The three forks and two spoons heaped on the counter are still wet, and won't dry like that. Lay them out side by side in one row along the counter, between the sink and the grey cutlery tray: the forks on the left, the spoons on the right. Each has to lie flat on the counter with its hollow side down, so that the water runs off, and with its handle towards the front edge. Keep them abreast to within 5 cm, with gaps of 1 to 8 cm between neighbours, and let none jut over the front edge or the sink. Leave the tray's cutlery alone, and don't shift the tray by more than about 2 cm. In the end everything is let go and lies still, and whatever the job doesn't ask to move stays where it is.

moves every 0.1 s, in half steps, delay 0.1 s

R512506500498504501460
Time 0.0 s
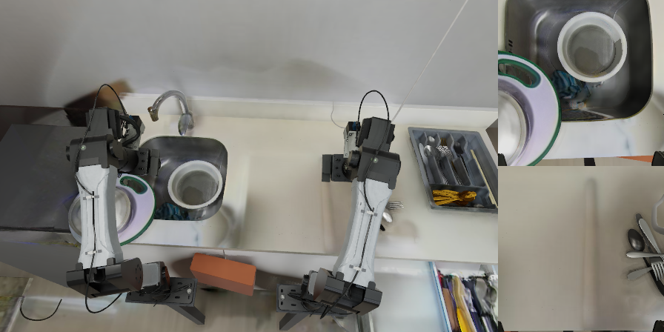C558 R567673354505585552600495499092 L426674364505587550600500492092

R524512502498506501460
R549524503496514500474
R567534506494518501492
R568534508494518501500
R568536508495516503500
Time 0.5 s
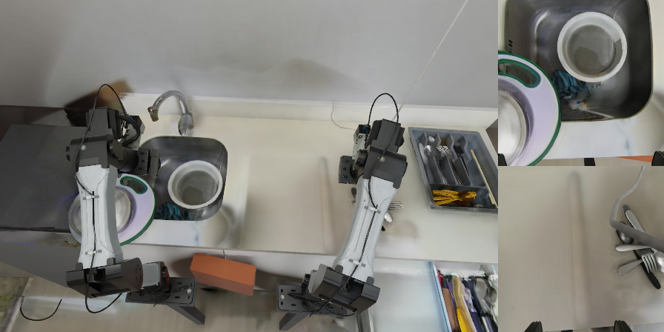C558 R574676353509587549599496490045 L426674364505587550600500492092

R572534507495518503500
R577538507495518503500
R555528509498512504500
R555530509498512504500
R562530509498516504500
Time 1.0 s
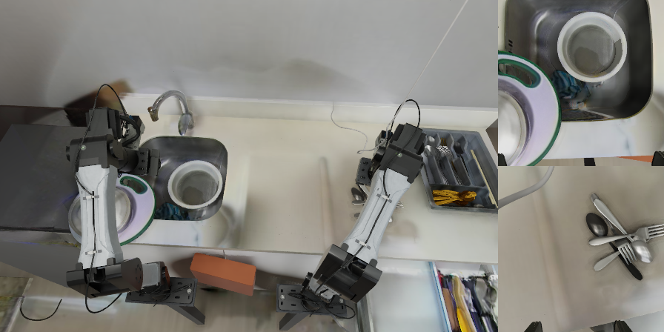C558 R589683354514589543597496476045 L426674364505587550600500492092

R572536507496520505500
R558532507496514505500
R553524506498514504500
R549516508501512502500
R549514508501514502500
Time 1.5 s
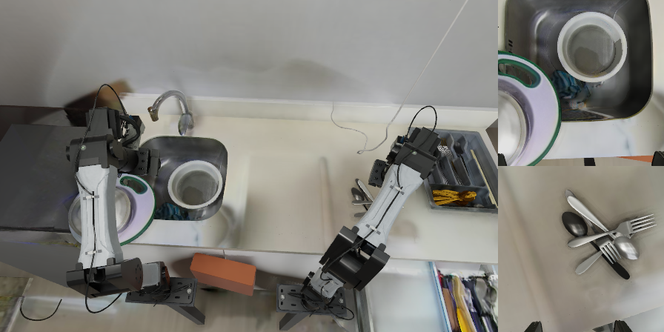C558 R600690354516592537594498466045 L426674364505587550600500492092

R545510508502512499500
R538502509503510498500
R536496509503510498500
R529492508505508497500
R528490511505508497500
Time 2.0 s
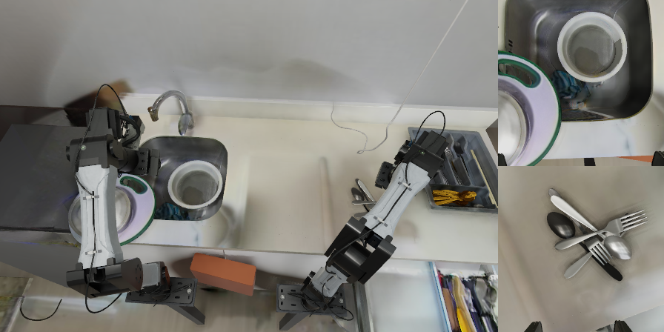C558 R605695354515593534592499462045 L426674364505587550600500492092

R529488508507508496500
R531490509505510497500
R531490509505510497500
R530490510505510497500
R525486510507508496500
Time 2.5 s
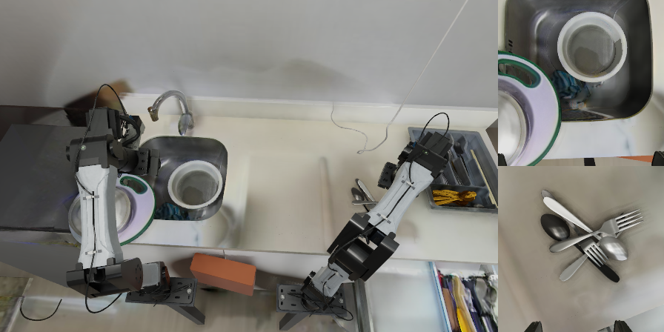C558 R608696354515593533591499459045 L426674364505587550600500492092

R521482511506506494500
R518480510506506494500
R518482510506506494500
R517484508507504496500
R517484508507504496500
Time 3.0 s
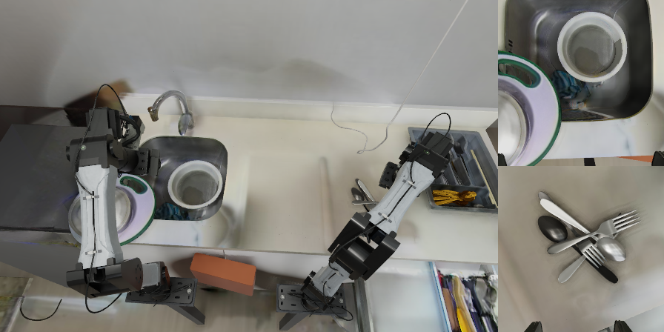C558 R609696354516593533591499458045 L426674364505587550600500492092

R515484510507504496500
R515484510506504494500
R517484508506504494500
R515484510506504494500
R514484508505504497500
R514484508505504497500
R515484510507504496500
R514484508505504497500
R514484508505504497500
R514484508504504495500
R514484508504504495500
R514484508505504497500
R514484508507504496500
R514484508505504497500
R513486506505504497500
R514484508505504497500
R514486508505504497500
R514484508504504495500
R513486506504504495500
R514486508505508497513
R514486508506512499513
R516486507507524503506
R519488507506536506500
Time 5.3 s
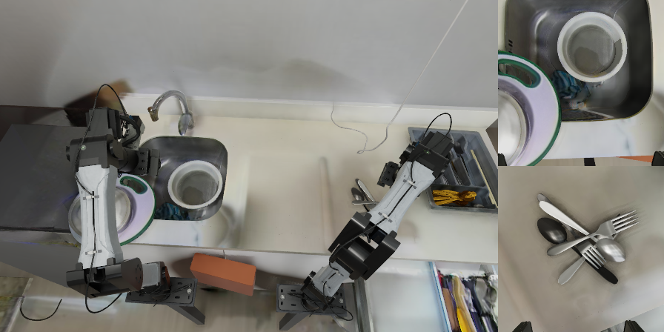C558 R609696355516593533590500455057 L426674364505587550600500492092

R521488508507546508500
R519490507505554509500
R518488506506558510500
R519488505506560510500
R519488507508560509500
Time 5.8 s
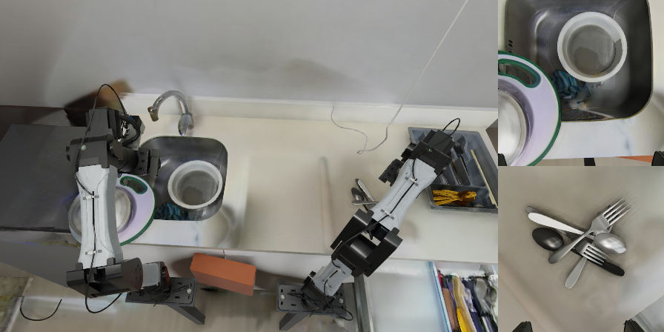C558 R611697354519594528574506433057 L426674364505587550600500492092

R517490508507560508500
R515490510507560508500
R515490510507560508500
R515488510509560506500
R515490510508560505500
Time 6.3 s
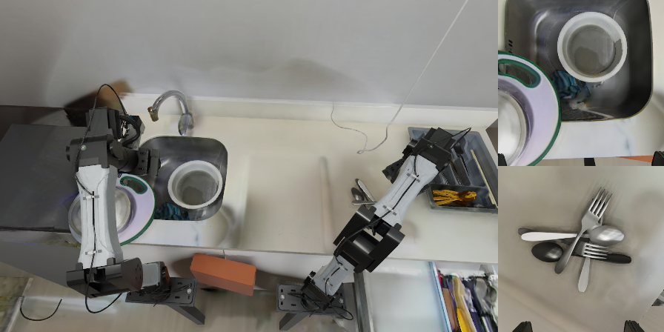C558 R613697354521595523545511412057 L426674364505587550600500492092

R513490511508560505500
R513490511508560505500
R515490510508558502500
R515490510507556500500
R512488509506544499500
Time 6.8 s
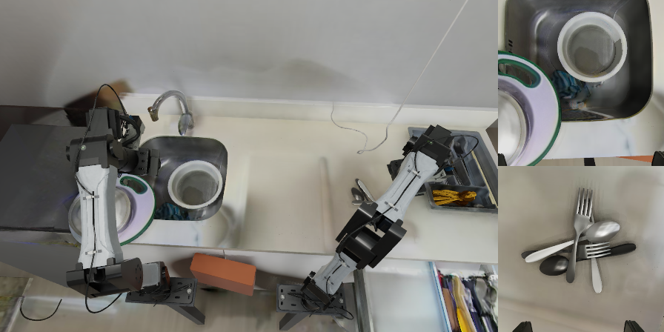C558 R614698355523596517515514402057 L426674364505587550600500492092

R511488510506534499500
R510488508505522497500
R508488509502512496500
R507488508502508496500
R508488509501504495500
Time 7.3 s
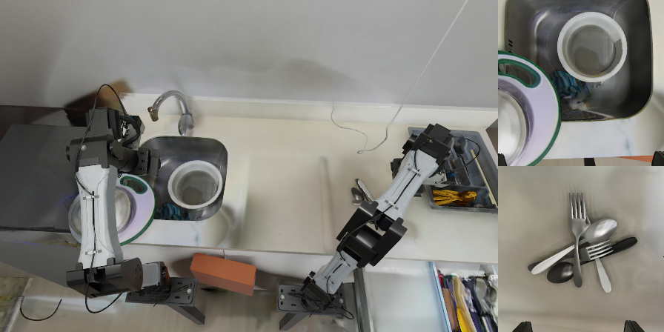C558 R614698355524596514495516401057 L426674364505587550600500492092

R508488509501504495500
R508488509501502495500
R506488510
R506488510
R506488510
R506488510
R506488510
R504490507
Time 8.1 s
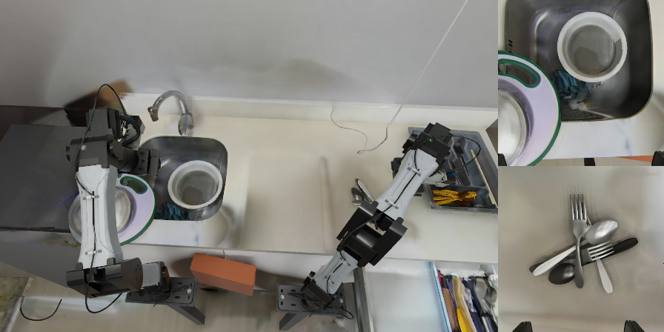C558 R615697356525596514495516401057 L426674364505587550600500492092

R504494502
hold
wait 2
R507510503
R510520505497500499500
R520546509494500501500
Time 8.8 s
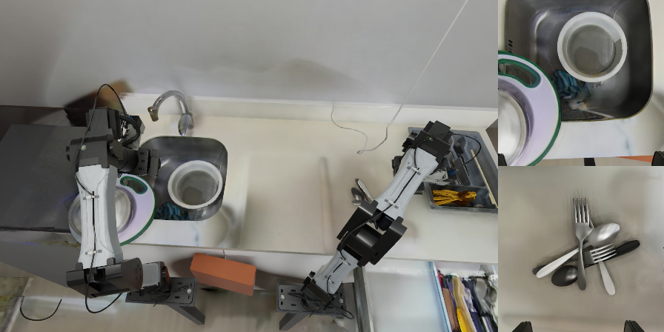C558 R615697356527595514494516402057 L426674364505587550600500492092

R529570513491500501500
R523568507489500502500
R522580498486500504500
R528582499485500502500
R529584501485500502500
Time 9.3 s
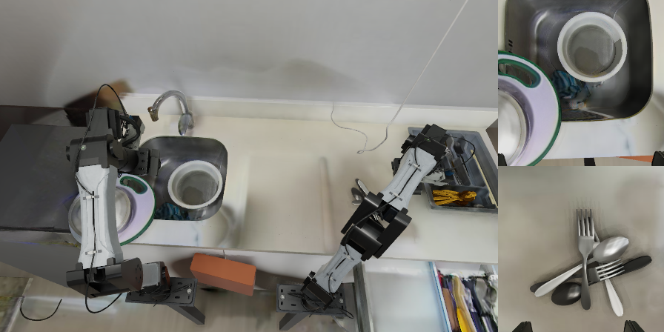C558 R620706360528595511494514401057 L426674364505587550600500492092

R529592498483500503500
R532592499483498503500
R528586497483498503500
R528590497483498503500
R534588498485498502500
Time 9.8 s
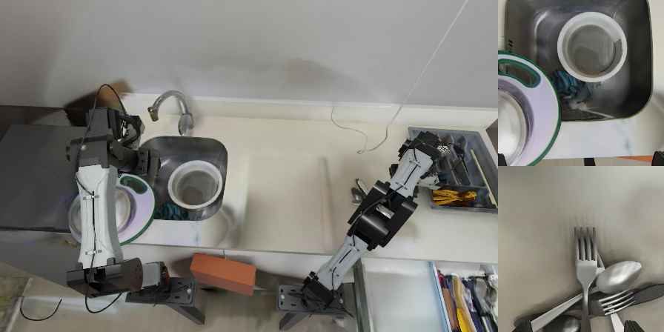C558 R626722364526596504494505400057 L426674364505587550600500492092

R530576496487498501500
R529568494488498500500
R532558495492500498500
R528558492495500499500
R525562487
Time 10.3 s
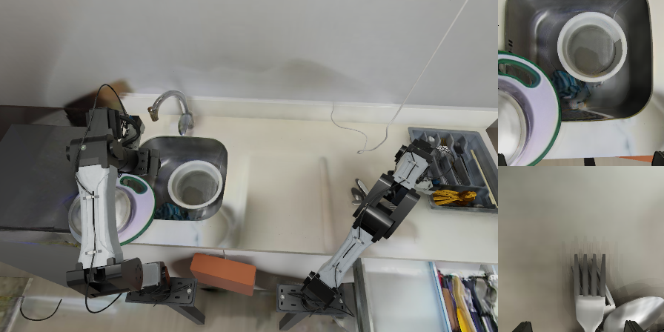C558 R630737366526597497494499400057 L426674364505587550600500492092

R518562480
R509564469493500504500
R503562466491500505500
R503556466493498504500
R502548468493498504500
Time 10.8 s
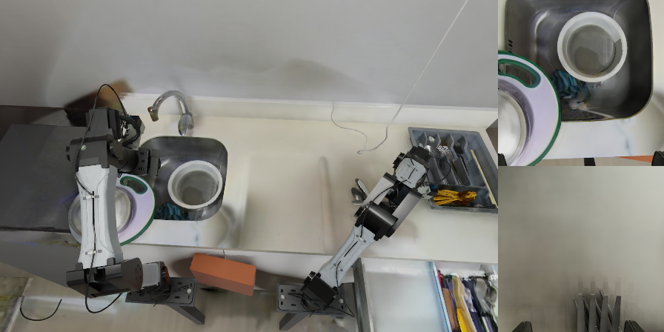C558 R633745366527596498494500400057 L426674364505587550600500492092

R502540468493498504500
R502532473495500503500
R501526474495500503500
R500512484493500504500
R499498494495500503500
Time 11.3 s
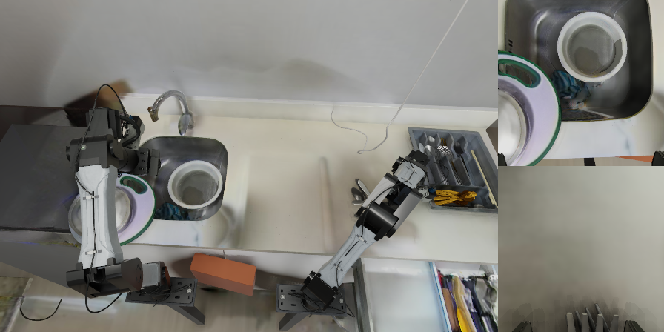C558 R633748365527596498494499400057 L426674364505587550600500492092

R501498495
R506496499
R507500496
R508500493
R508500493
R506502494
R506502494
R506502494
R505502492
R505502492
R504502495
R504502495
R504502495
R504502495
R504502495
R504502495
R502502496
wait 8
R501500497498500501495
R502500499498500501495
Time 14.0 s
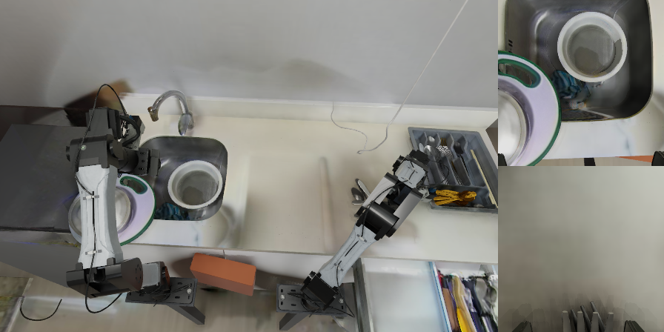C558 R633748364526596496494497400056 L426674364505587550600500492092

R502500499500500500491
R502500499502500499491
R502500499500500500491
R502500499500500500491
R502500499502500499491
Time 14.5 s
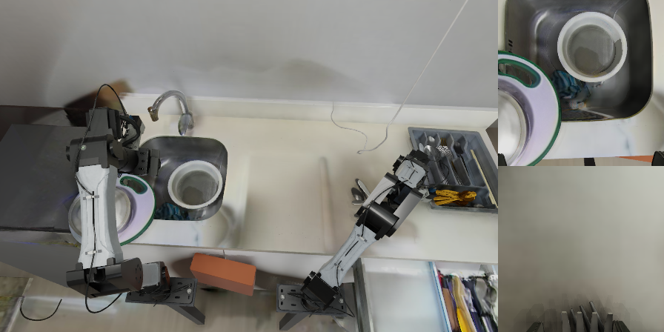C558 R633748364526597495494497400041 L426674364505587550600500492092

R502500499502500499491
R502500499500500500491
R502500499500500500491
R502500499502500499491
R502500499502500499491
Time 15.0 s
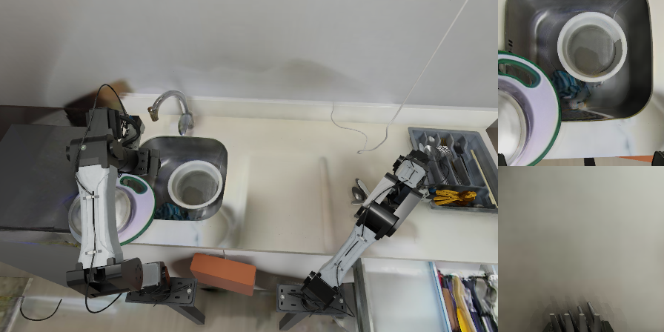C558 R633748364526597495494496400027 L426674364505587550600500492092

R502500499500500500495
R502500499500500500495
R502500499500500500495
R502500499502500499506
hold
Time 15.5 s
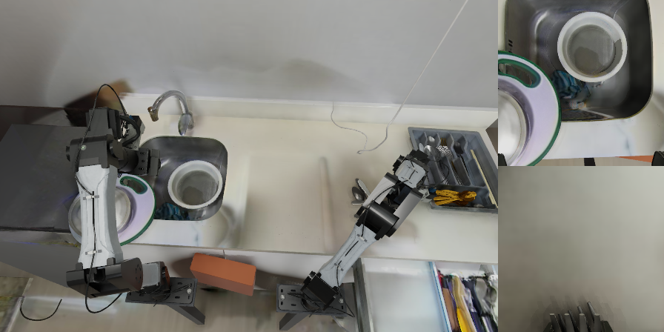C558 R633748364526597495494496400026 L426674364505587550600500492092

hold
R502490499
R502482499
R502458499
R503432501
R500410507508498498500
R496396512511496495500
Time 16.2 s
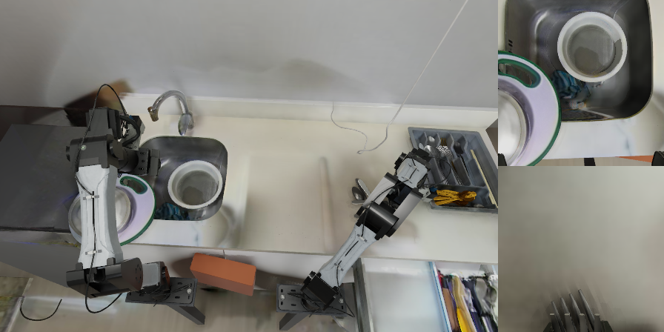C558 R632745363523597492494493400026 L426674364505587550600500492092

R469400519521490499500 L504502500502500496484
R448404529532484502500 L510506501503500493484
R421424532537478508500 L520510502505498485492
R400452532537474515500 L529510501509498476500
R398476532530474519500 L531506497510496475500
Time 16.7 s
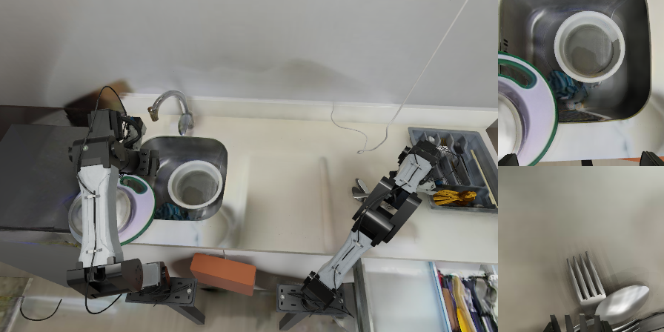C558 R627732364523597504499504400026 L427677364507586550600497492077

R395482531530472519500 L538508498510498470500
R393478532533472520500 L541510498510496466500
R400472528530474519500 L539512499507496465500
R397468530533474520500 L539512499506496464500
R392470530534472521500 L542512500507496461500
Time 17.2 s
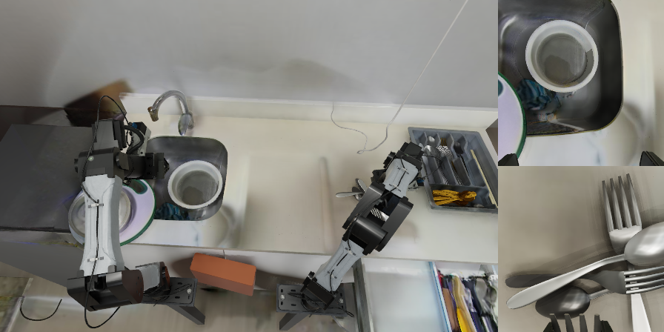C558 R611731368512597520512519403026 L434681365520581554598481492077

R396474526531474521500 L538508498506496464500
R393472528532472522500 L540508497503498463500
R390472527532472522500 L541508498502498461500
R395474524530474522500 L538508498500498462500
R392472523531472523500 L538510498499498461500
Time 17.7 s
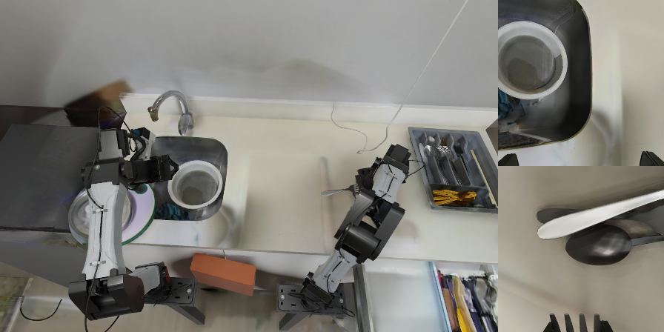C558 R596729372498593536522536409026 L441686366536575556592462493077

R388472524532472525500 L541508498501498460500
R393472520529472525500 L537506496500500462500
R390470520528472527500 L539506495498500462500
R388470519529472529500 L543506497497502460500
R393472516528474527500 L539506495496502463500
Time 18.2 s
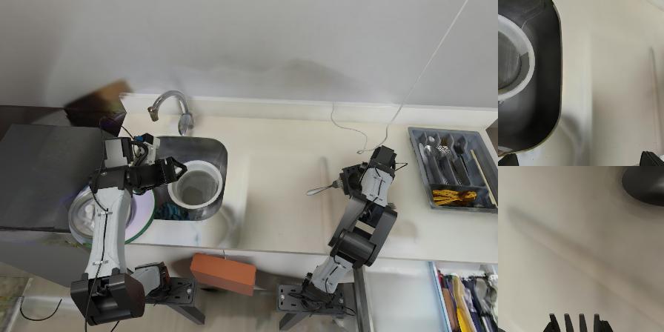C558 R580728377482586548529551419026 L447691366550566556582443493077

R389470514528474530500 L541508494492504460500
R386468513526472531500 L545506494494504459500
R393468509523474530500 L544504495493504462500
R390468508524474532500 L544506492491506461500
R388468507525474534500 L547506493489508460500
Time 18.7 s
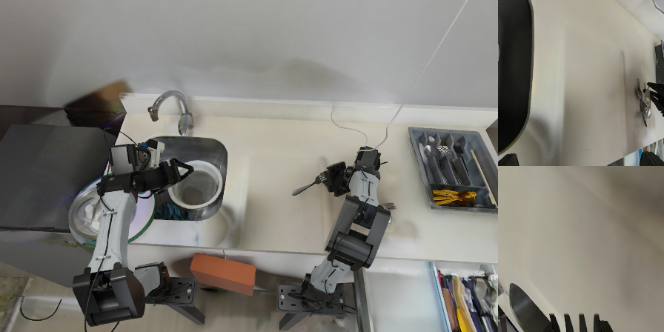C558 R565727381465576555533565431026 L453696367563556555568427496077

R392468503521476534500 L545506489489508462500
R388466500519474535500 L545510489485510460500
R388466500520474537500 L547512493482512459500
R393468497516474535500 L544514492482512462500
R393472493511474538500 L545514489479512461500
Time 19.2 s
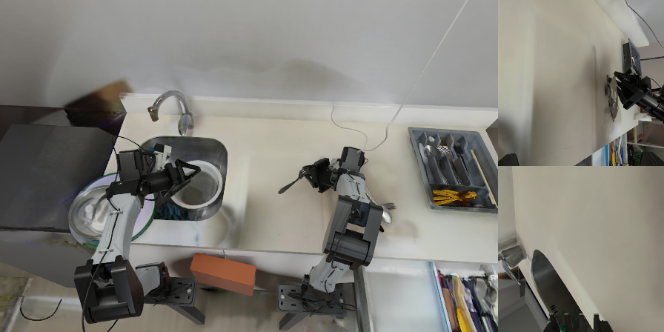C558 R548724386448562559532578447026 L461700368575543550552414497077

R389476495512472539500 L547514488479514461500
R396484491508474537500 L542514488478512464500
R394494483502472538500 L543516486475514463500
R392496484501470539500 L544516487473516463500
R400496481500472538500 L540516485472516466500
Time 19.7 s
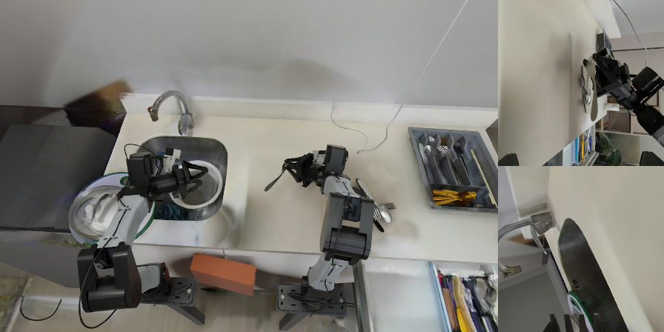C558 R532719391432544559525589463026 L468704369585530543534406500077

R398498478495470538500 L539518483469516465500
R398498478495468538500 L542516484469518465500
R402500478494470536500 L539518483466518467500
R402504473490470534500 L540524481459520467500
R400504474489468535500 L542524481458522465500
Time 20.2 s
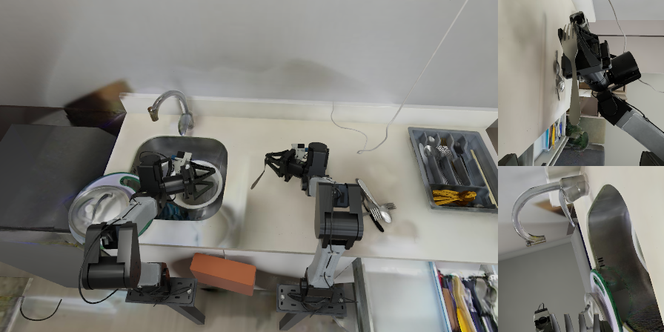C558 R515717395418524552513596477026 L476707370593516534515401504077

R418506473486472527500 L535524481456520470500
R436510471481476523500 L536532478447522474500
R450498479488480519500 L541528482449522475500
R460494480492482514500 L550524482453520480500
R470496481491484508500 L552526482448514487500
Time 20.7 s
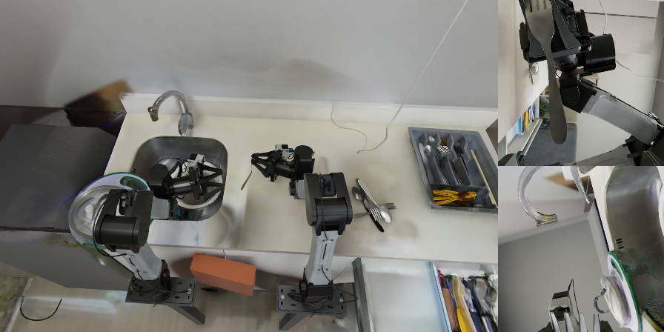C558 R503718395411513544502597477026 L485710368598500521498401510077

R484488482496488505500 L558510484463508492500
R490482483500488504500 L559500490479502496500
R493482481500488504500 L550498498489496497500
R492482484500488504500 L540496504495494499500
R491484482500488504500 L535494507497492499500
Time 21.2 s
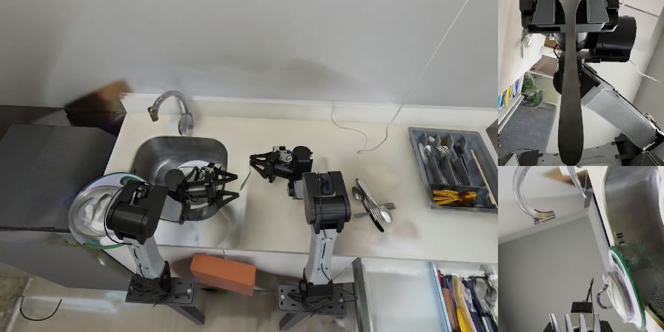C558 R502719394410512542501597474026 L496712363599500513496404528077

R490484483500490504500 L532492506499494498500
R490484483502490503500 L527488507502494499500
R490484483502490503500 L519488507503494498500
R490484483502490503500 L517486508504496500500
R490484483502490503500 L518484506506496499500
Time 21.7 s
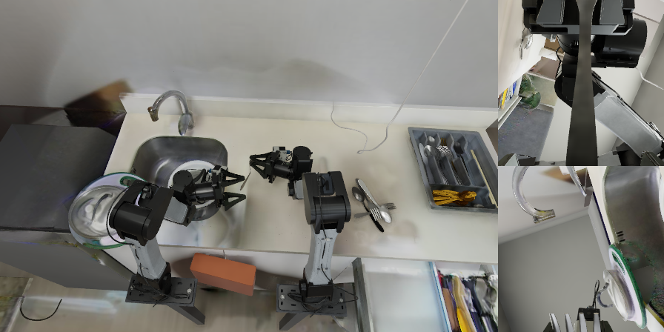C558 R502719394410512542501596473026 L501713362599501514496405532077

R490484483502490503500 L519482505508498498500
R491484485502490503500 L515480505510498497500
R491484485502490503500 L510480508510496497500
R492484486502492503500 L503480512508496498500
R493484488503492501500 L498482513508498498500
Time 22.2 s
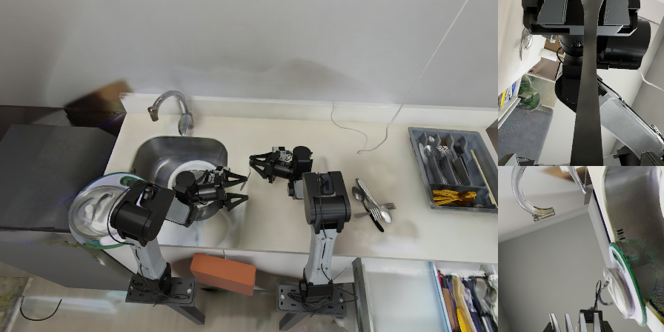C558 R502719393409512541501596473026 L503713362599501515496406533077

R493486488503492501500 L498480513508498498500
R493484488504492502500 L500482512508500498500
R494482490505492501500 L502480511508498498500
R494482490505494501500 L502482511508498498500
R494482490505494501500 L502480511508498498500
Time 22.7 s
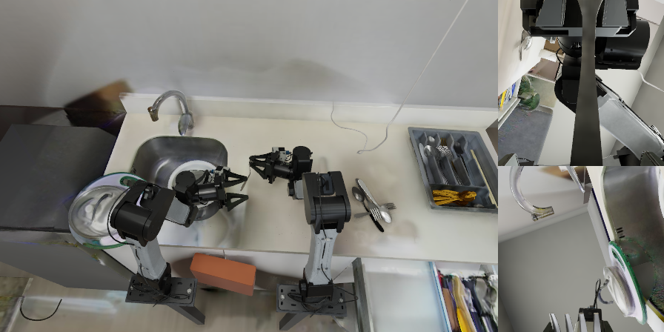C558 R502719393409512540501596472026 L503713362599501515496406532077

R494482490505494501500 L502480511508500498500
R495482491505494501500 L502482511508500498500
R495484491505494501500 L502480511508498498500
R494484490505494501500 L502480511508498498500
R492482491505494501500 L502480511508498498500
R494484490505494501500 L502482511508500498500
R495484491505494501500 L502480511508500498500
R495484491505494501500 L502482511508498498500
R494482490505494501500 L502482511508498498500
R494482490505494501500 L502482511508498498500
R495484491505494501500 L502482511508498498500
R495482491505494501500 L502482511508500498500
R494484490505494501500 L502482511508500498500
R492484491505494501500 L502480511508500498500
R494482490505494501500 L502480511508498498500
R495484491505494501500 L502482511508498498500
R495484491505494501500 L502480511508498498500
R495482491505494501500 L502480511508498498500
R494482490505494501500 L502480511508500498500
R494484490505494501500 L502480511508500498500
R494482490505494501500 L499472514508500498495
R495484491505494501500 L497462518508498498495
R494484490505494501500 L499462517508498498491
R494484490505494501500 L498460515512498497491
R494484490505494501500 L498472513510500497491
R495484491505494501500 L498480508508500498491
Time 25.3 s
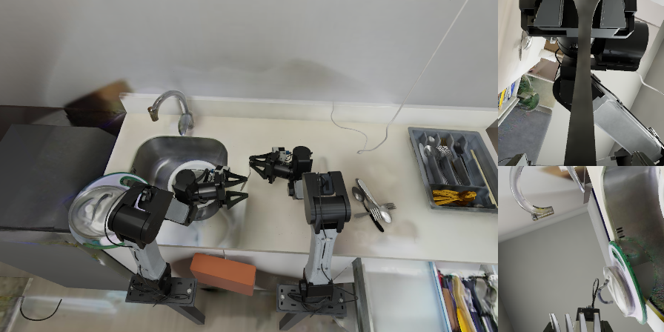C558 R502719393409512540501596472026 L503713362599502515497406534064

R495484491505494501500 L497486507506500499491
R495484491505494501500 L498490504506500499491
R495484491505494501500 L498494504504500500491
R496484493505496501500 L498494504504500500491
R496486493 L498494504504500500491
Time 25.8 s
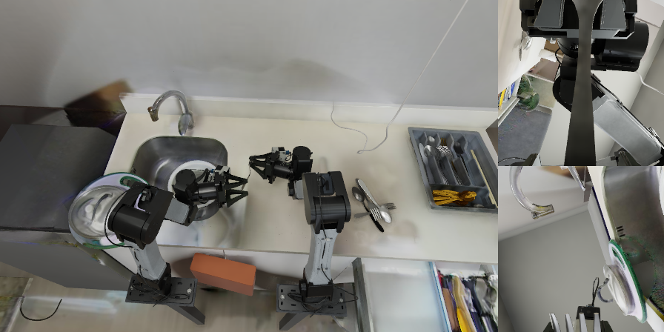C558 R502719393409512539501596472026 L503713362599502515497406534049

R496486493 L498494504504500500491
R496488493 L498494504504500500491
R496488493 L498494504504500500491
R496488493 L498494504504500500491
R499488494 L499494503503500498491
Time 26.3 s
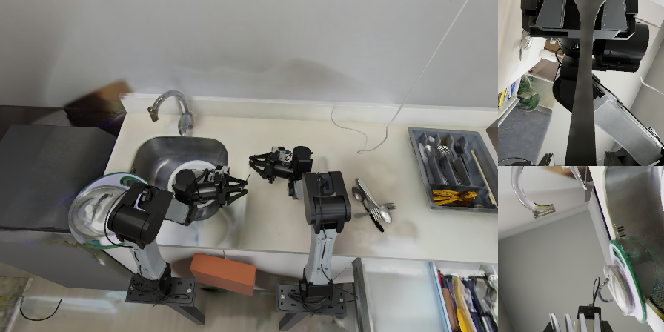C558 R502718393409512539501596473026 L503713362599502515497406534031

R499488494 L499494503503500498491
R499488494 L501496502502500499491
R496488493 L501498502500500500491
R496490493 L499498503500500500491
R497488495506496499500 L499496503502500499492
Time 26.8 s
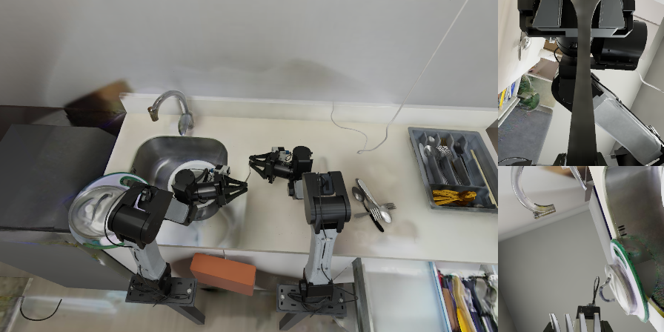C558 R502718393409511539500596472026 L503712362599501515496406533017

R499490494504496500500 L499496503502500499495
R499488494506496499500 L499498503500500500495
R497488495506496499500 L499498503500500500506
R496488493506496499500 L499496503
R497488495506496499500 L499496503
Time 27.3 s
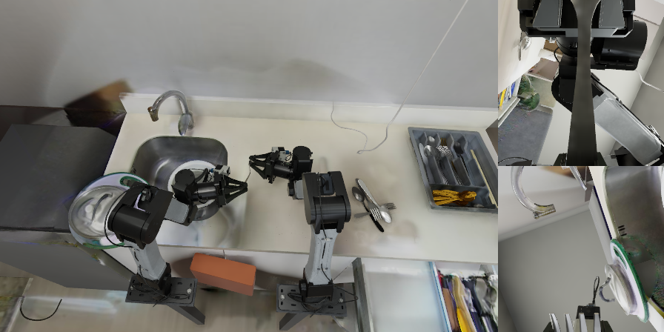C558 R502718393409511539500596472026 L503712362599501515496406533017

R497488495506496499500 L499496503
R499488494506496499500 L499496503
R497488495506496499500 L499496503
R497488495506496499500 L499496503
R497488495506496499500 L499496503
R497486495506496499500 L499496503
R497486495507496500500 L499496503
R498484497507496500500 L502496503
R498486497507496500500 L502494503
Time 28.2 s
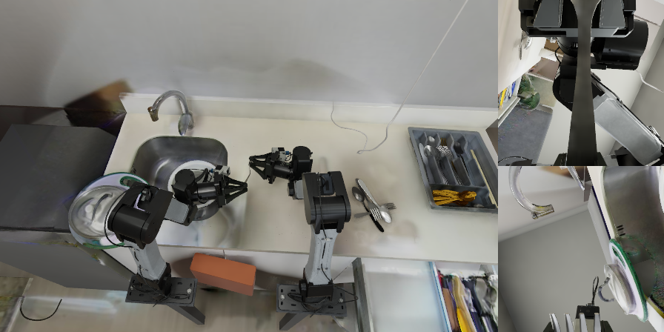C558 R502719393409512539500596471026 L503712362599502515497406534017

R497486495507496500500 L500496504
R497486495507496500528 L500496504
R497486495507496500528 L502496503
R498486497504498500515 L504496502
R499486498 L503496501
R499488498 L503496501
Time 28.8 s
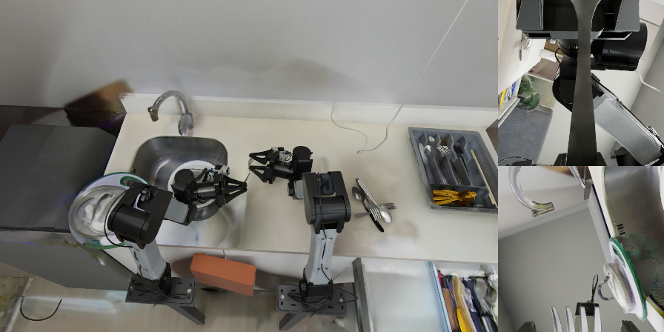C558 R501718392408512538500596472053 L502712362599502515497406533017

R499488498 L503496501
R508488498 L498496501
R514486496 L492496502
R534484491503498501495 L482498504
R555484487502500499495 L472500503
R575484485497504495491 L474502499502502503500
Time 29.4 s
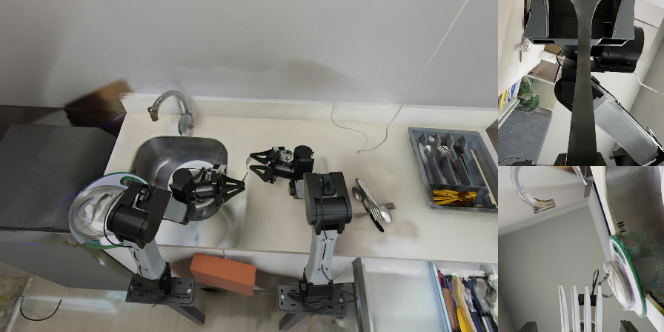C558 R504717392408511538501596472050 L500712364599502516496406533017

R580482477493506492491 L480506494502504508500
R576478470490512487491 L490510487507506519500
R571476471490516483491 L495508489514506527500
R568476473489520478494 L499500491530508533500
R570478483490526476500 L501498497542512538500
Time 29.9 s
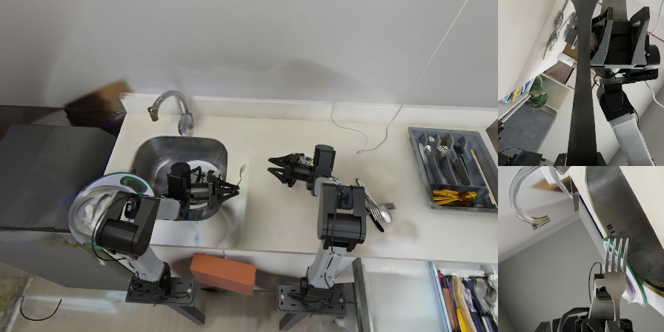C558 R519715386412524541502589454034 L495718361598518513509413548017

R573478493490530471500 L502502503547512542500
R575480496487532471500 L504508507549514545500
R578482497484534470500 L504514507547514546500
R580486496481534472500 L506520506543516548500
R580488493479536473500 L503524505537516550500
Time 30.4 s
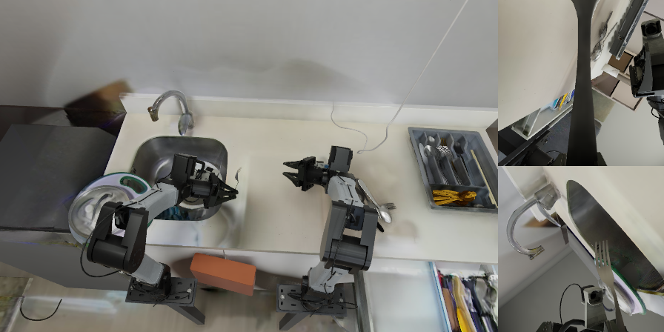C558 R532712381425543550504578438033 L493721360589544509538416540017

R582488492477538474500 L503526505534514552500
R582488488476540475500 L501528506531514551500
R583488487474542476500 L499530505528514553500
R583490487470544478500 L497530507526512554500
R585490486469546479500 L497534507525512553500
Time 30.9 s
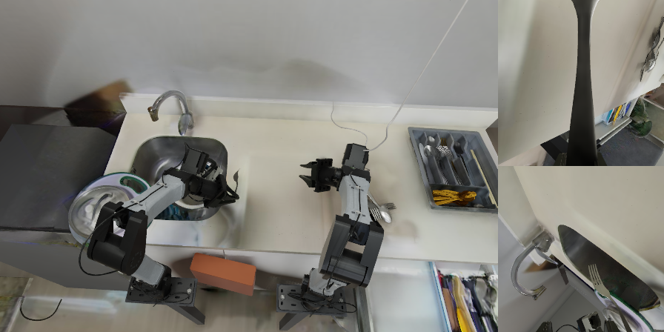C558 R545709377443561555499566425033 L491725359572569508566429525017

R586490483469548479500 L494538506523512554500
R587490482469548479500 L491542505520510556500
R588490479470550481500 L491542505521510558500
R588490479470550481500 L490542506521510558500
R588490475470552481500 L488540507521510558500
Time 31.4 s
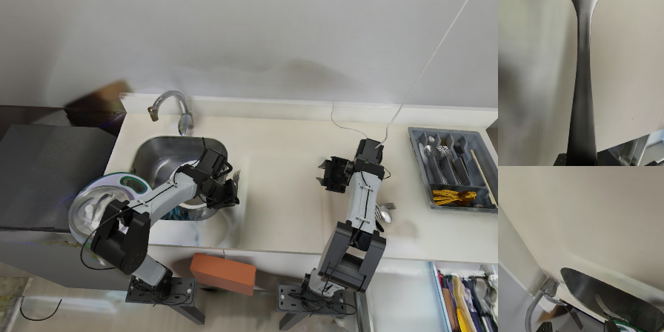C558 R559707373464577552484550415033 L490729357547587512587452511017

R588490475471554480500 L486540508521510558500
R589492474470556481500 L486538508523510556500
R590492471470556481500 L486536508523510556500
R591494473470556481500 L487538510522510552500
R592500470468558482500 L487542510522508548500
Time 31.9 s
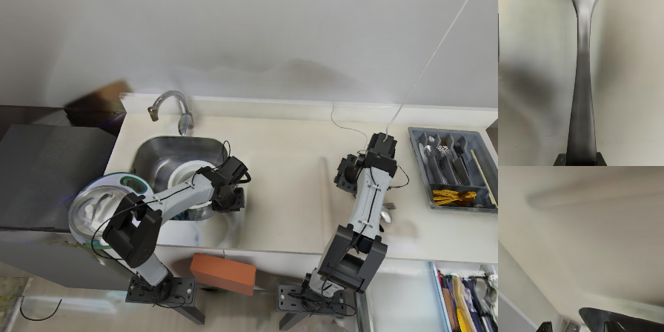C558 R572702369487588546465539415033 L488734356519597517598481500017

R592506470466558483500 L487550510518504538500
R592506467468560482500 L489558509515502528500
R592504467468560482500 L490564506511500519500
R591502466470560481500 L483574492505500516500
R590502467471558480500 L478570479499500517500
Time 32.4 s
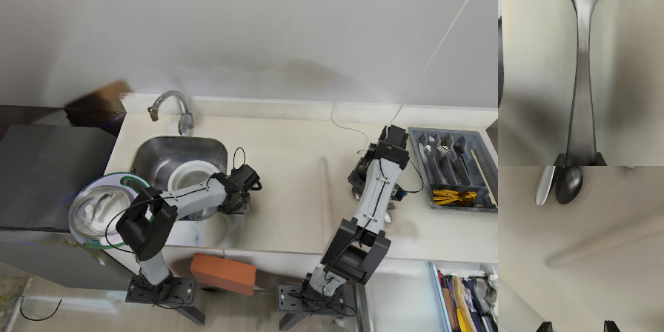C558 R586700365507595531443530424033 L489741360506596527600495495017

R582502466472554482500 L479558477498500515500
R570504469475546482500 L486544481498500513500
R561504473479540485500 L485536483500500512500
R553506475482534485500 L485534483500500512500
R548506478483530487500 L485532483500498512500
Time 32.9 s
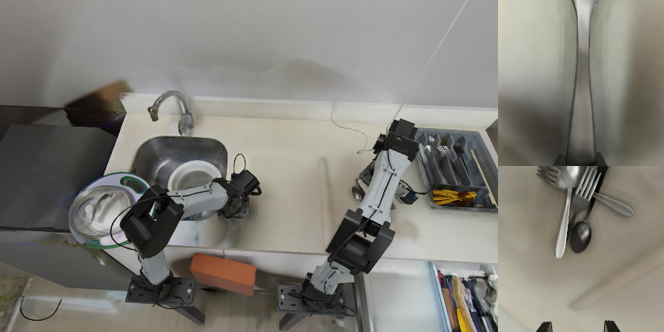C558 R597699361521596517428527436033 L488746359504596527600497495017

R543508478484528489500 L485530483499498510500
R539508479485526490500 L485528483497498511500
R531508481489520493500 L485528483497498511500
R529508482489518493500 L487522487499498510500
R530508484487518494500 L488518491497498511500
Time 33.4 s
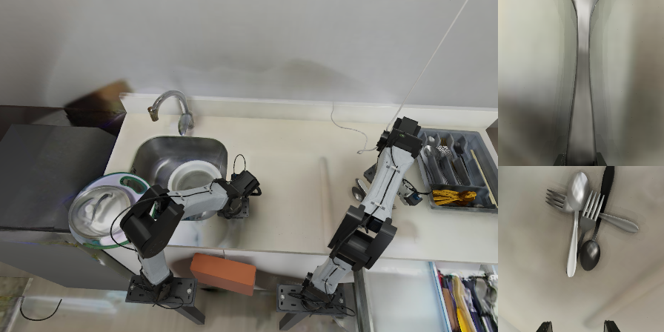C558 R601698360526596511422528443033 L488746359504596527600497495017

R530508484487518494500 L489516493497498511500
R527510486489516493500 L492514495499498510500
R521512485490512495500 L496512498502500508500
R519510486490510495500 L497512499502500508500
R518510487491510496500 L496512500502498508500
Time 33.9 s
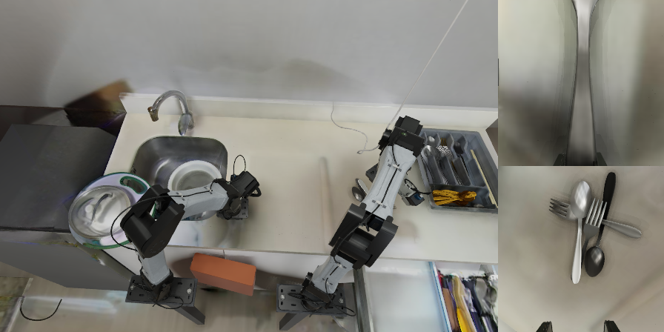C558 R603698359528596508421528446033 L487747358503597525600499495017

R518510487491510496500 L497512499502498508500
R516510488491510496500 L497512499501498506500
R516510488491510496500 L496512500502498508500
R516510488491508496500 L497512499502498508500
R516510488491508496500 L497510499502498508500
R516512488491508496500 L496512500501498506500
R516510488491508496500 L496510500502498508500
R516510488491508496500 L497512499502500508500
R516510488491508496500 L497512499502500508500
R516510488491508496500 L497512499502498508500
R516510488491508496500 L496510500501498506500
R513510490491508496500 L496510500501498506500
R510506494495506499500 L497512499502500508500
R505502497 L499512498502500508500
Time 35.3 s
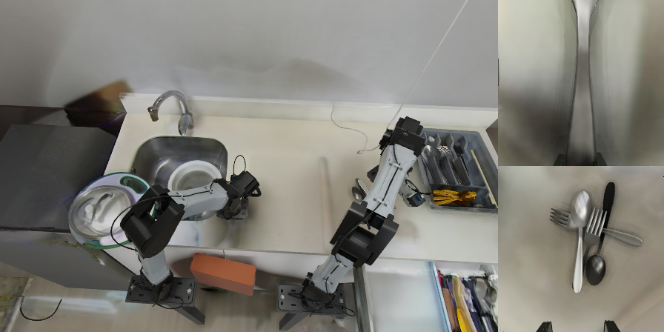C558 R605699358530595504419527447033 L487747358503597525600499495017

L497512499501498506500
L496512500501498506500
L497510499502498508500
L497512499502500508500
L497510499502498508500
L497512499502498508500
L497512499501498506500
R501510506501500502507 L497510499501498506522
R501518513500500504507 L496512500502498508522
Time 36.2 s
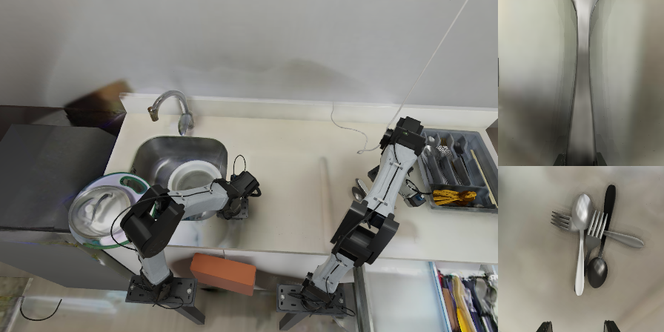C558 R606699358530595503419527448033 L487747358503597525600499495017

R502542527503498512500 L497504499502500508512
R504562545505498520500 L497496499502498508500
R499554540507498519500 L499496503503498505500
R492560545507496524500 L500480504505498504500
R492558552513496525500 L500464504505500504500
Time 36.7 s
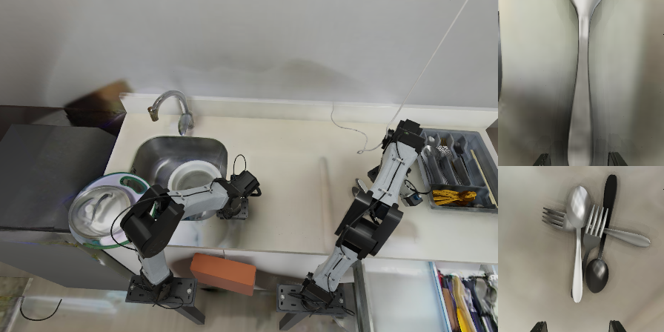C558 R607707362524597501417522449039 L487746357502597525600499495037

R493562554511498526500 L503454505507500503500
R492568556512496528500 L506444510508500498500
R492566564515496528500 L503444512507498496500
R491558559515496528500 L502448511505498497500
R490560560515496528500 L493452516502498487500
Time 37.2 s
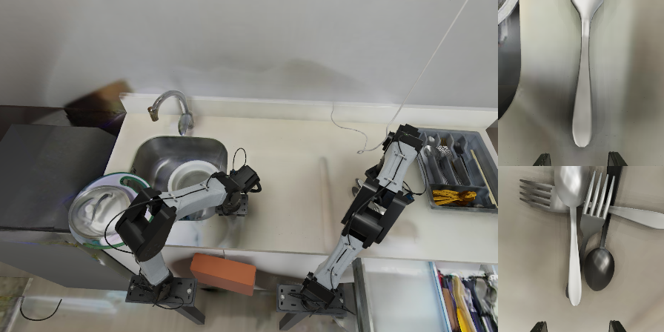C558 R608720370511599505415512449039 L486739357501597524600500495037

R492562564515496528500 L485454518497500480500
R491552555515496524500 L484460517497500480500
R490550548514496522500 L483454518497502472539
R489546544514496519500 L477450521494504464539
R490548537514496515500 L468442524496504455519
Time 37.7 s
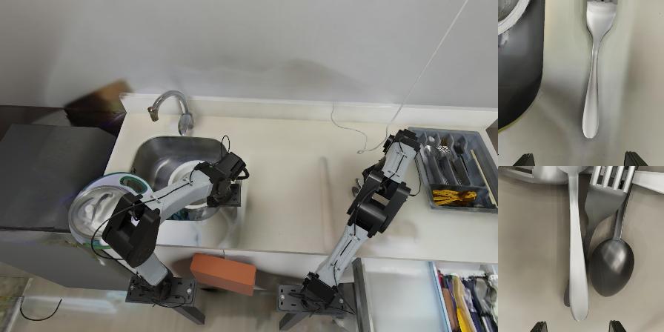C558 R609733380497600508414502450039 L481730361512597522599488499066

R484554524510496513500 L470440523500506451500
R481560511506498510500 L474442518507508449500
R473568498500498512500 L479450515510510452500
R471560494497498511500 L492470502507510465500
R470550493497498511500 L496486493504510472500
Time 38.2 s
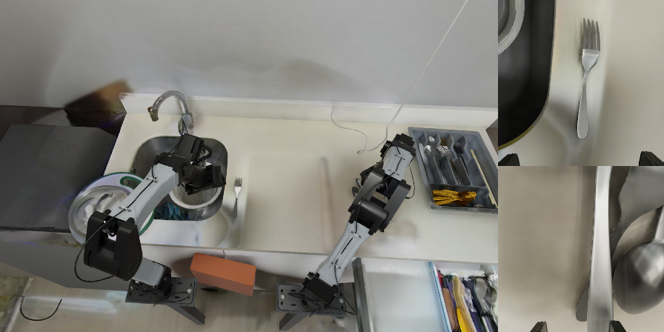C558 R610742384496599514414503450039 L472717370539587529591458501076

R472538496499498510500 L496492493505508474500
R472536496499496510500 L489490497506504475500
R475532497499496510500 L496496493505506481500
R475528497499496510500 L499500491502506485500
R475524497501496509500 L499504491502506487500
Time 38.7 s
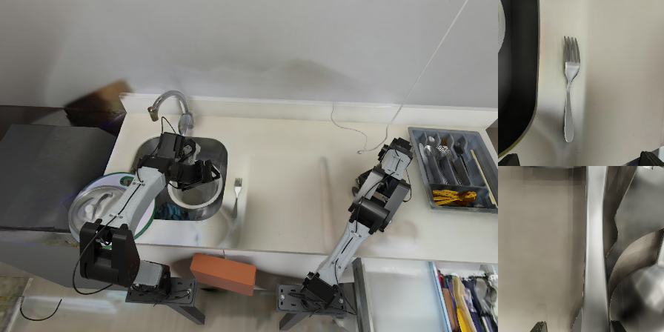C558 R610746384495599513413503450039 L469712372552579534584446498076

R474522499501496509500 L499508491501504490500
R476514498501496509500 L503512489500504493500
R478506502501496509500 L506516487
R480500505501496509500 L506516487
R482496509501496509500 L504516488
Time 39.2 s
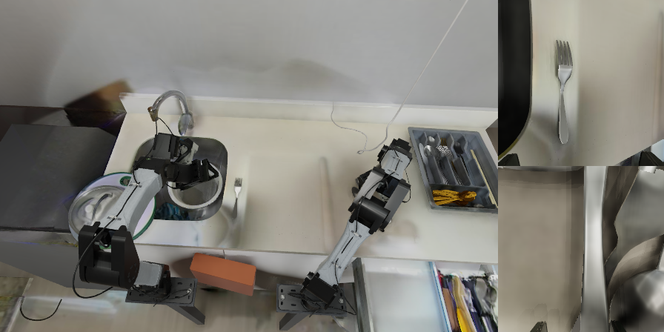C558 R609747383495599513413502450039 L468711372556575535581441496076

R486494511502496508500 L504516488
R487498513504496507500 L503518489
R483502510504496507500 L503518489
R482504509504496507500 L503518489
R484504508504496507500 L503518489
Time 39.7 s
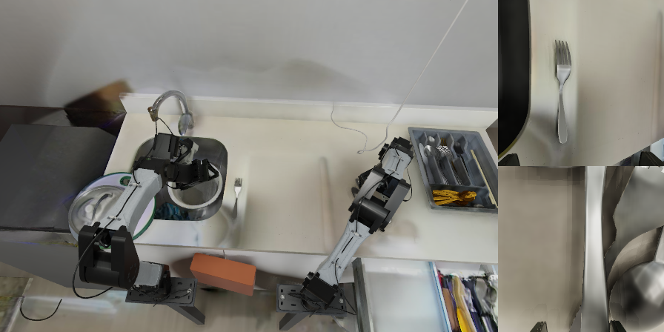C558 R610745383495599512413501450039 L469711372557574535580441495076

R482504509504496507500 L503518489
R481504507502496508500 L502514492
R481504507502496508500 L502508496
R482504509504496507500 L503504498
R484504508504496507500
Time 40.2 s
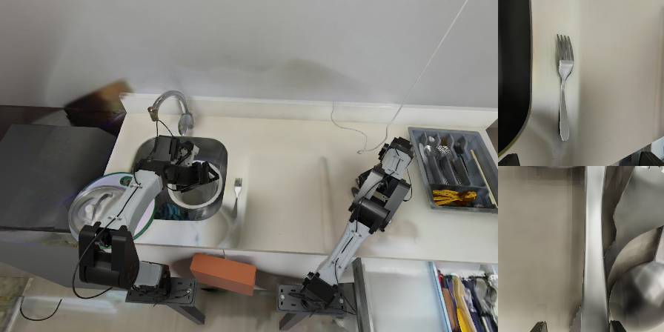C558 R610745383495599512413501450039 L469713371557575534580441496076

R482504509504496507500
R481504507502496508500
R481504507502496508500
R484504508504496507500
R484504508504496507500
R482504509504496507500
R481504507502496508500
R481504507502496508500
R484504508504496507500
R484504508504496507500
R482504509504496507500
R482504509504496507500
R481504507502496508500
R481504507502496508500
R482504509504496507500
R484504508504496507500
R476510510505496511500
R470516511506494513500
R468518513506494513500
R467520511506494513500
R472518508505494511500
R473518505502494511500
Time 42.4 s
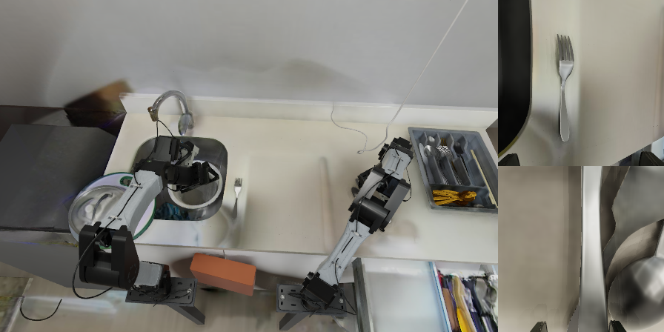C558 R609745384493599514413501450039 L469713371557575534580441496076

R473518502502494511500
R475518501502494511500
R479514501500496507500
R485510498499496505500
R491508496499498503500
R491506496
R489506497
R487506498
R489506497
R487506498
R487506498
R489506497
R487506498
R487506498
R489506497
R487506498
R487506498
R487506498
R489506497
R489506497
R489506497
R489506497
R489506497
R489506497
R489506497
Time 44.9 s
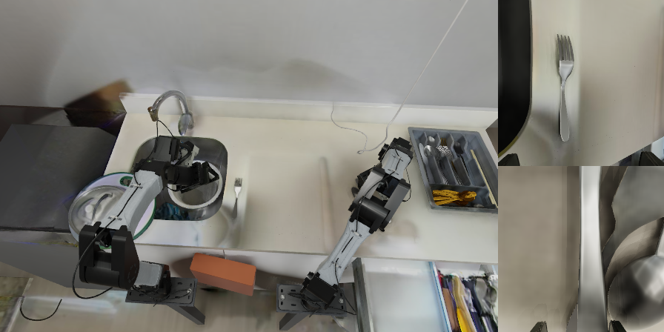C558 R608746384492599514413500450039 L469713371557575534580441496076

R491504501
R494500501
R495500503
R497500502
R497498502
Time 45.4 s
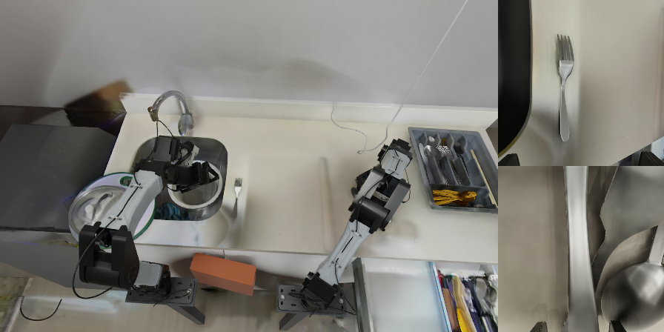C558 R608747384491599513413499450039 L469713371557575534580441496076

R497498502
R495498503500498500495
R496498505500498500495
R498498504500498500491
R499498503502498499491
R500498504502498499491
R499498503500498500491
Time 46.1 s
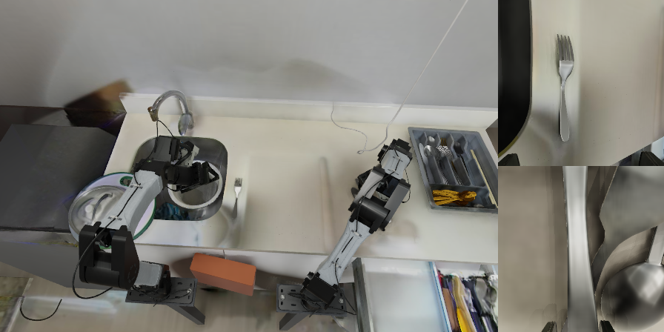C558 R608747384491599513413499450026 L469713371557575534580441496076

R499498503500498500491
R499498503502498499491
R500498504502498499492
R498498504500498500492
R499498503500500500495
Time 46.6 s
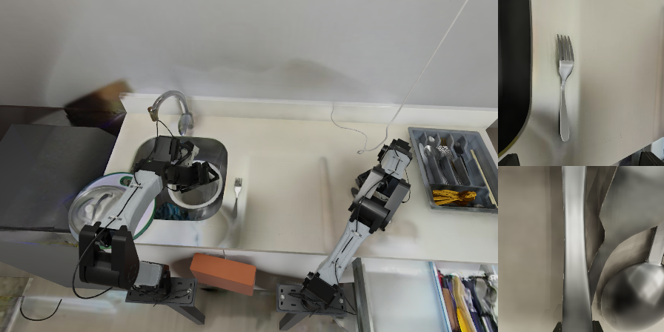C558 R608747384491599513413499450016 L469713371557575534580441496076

R499498503502500499495
R500498504502500499506
hold
hold
hold
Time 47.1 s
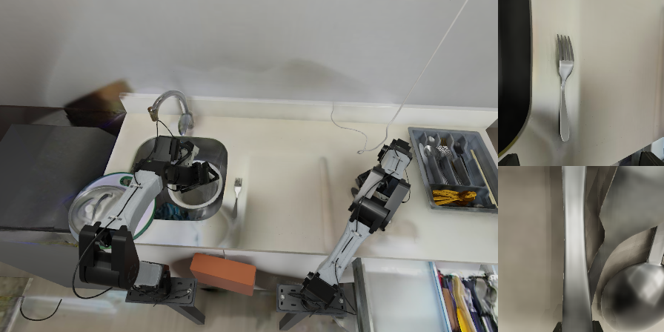C558 R608747384491599513413499450016 L469713371557575534580441496076

R499490503
R499480503
R499456503
R501430506
R507406515507496496500
R510392520512492493500
R501404513511482491500
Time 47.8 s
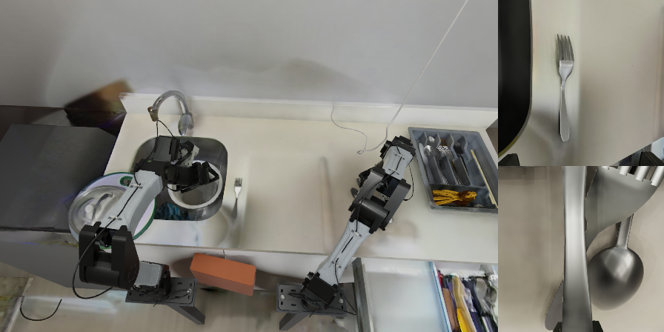C558 R606742382488599508414494450016 L469713371557575534580441496076

R492420507512470488500
R484438500511458487500
R476448496510448485500
R467460487505442485500
R464472480501440486500
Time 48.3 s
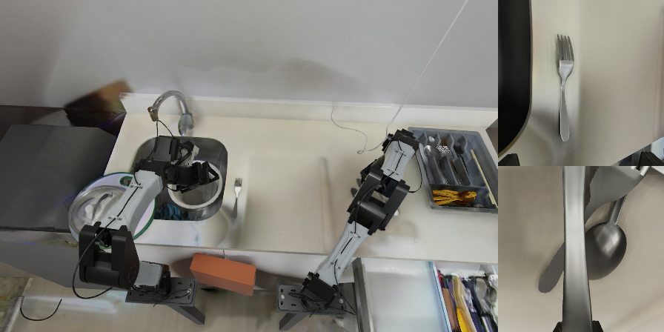C558 R604734381489599509425497434016 L469713371557575534580441496076

R468478478501440486500
R469478477501438486500
R471476475501438486500
R470476478501438486500
R470476478501438486500
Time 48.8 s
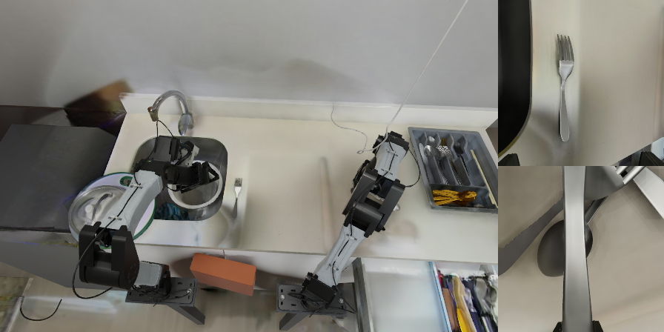C558 R596734375489599502453496412016 L469713371557575534580441496076

R470478478501438486500
R473478479502438487500
R474478481502438487500
R475478482502438487500
R474480481502438487500
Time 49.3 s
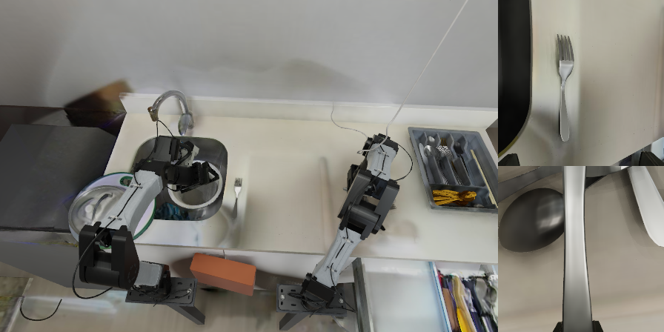C558 R589735369491599495488494401016 L469713371557575534580441496076

R474480481503438489500
R475480482503438489500
R476482484503438489500
R476482484501438490500
R475482482502438492500
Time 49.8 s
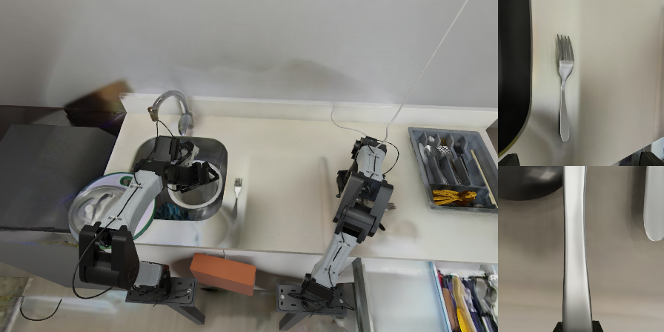C558 R583736364494599491521492402016 L469713371557575534580441496076

R475482482502438492500
R475482482500438493500
R476484484500438493500
R476486484500438493500
R475486482501438495500
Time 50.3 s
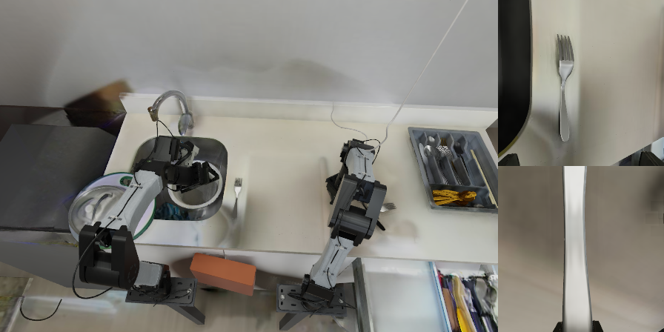C558 R576736359498599485558489419016 L469713371557575534580441496076

R476484484501438495500
R476484484500440496500
R475486485500440496500
R473488483498440497500
R475488482498440497500
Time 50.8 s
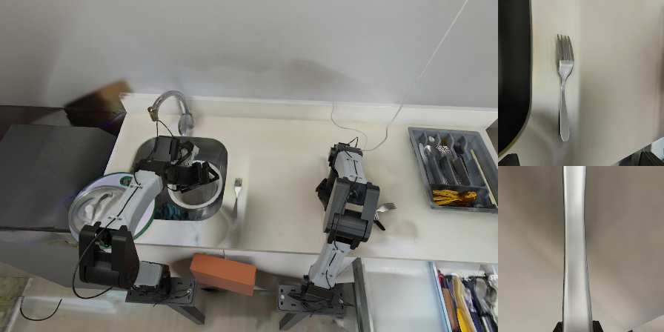C558 R570737354503598481583487446016 L469713371557575534580441496076

R476488484499440498500
R475488482499440498500
R473488483497440499500
R476494487499444498500
R479502489499450498500
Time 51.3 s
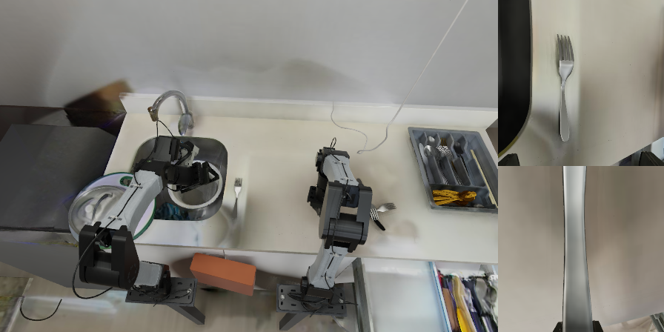C558 R565738349507597478596487476016 L469713371557575534580441496076

R489516493501462497500
R495526499503474498500
R498518501503484498500
R499518498501490497500
R500522500502492496500
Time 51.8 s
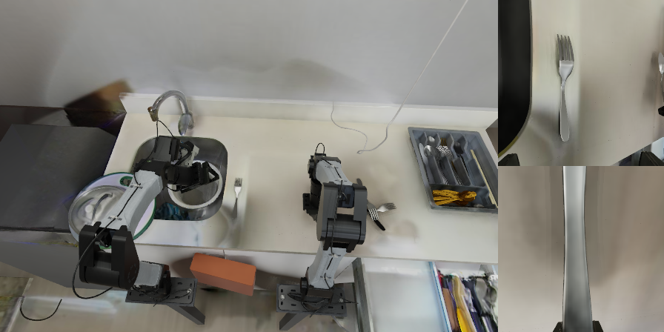C558 R562743347511597478599488497016 L469713371557575534580441496076

R499526498501494497500
R500522496499494498500
R498520497
R498518497
R498516497
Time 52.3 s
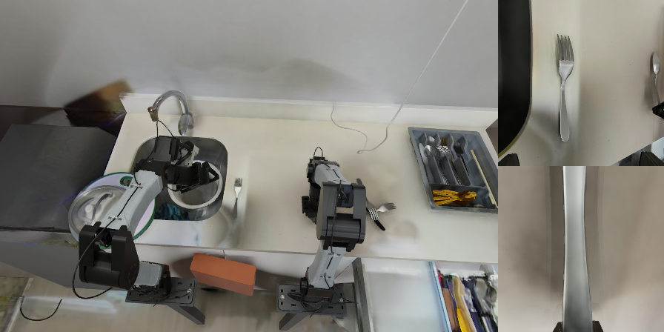C558 R562747347511597480599488498016 L469713371557575534580441496076

R498512497
R498508497
R500502500
R502496503
R500498504
R502498508
R502498508
R501498509
R501498509
R501498509
R501498509
R501496509
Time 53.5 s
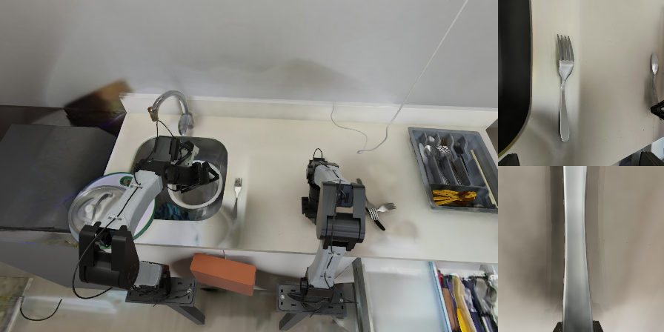C558 R562748347511597480599488498016 L469713371557575534580441496076

R501496506
R500496504
R499496505
R499496505
R499496505
R499496505
R499496505
R499496505
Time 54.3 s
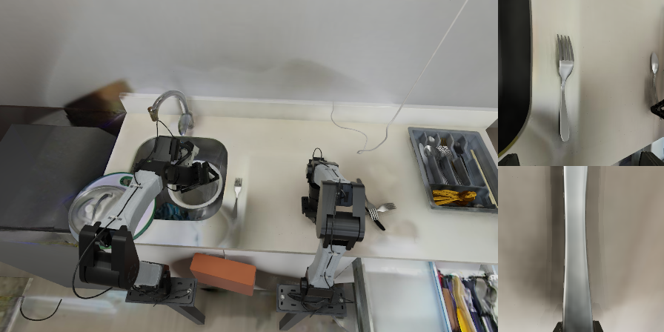C558 R562748348512597480599488500016 L469713371557575534580441496076

R500498504
R502498503
R502498503
R502498503
R502498503
R502498503
R502498503
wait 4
R500500500500502500522
R500500500500500500522
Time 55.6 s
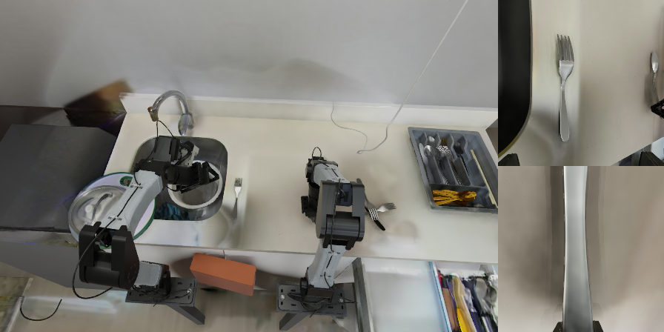C558 R562747348512597480599488500021 L469713371557575534580441496076

R500500500500500500512
hold
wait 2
R500492500
R500484500
R500462500
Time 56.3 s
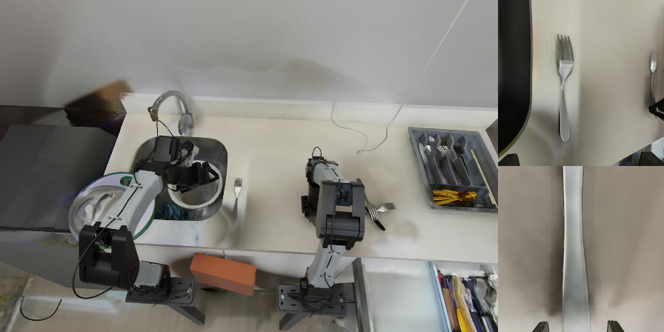C558 R562747348512597480599488501037 L469713371557575534580441496076

R501444502
R506430510506500499500
R512422521513498499500
R531424535518492499500
R548428544520488497500
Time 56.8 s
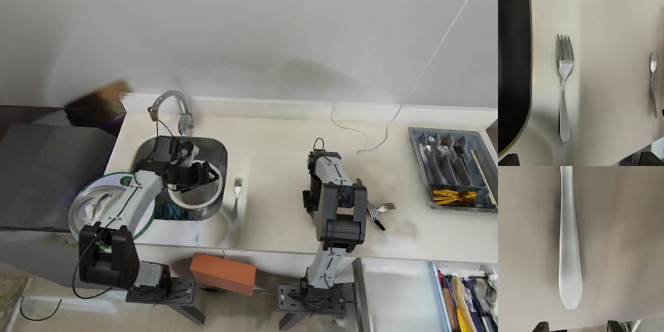C558 R562738348512596477599488501037 L469713371557575534580441496076

R571430555523482495505
R583428560522478494505
R587428562520472490500
R590432563517470490500
R588440561512470488500
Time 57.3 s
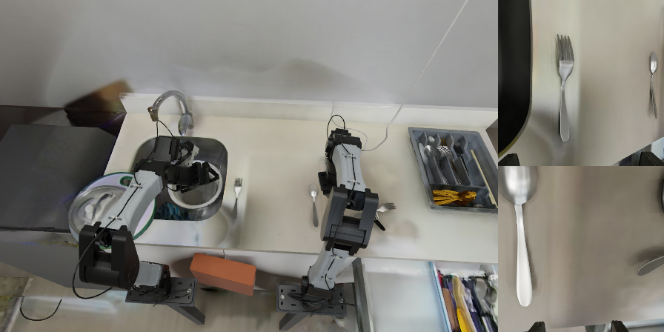C558 R575724361517598493598484509042 L469713371557575534580441496076

R589446558509470488500
R584450554508472486500
R580452550507474484500
R556468531503480489500
R536484518499486494500
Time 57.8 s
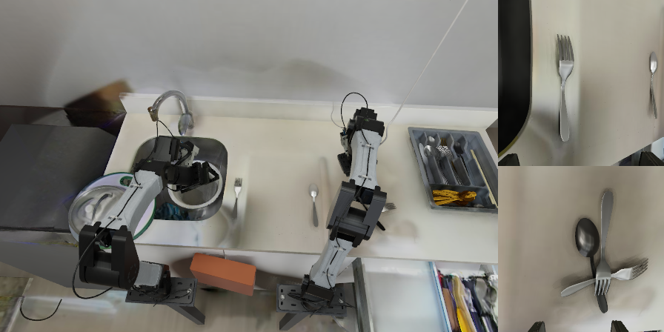C558 R593710376526596508593473524042 L469713371557575534580441496076

R523496507498490497500
R520498506498494497500
R517498501
R516500500
R512502497
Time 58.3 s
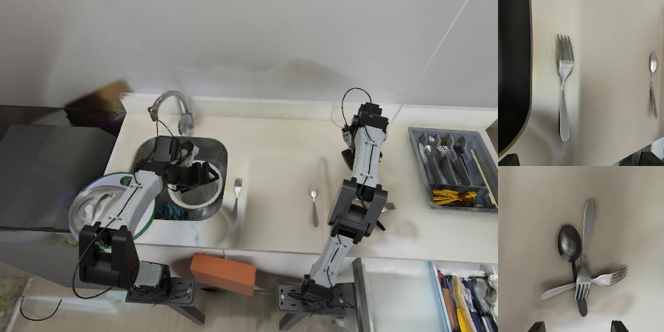C558 R596708378528595509591470530042 L469713371557575534580441496076

R512502497
R511502495
R510504497
R510504497
R510504497
R511504495
R510504497
R510504497
R510504497
R510504497
R510504497
R510502497
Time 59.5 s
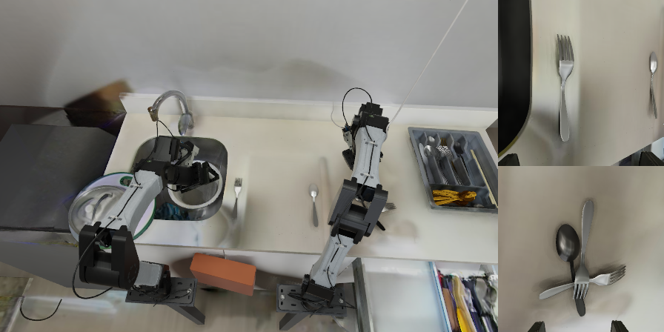C558 R596708378529595509591470530042 L469713371557575534580441496076

R505500497
hold
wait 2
R504510502499502503500
R509520506499502505500
R517546516497504514500
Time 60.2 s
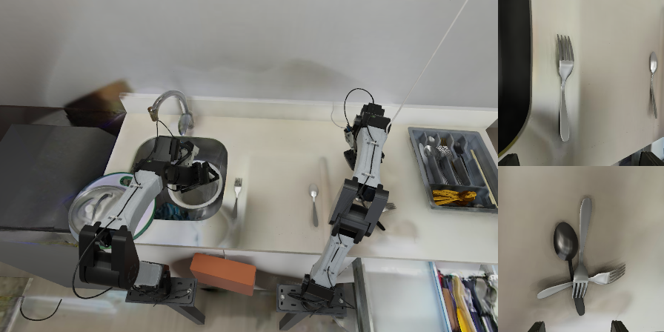C558 R598709378528596508591471529042 L469713371557575534580441496076

R522566521496506521500
R515560521498504520500
R513562525500504523500
R514562534503504524500
R515564536503506524500
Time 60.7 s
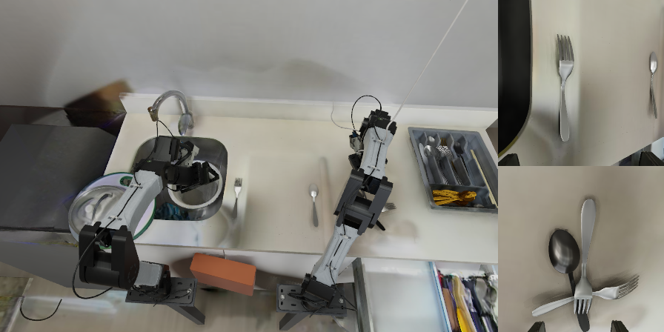C558 R603721380520598501594480526042 L469713371557575534580441496076

R515576533502506527500
R515578533503506528500
R510564529504504526500
R506558525505504523500
R500556523504502521500
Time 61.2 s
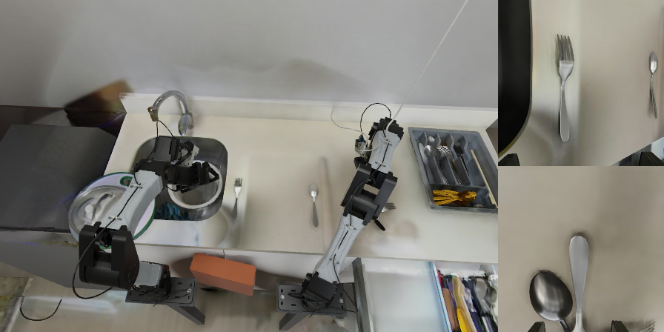C558 R609736384507600499598493521042 L469713371557575534580441496076

R494556518505502516500
R491560508503500512500
R488562500503500510500
R484566489499500510500
R482560485497500511500
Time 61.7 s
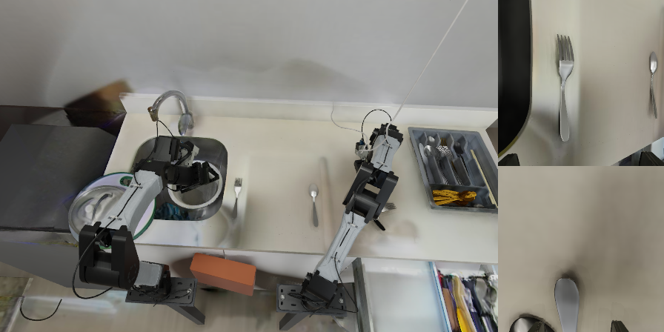C558 R611745387504600501598496520042 L469713371557575534580441496076

R484550486497500511500
R486544488499500510500
R484542486499500510500
R483536487496498509500
R483536487496500509500
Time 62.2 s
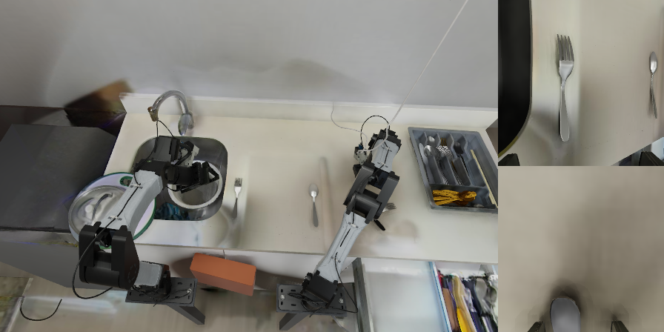C558 R611750387503600502598497520042 L469713371557575534580441496076

R481524493495500508500
R479512501495500508500
R479512501495500508500
R483512503497500507500
R486512504499500505500
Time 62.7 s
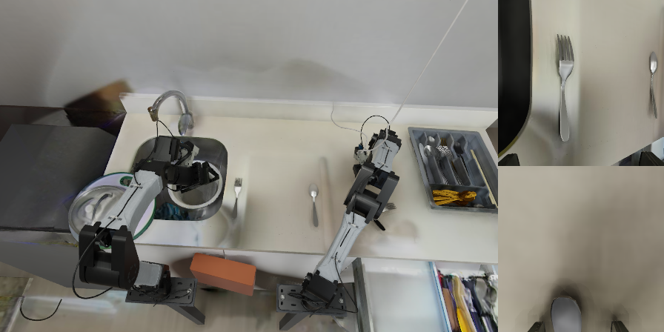C558 R611750387502600501598498520042 L469713371557575534580441496076

R486512504
R486512504
R486512504
R486512504
R489512502
R489512502
R488512503
R487512501
R487512501
R488512500499500505500
R487512501499500505500
R487512501
R489512502
R488512500
R487512501
R487512501
R488512500499500505500
R488512500
R487512501
R488512503
R489512502
R488512500
R487516501
R487520501
R487520498499500505500
R487520498499500505500
R487520498499500505495
R486520499499500505495
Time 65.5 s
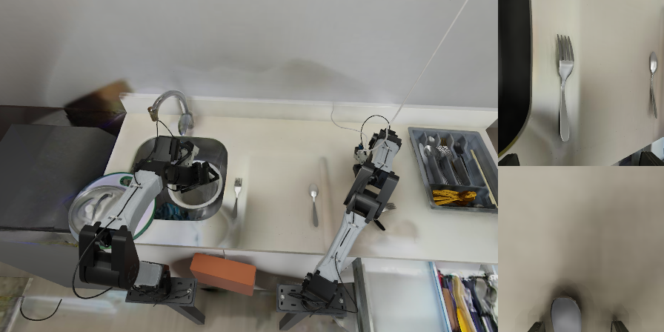C558 R611750387502600501598498520041 L469713371557575534580441496076

R487520498499500505491
R487518498499500505491
R489518497499500505491
R490518499498500504491
R490518499498500504491
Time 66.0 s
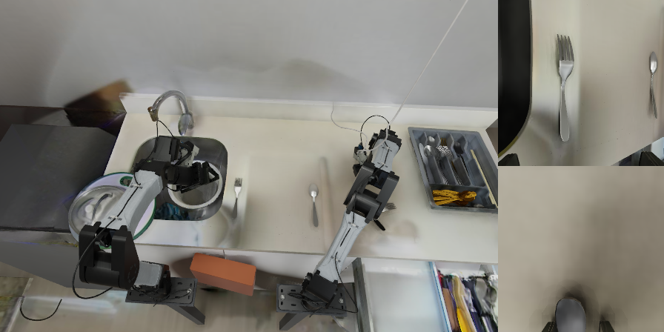C558 R611750387500600501598500520025 L469713371557575534580441496076

R492518498499500503491
R492518498498500501491
R492518498498500501492
R491518496497500502492
R492518495497500502495
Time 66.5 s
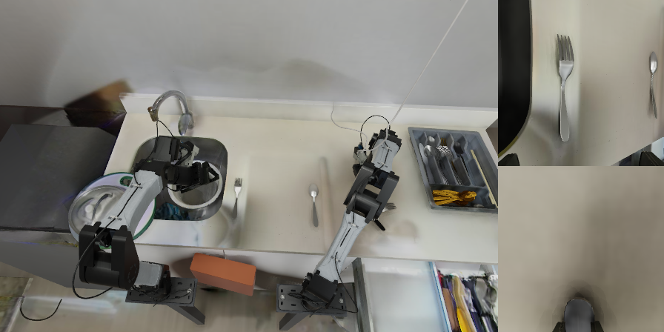C558 R610750387500600501598500520016 L469713371557575534580441496076

R493518497497500502506
R493518497
R493518497
R493518497
R493518497
R493518497
R492518498
R493518497
R493518497
R493510497
R493500497
R493476497
R495450499
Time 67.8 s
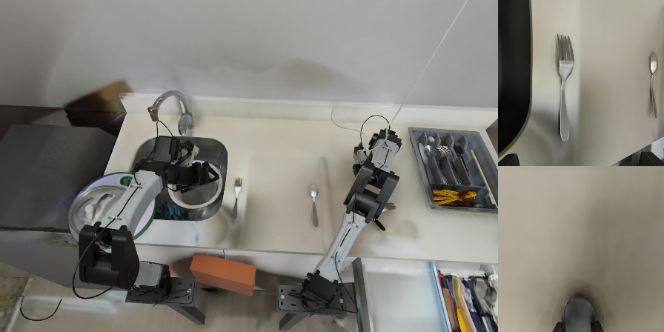C558 R610750386499600501598500520016 L469713371557575534580441496076

R493426504502498499500
R496410512508496498500
R481420511508484498500
R465434512508472498500
R444446508506460499500
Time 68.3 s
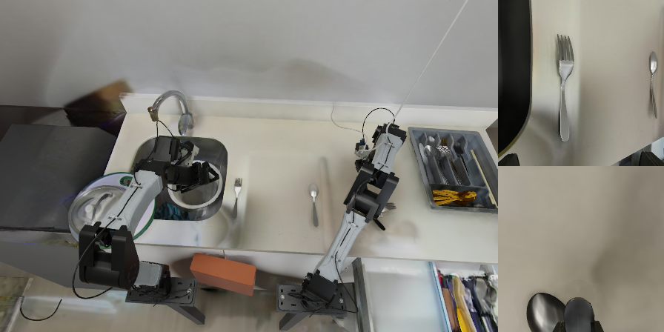C558 R609742385497600497597504522016 L469713371557575534580441496076

R431448507508450498500
R426450498506446499500
R429452499508444498500
R433456498509444499500
R432460497509444499500
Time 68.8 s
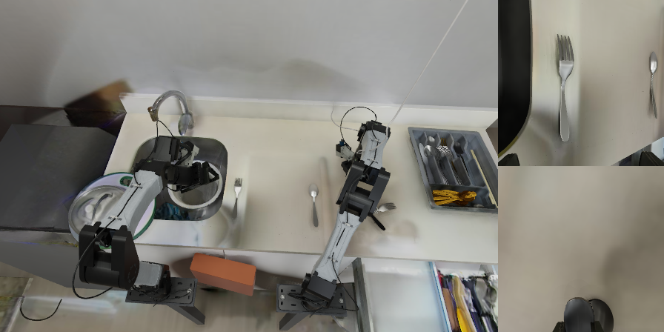C558 R596741385496600493587507549016 L469713371557575534580441496076

R431460495507442500500
R431460495507442500500
R431462498507442500500
R432462497509442499500
R431464495509442499500
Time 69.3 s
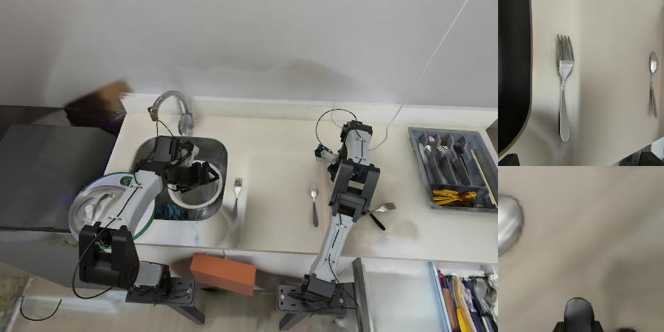C558 R583741384495599490565510576016 L469713371557575534580441496076

R431462495507444500500
R433464494507444500500
R433466494507444500500
R434466491505444501500
R433466494507444503500
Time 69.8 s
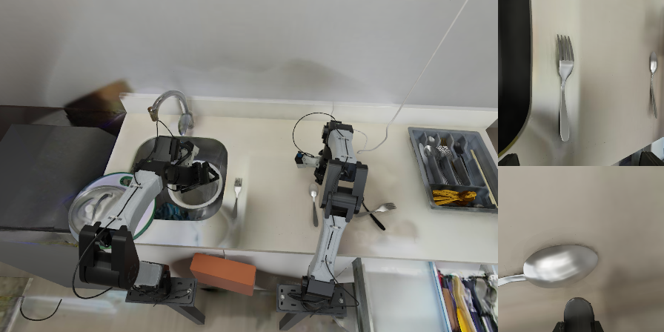C558 R569741384496599488535513593016 L469713371557575534580441496076

R432466492507444503500
R433466489507444503500
R433466489507442503500
R434466491507444503500
R435468490507444503500
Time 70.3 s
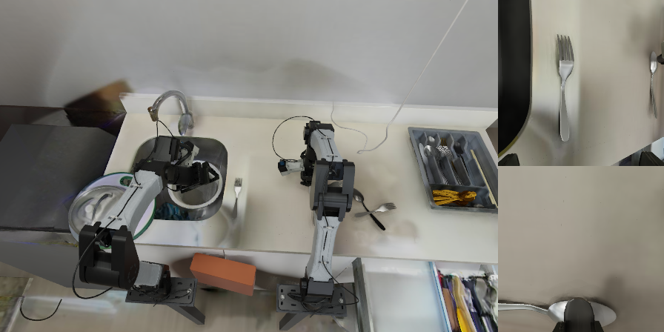C558 R556741383498599485501515599016 L469713371557575534580441496076

R434468488507444503500
R434468488505444504500
R434468488505444504500
R434468491505444504500
R434470491505444504500
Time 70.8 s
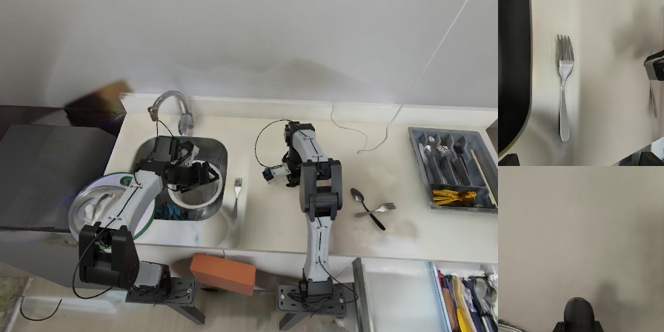C558 R542741383500599483467516593016 L469713371557575534580441496076

R439476492505448504500
R446484496505452504500
R463502497505464504500
R476518498504476502500
R488518496501486502500
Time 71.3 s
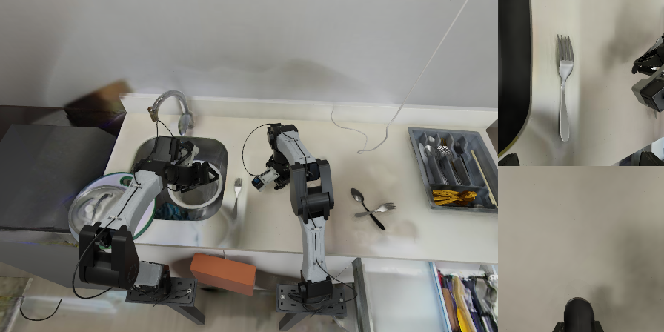C558 R531741382502599484442514580016 L469713371557575534580441496076

R493526485497490499500
R493530485497492499500
R494532483497494499500
R494526483497494499500
R494520483
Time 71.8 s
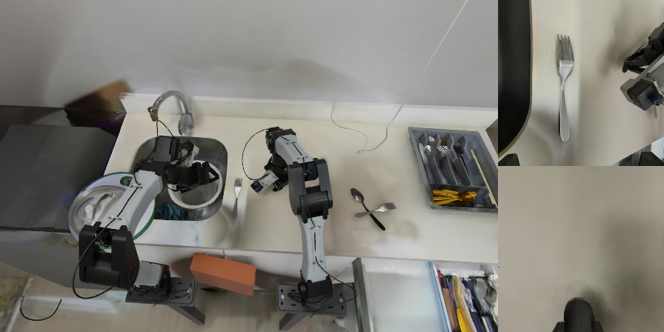C558 R531747382502599485439513578016 L469713371557575534580441496076

R493518485
R493516485
R493512485
R495506484
R497500490
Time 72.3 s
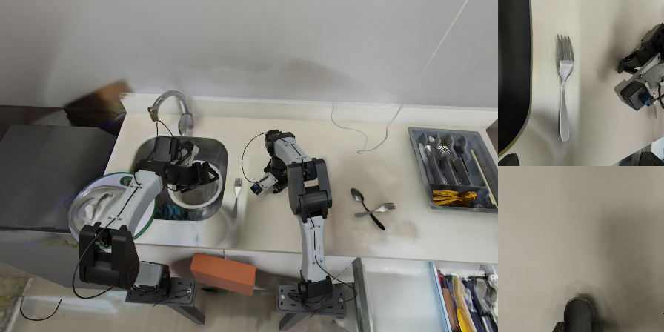C558 R530749382502599485439513578016 L469713371557575534580441496076

R499494494
R499494494
R498494497
R498494497
R498494497
R498494497
R498494497
R499494498
R497494499
R497496502
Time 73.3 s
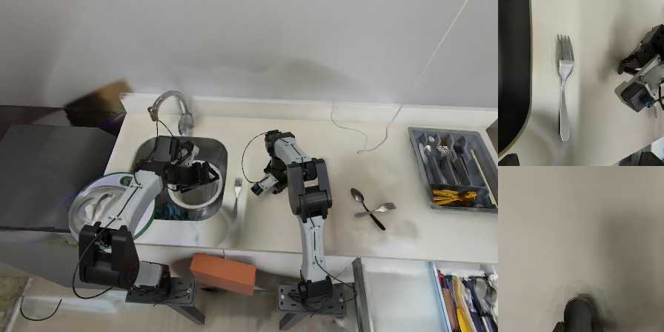C558 R531749381502599484438514577016 L469713371557575534580441496076

R497496502
R497494502
R497496502
R497496502
R497496502
R497496502
R497496502
R497496502
R497496502
R497496502
R497496502
R498496501
R498496501
R500496500
R501496502
R501496502
R499496503500502500540
R499496503500502500540
R500498500501502502528
R501502497500500500509
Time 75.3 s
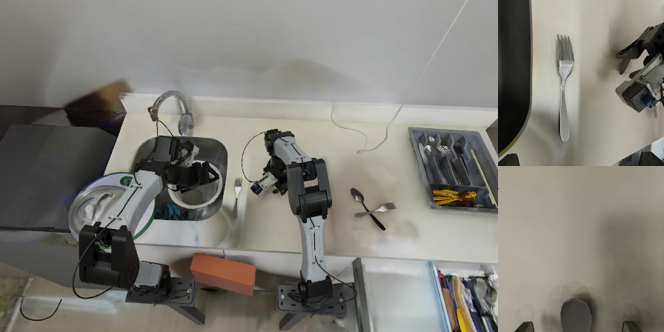C558 R530748382502599485437513577057 L469713371557575534580441496076

R501502497
R501502497
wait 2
R501478497
R501454497
R499430503
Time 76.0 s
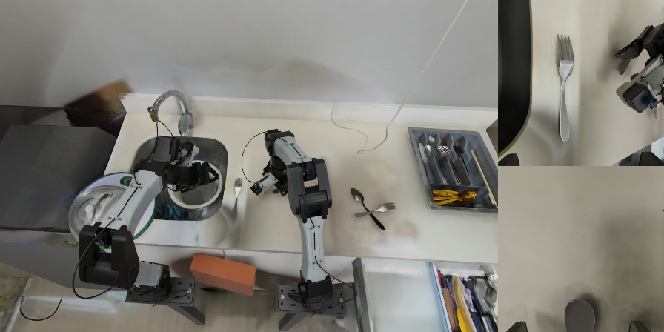C558 R530747381503598483437515576063 L469713371557575534580441496076

R497416511507502503500
R497432511511546495500
R497454511514590489500
R498468508514626484500
R499472505512646481500
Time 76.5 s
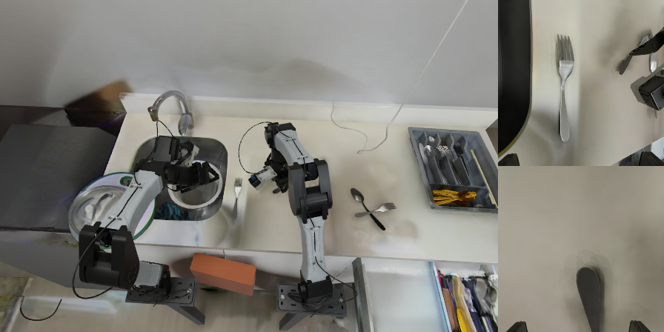C558 R531740381503598482456517588063 L469713371557575534580441496076

R499472505514656480500
R499474505514660480500
R499476505514662480500
R499476505514662480500
R499476505513664478500
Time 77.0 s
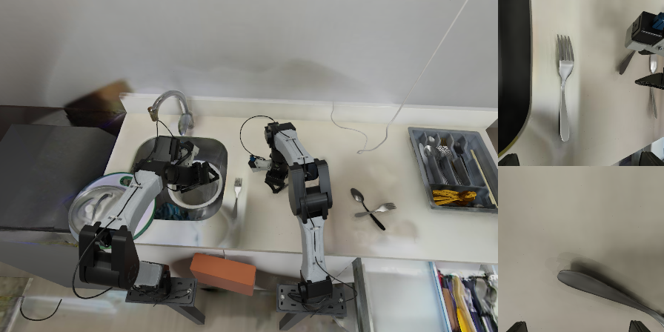C558 R531739380503599484545513588063 L469713371557575534580441496076

R499476505513664478500
R499476505515664479500
R500476507515664479500
R499476505513664478500
R500474504513664478500
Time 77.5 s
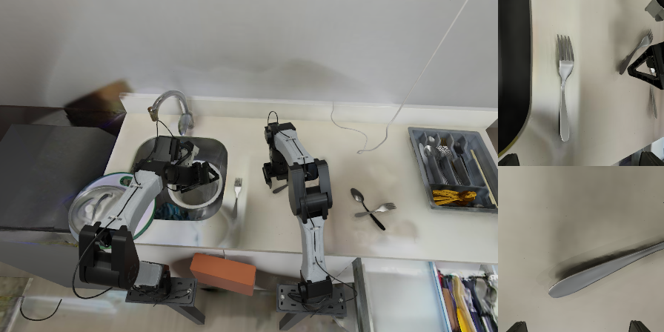C558 R531739378505599485599497513063 L469713371557575534580441496076

R500476507515664479500
R498476508515664479500
R497486507516620488500
R497498507520574497500
R500516500521538504500
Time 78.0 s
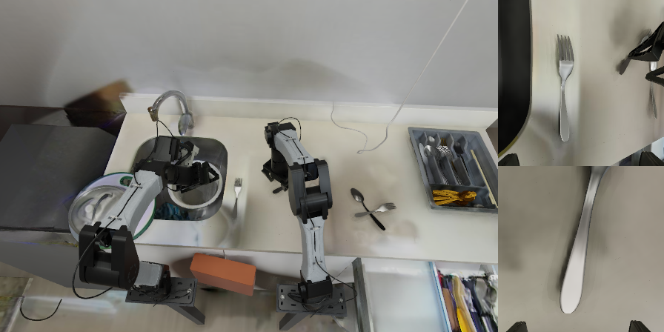C558 R529739379507599487572486433063 L469713371557575534580441496076

R501522490518520506500
R502522487515512505500
R503516489512508504500
R502508492509506504500
R503502493507506503500
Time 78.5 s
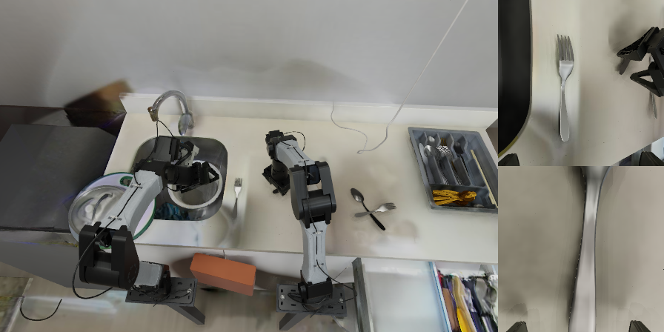C558 R529747379504600496566494425063 L469713371557575534580441496076

R502500496507506503500
R502502496507506503500
R502500496507506503500
R503504493504506502500
R503506493501506502500
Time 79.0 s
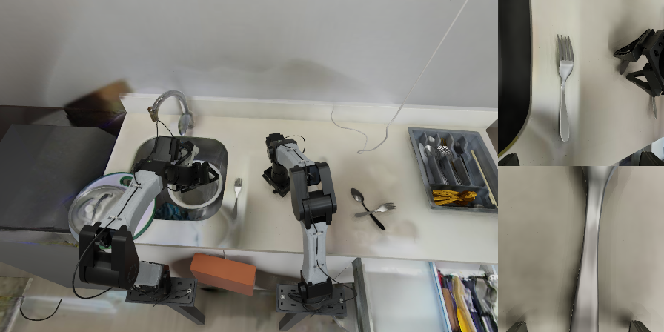C558 R529749379504600499565497424063 L469713371557575534580441496076

R503506493
R503506493
R503506493
R503506493
R503506493
R502506492
R503506493
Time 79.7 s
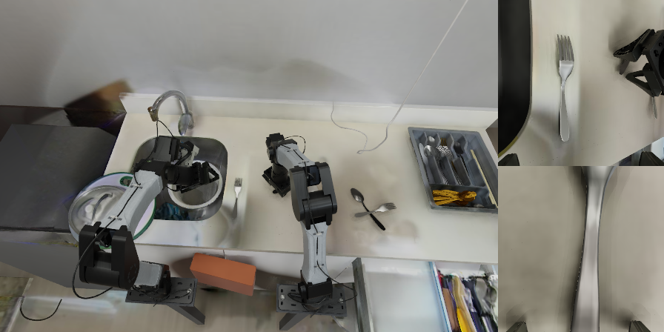C558 R529749379503600499565497424063 L469713371557575534580441496076

R503506493
R505506492501504502495
R505506492500504500495
R504506491498504501491
R505504490497504499491
R505504490497502499491
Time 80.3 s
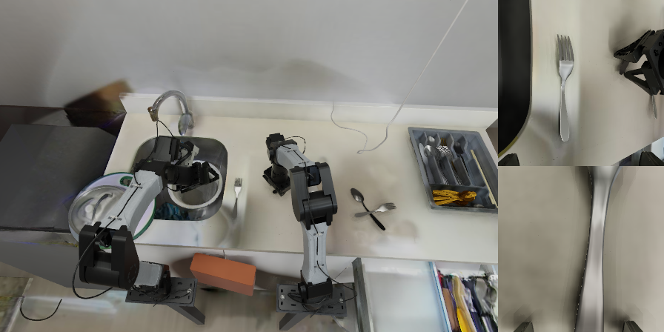C558 R528750380502600501565499424054 L469713371557575534580441496076

R507504489497502499491
R507504489497502499491
R507504489497502499491
R507504489497502499491
R507504489497502499491
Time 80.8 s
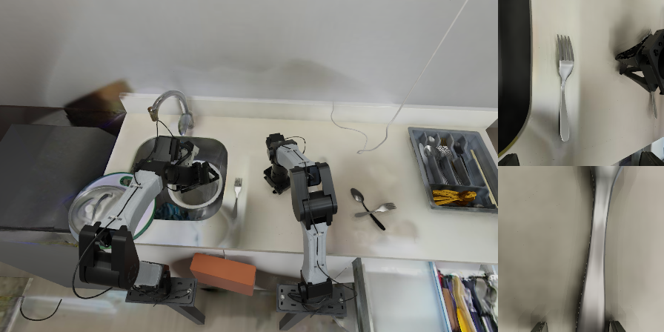C558 R528750380502600501565499424037 L469713371557575534580441496076

R507504489496502498491
R506504491496502498491
R506504494499502498491
R506504494499502498491
R506504491496502498491
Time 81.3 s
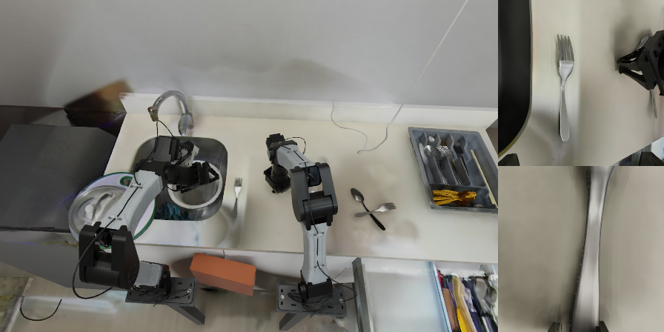C558 R528750379502600501565500424020 L469713371557575534580441496076

R506504494498502497492
R507504496498502497492
R507504496498502497495
R507504496498502497495
R507504496498502497506
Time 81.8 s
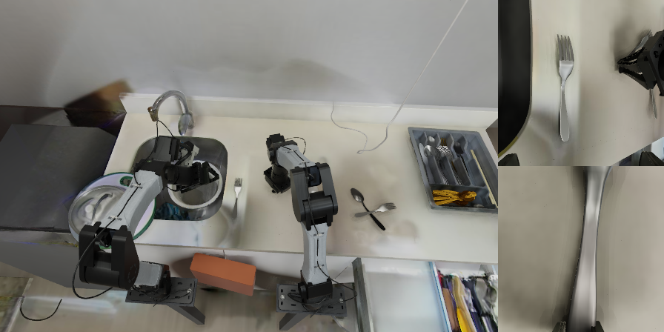C558 R528750379501600501565500424017 L469713371557575534580441496076

R507504496
R507504496
R505504497
R505504497
R505504497
R505504497
R505504497
R506496499
R506486499
R506462499
R504436502
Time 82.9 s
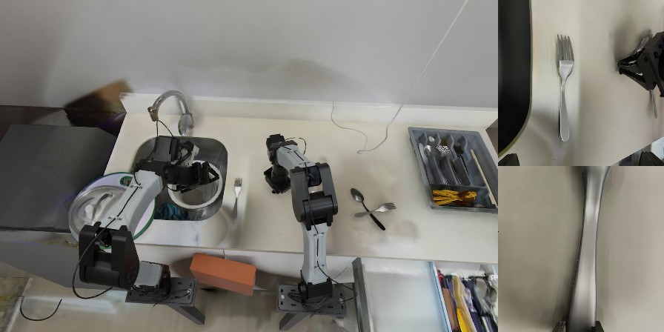C558 R529750378502600498564497423017 L469713371557575534580441496076

R498412515508498502500
R492392533516494504500
R488398526522484505500
R485416514520472506500
R486442492515460505500
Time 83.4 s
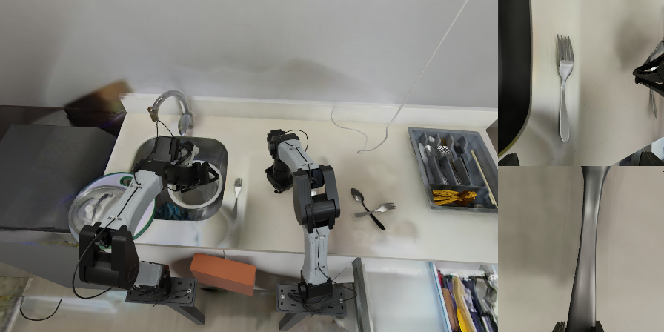C558 R530740374504600494565493425017 L469713371557575534580441496076

R483466475512450504500
R480480463508442502500
R480484463508440502500
R480482468509440504500
R482482466510440505500
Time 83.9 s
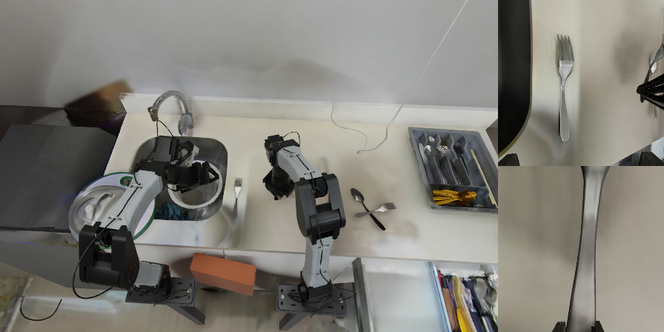C558 R528737366504600494582494443017 L469713371557575534580441496076

R480482468510438505500
R480484468510438505500
R479486469510438505500
R480488468509440504500
R481492472509444504500
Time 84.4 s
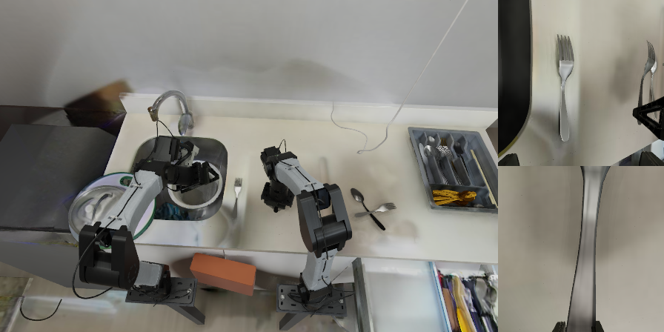C558 R527738354503600495597495477017 L469713371557575534580441496076

R481500476509448504500
R486514488509460504500
R488524496508470505500
R490514503508480505500
R490514506507486503500
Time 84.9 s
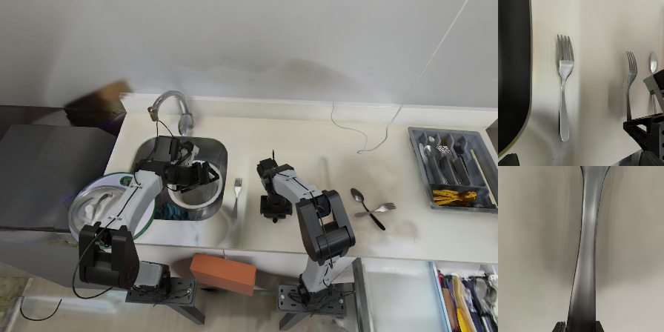C558 R526743348503600496600497500017 L469713371557575534580441496076

R487516510508490505500
R489518509507492503500
R490514506504492502500
R488514507504492502500
R488516507504492502500
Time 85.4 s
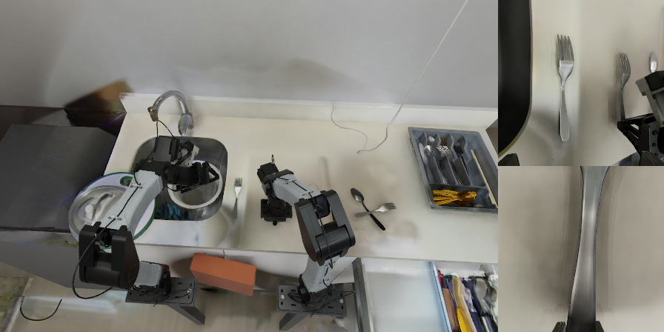C558 R526747348502600498600498502017 L469713371557575534580441496076

R489514505503494501500
R489508505501494502500
R489504509501494502500
R491498512501494502500
R493492519501494502500
R493492519501494502500
R490492522504494502500
R489492521504494502500
R489490521504494502500
R489490521504496502500
R489490521504496502500
R489492521504496502500
R489490521504496502500
R489490521504496502500
R489490521504496502500
R490490522504496502500
R490490522504496502500
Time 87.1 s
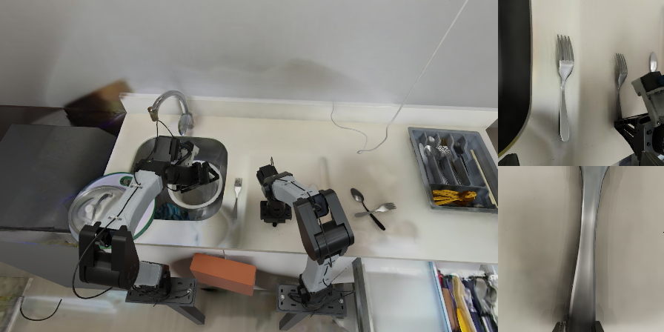C558 R526749347503600498600497503017 L469713371557575534580441496076

R491492520505496504500
R490492518505496504500
R492492517504496502500
R492492517504496502500
R492492517504496502500
R492492517505496504500
R490492518505496504500
R492492517504496502500
R490492515
R492492517504496502500
R492492517505496504500
R492492517505496504500
R492492517504496502500
R492482514
R492474517
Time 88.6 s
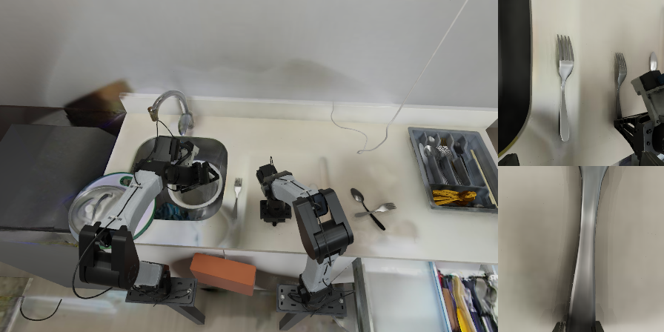C558 R526749348503600498600497504017 L469713371557575534580441496076

R491474520505496504522
R488478523508496505522
R488482523508496505512
R489482521508498505500
R489482521508498505500
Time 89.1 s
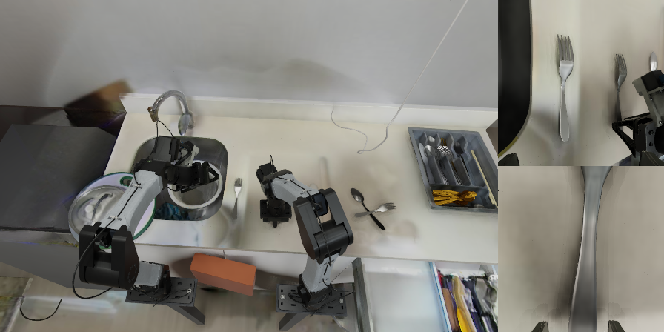C558 R526748347503600497600497504038 L469713371557575534580441496076

R491484520508498505500
R491476520508498505500
R491468520508498505500
R489444521508498505500
R488424526510498505500
R493410530516500507500
R498408532519504507500
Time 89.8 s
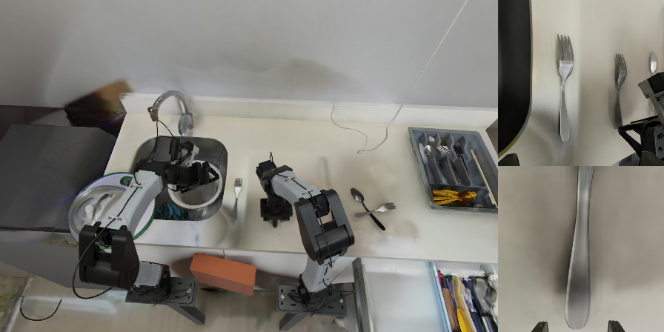C558 R526742346505600493600496504038 L469713371557575534580441496076

R523418530519514505500
R548428532522524501500
R543446528519522500500
R549448526521524499511
R559448527520530497511
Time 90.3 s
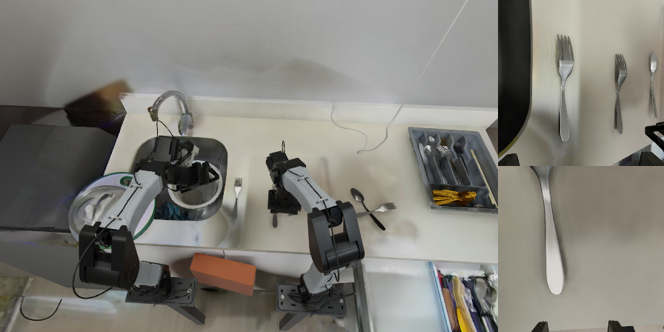C558 R532732348504600498600496495041 L469713371557575534580441496076

R567448525520532497505
R569446526521534496500
R574444525522534494500
R569446526522532494500
R572444526524534493500
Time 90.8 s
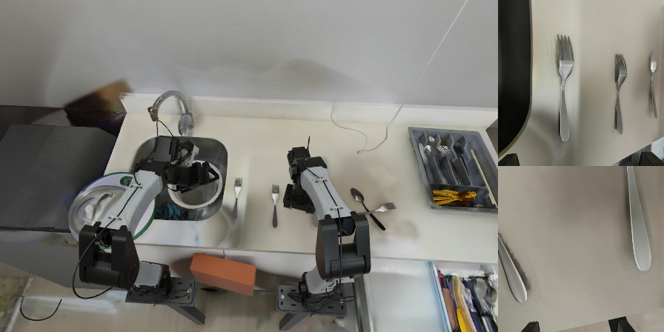C558 R546726349508600503596493474048 L469713371557575534580441496076

R577442523523536491500
R572444522521534492500
R575442523521534492500
R579442522520534490500
R575444520520532490500
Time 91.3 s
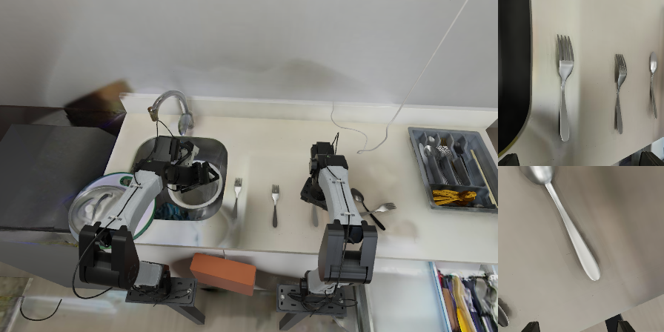C558 R560720351513599507587492452048 L469713371557575534580441496076

R578442520521534488500
R581442518521536488500
R579444518519534489500
R579446515518534487500
R582448516516536488500
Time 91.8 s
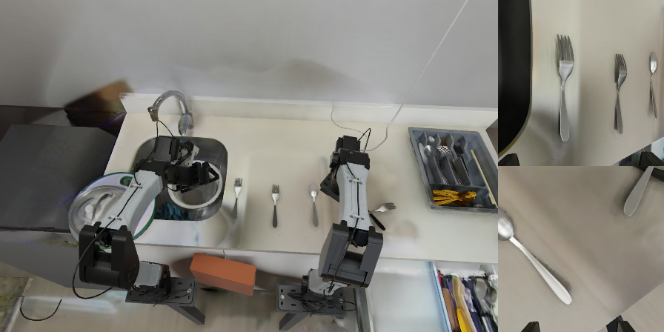C558 R574713352521597511574491433048 L469713371557575534580441496076

R579452515513534487500
R581454514513536487500
R583456513512536488500
R580456512512534488500
R570460511512530488500
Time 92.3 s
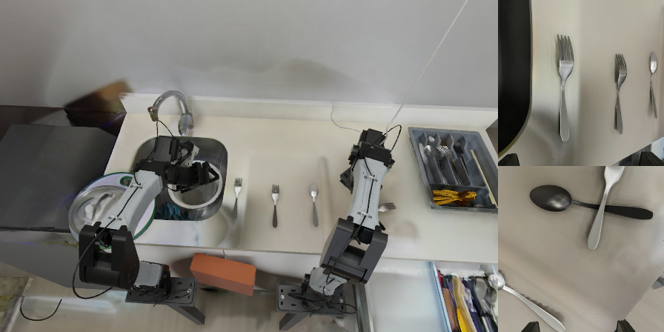C558 R589707354529595511557492418048 L469713371557575534580441496076

R559464509510526489500
R552466508508522490500
R545470508508518490500
R537474508506516491500
R535476507506514491500
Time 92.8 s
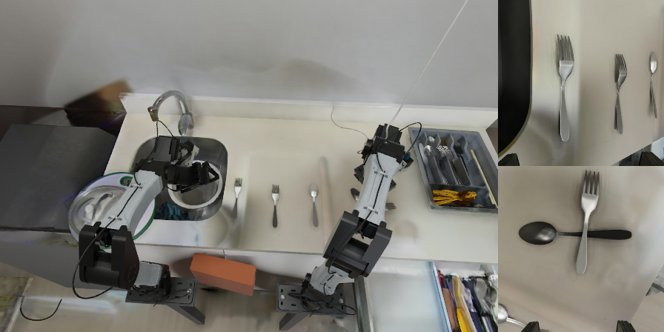C558 R598703355534593509545492411048 L469713371557575534580441496076

R527478507508510493500
R527478507506510494500
R529476508508510493500
R530476507508512493500
R529476506508512493500
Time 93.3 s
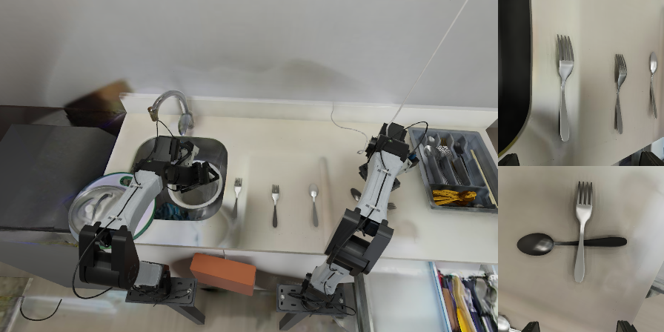C558 R601702355536593508540493409048 L469713371557575534580441496076

R523478507506508494500
R518480506506506494500
R515484505504504495500
R515484505504504495500
R515484505504504495500
R515484505504504495500
R515482505504504495500
R515482505504504495500
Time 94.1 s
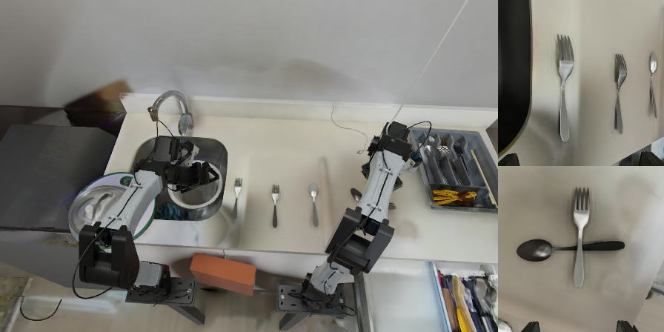C558 R602701356537592508538493408048 L469713371557575534580441496076

R512486504504504495500
R509490504
R508490502
R508490502
R508490502
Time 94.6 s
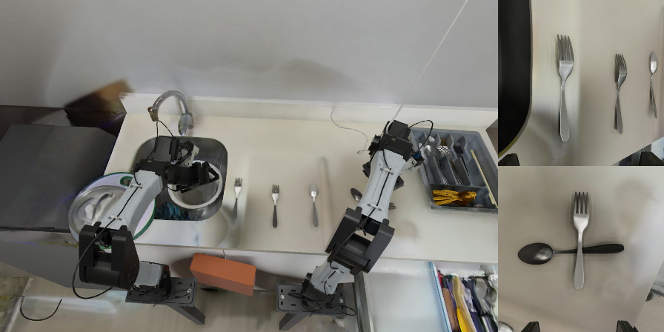C558 R603700356539592509537493407048 L469713371557575534580441496076

R507490503
R507490503
R507490503
R507492503
R507490503
R507492503
R505494504
R504494502
R504494502
R504494502
R504494502
R504494502
R504496502
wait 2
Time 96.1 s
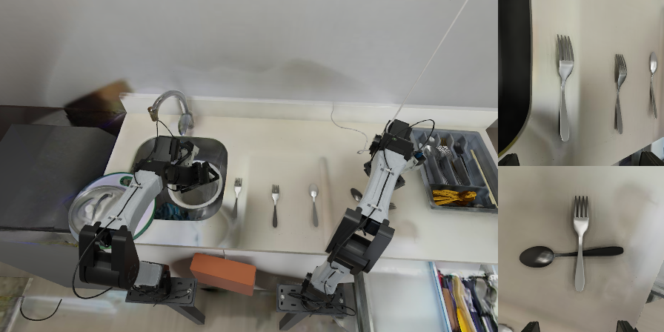C558 R604699356539591509536494407048 L469713371557575534580441496076

hold
R501512502501500502500
R500526500
R496556498500502507500
R487588489494500513500
R484588486492500514500
R479590489496500516500
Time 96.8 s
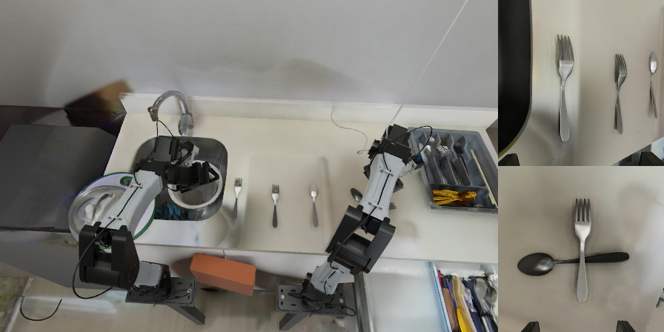C558 R605706357540591509535494406048 L469713371557575534580441496076

R480596491497500518500
R476608487495500519500
R477586488494500518500
R474586488495500519500
R478590490497500518500
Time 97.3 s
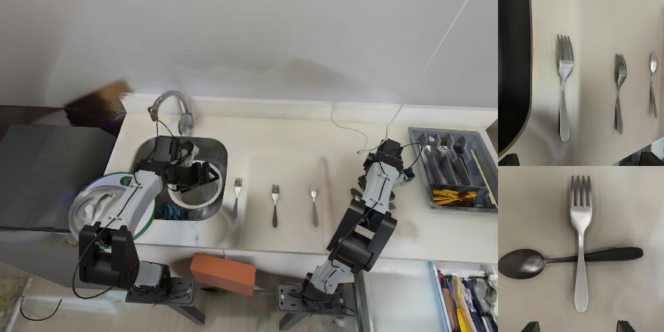C558 R605721356535593508534495406048 L469713371557575534580441496076

R476600487495500519500
R473604483494498520500
R475598485495498519500
R477588486498498515500
R479582485497498514500
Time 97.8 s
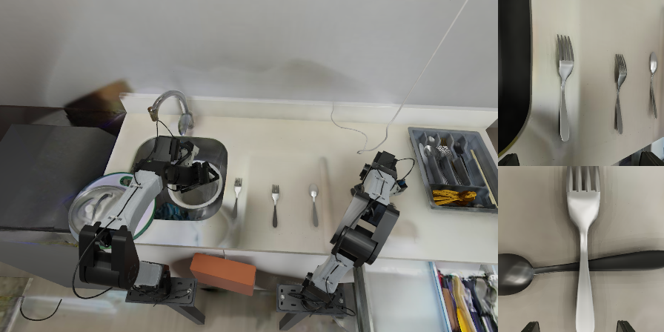C558 R605736356530595508533497406048 L469713371557575534580441496076

R480576482496498512500
R480570479495496510500
R479562480495496510500
R478554479495496510500
R478548479496496509500
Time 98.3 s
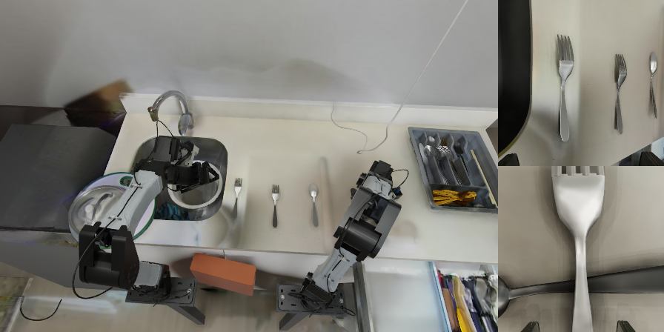C558 R605747356529595507532497405048 L469713371557575534580441496076

R478540479496496509500
R479532480496496509500
R478526483496494509500
R480514494496494509500
R479504501496494509500
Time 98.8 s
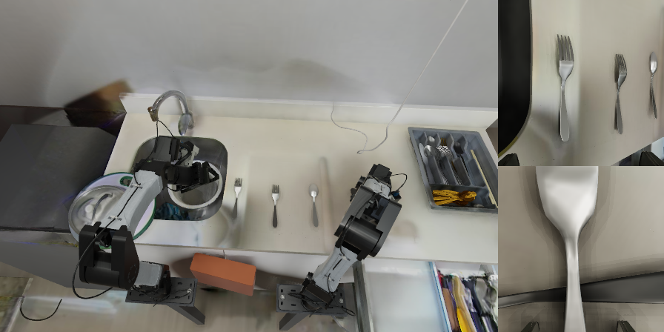C558 R605750355529595507531497405048 L469713371557575534580441496076

R480504503496494509500
R483504506500494507500
R485504507501494506500
R483506503500494507500
R483506503500494507500
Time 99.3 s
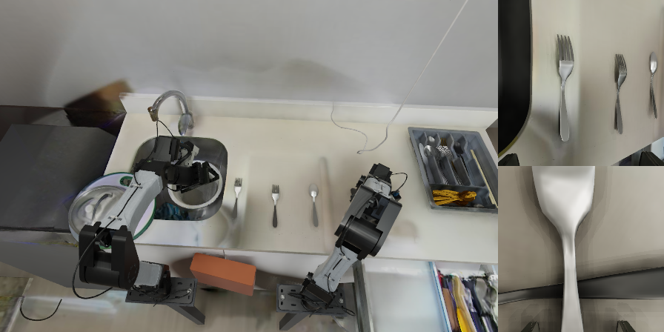C558 R605749354528596505531496405048 L469713371557575534580441496076

R484506505500494507500
R483506506501494506500
R483506506501494506500
R484506505501494506500
R484506505501494506500
R484506505501494506500
R484506505501494506500
R484506505501494506500
R486506504501496506500
R488506500500496504500
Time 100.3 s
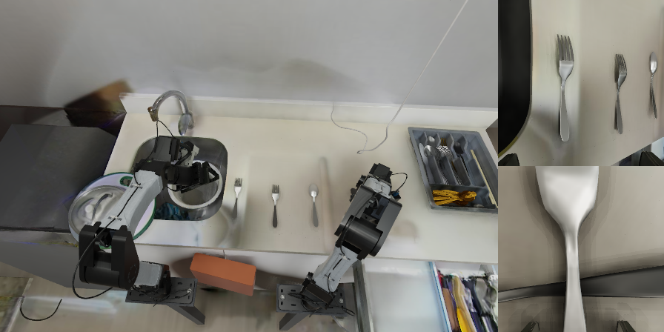C558 R604749354527596506532497405048 L469713371557575534580441496076

R492504498
R493504497
R493504497
R495504496
R495504496
R495504496
R493504497
R495504496
R495504496
R495504496
R495504496498498501495
R495504496498498501495
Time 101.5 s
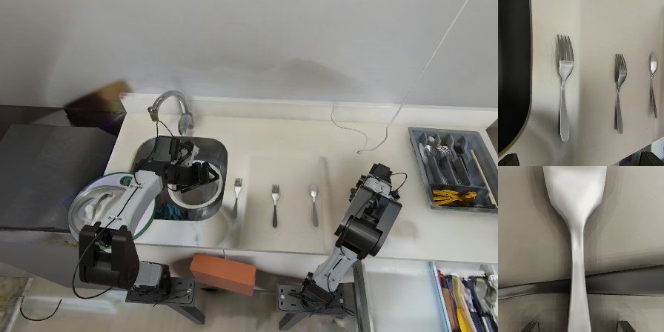C558 R604750355526596507533498405047 L469713371557575534580441496076

R495504496498500501491
R495504496498500501491
R495504496498500501491
R495504496498500501491
R495504496498500501491
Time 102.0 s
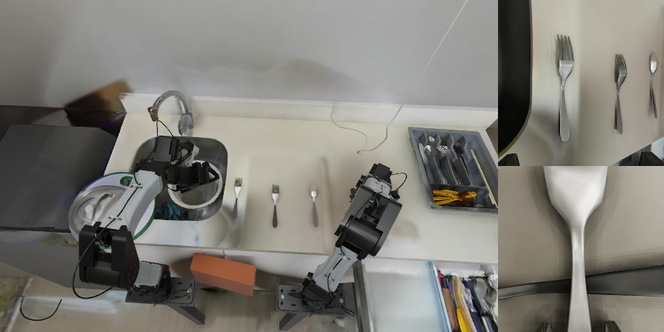C558 R604750355526596507533498406034 L469713371557575534580441496076

R495504496498500501491
R495504496498500501491
R495504496498500501491
R495504496498500501491
R495504496498500501492
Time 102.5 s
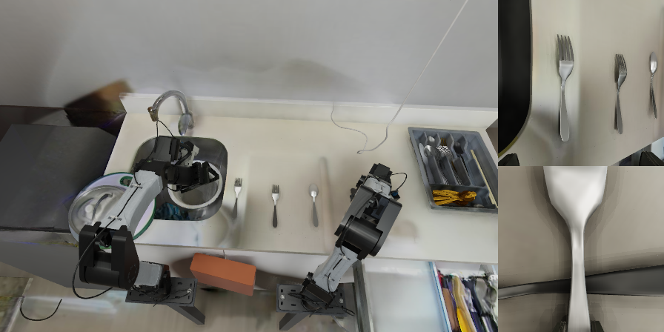C558 R604750355526596507533498406016 L469713371557575534580441496076

R495504496498500501493
R496504498498500501495
R496504498498500501506
R496504498
R496504498
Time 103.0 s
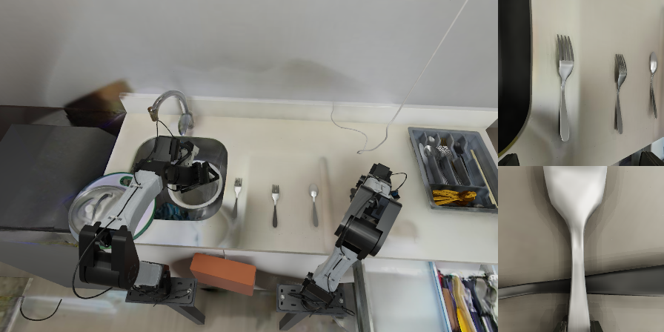C558 R603750355526596507533498406016 L469713371557575534580441496076

R496504498
R498504497
R498504497
R498502497
R498502497
R498502497
R498502497
R498502497
hold
R499494498
R499484498
R501458502
R505434504
R505410516509498495500
R508388533515494491500
R485392542521484488500
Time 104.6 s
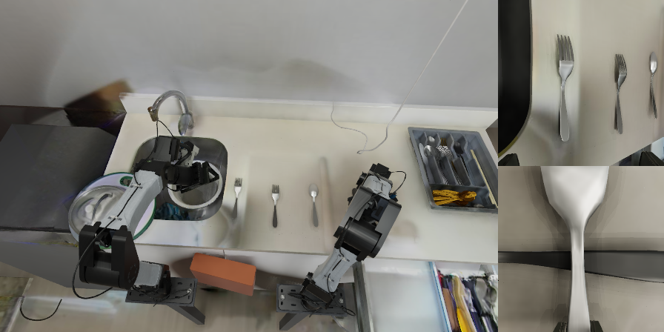C558 R599746349519598497534491406016 L469713371557575534580441496076

R460410543523476488500
R464434533520478490500
R451458520513476494500
R440476509507474496500
R426480510507468496500
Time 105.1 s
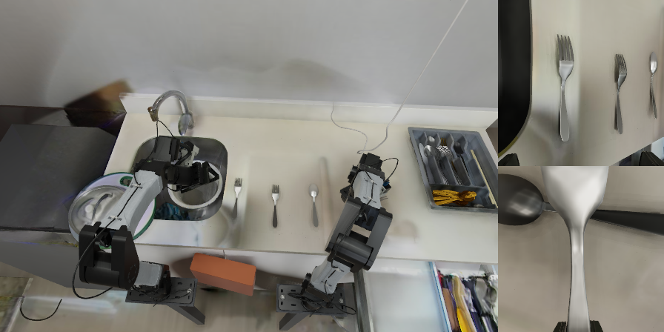C558 R590736353522597506546495411016 L469713371557575534580441496076

R425478511510468497500
R426476512511468495500
R425478515512468497500
R423478516512468497500
R423478516512468497500
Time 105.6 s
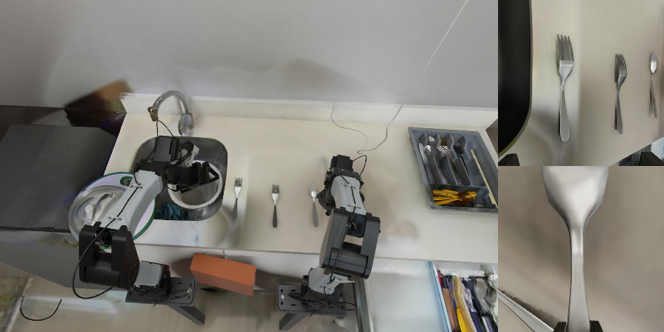C558 R574737352520598509563494422016 L469713371557575534580441496076

R424478518513468499500
R424480518513470499500
R423480519513470499500
R421480520514472501500
R421480520514474501500
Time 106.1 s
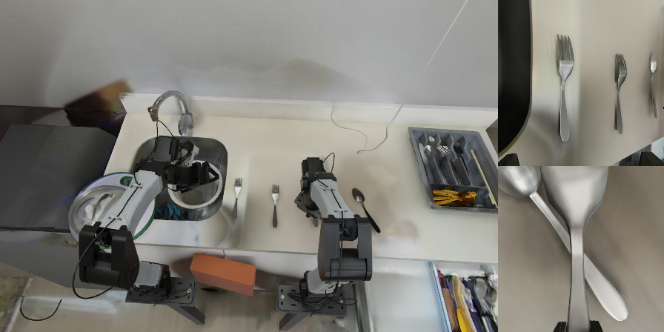C558 R555737352517598513582494443016 L469713371557575534580441496076

R421480520514474501500
R421480520515474502500
R419482521515474502500
R419484521513474502500
R417486522511474503500
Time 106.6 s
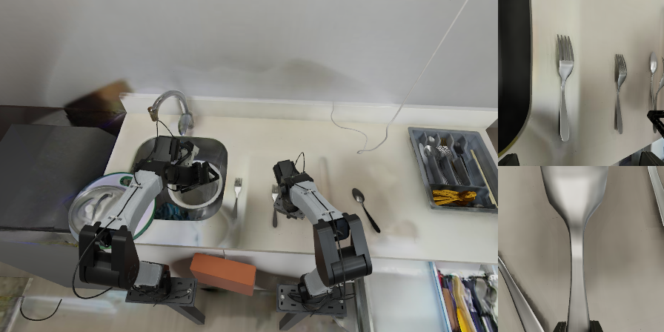C558 R537738352513598518593495462016 L469713371557575534580441496076

R415486526511474503500
R410480533514474503500
R407474540516474507500
R407480540516474507500
R406486538516474507500
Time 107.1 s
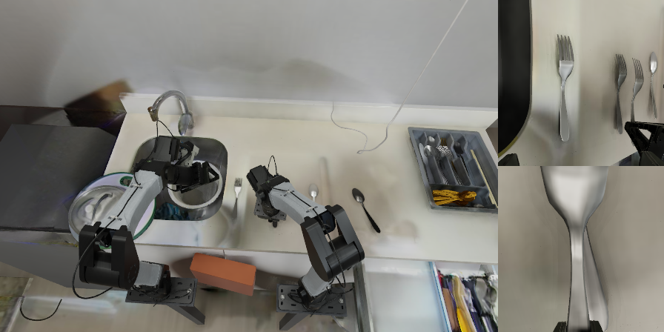C558 R521740350509598519598494483016 L469713371557575534580441496076

R426486536513480506500
R446498535513486506500
R460508534514490508500
R469504530511492507500
R483512518507494503500
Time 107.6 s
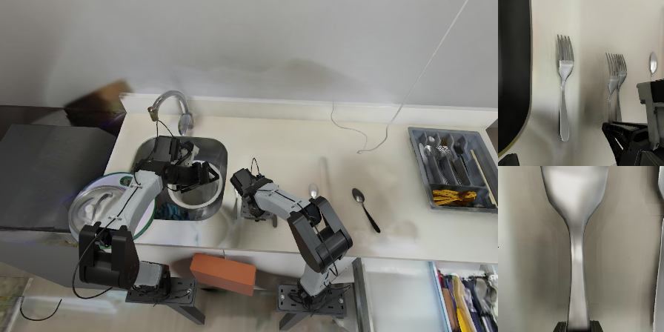C558 R510744353505597523600497494016 L469713371557575534580441496076

R491518512505496501500
R492522510505498501500
R494514509505498501500
R493508511507498503500
R494506513507498503500
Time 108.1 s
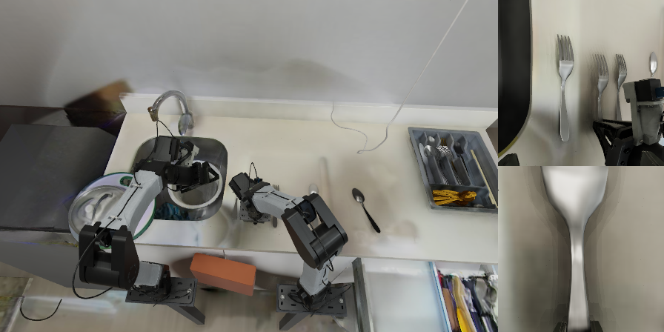C558 R509749352505597523600496495016 L469713371557575534580441496076

R493506511507498503500
R493502511505498501500
R493500511505498501500
R494494518505498501500
R495486522
R495486522505498501500
R493488523507498503500
R493488523507498503500
R493488523507498503500
R493488523507498503500
R493488523507498503500
R493488523507500503500
R493488523507500503500
R492488521505498501500
R492488521505498501500
R492488521507500503500
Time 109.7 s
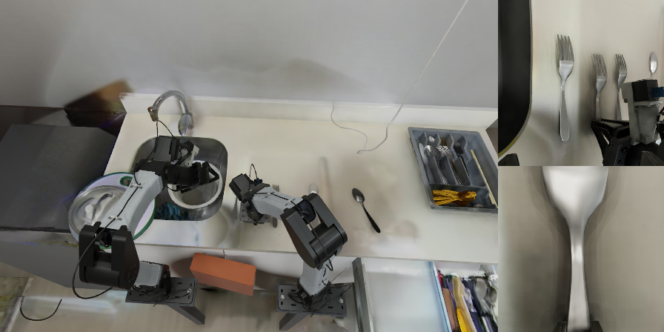C558 R509750352504597524600497496016 L469713371557575534580441496076

R492488521507500503500
R492488521507500503500
R494488520507500503500
R492488521507500503500
R492488521507500503500
R492488521507500503500
R494488520507500503500
R494488520507500503500
R491488520
R491488520507500503500
R491488520
R491488520
R491488520507500503500
R491488520
R493488516
R496490512
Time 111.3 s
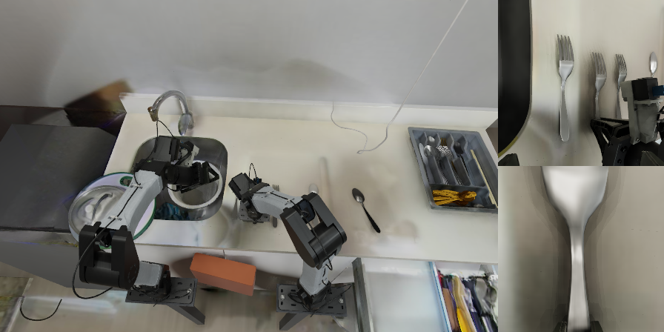C558 R509749353504597524600497496016 L469713371557575534580441496076

R498492508
R499484505
R499476505
R500478504502500499522
R502482503502500499522
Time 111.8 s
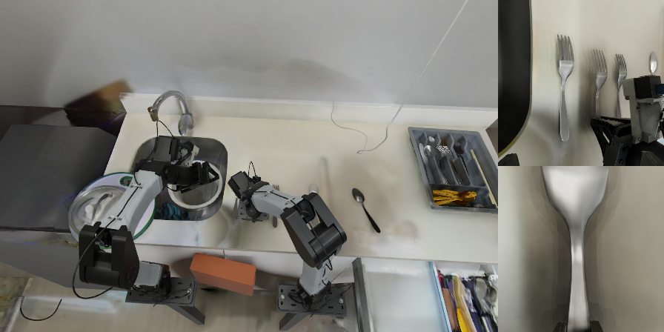C558 R508748354503597525600498496020 L469713371557575534580441496076

R502484503503500501512
R503488501
R503488501
R503488501
R503480501
R503472501
R501450502
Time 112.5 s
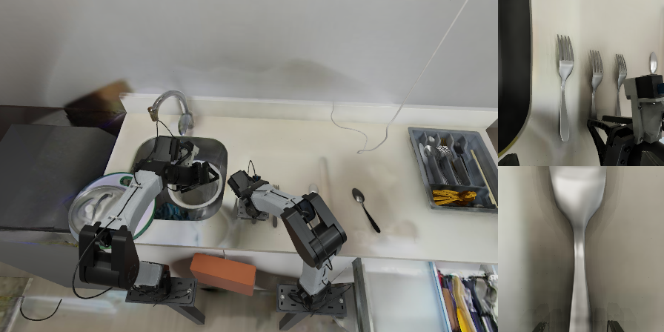C558 R508747354504597524600497496037 L469713371557575534580441496076

R500428504
R507412508507498503500
R512408512508498505500
R540420508507494503500
R564432508505492501500
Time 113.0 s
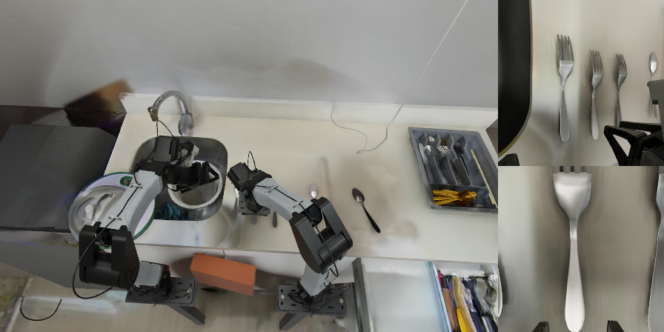C558 R509737354505597523600496497037 L469713371557575534580441496076

R563446504503490501500
R564452501503486501512
R566458497500482500512
R577454495500482500505
R560462494501482502500
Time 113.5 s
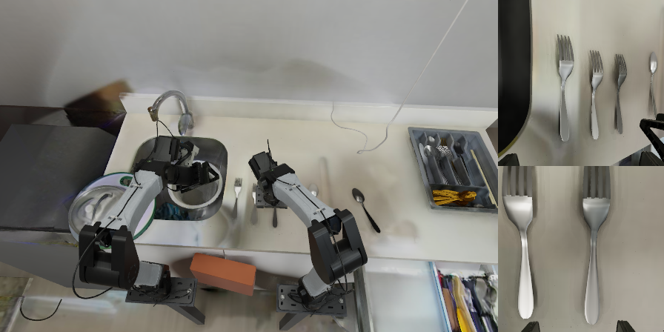C558 R524728356506597524600494501048 L469713371557575534580441496076

R558464495503482501500
R563464492500480500500
R575460492500480500500
R556462496503482501500
R553458498505480501500
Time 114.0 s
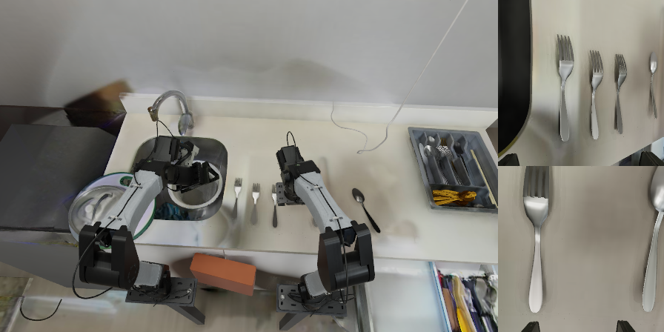C558 R538723356507597522599492507048 L469713371557575534580441496076

R559456497503480501500
R572452496504480500500
R554458500505480501500
R552458497505480501500
R556456496504478500500
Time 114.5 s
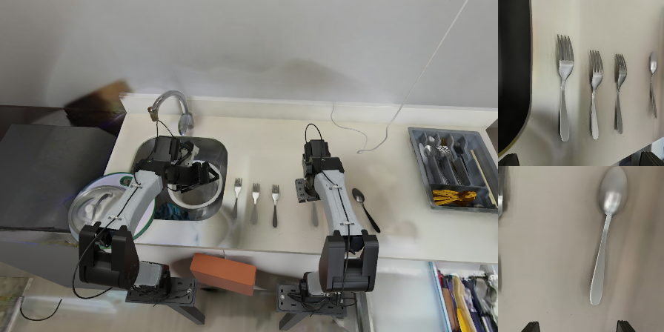C558 R553717357507597523599490514048 L469713371557575534580441496076

R569454498506480499500
R551460499504480500500
R550464498504480500500
R557466498503480501500
R569466498502480499500
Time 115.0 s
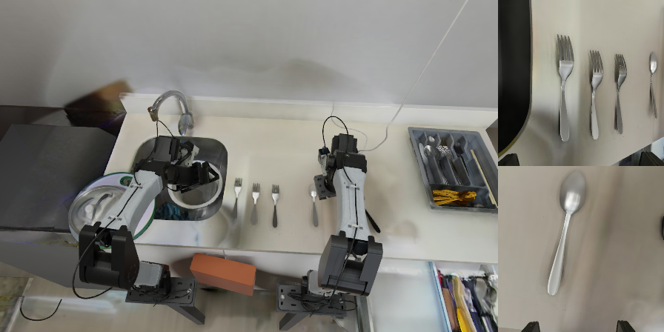C558 R566710357508597525597487521048 L469713371557575534580441496076

R551474499502480499500
R548474499502478499500
R555470497500480500500
R567466499502480499500
R550474502503482501500
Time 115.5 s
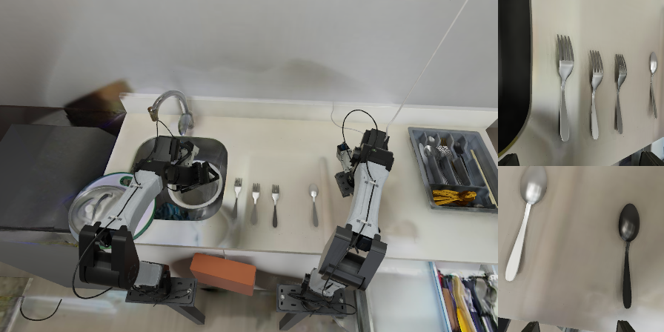C558 R583704357509596526594483529048 L469713371557575534580441496076

R542478500503482501500
R535480500503484501500
R535480500503486501500
R528482499501488502500
R521486499501488502500
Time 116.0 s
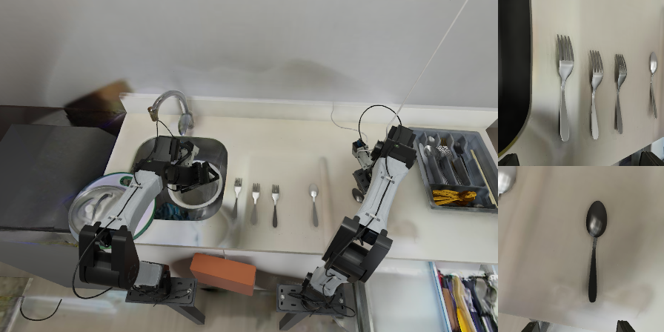C558 R594699358510596527591480535048 L469713371557575534580441496076

R515488498502490503500
R505492497502492503500
R503492498503494505500
R504492500503496505500
R509492499502496503500
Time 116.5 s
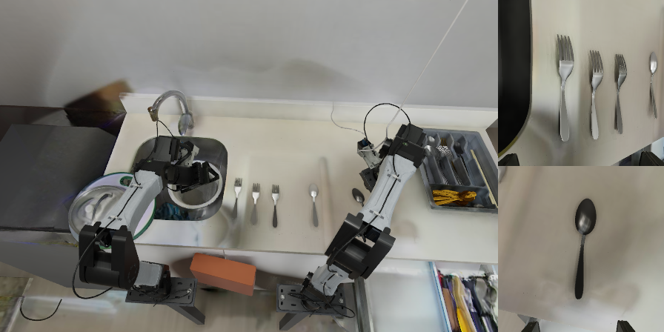C558 R598698358511596527589479539048 L469713371557575534580441496076

R508492498500496504500
R505492497500496504500
R501494497503498505500
R496496498503498505500
R493498497501498506500
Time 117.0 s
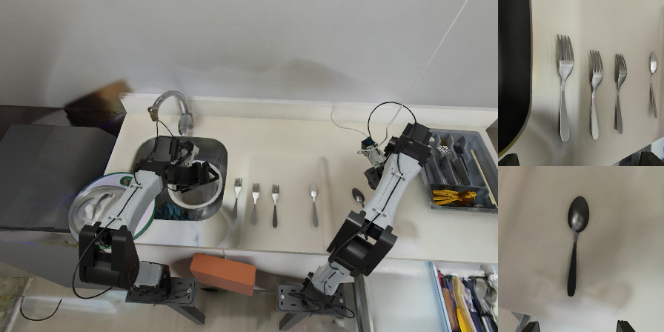C558 R601697358511596527589478541048 L469713371557575534580441496076

R492498498501498506500
R492498498501500506500
R493498497501500506500
R492498498501500506500
R492498498501500506500
R493498497501500506500
R493498497503500505500
R493498497503500505500
R492498498501500506500
R492498498501500506500
R493498497503500505500
R492498498503500505500
R492498498501500506500
R492498498501500506500
R493498497501500506500
R493498497503500505500
R492498498503500505500
R492498498501500506500
R491498496501500506500
R492498498501500506500
R493498497501500506500
R493498497503500505500
R496508493502500508500
R498520489501502509500
R506546480500504512500
R510572470498506515500
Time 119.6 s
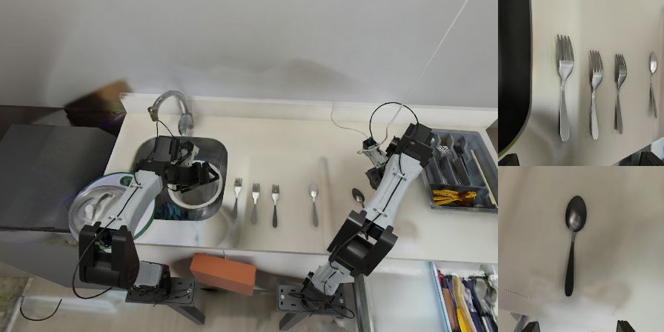C558 R603697358512595528589478540048 L469713371557575534580441496076

R504568467497504518500
R504566467497504518500
R505572469500504519500
R505582466498504520500
R504588465499504522500
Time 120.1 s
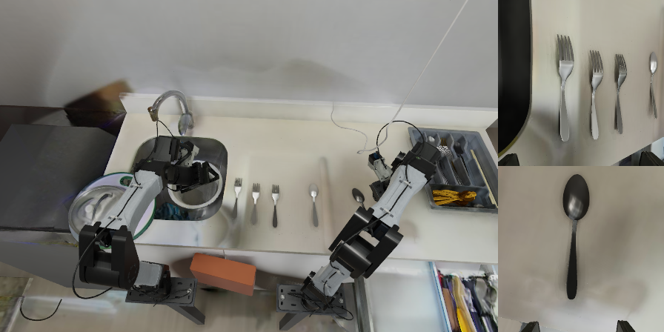C558 R608710353508596526592483535048 L469713371557575534580441496076

R504590465499504522500
R503590466499504522500
R503590466499504522500
R501590467500504523500
R497580469499502522500
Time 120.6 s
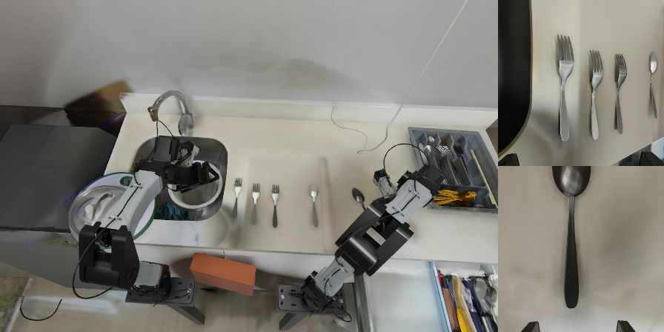C558 R613727347502597524595491531048 L469713371557575534580441496076

R493574474501502521500
R490570480503502517500
R483570484502500515500
R475568490502500515500
R470564493501500513500
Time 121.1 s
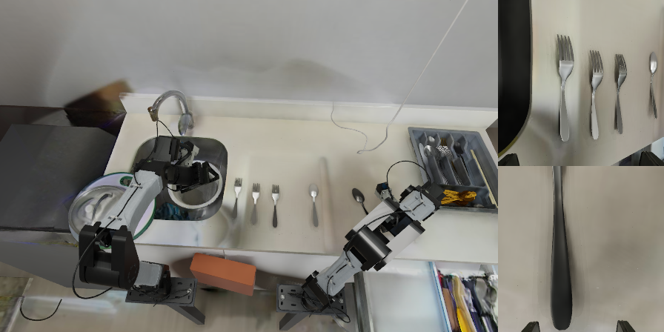C558 R617740344497597524596495529048 L469713371557575534580441496076

R470558493503500512500
R469550491501500513500
R470536493501500513500
R470530493502500511500
R470528493502500511500
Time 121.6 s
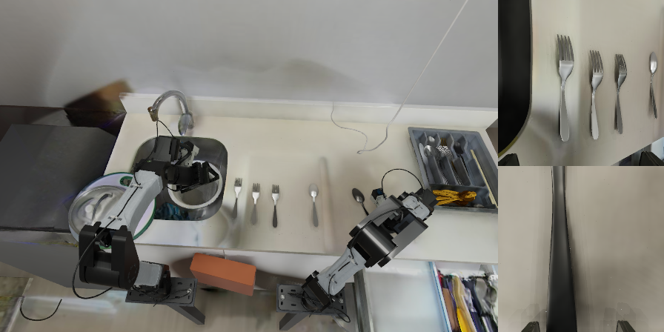C558 R616749343496597524596496529048 L469713371557575534580441496076

R469528491502500511500
R470522493502500511500
R470520493502500511500
R476512496500500512500
R481502500500500512500
R482502501502500511500
R485502502503500510500
R485502502503500510500
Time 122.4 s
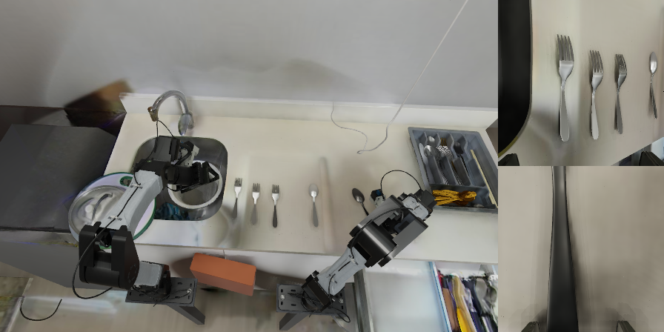C558 R616750343496597524596497529048 L469713371557575534580441496076

R483502503503500510500
R485502502502500508500
R485502502502500508500
R485502502503500510500
R485502502503500510500
R483502503503500510500
R483502503502500508500
R485502502502500508500
R485502502503500510500
R484502500503500510500
R485502502503500510500
R483502503503500510500
R483502503502500508500
R483502503502500508500
R484502500503500510500
R484502500502500511500
R484502500503500510500
R486502504502500508500
R483502503502500508500
R484502500502500508500
R484502500502500508500
R484502500503500510500
R477504500503502512500
R471504502505502516500
R468504501506502517500
R471504502505502516500
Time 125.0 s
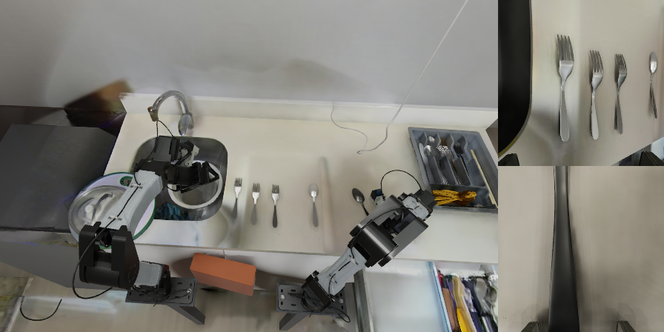C558 R615750343496597524596497529048 L469713371557575534580441496077

R474504499504502514500
R477504500503502512500
R478506499502502511500
R485504498501502509500
R492504498500500504500
R495502499499500503500
R493502497
R493502497
R493502497
R493502497
R493502497
R493502497
R495502499
R495502499
R495502499
R495502499
R495502499
R495502499
R496500500
R496500500
R496502498
hold
R496502500
R496502500
R497502499
R497502499
R496502500
R496502500
R496502498
R497502499
R496502500
R496502500501500502495
R497500499501500502495
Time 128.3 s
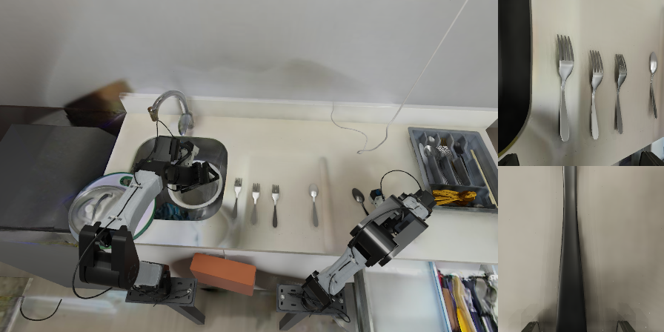C558 R614750344493597525596499529047 L469713371557575534580441496077

R496502498501500502491
R496500500501500502491
R495502499501500502491
R495502499501500502491
R495502499499500503491
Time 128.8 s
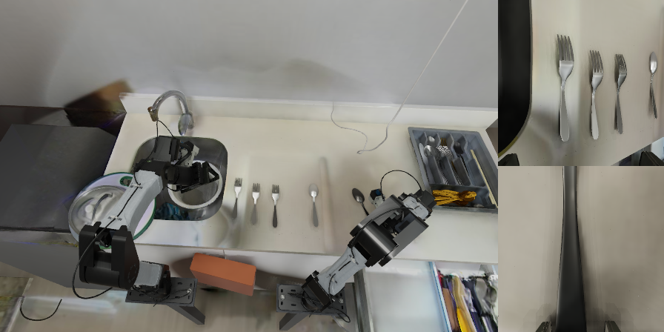C558 R614750344493597525596499529032 L469713371557575534580441496077

R495502499499500503491
R497500499501500502491
R497500499501500502491
R496500500501500502491
R497502499501500502492
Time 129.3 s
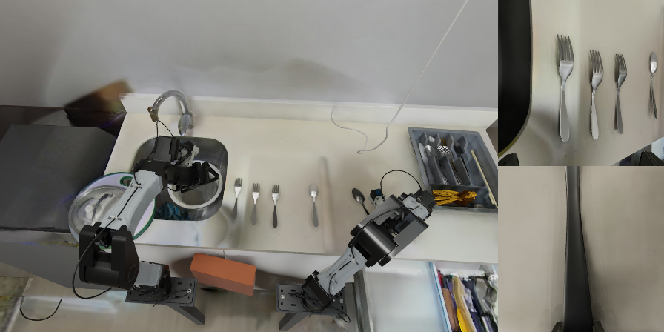C558 R614750344493597525596499529017 L469713371557575534580441496077

R497500499501500502495
R496500500501500502495
R496502500501500502506
R497502499
R496502498
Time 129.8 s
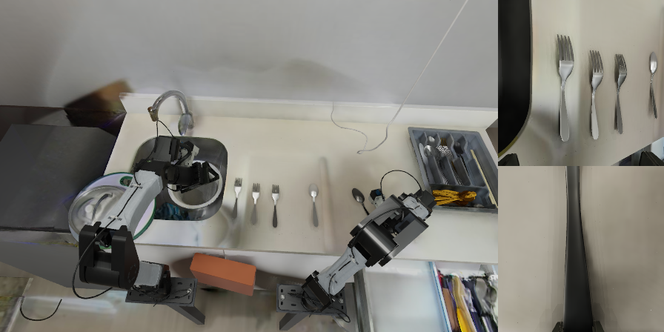C558 R614750344493597525596499529017 L469713371557575534580441496077

R495502499
R495502499
R495502499
R495502499
R495502499
R495502499
R495502499
R495502499
R495502499
R495502499
R495500499
R496500498
R497502499
hold
hold
R496502498
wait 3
R496502498
hold
hold
R496492498
R496484498
R499460498
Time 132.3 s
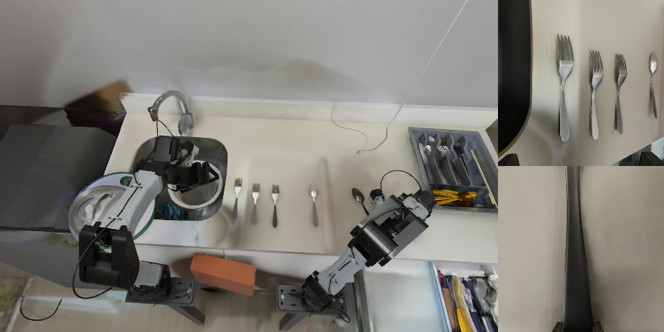C558 R614750344492596525596500529017 L469713371557575534580441496077

R503434501
R509410511502502492500
R521388523508504483500
R499400529506506480500
R470420528503510482500
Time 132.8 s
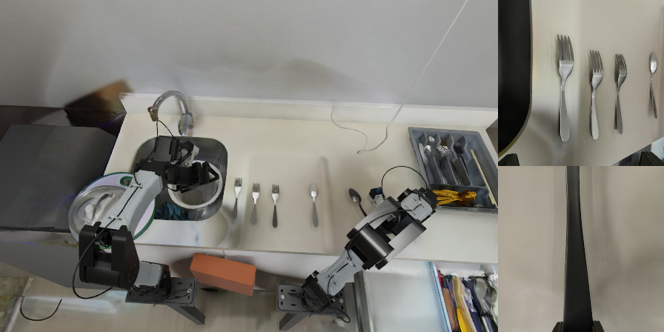C558 R608743340484597520595509529017 L469713371557575534580441496077

R471446525501510486500
R456470513495514489500
R445486505491518489500
R433488506491518489500
R434484510493520485500
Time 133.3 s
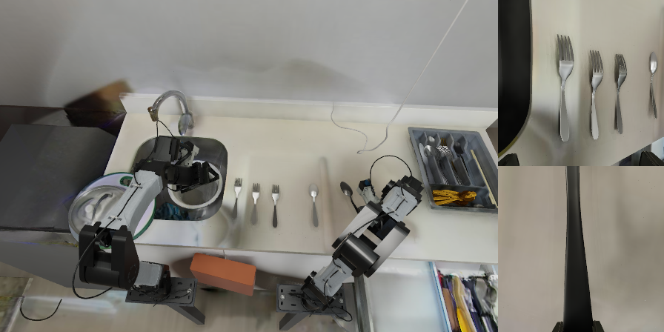C558 R596736343488597519597507525017 L469713371557575534580441496077

R436484511497522483500
R439486511500522484500
R439488511500524484500
R438488514501526483500
R441488515501526483500
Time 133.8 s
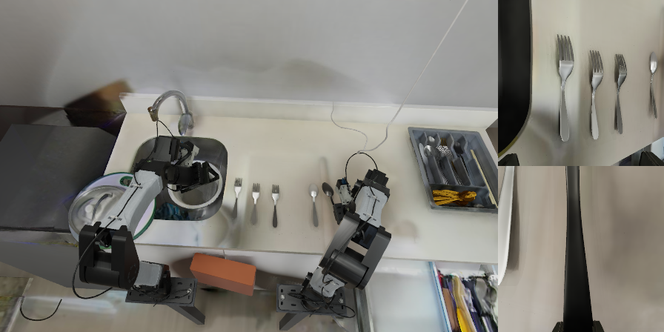C558 R578737344492599514598505518017 L469713371557575534580441496077

R441488515504526484500
R439488516508528483500
R440488517508526483500
R440486517511528484500
R440488520514528484500
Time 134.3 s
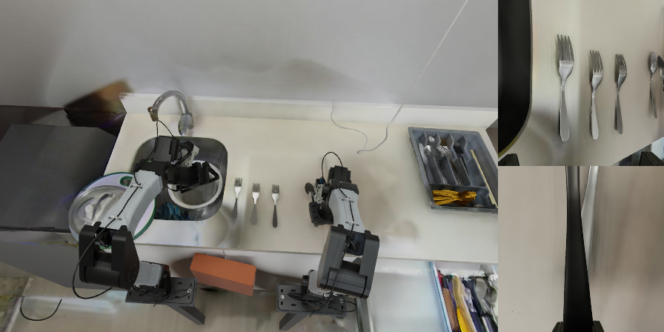C558 R563738344496599513599502512017 L469713371557575534580441496077

R441488519515528486500
R440492520516530488500
R441498522519530489500
R460496519517526490500
R480510517514524489500
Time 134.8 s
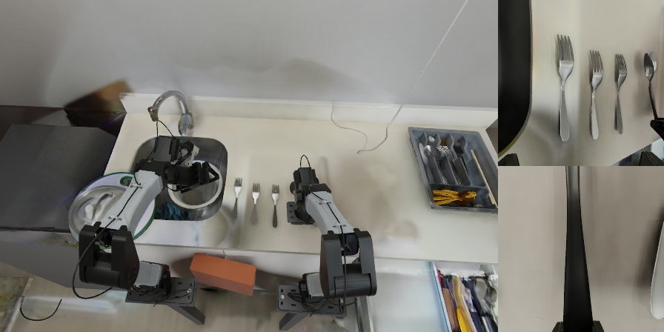C558 R545740346502599517600498503017 L469713371557575534580441496077

R493522519513520490500
R499520514510514489500
R505522509506510491500
R508518514508506490500
R507520512508504490500
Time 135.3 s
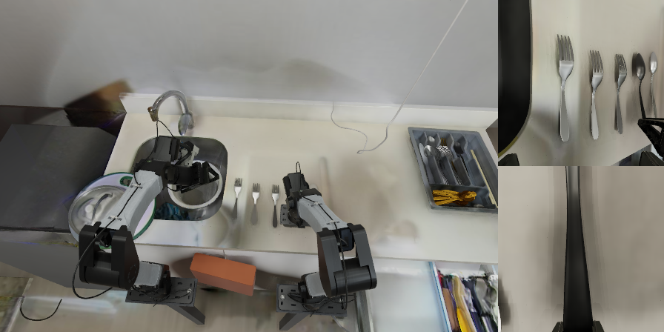C558 R542745346503598519600497495017 L469713371557575534580441496077

R507514512508504490500
R508510509508504490500
R509512506505504490500
R508512505504502491500
R509508504504502491500
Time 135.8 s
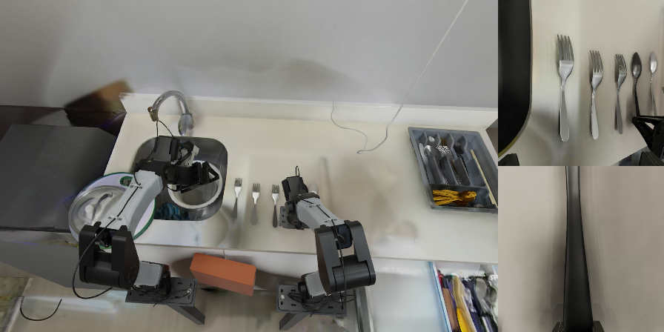C558 R541749346504598521600497494017 L469713371557575534580441496077

R509502504502502492500
R510494508502502492500
R509488515504502491500
R509488515504502491500
R509488518505502492500
R509488518505502492500
R509488518505502492500
R509488518505502492500
R507488519505502492500
R506488517505502492500
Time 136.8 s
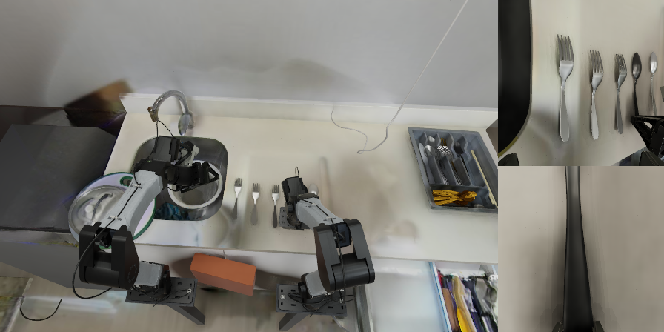C558 R542750346505598520600496494017 L469713371557575534580441496077

R507488515506502494500
R504488514507502496500
R504488514507502496500
R504488514507502496500
R504488514507502496500
R502488515505502497500
R501488513505502497500
R502488515507502496500
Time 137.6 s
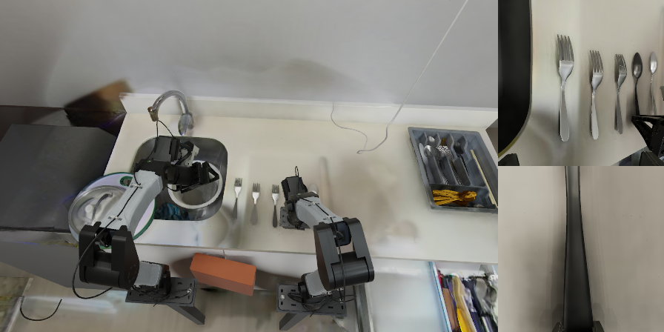C558 R542750346507598520600495494017 L469713371557575534580441496077

R502490515508502498500
R502490515508502498500
R501490513505502497500
R501490513505502497500
R502490515508502498500
R502490515508502498500
R501490513506502499500
R501490513506502499500
R501490513508502498500
R501490513508502498500
R501480513506502499500
R501472513506502499500
R500472516508502498522
R499474522511502498522
R500476523513502499512
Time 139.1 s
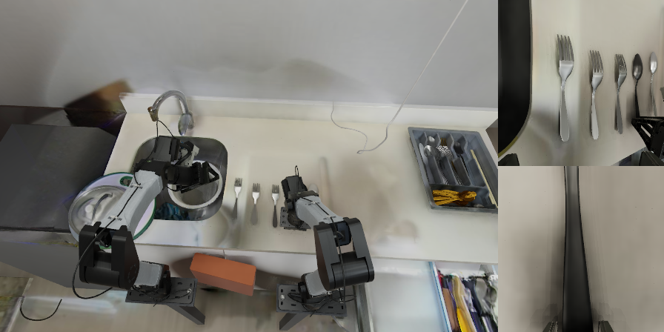C558 R543749345507598517600494494032 L469713371557575534580441496077

R498476524513502499500
R500476523513502499500
R500476523513502499500
R500468523513502499500
R498460524513502499500
R499438526513502499500
R499418529515502498500
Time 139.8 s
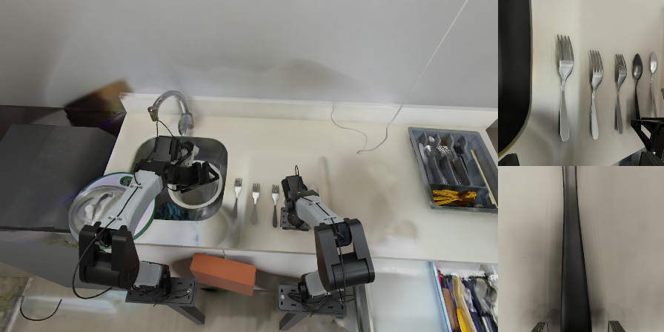C558 R543748344507599515600493494038 L469713371557575534580441496077

R502408534515502502500
R507408535515502505500
R525420537510500513500
R540428539504500521500
R551436542503496531537
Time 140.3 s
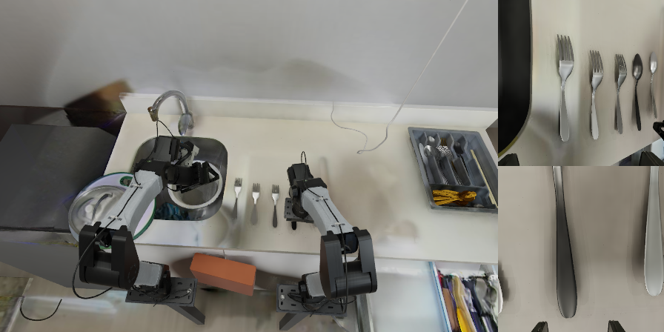C558 R546734346506599513599495491038 L469713371557575534580441496077

R553442545502492538537
R533462536503488531517
R532460537509486534500
R541454536512488539500
R536458536515490533500
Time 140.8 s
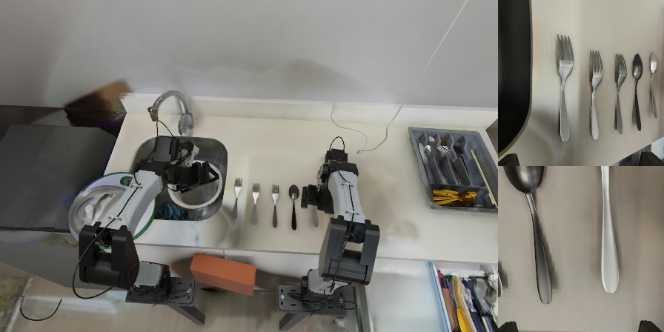C558 R557727350489599508598512487075 L469713371557575534580441496077

R537458541522490533500
R543452540526490538500
R539458537523492530500
R539458542531492528500
R536456536534494529500
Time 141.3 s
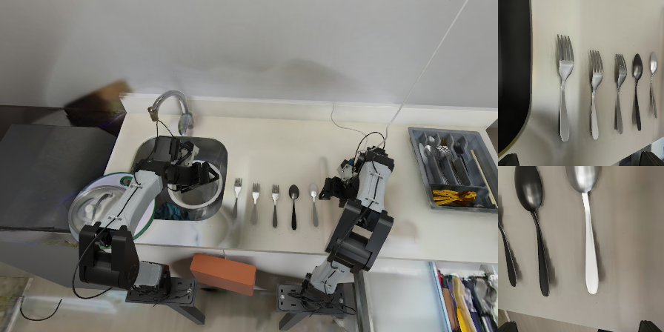C558 R568722354467594513593534486075 L469713371557575534580441496077

R542456538534496529500
R538460535533496524500
R528464534532496518500
R523464530532496514500
R518466526528498511500
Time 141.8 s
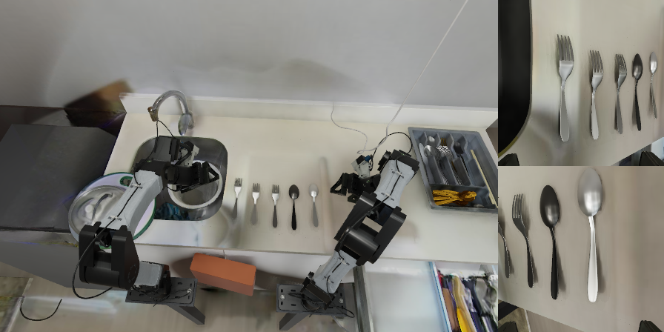C558 R576717358452585524586551490075 L469713371557575534580441496077

R517470525525498510500
R515474521521498508500
R515476521520500506500
R515476521520500506500
R517474520520500506500
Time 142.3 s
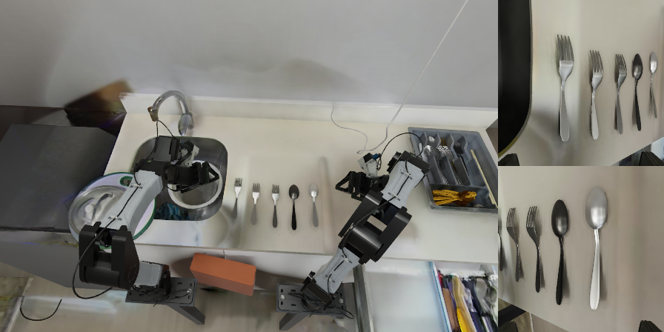C558 R579715360447579532582557495075 L469713371557575534580441496077

R513478518516500504500
R508480516515500502500
R505482516513500502500
R506482513512500500500
R506484513512500500500
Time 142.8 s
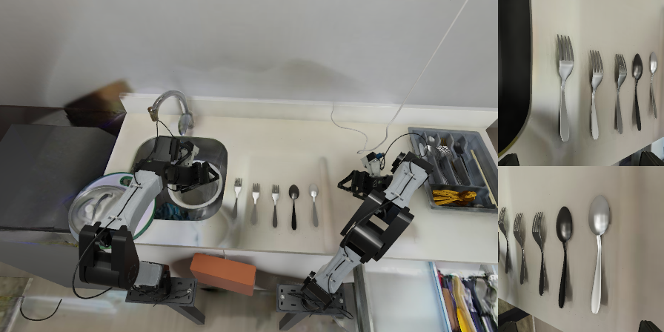C558 R580714361445576535580559497075 L469713371557575534580441496077

R506484513512500500500
R506484513512500500500
R507484512511500498500
R507484512511500498500
R507484512511500498500
R507484512511500498500
R507484512509500499500
R507484512509500499500
R503488510509500499500
R502492508507500500500
R502492508507500500500
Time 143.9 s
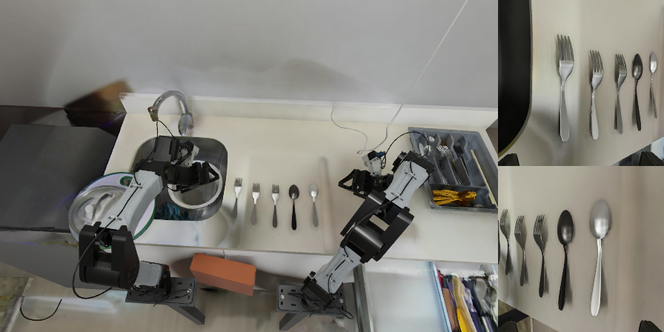C558 R581713362445576536581559498075 L469713371557575534580441496077

R501492506505500501500
R501492506
R503492505505500501500
R501492506505500501500
R502492508507500500500
R502492508505500501500
R501492506
R502492508
R502492508507500500500
R502492508507500500500
R501492506
R501492506
R501492506
R503492505
R503492505
R503492505
R501492506
R501492506
R501494506
R500494504
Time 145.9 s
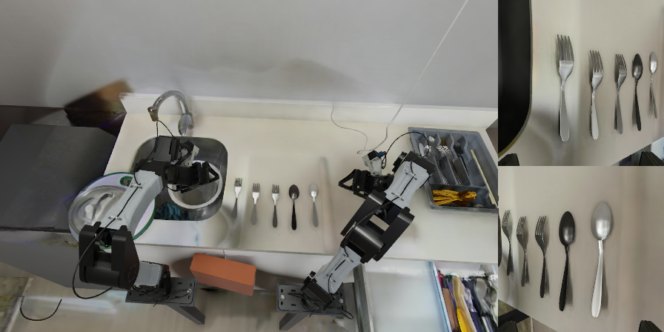C558 R581712362445575537580560499075 L469713371557575534580441496077

done
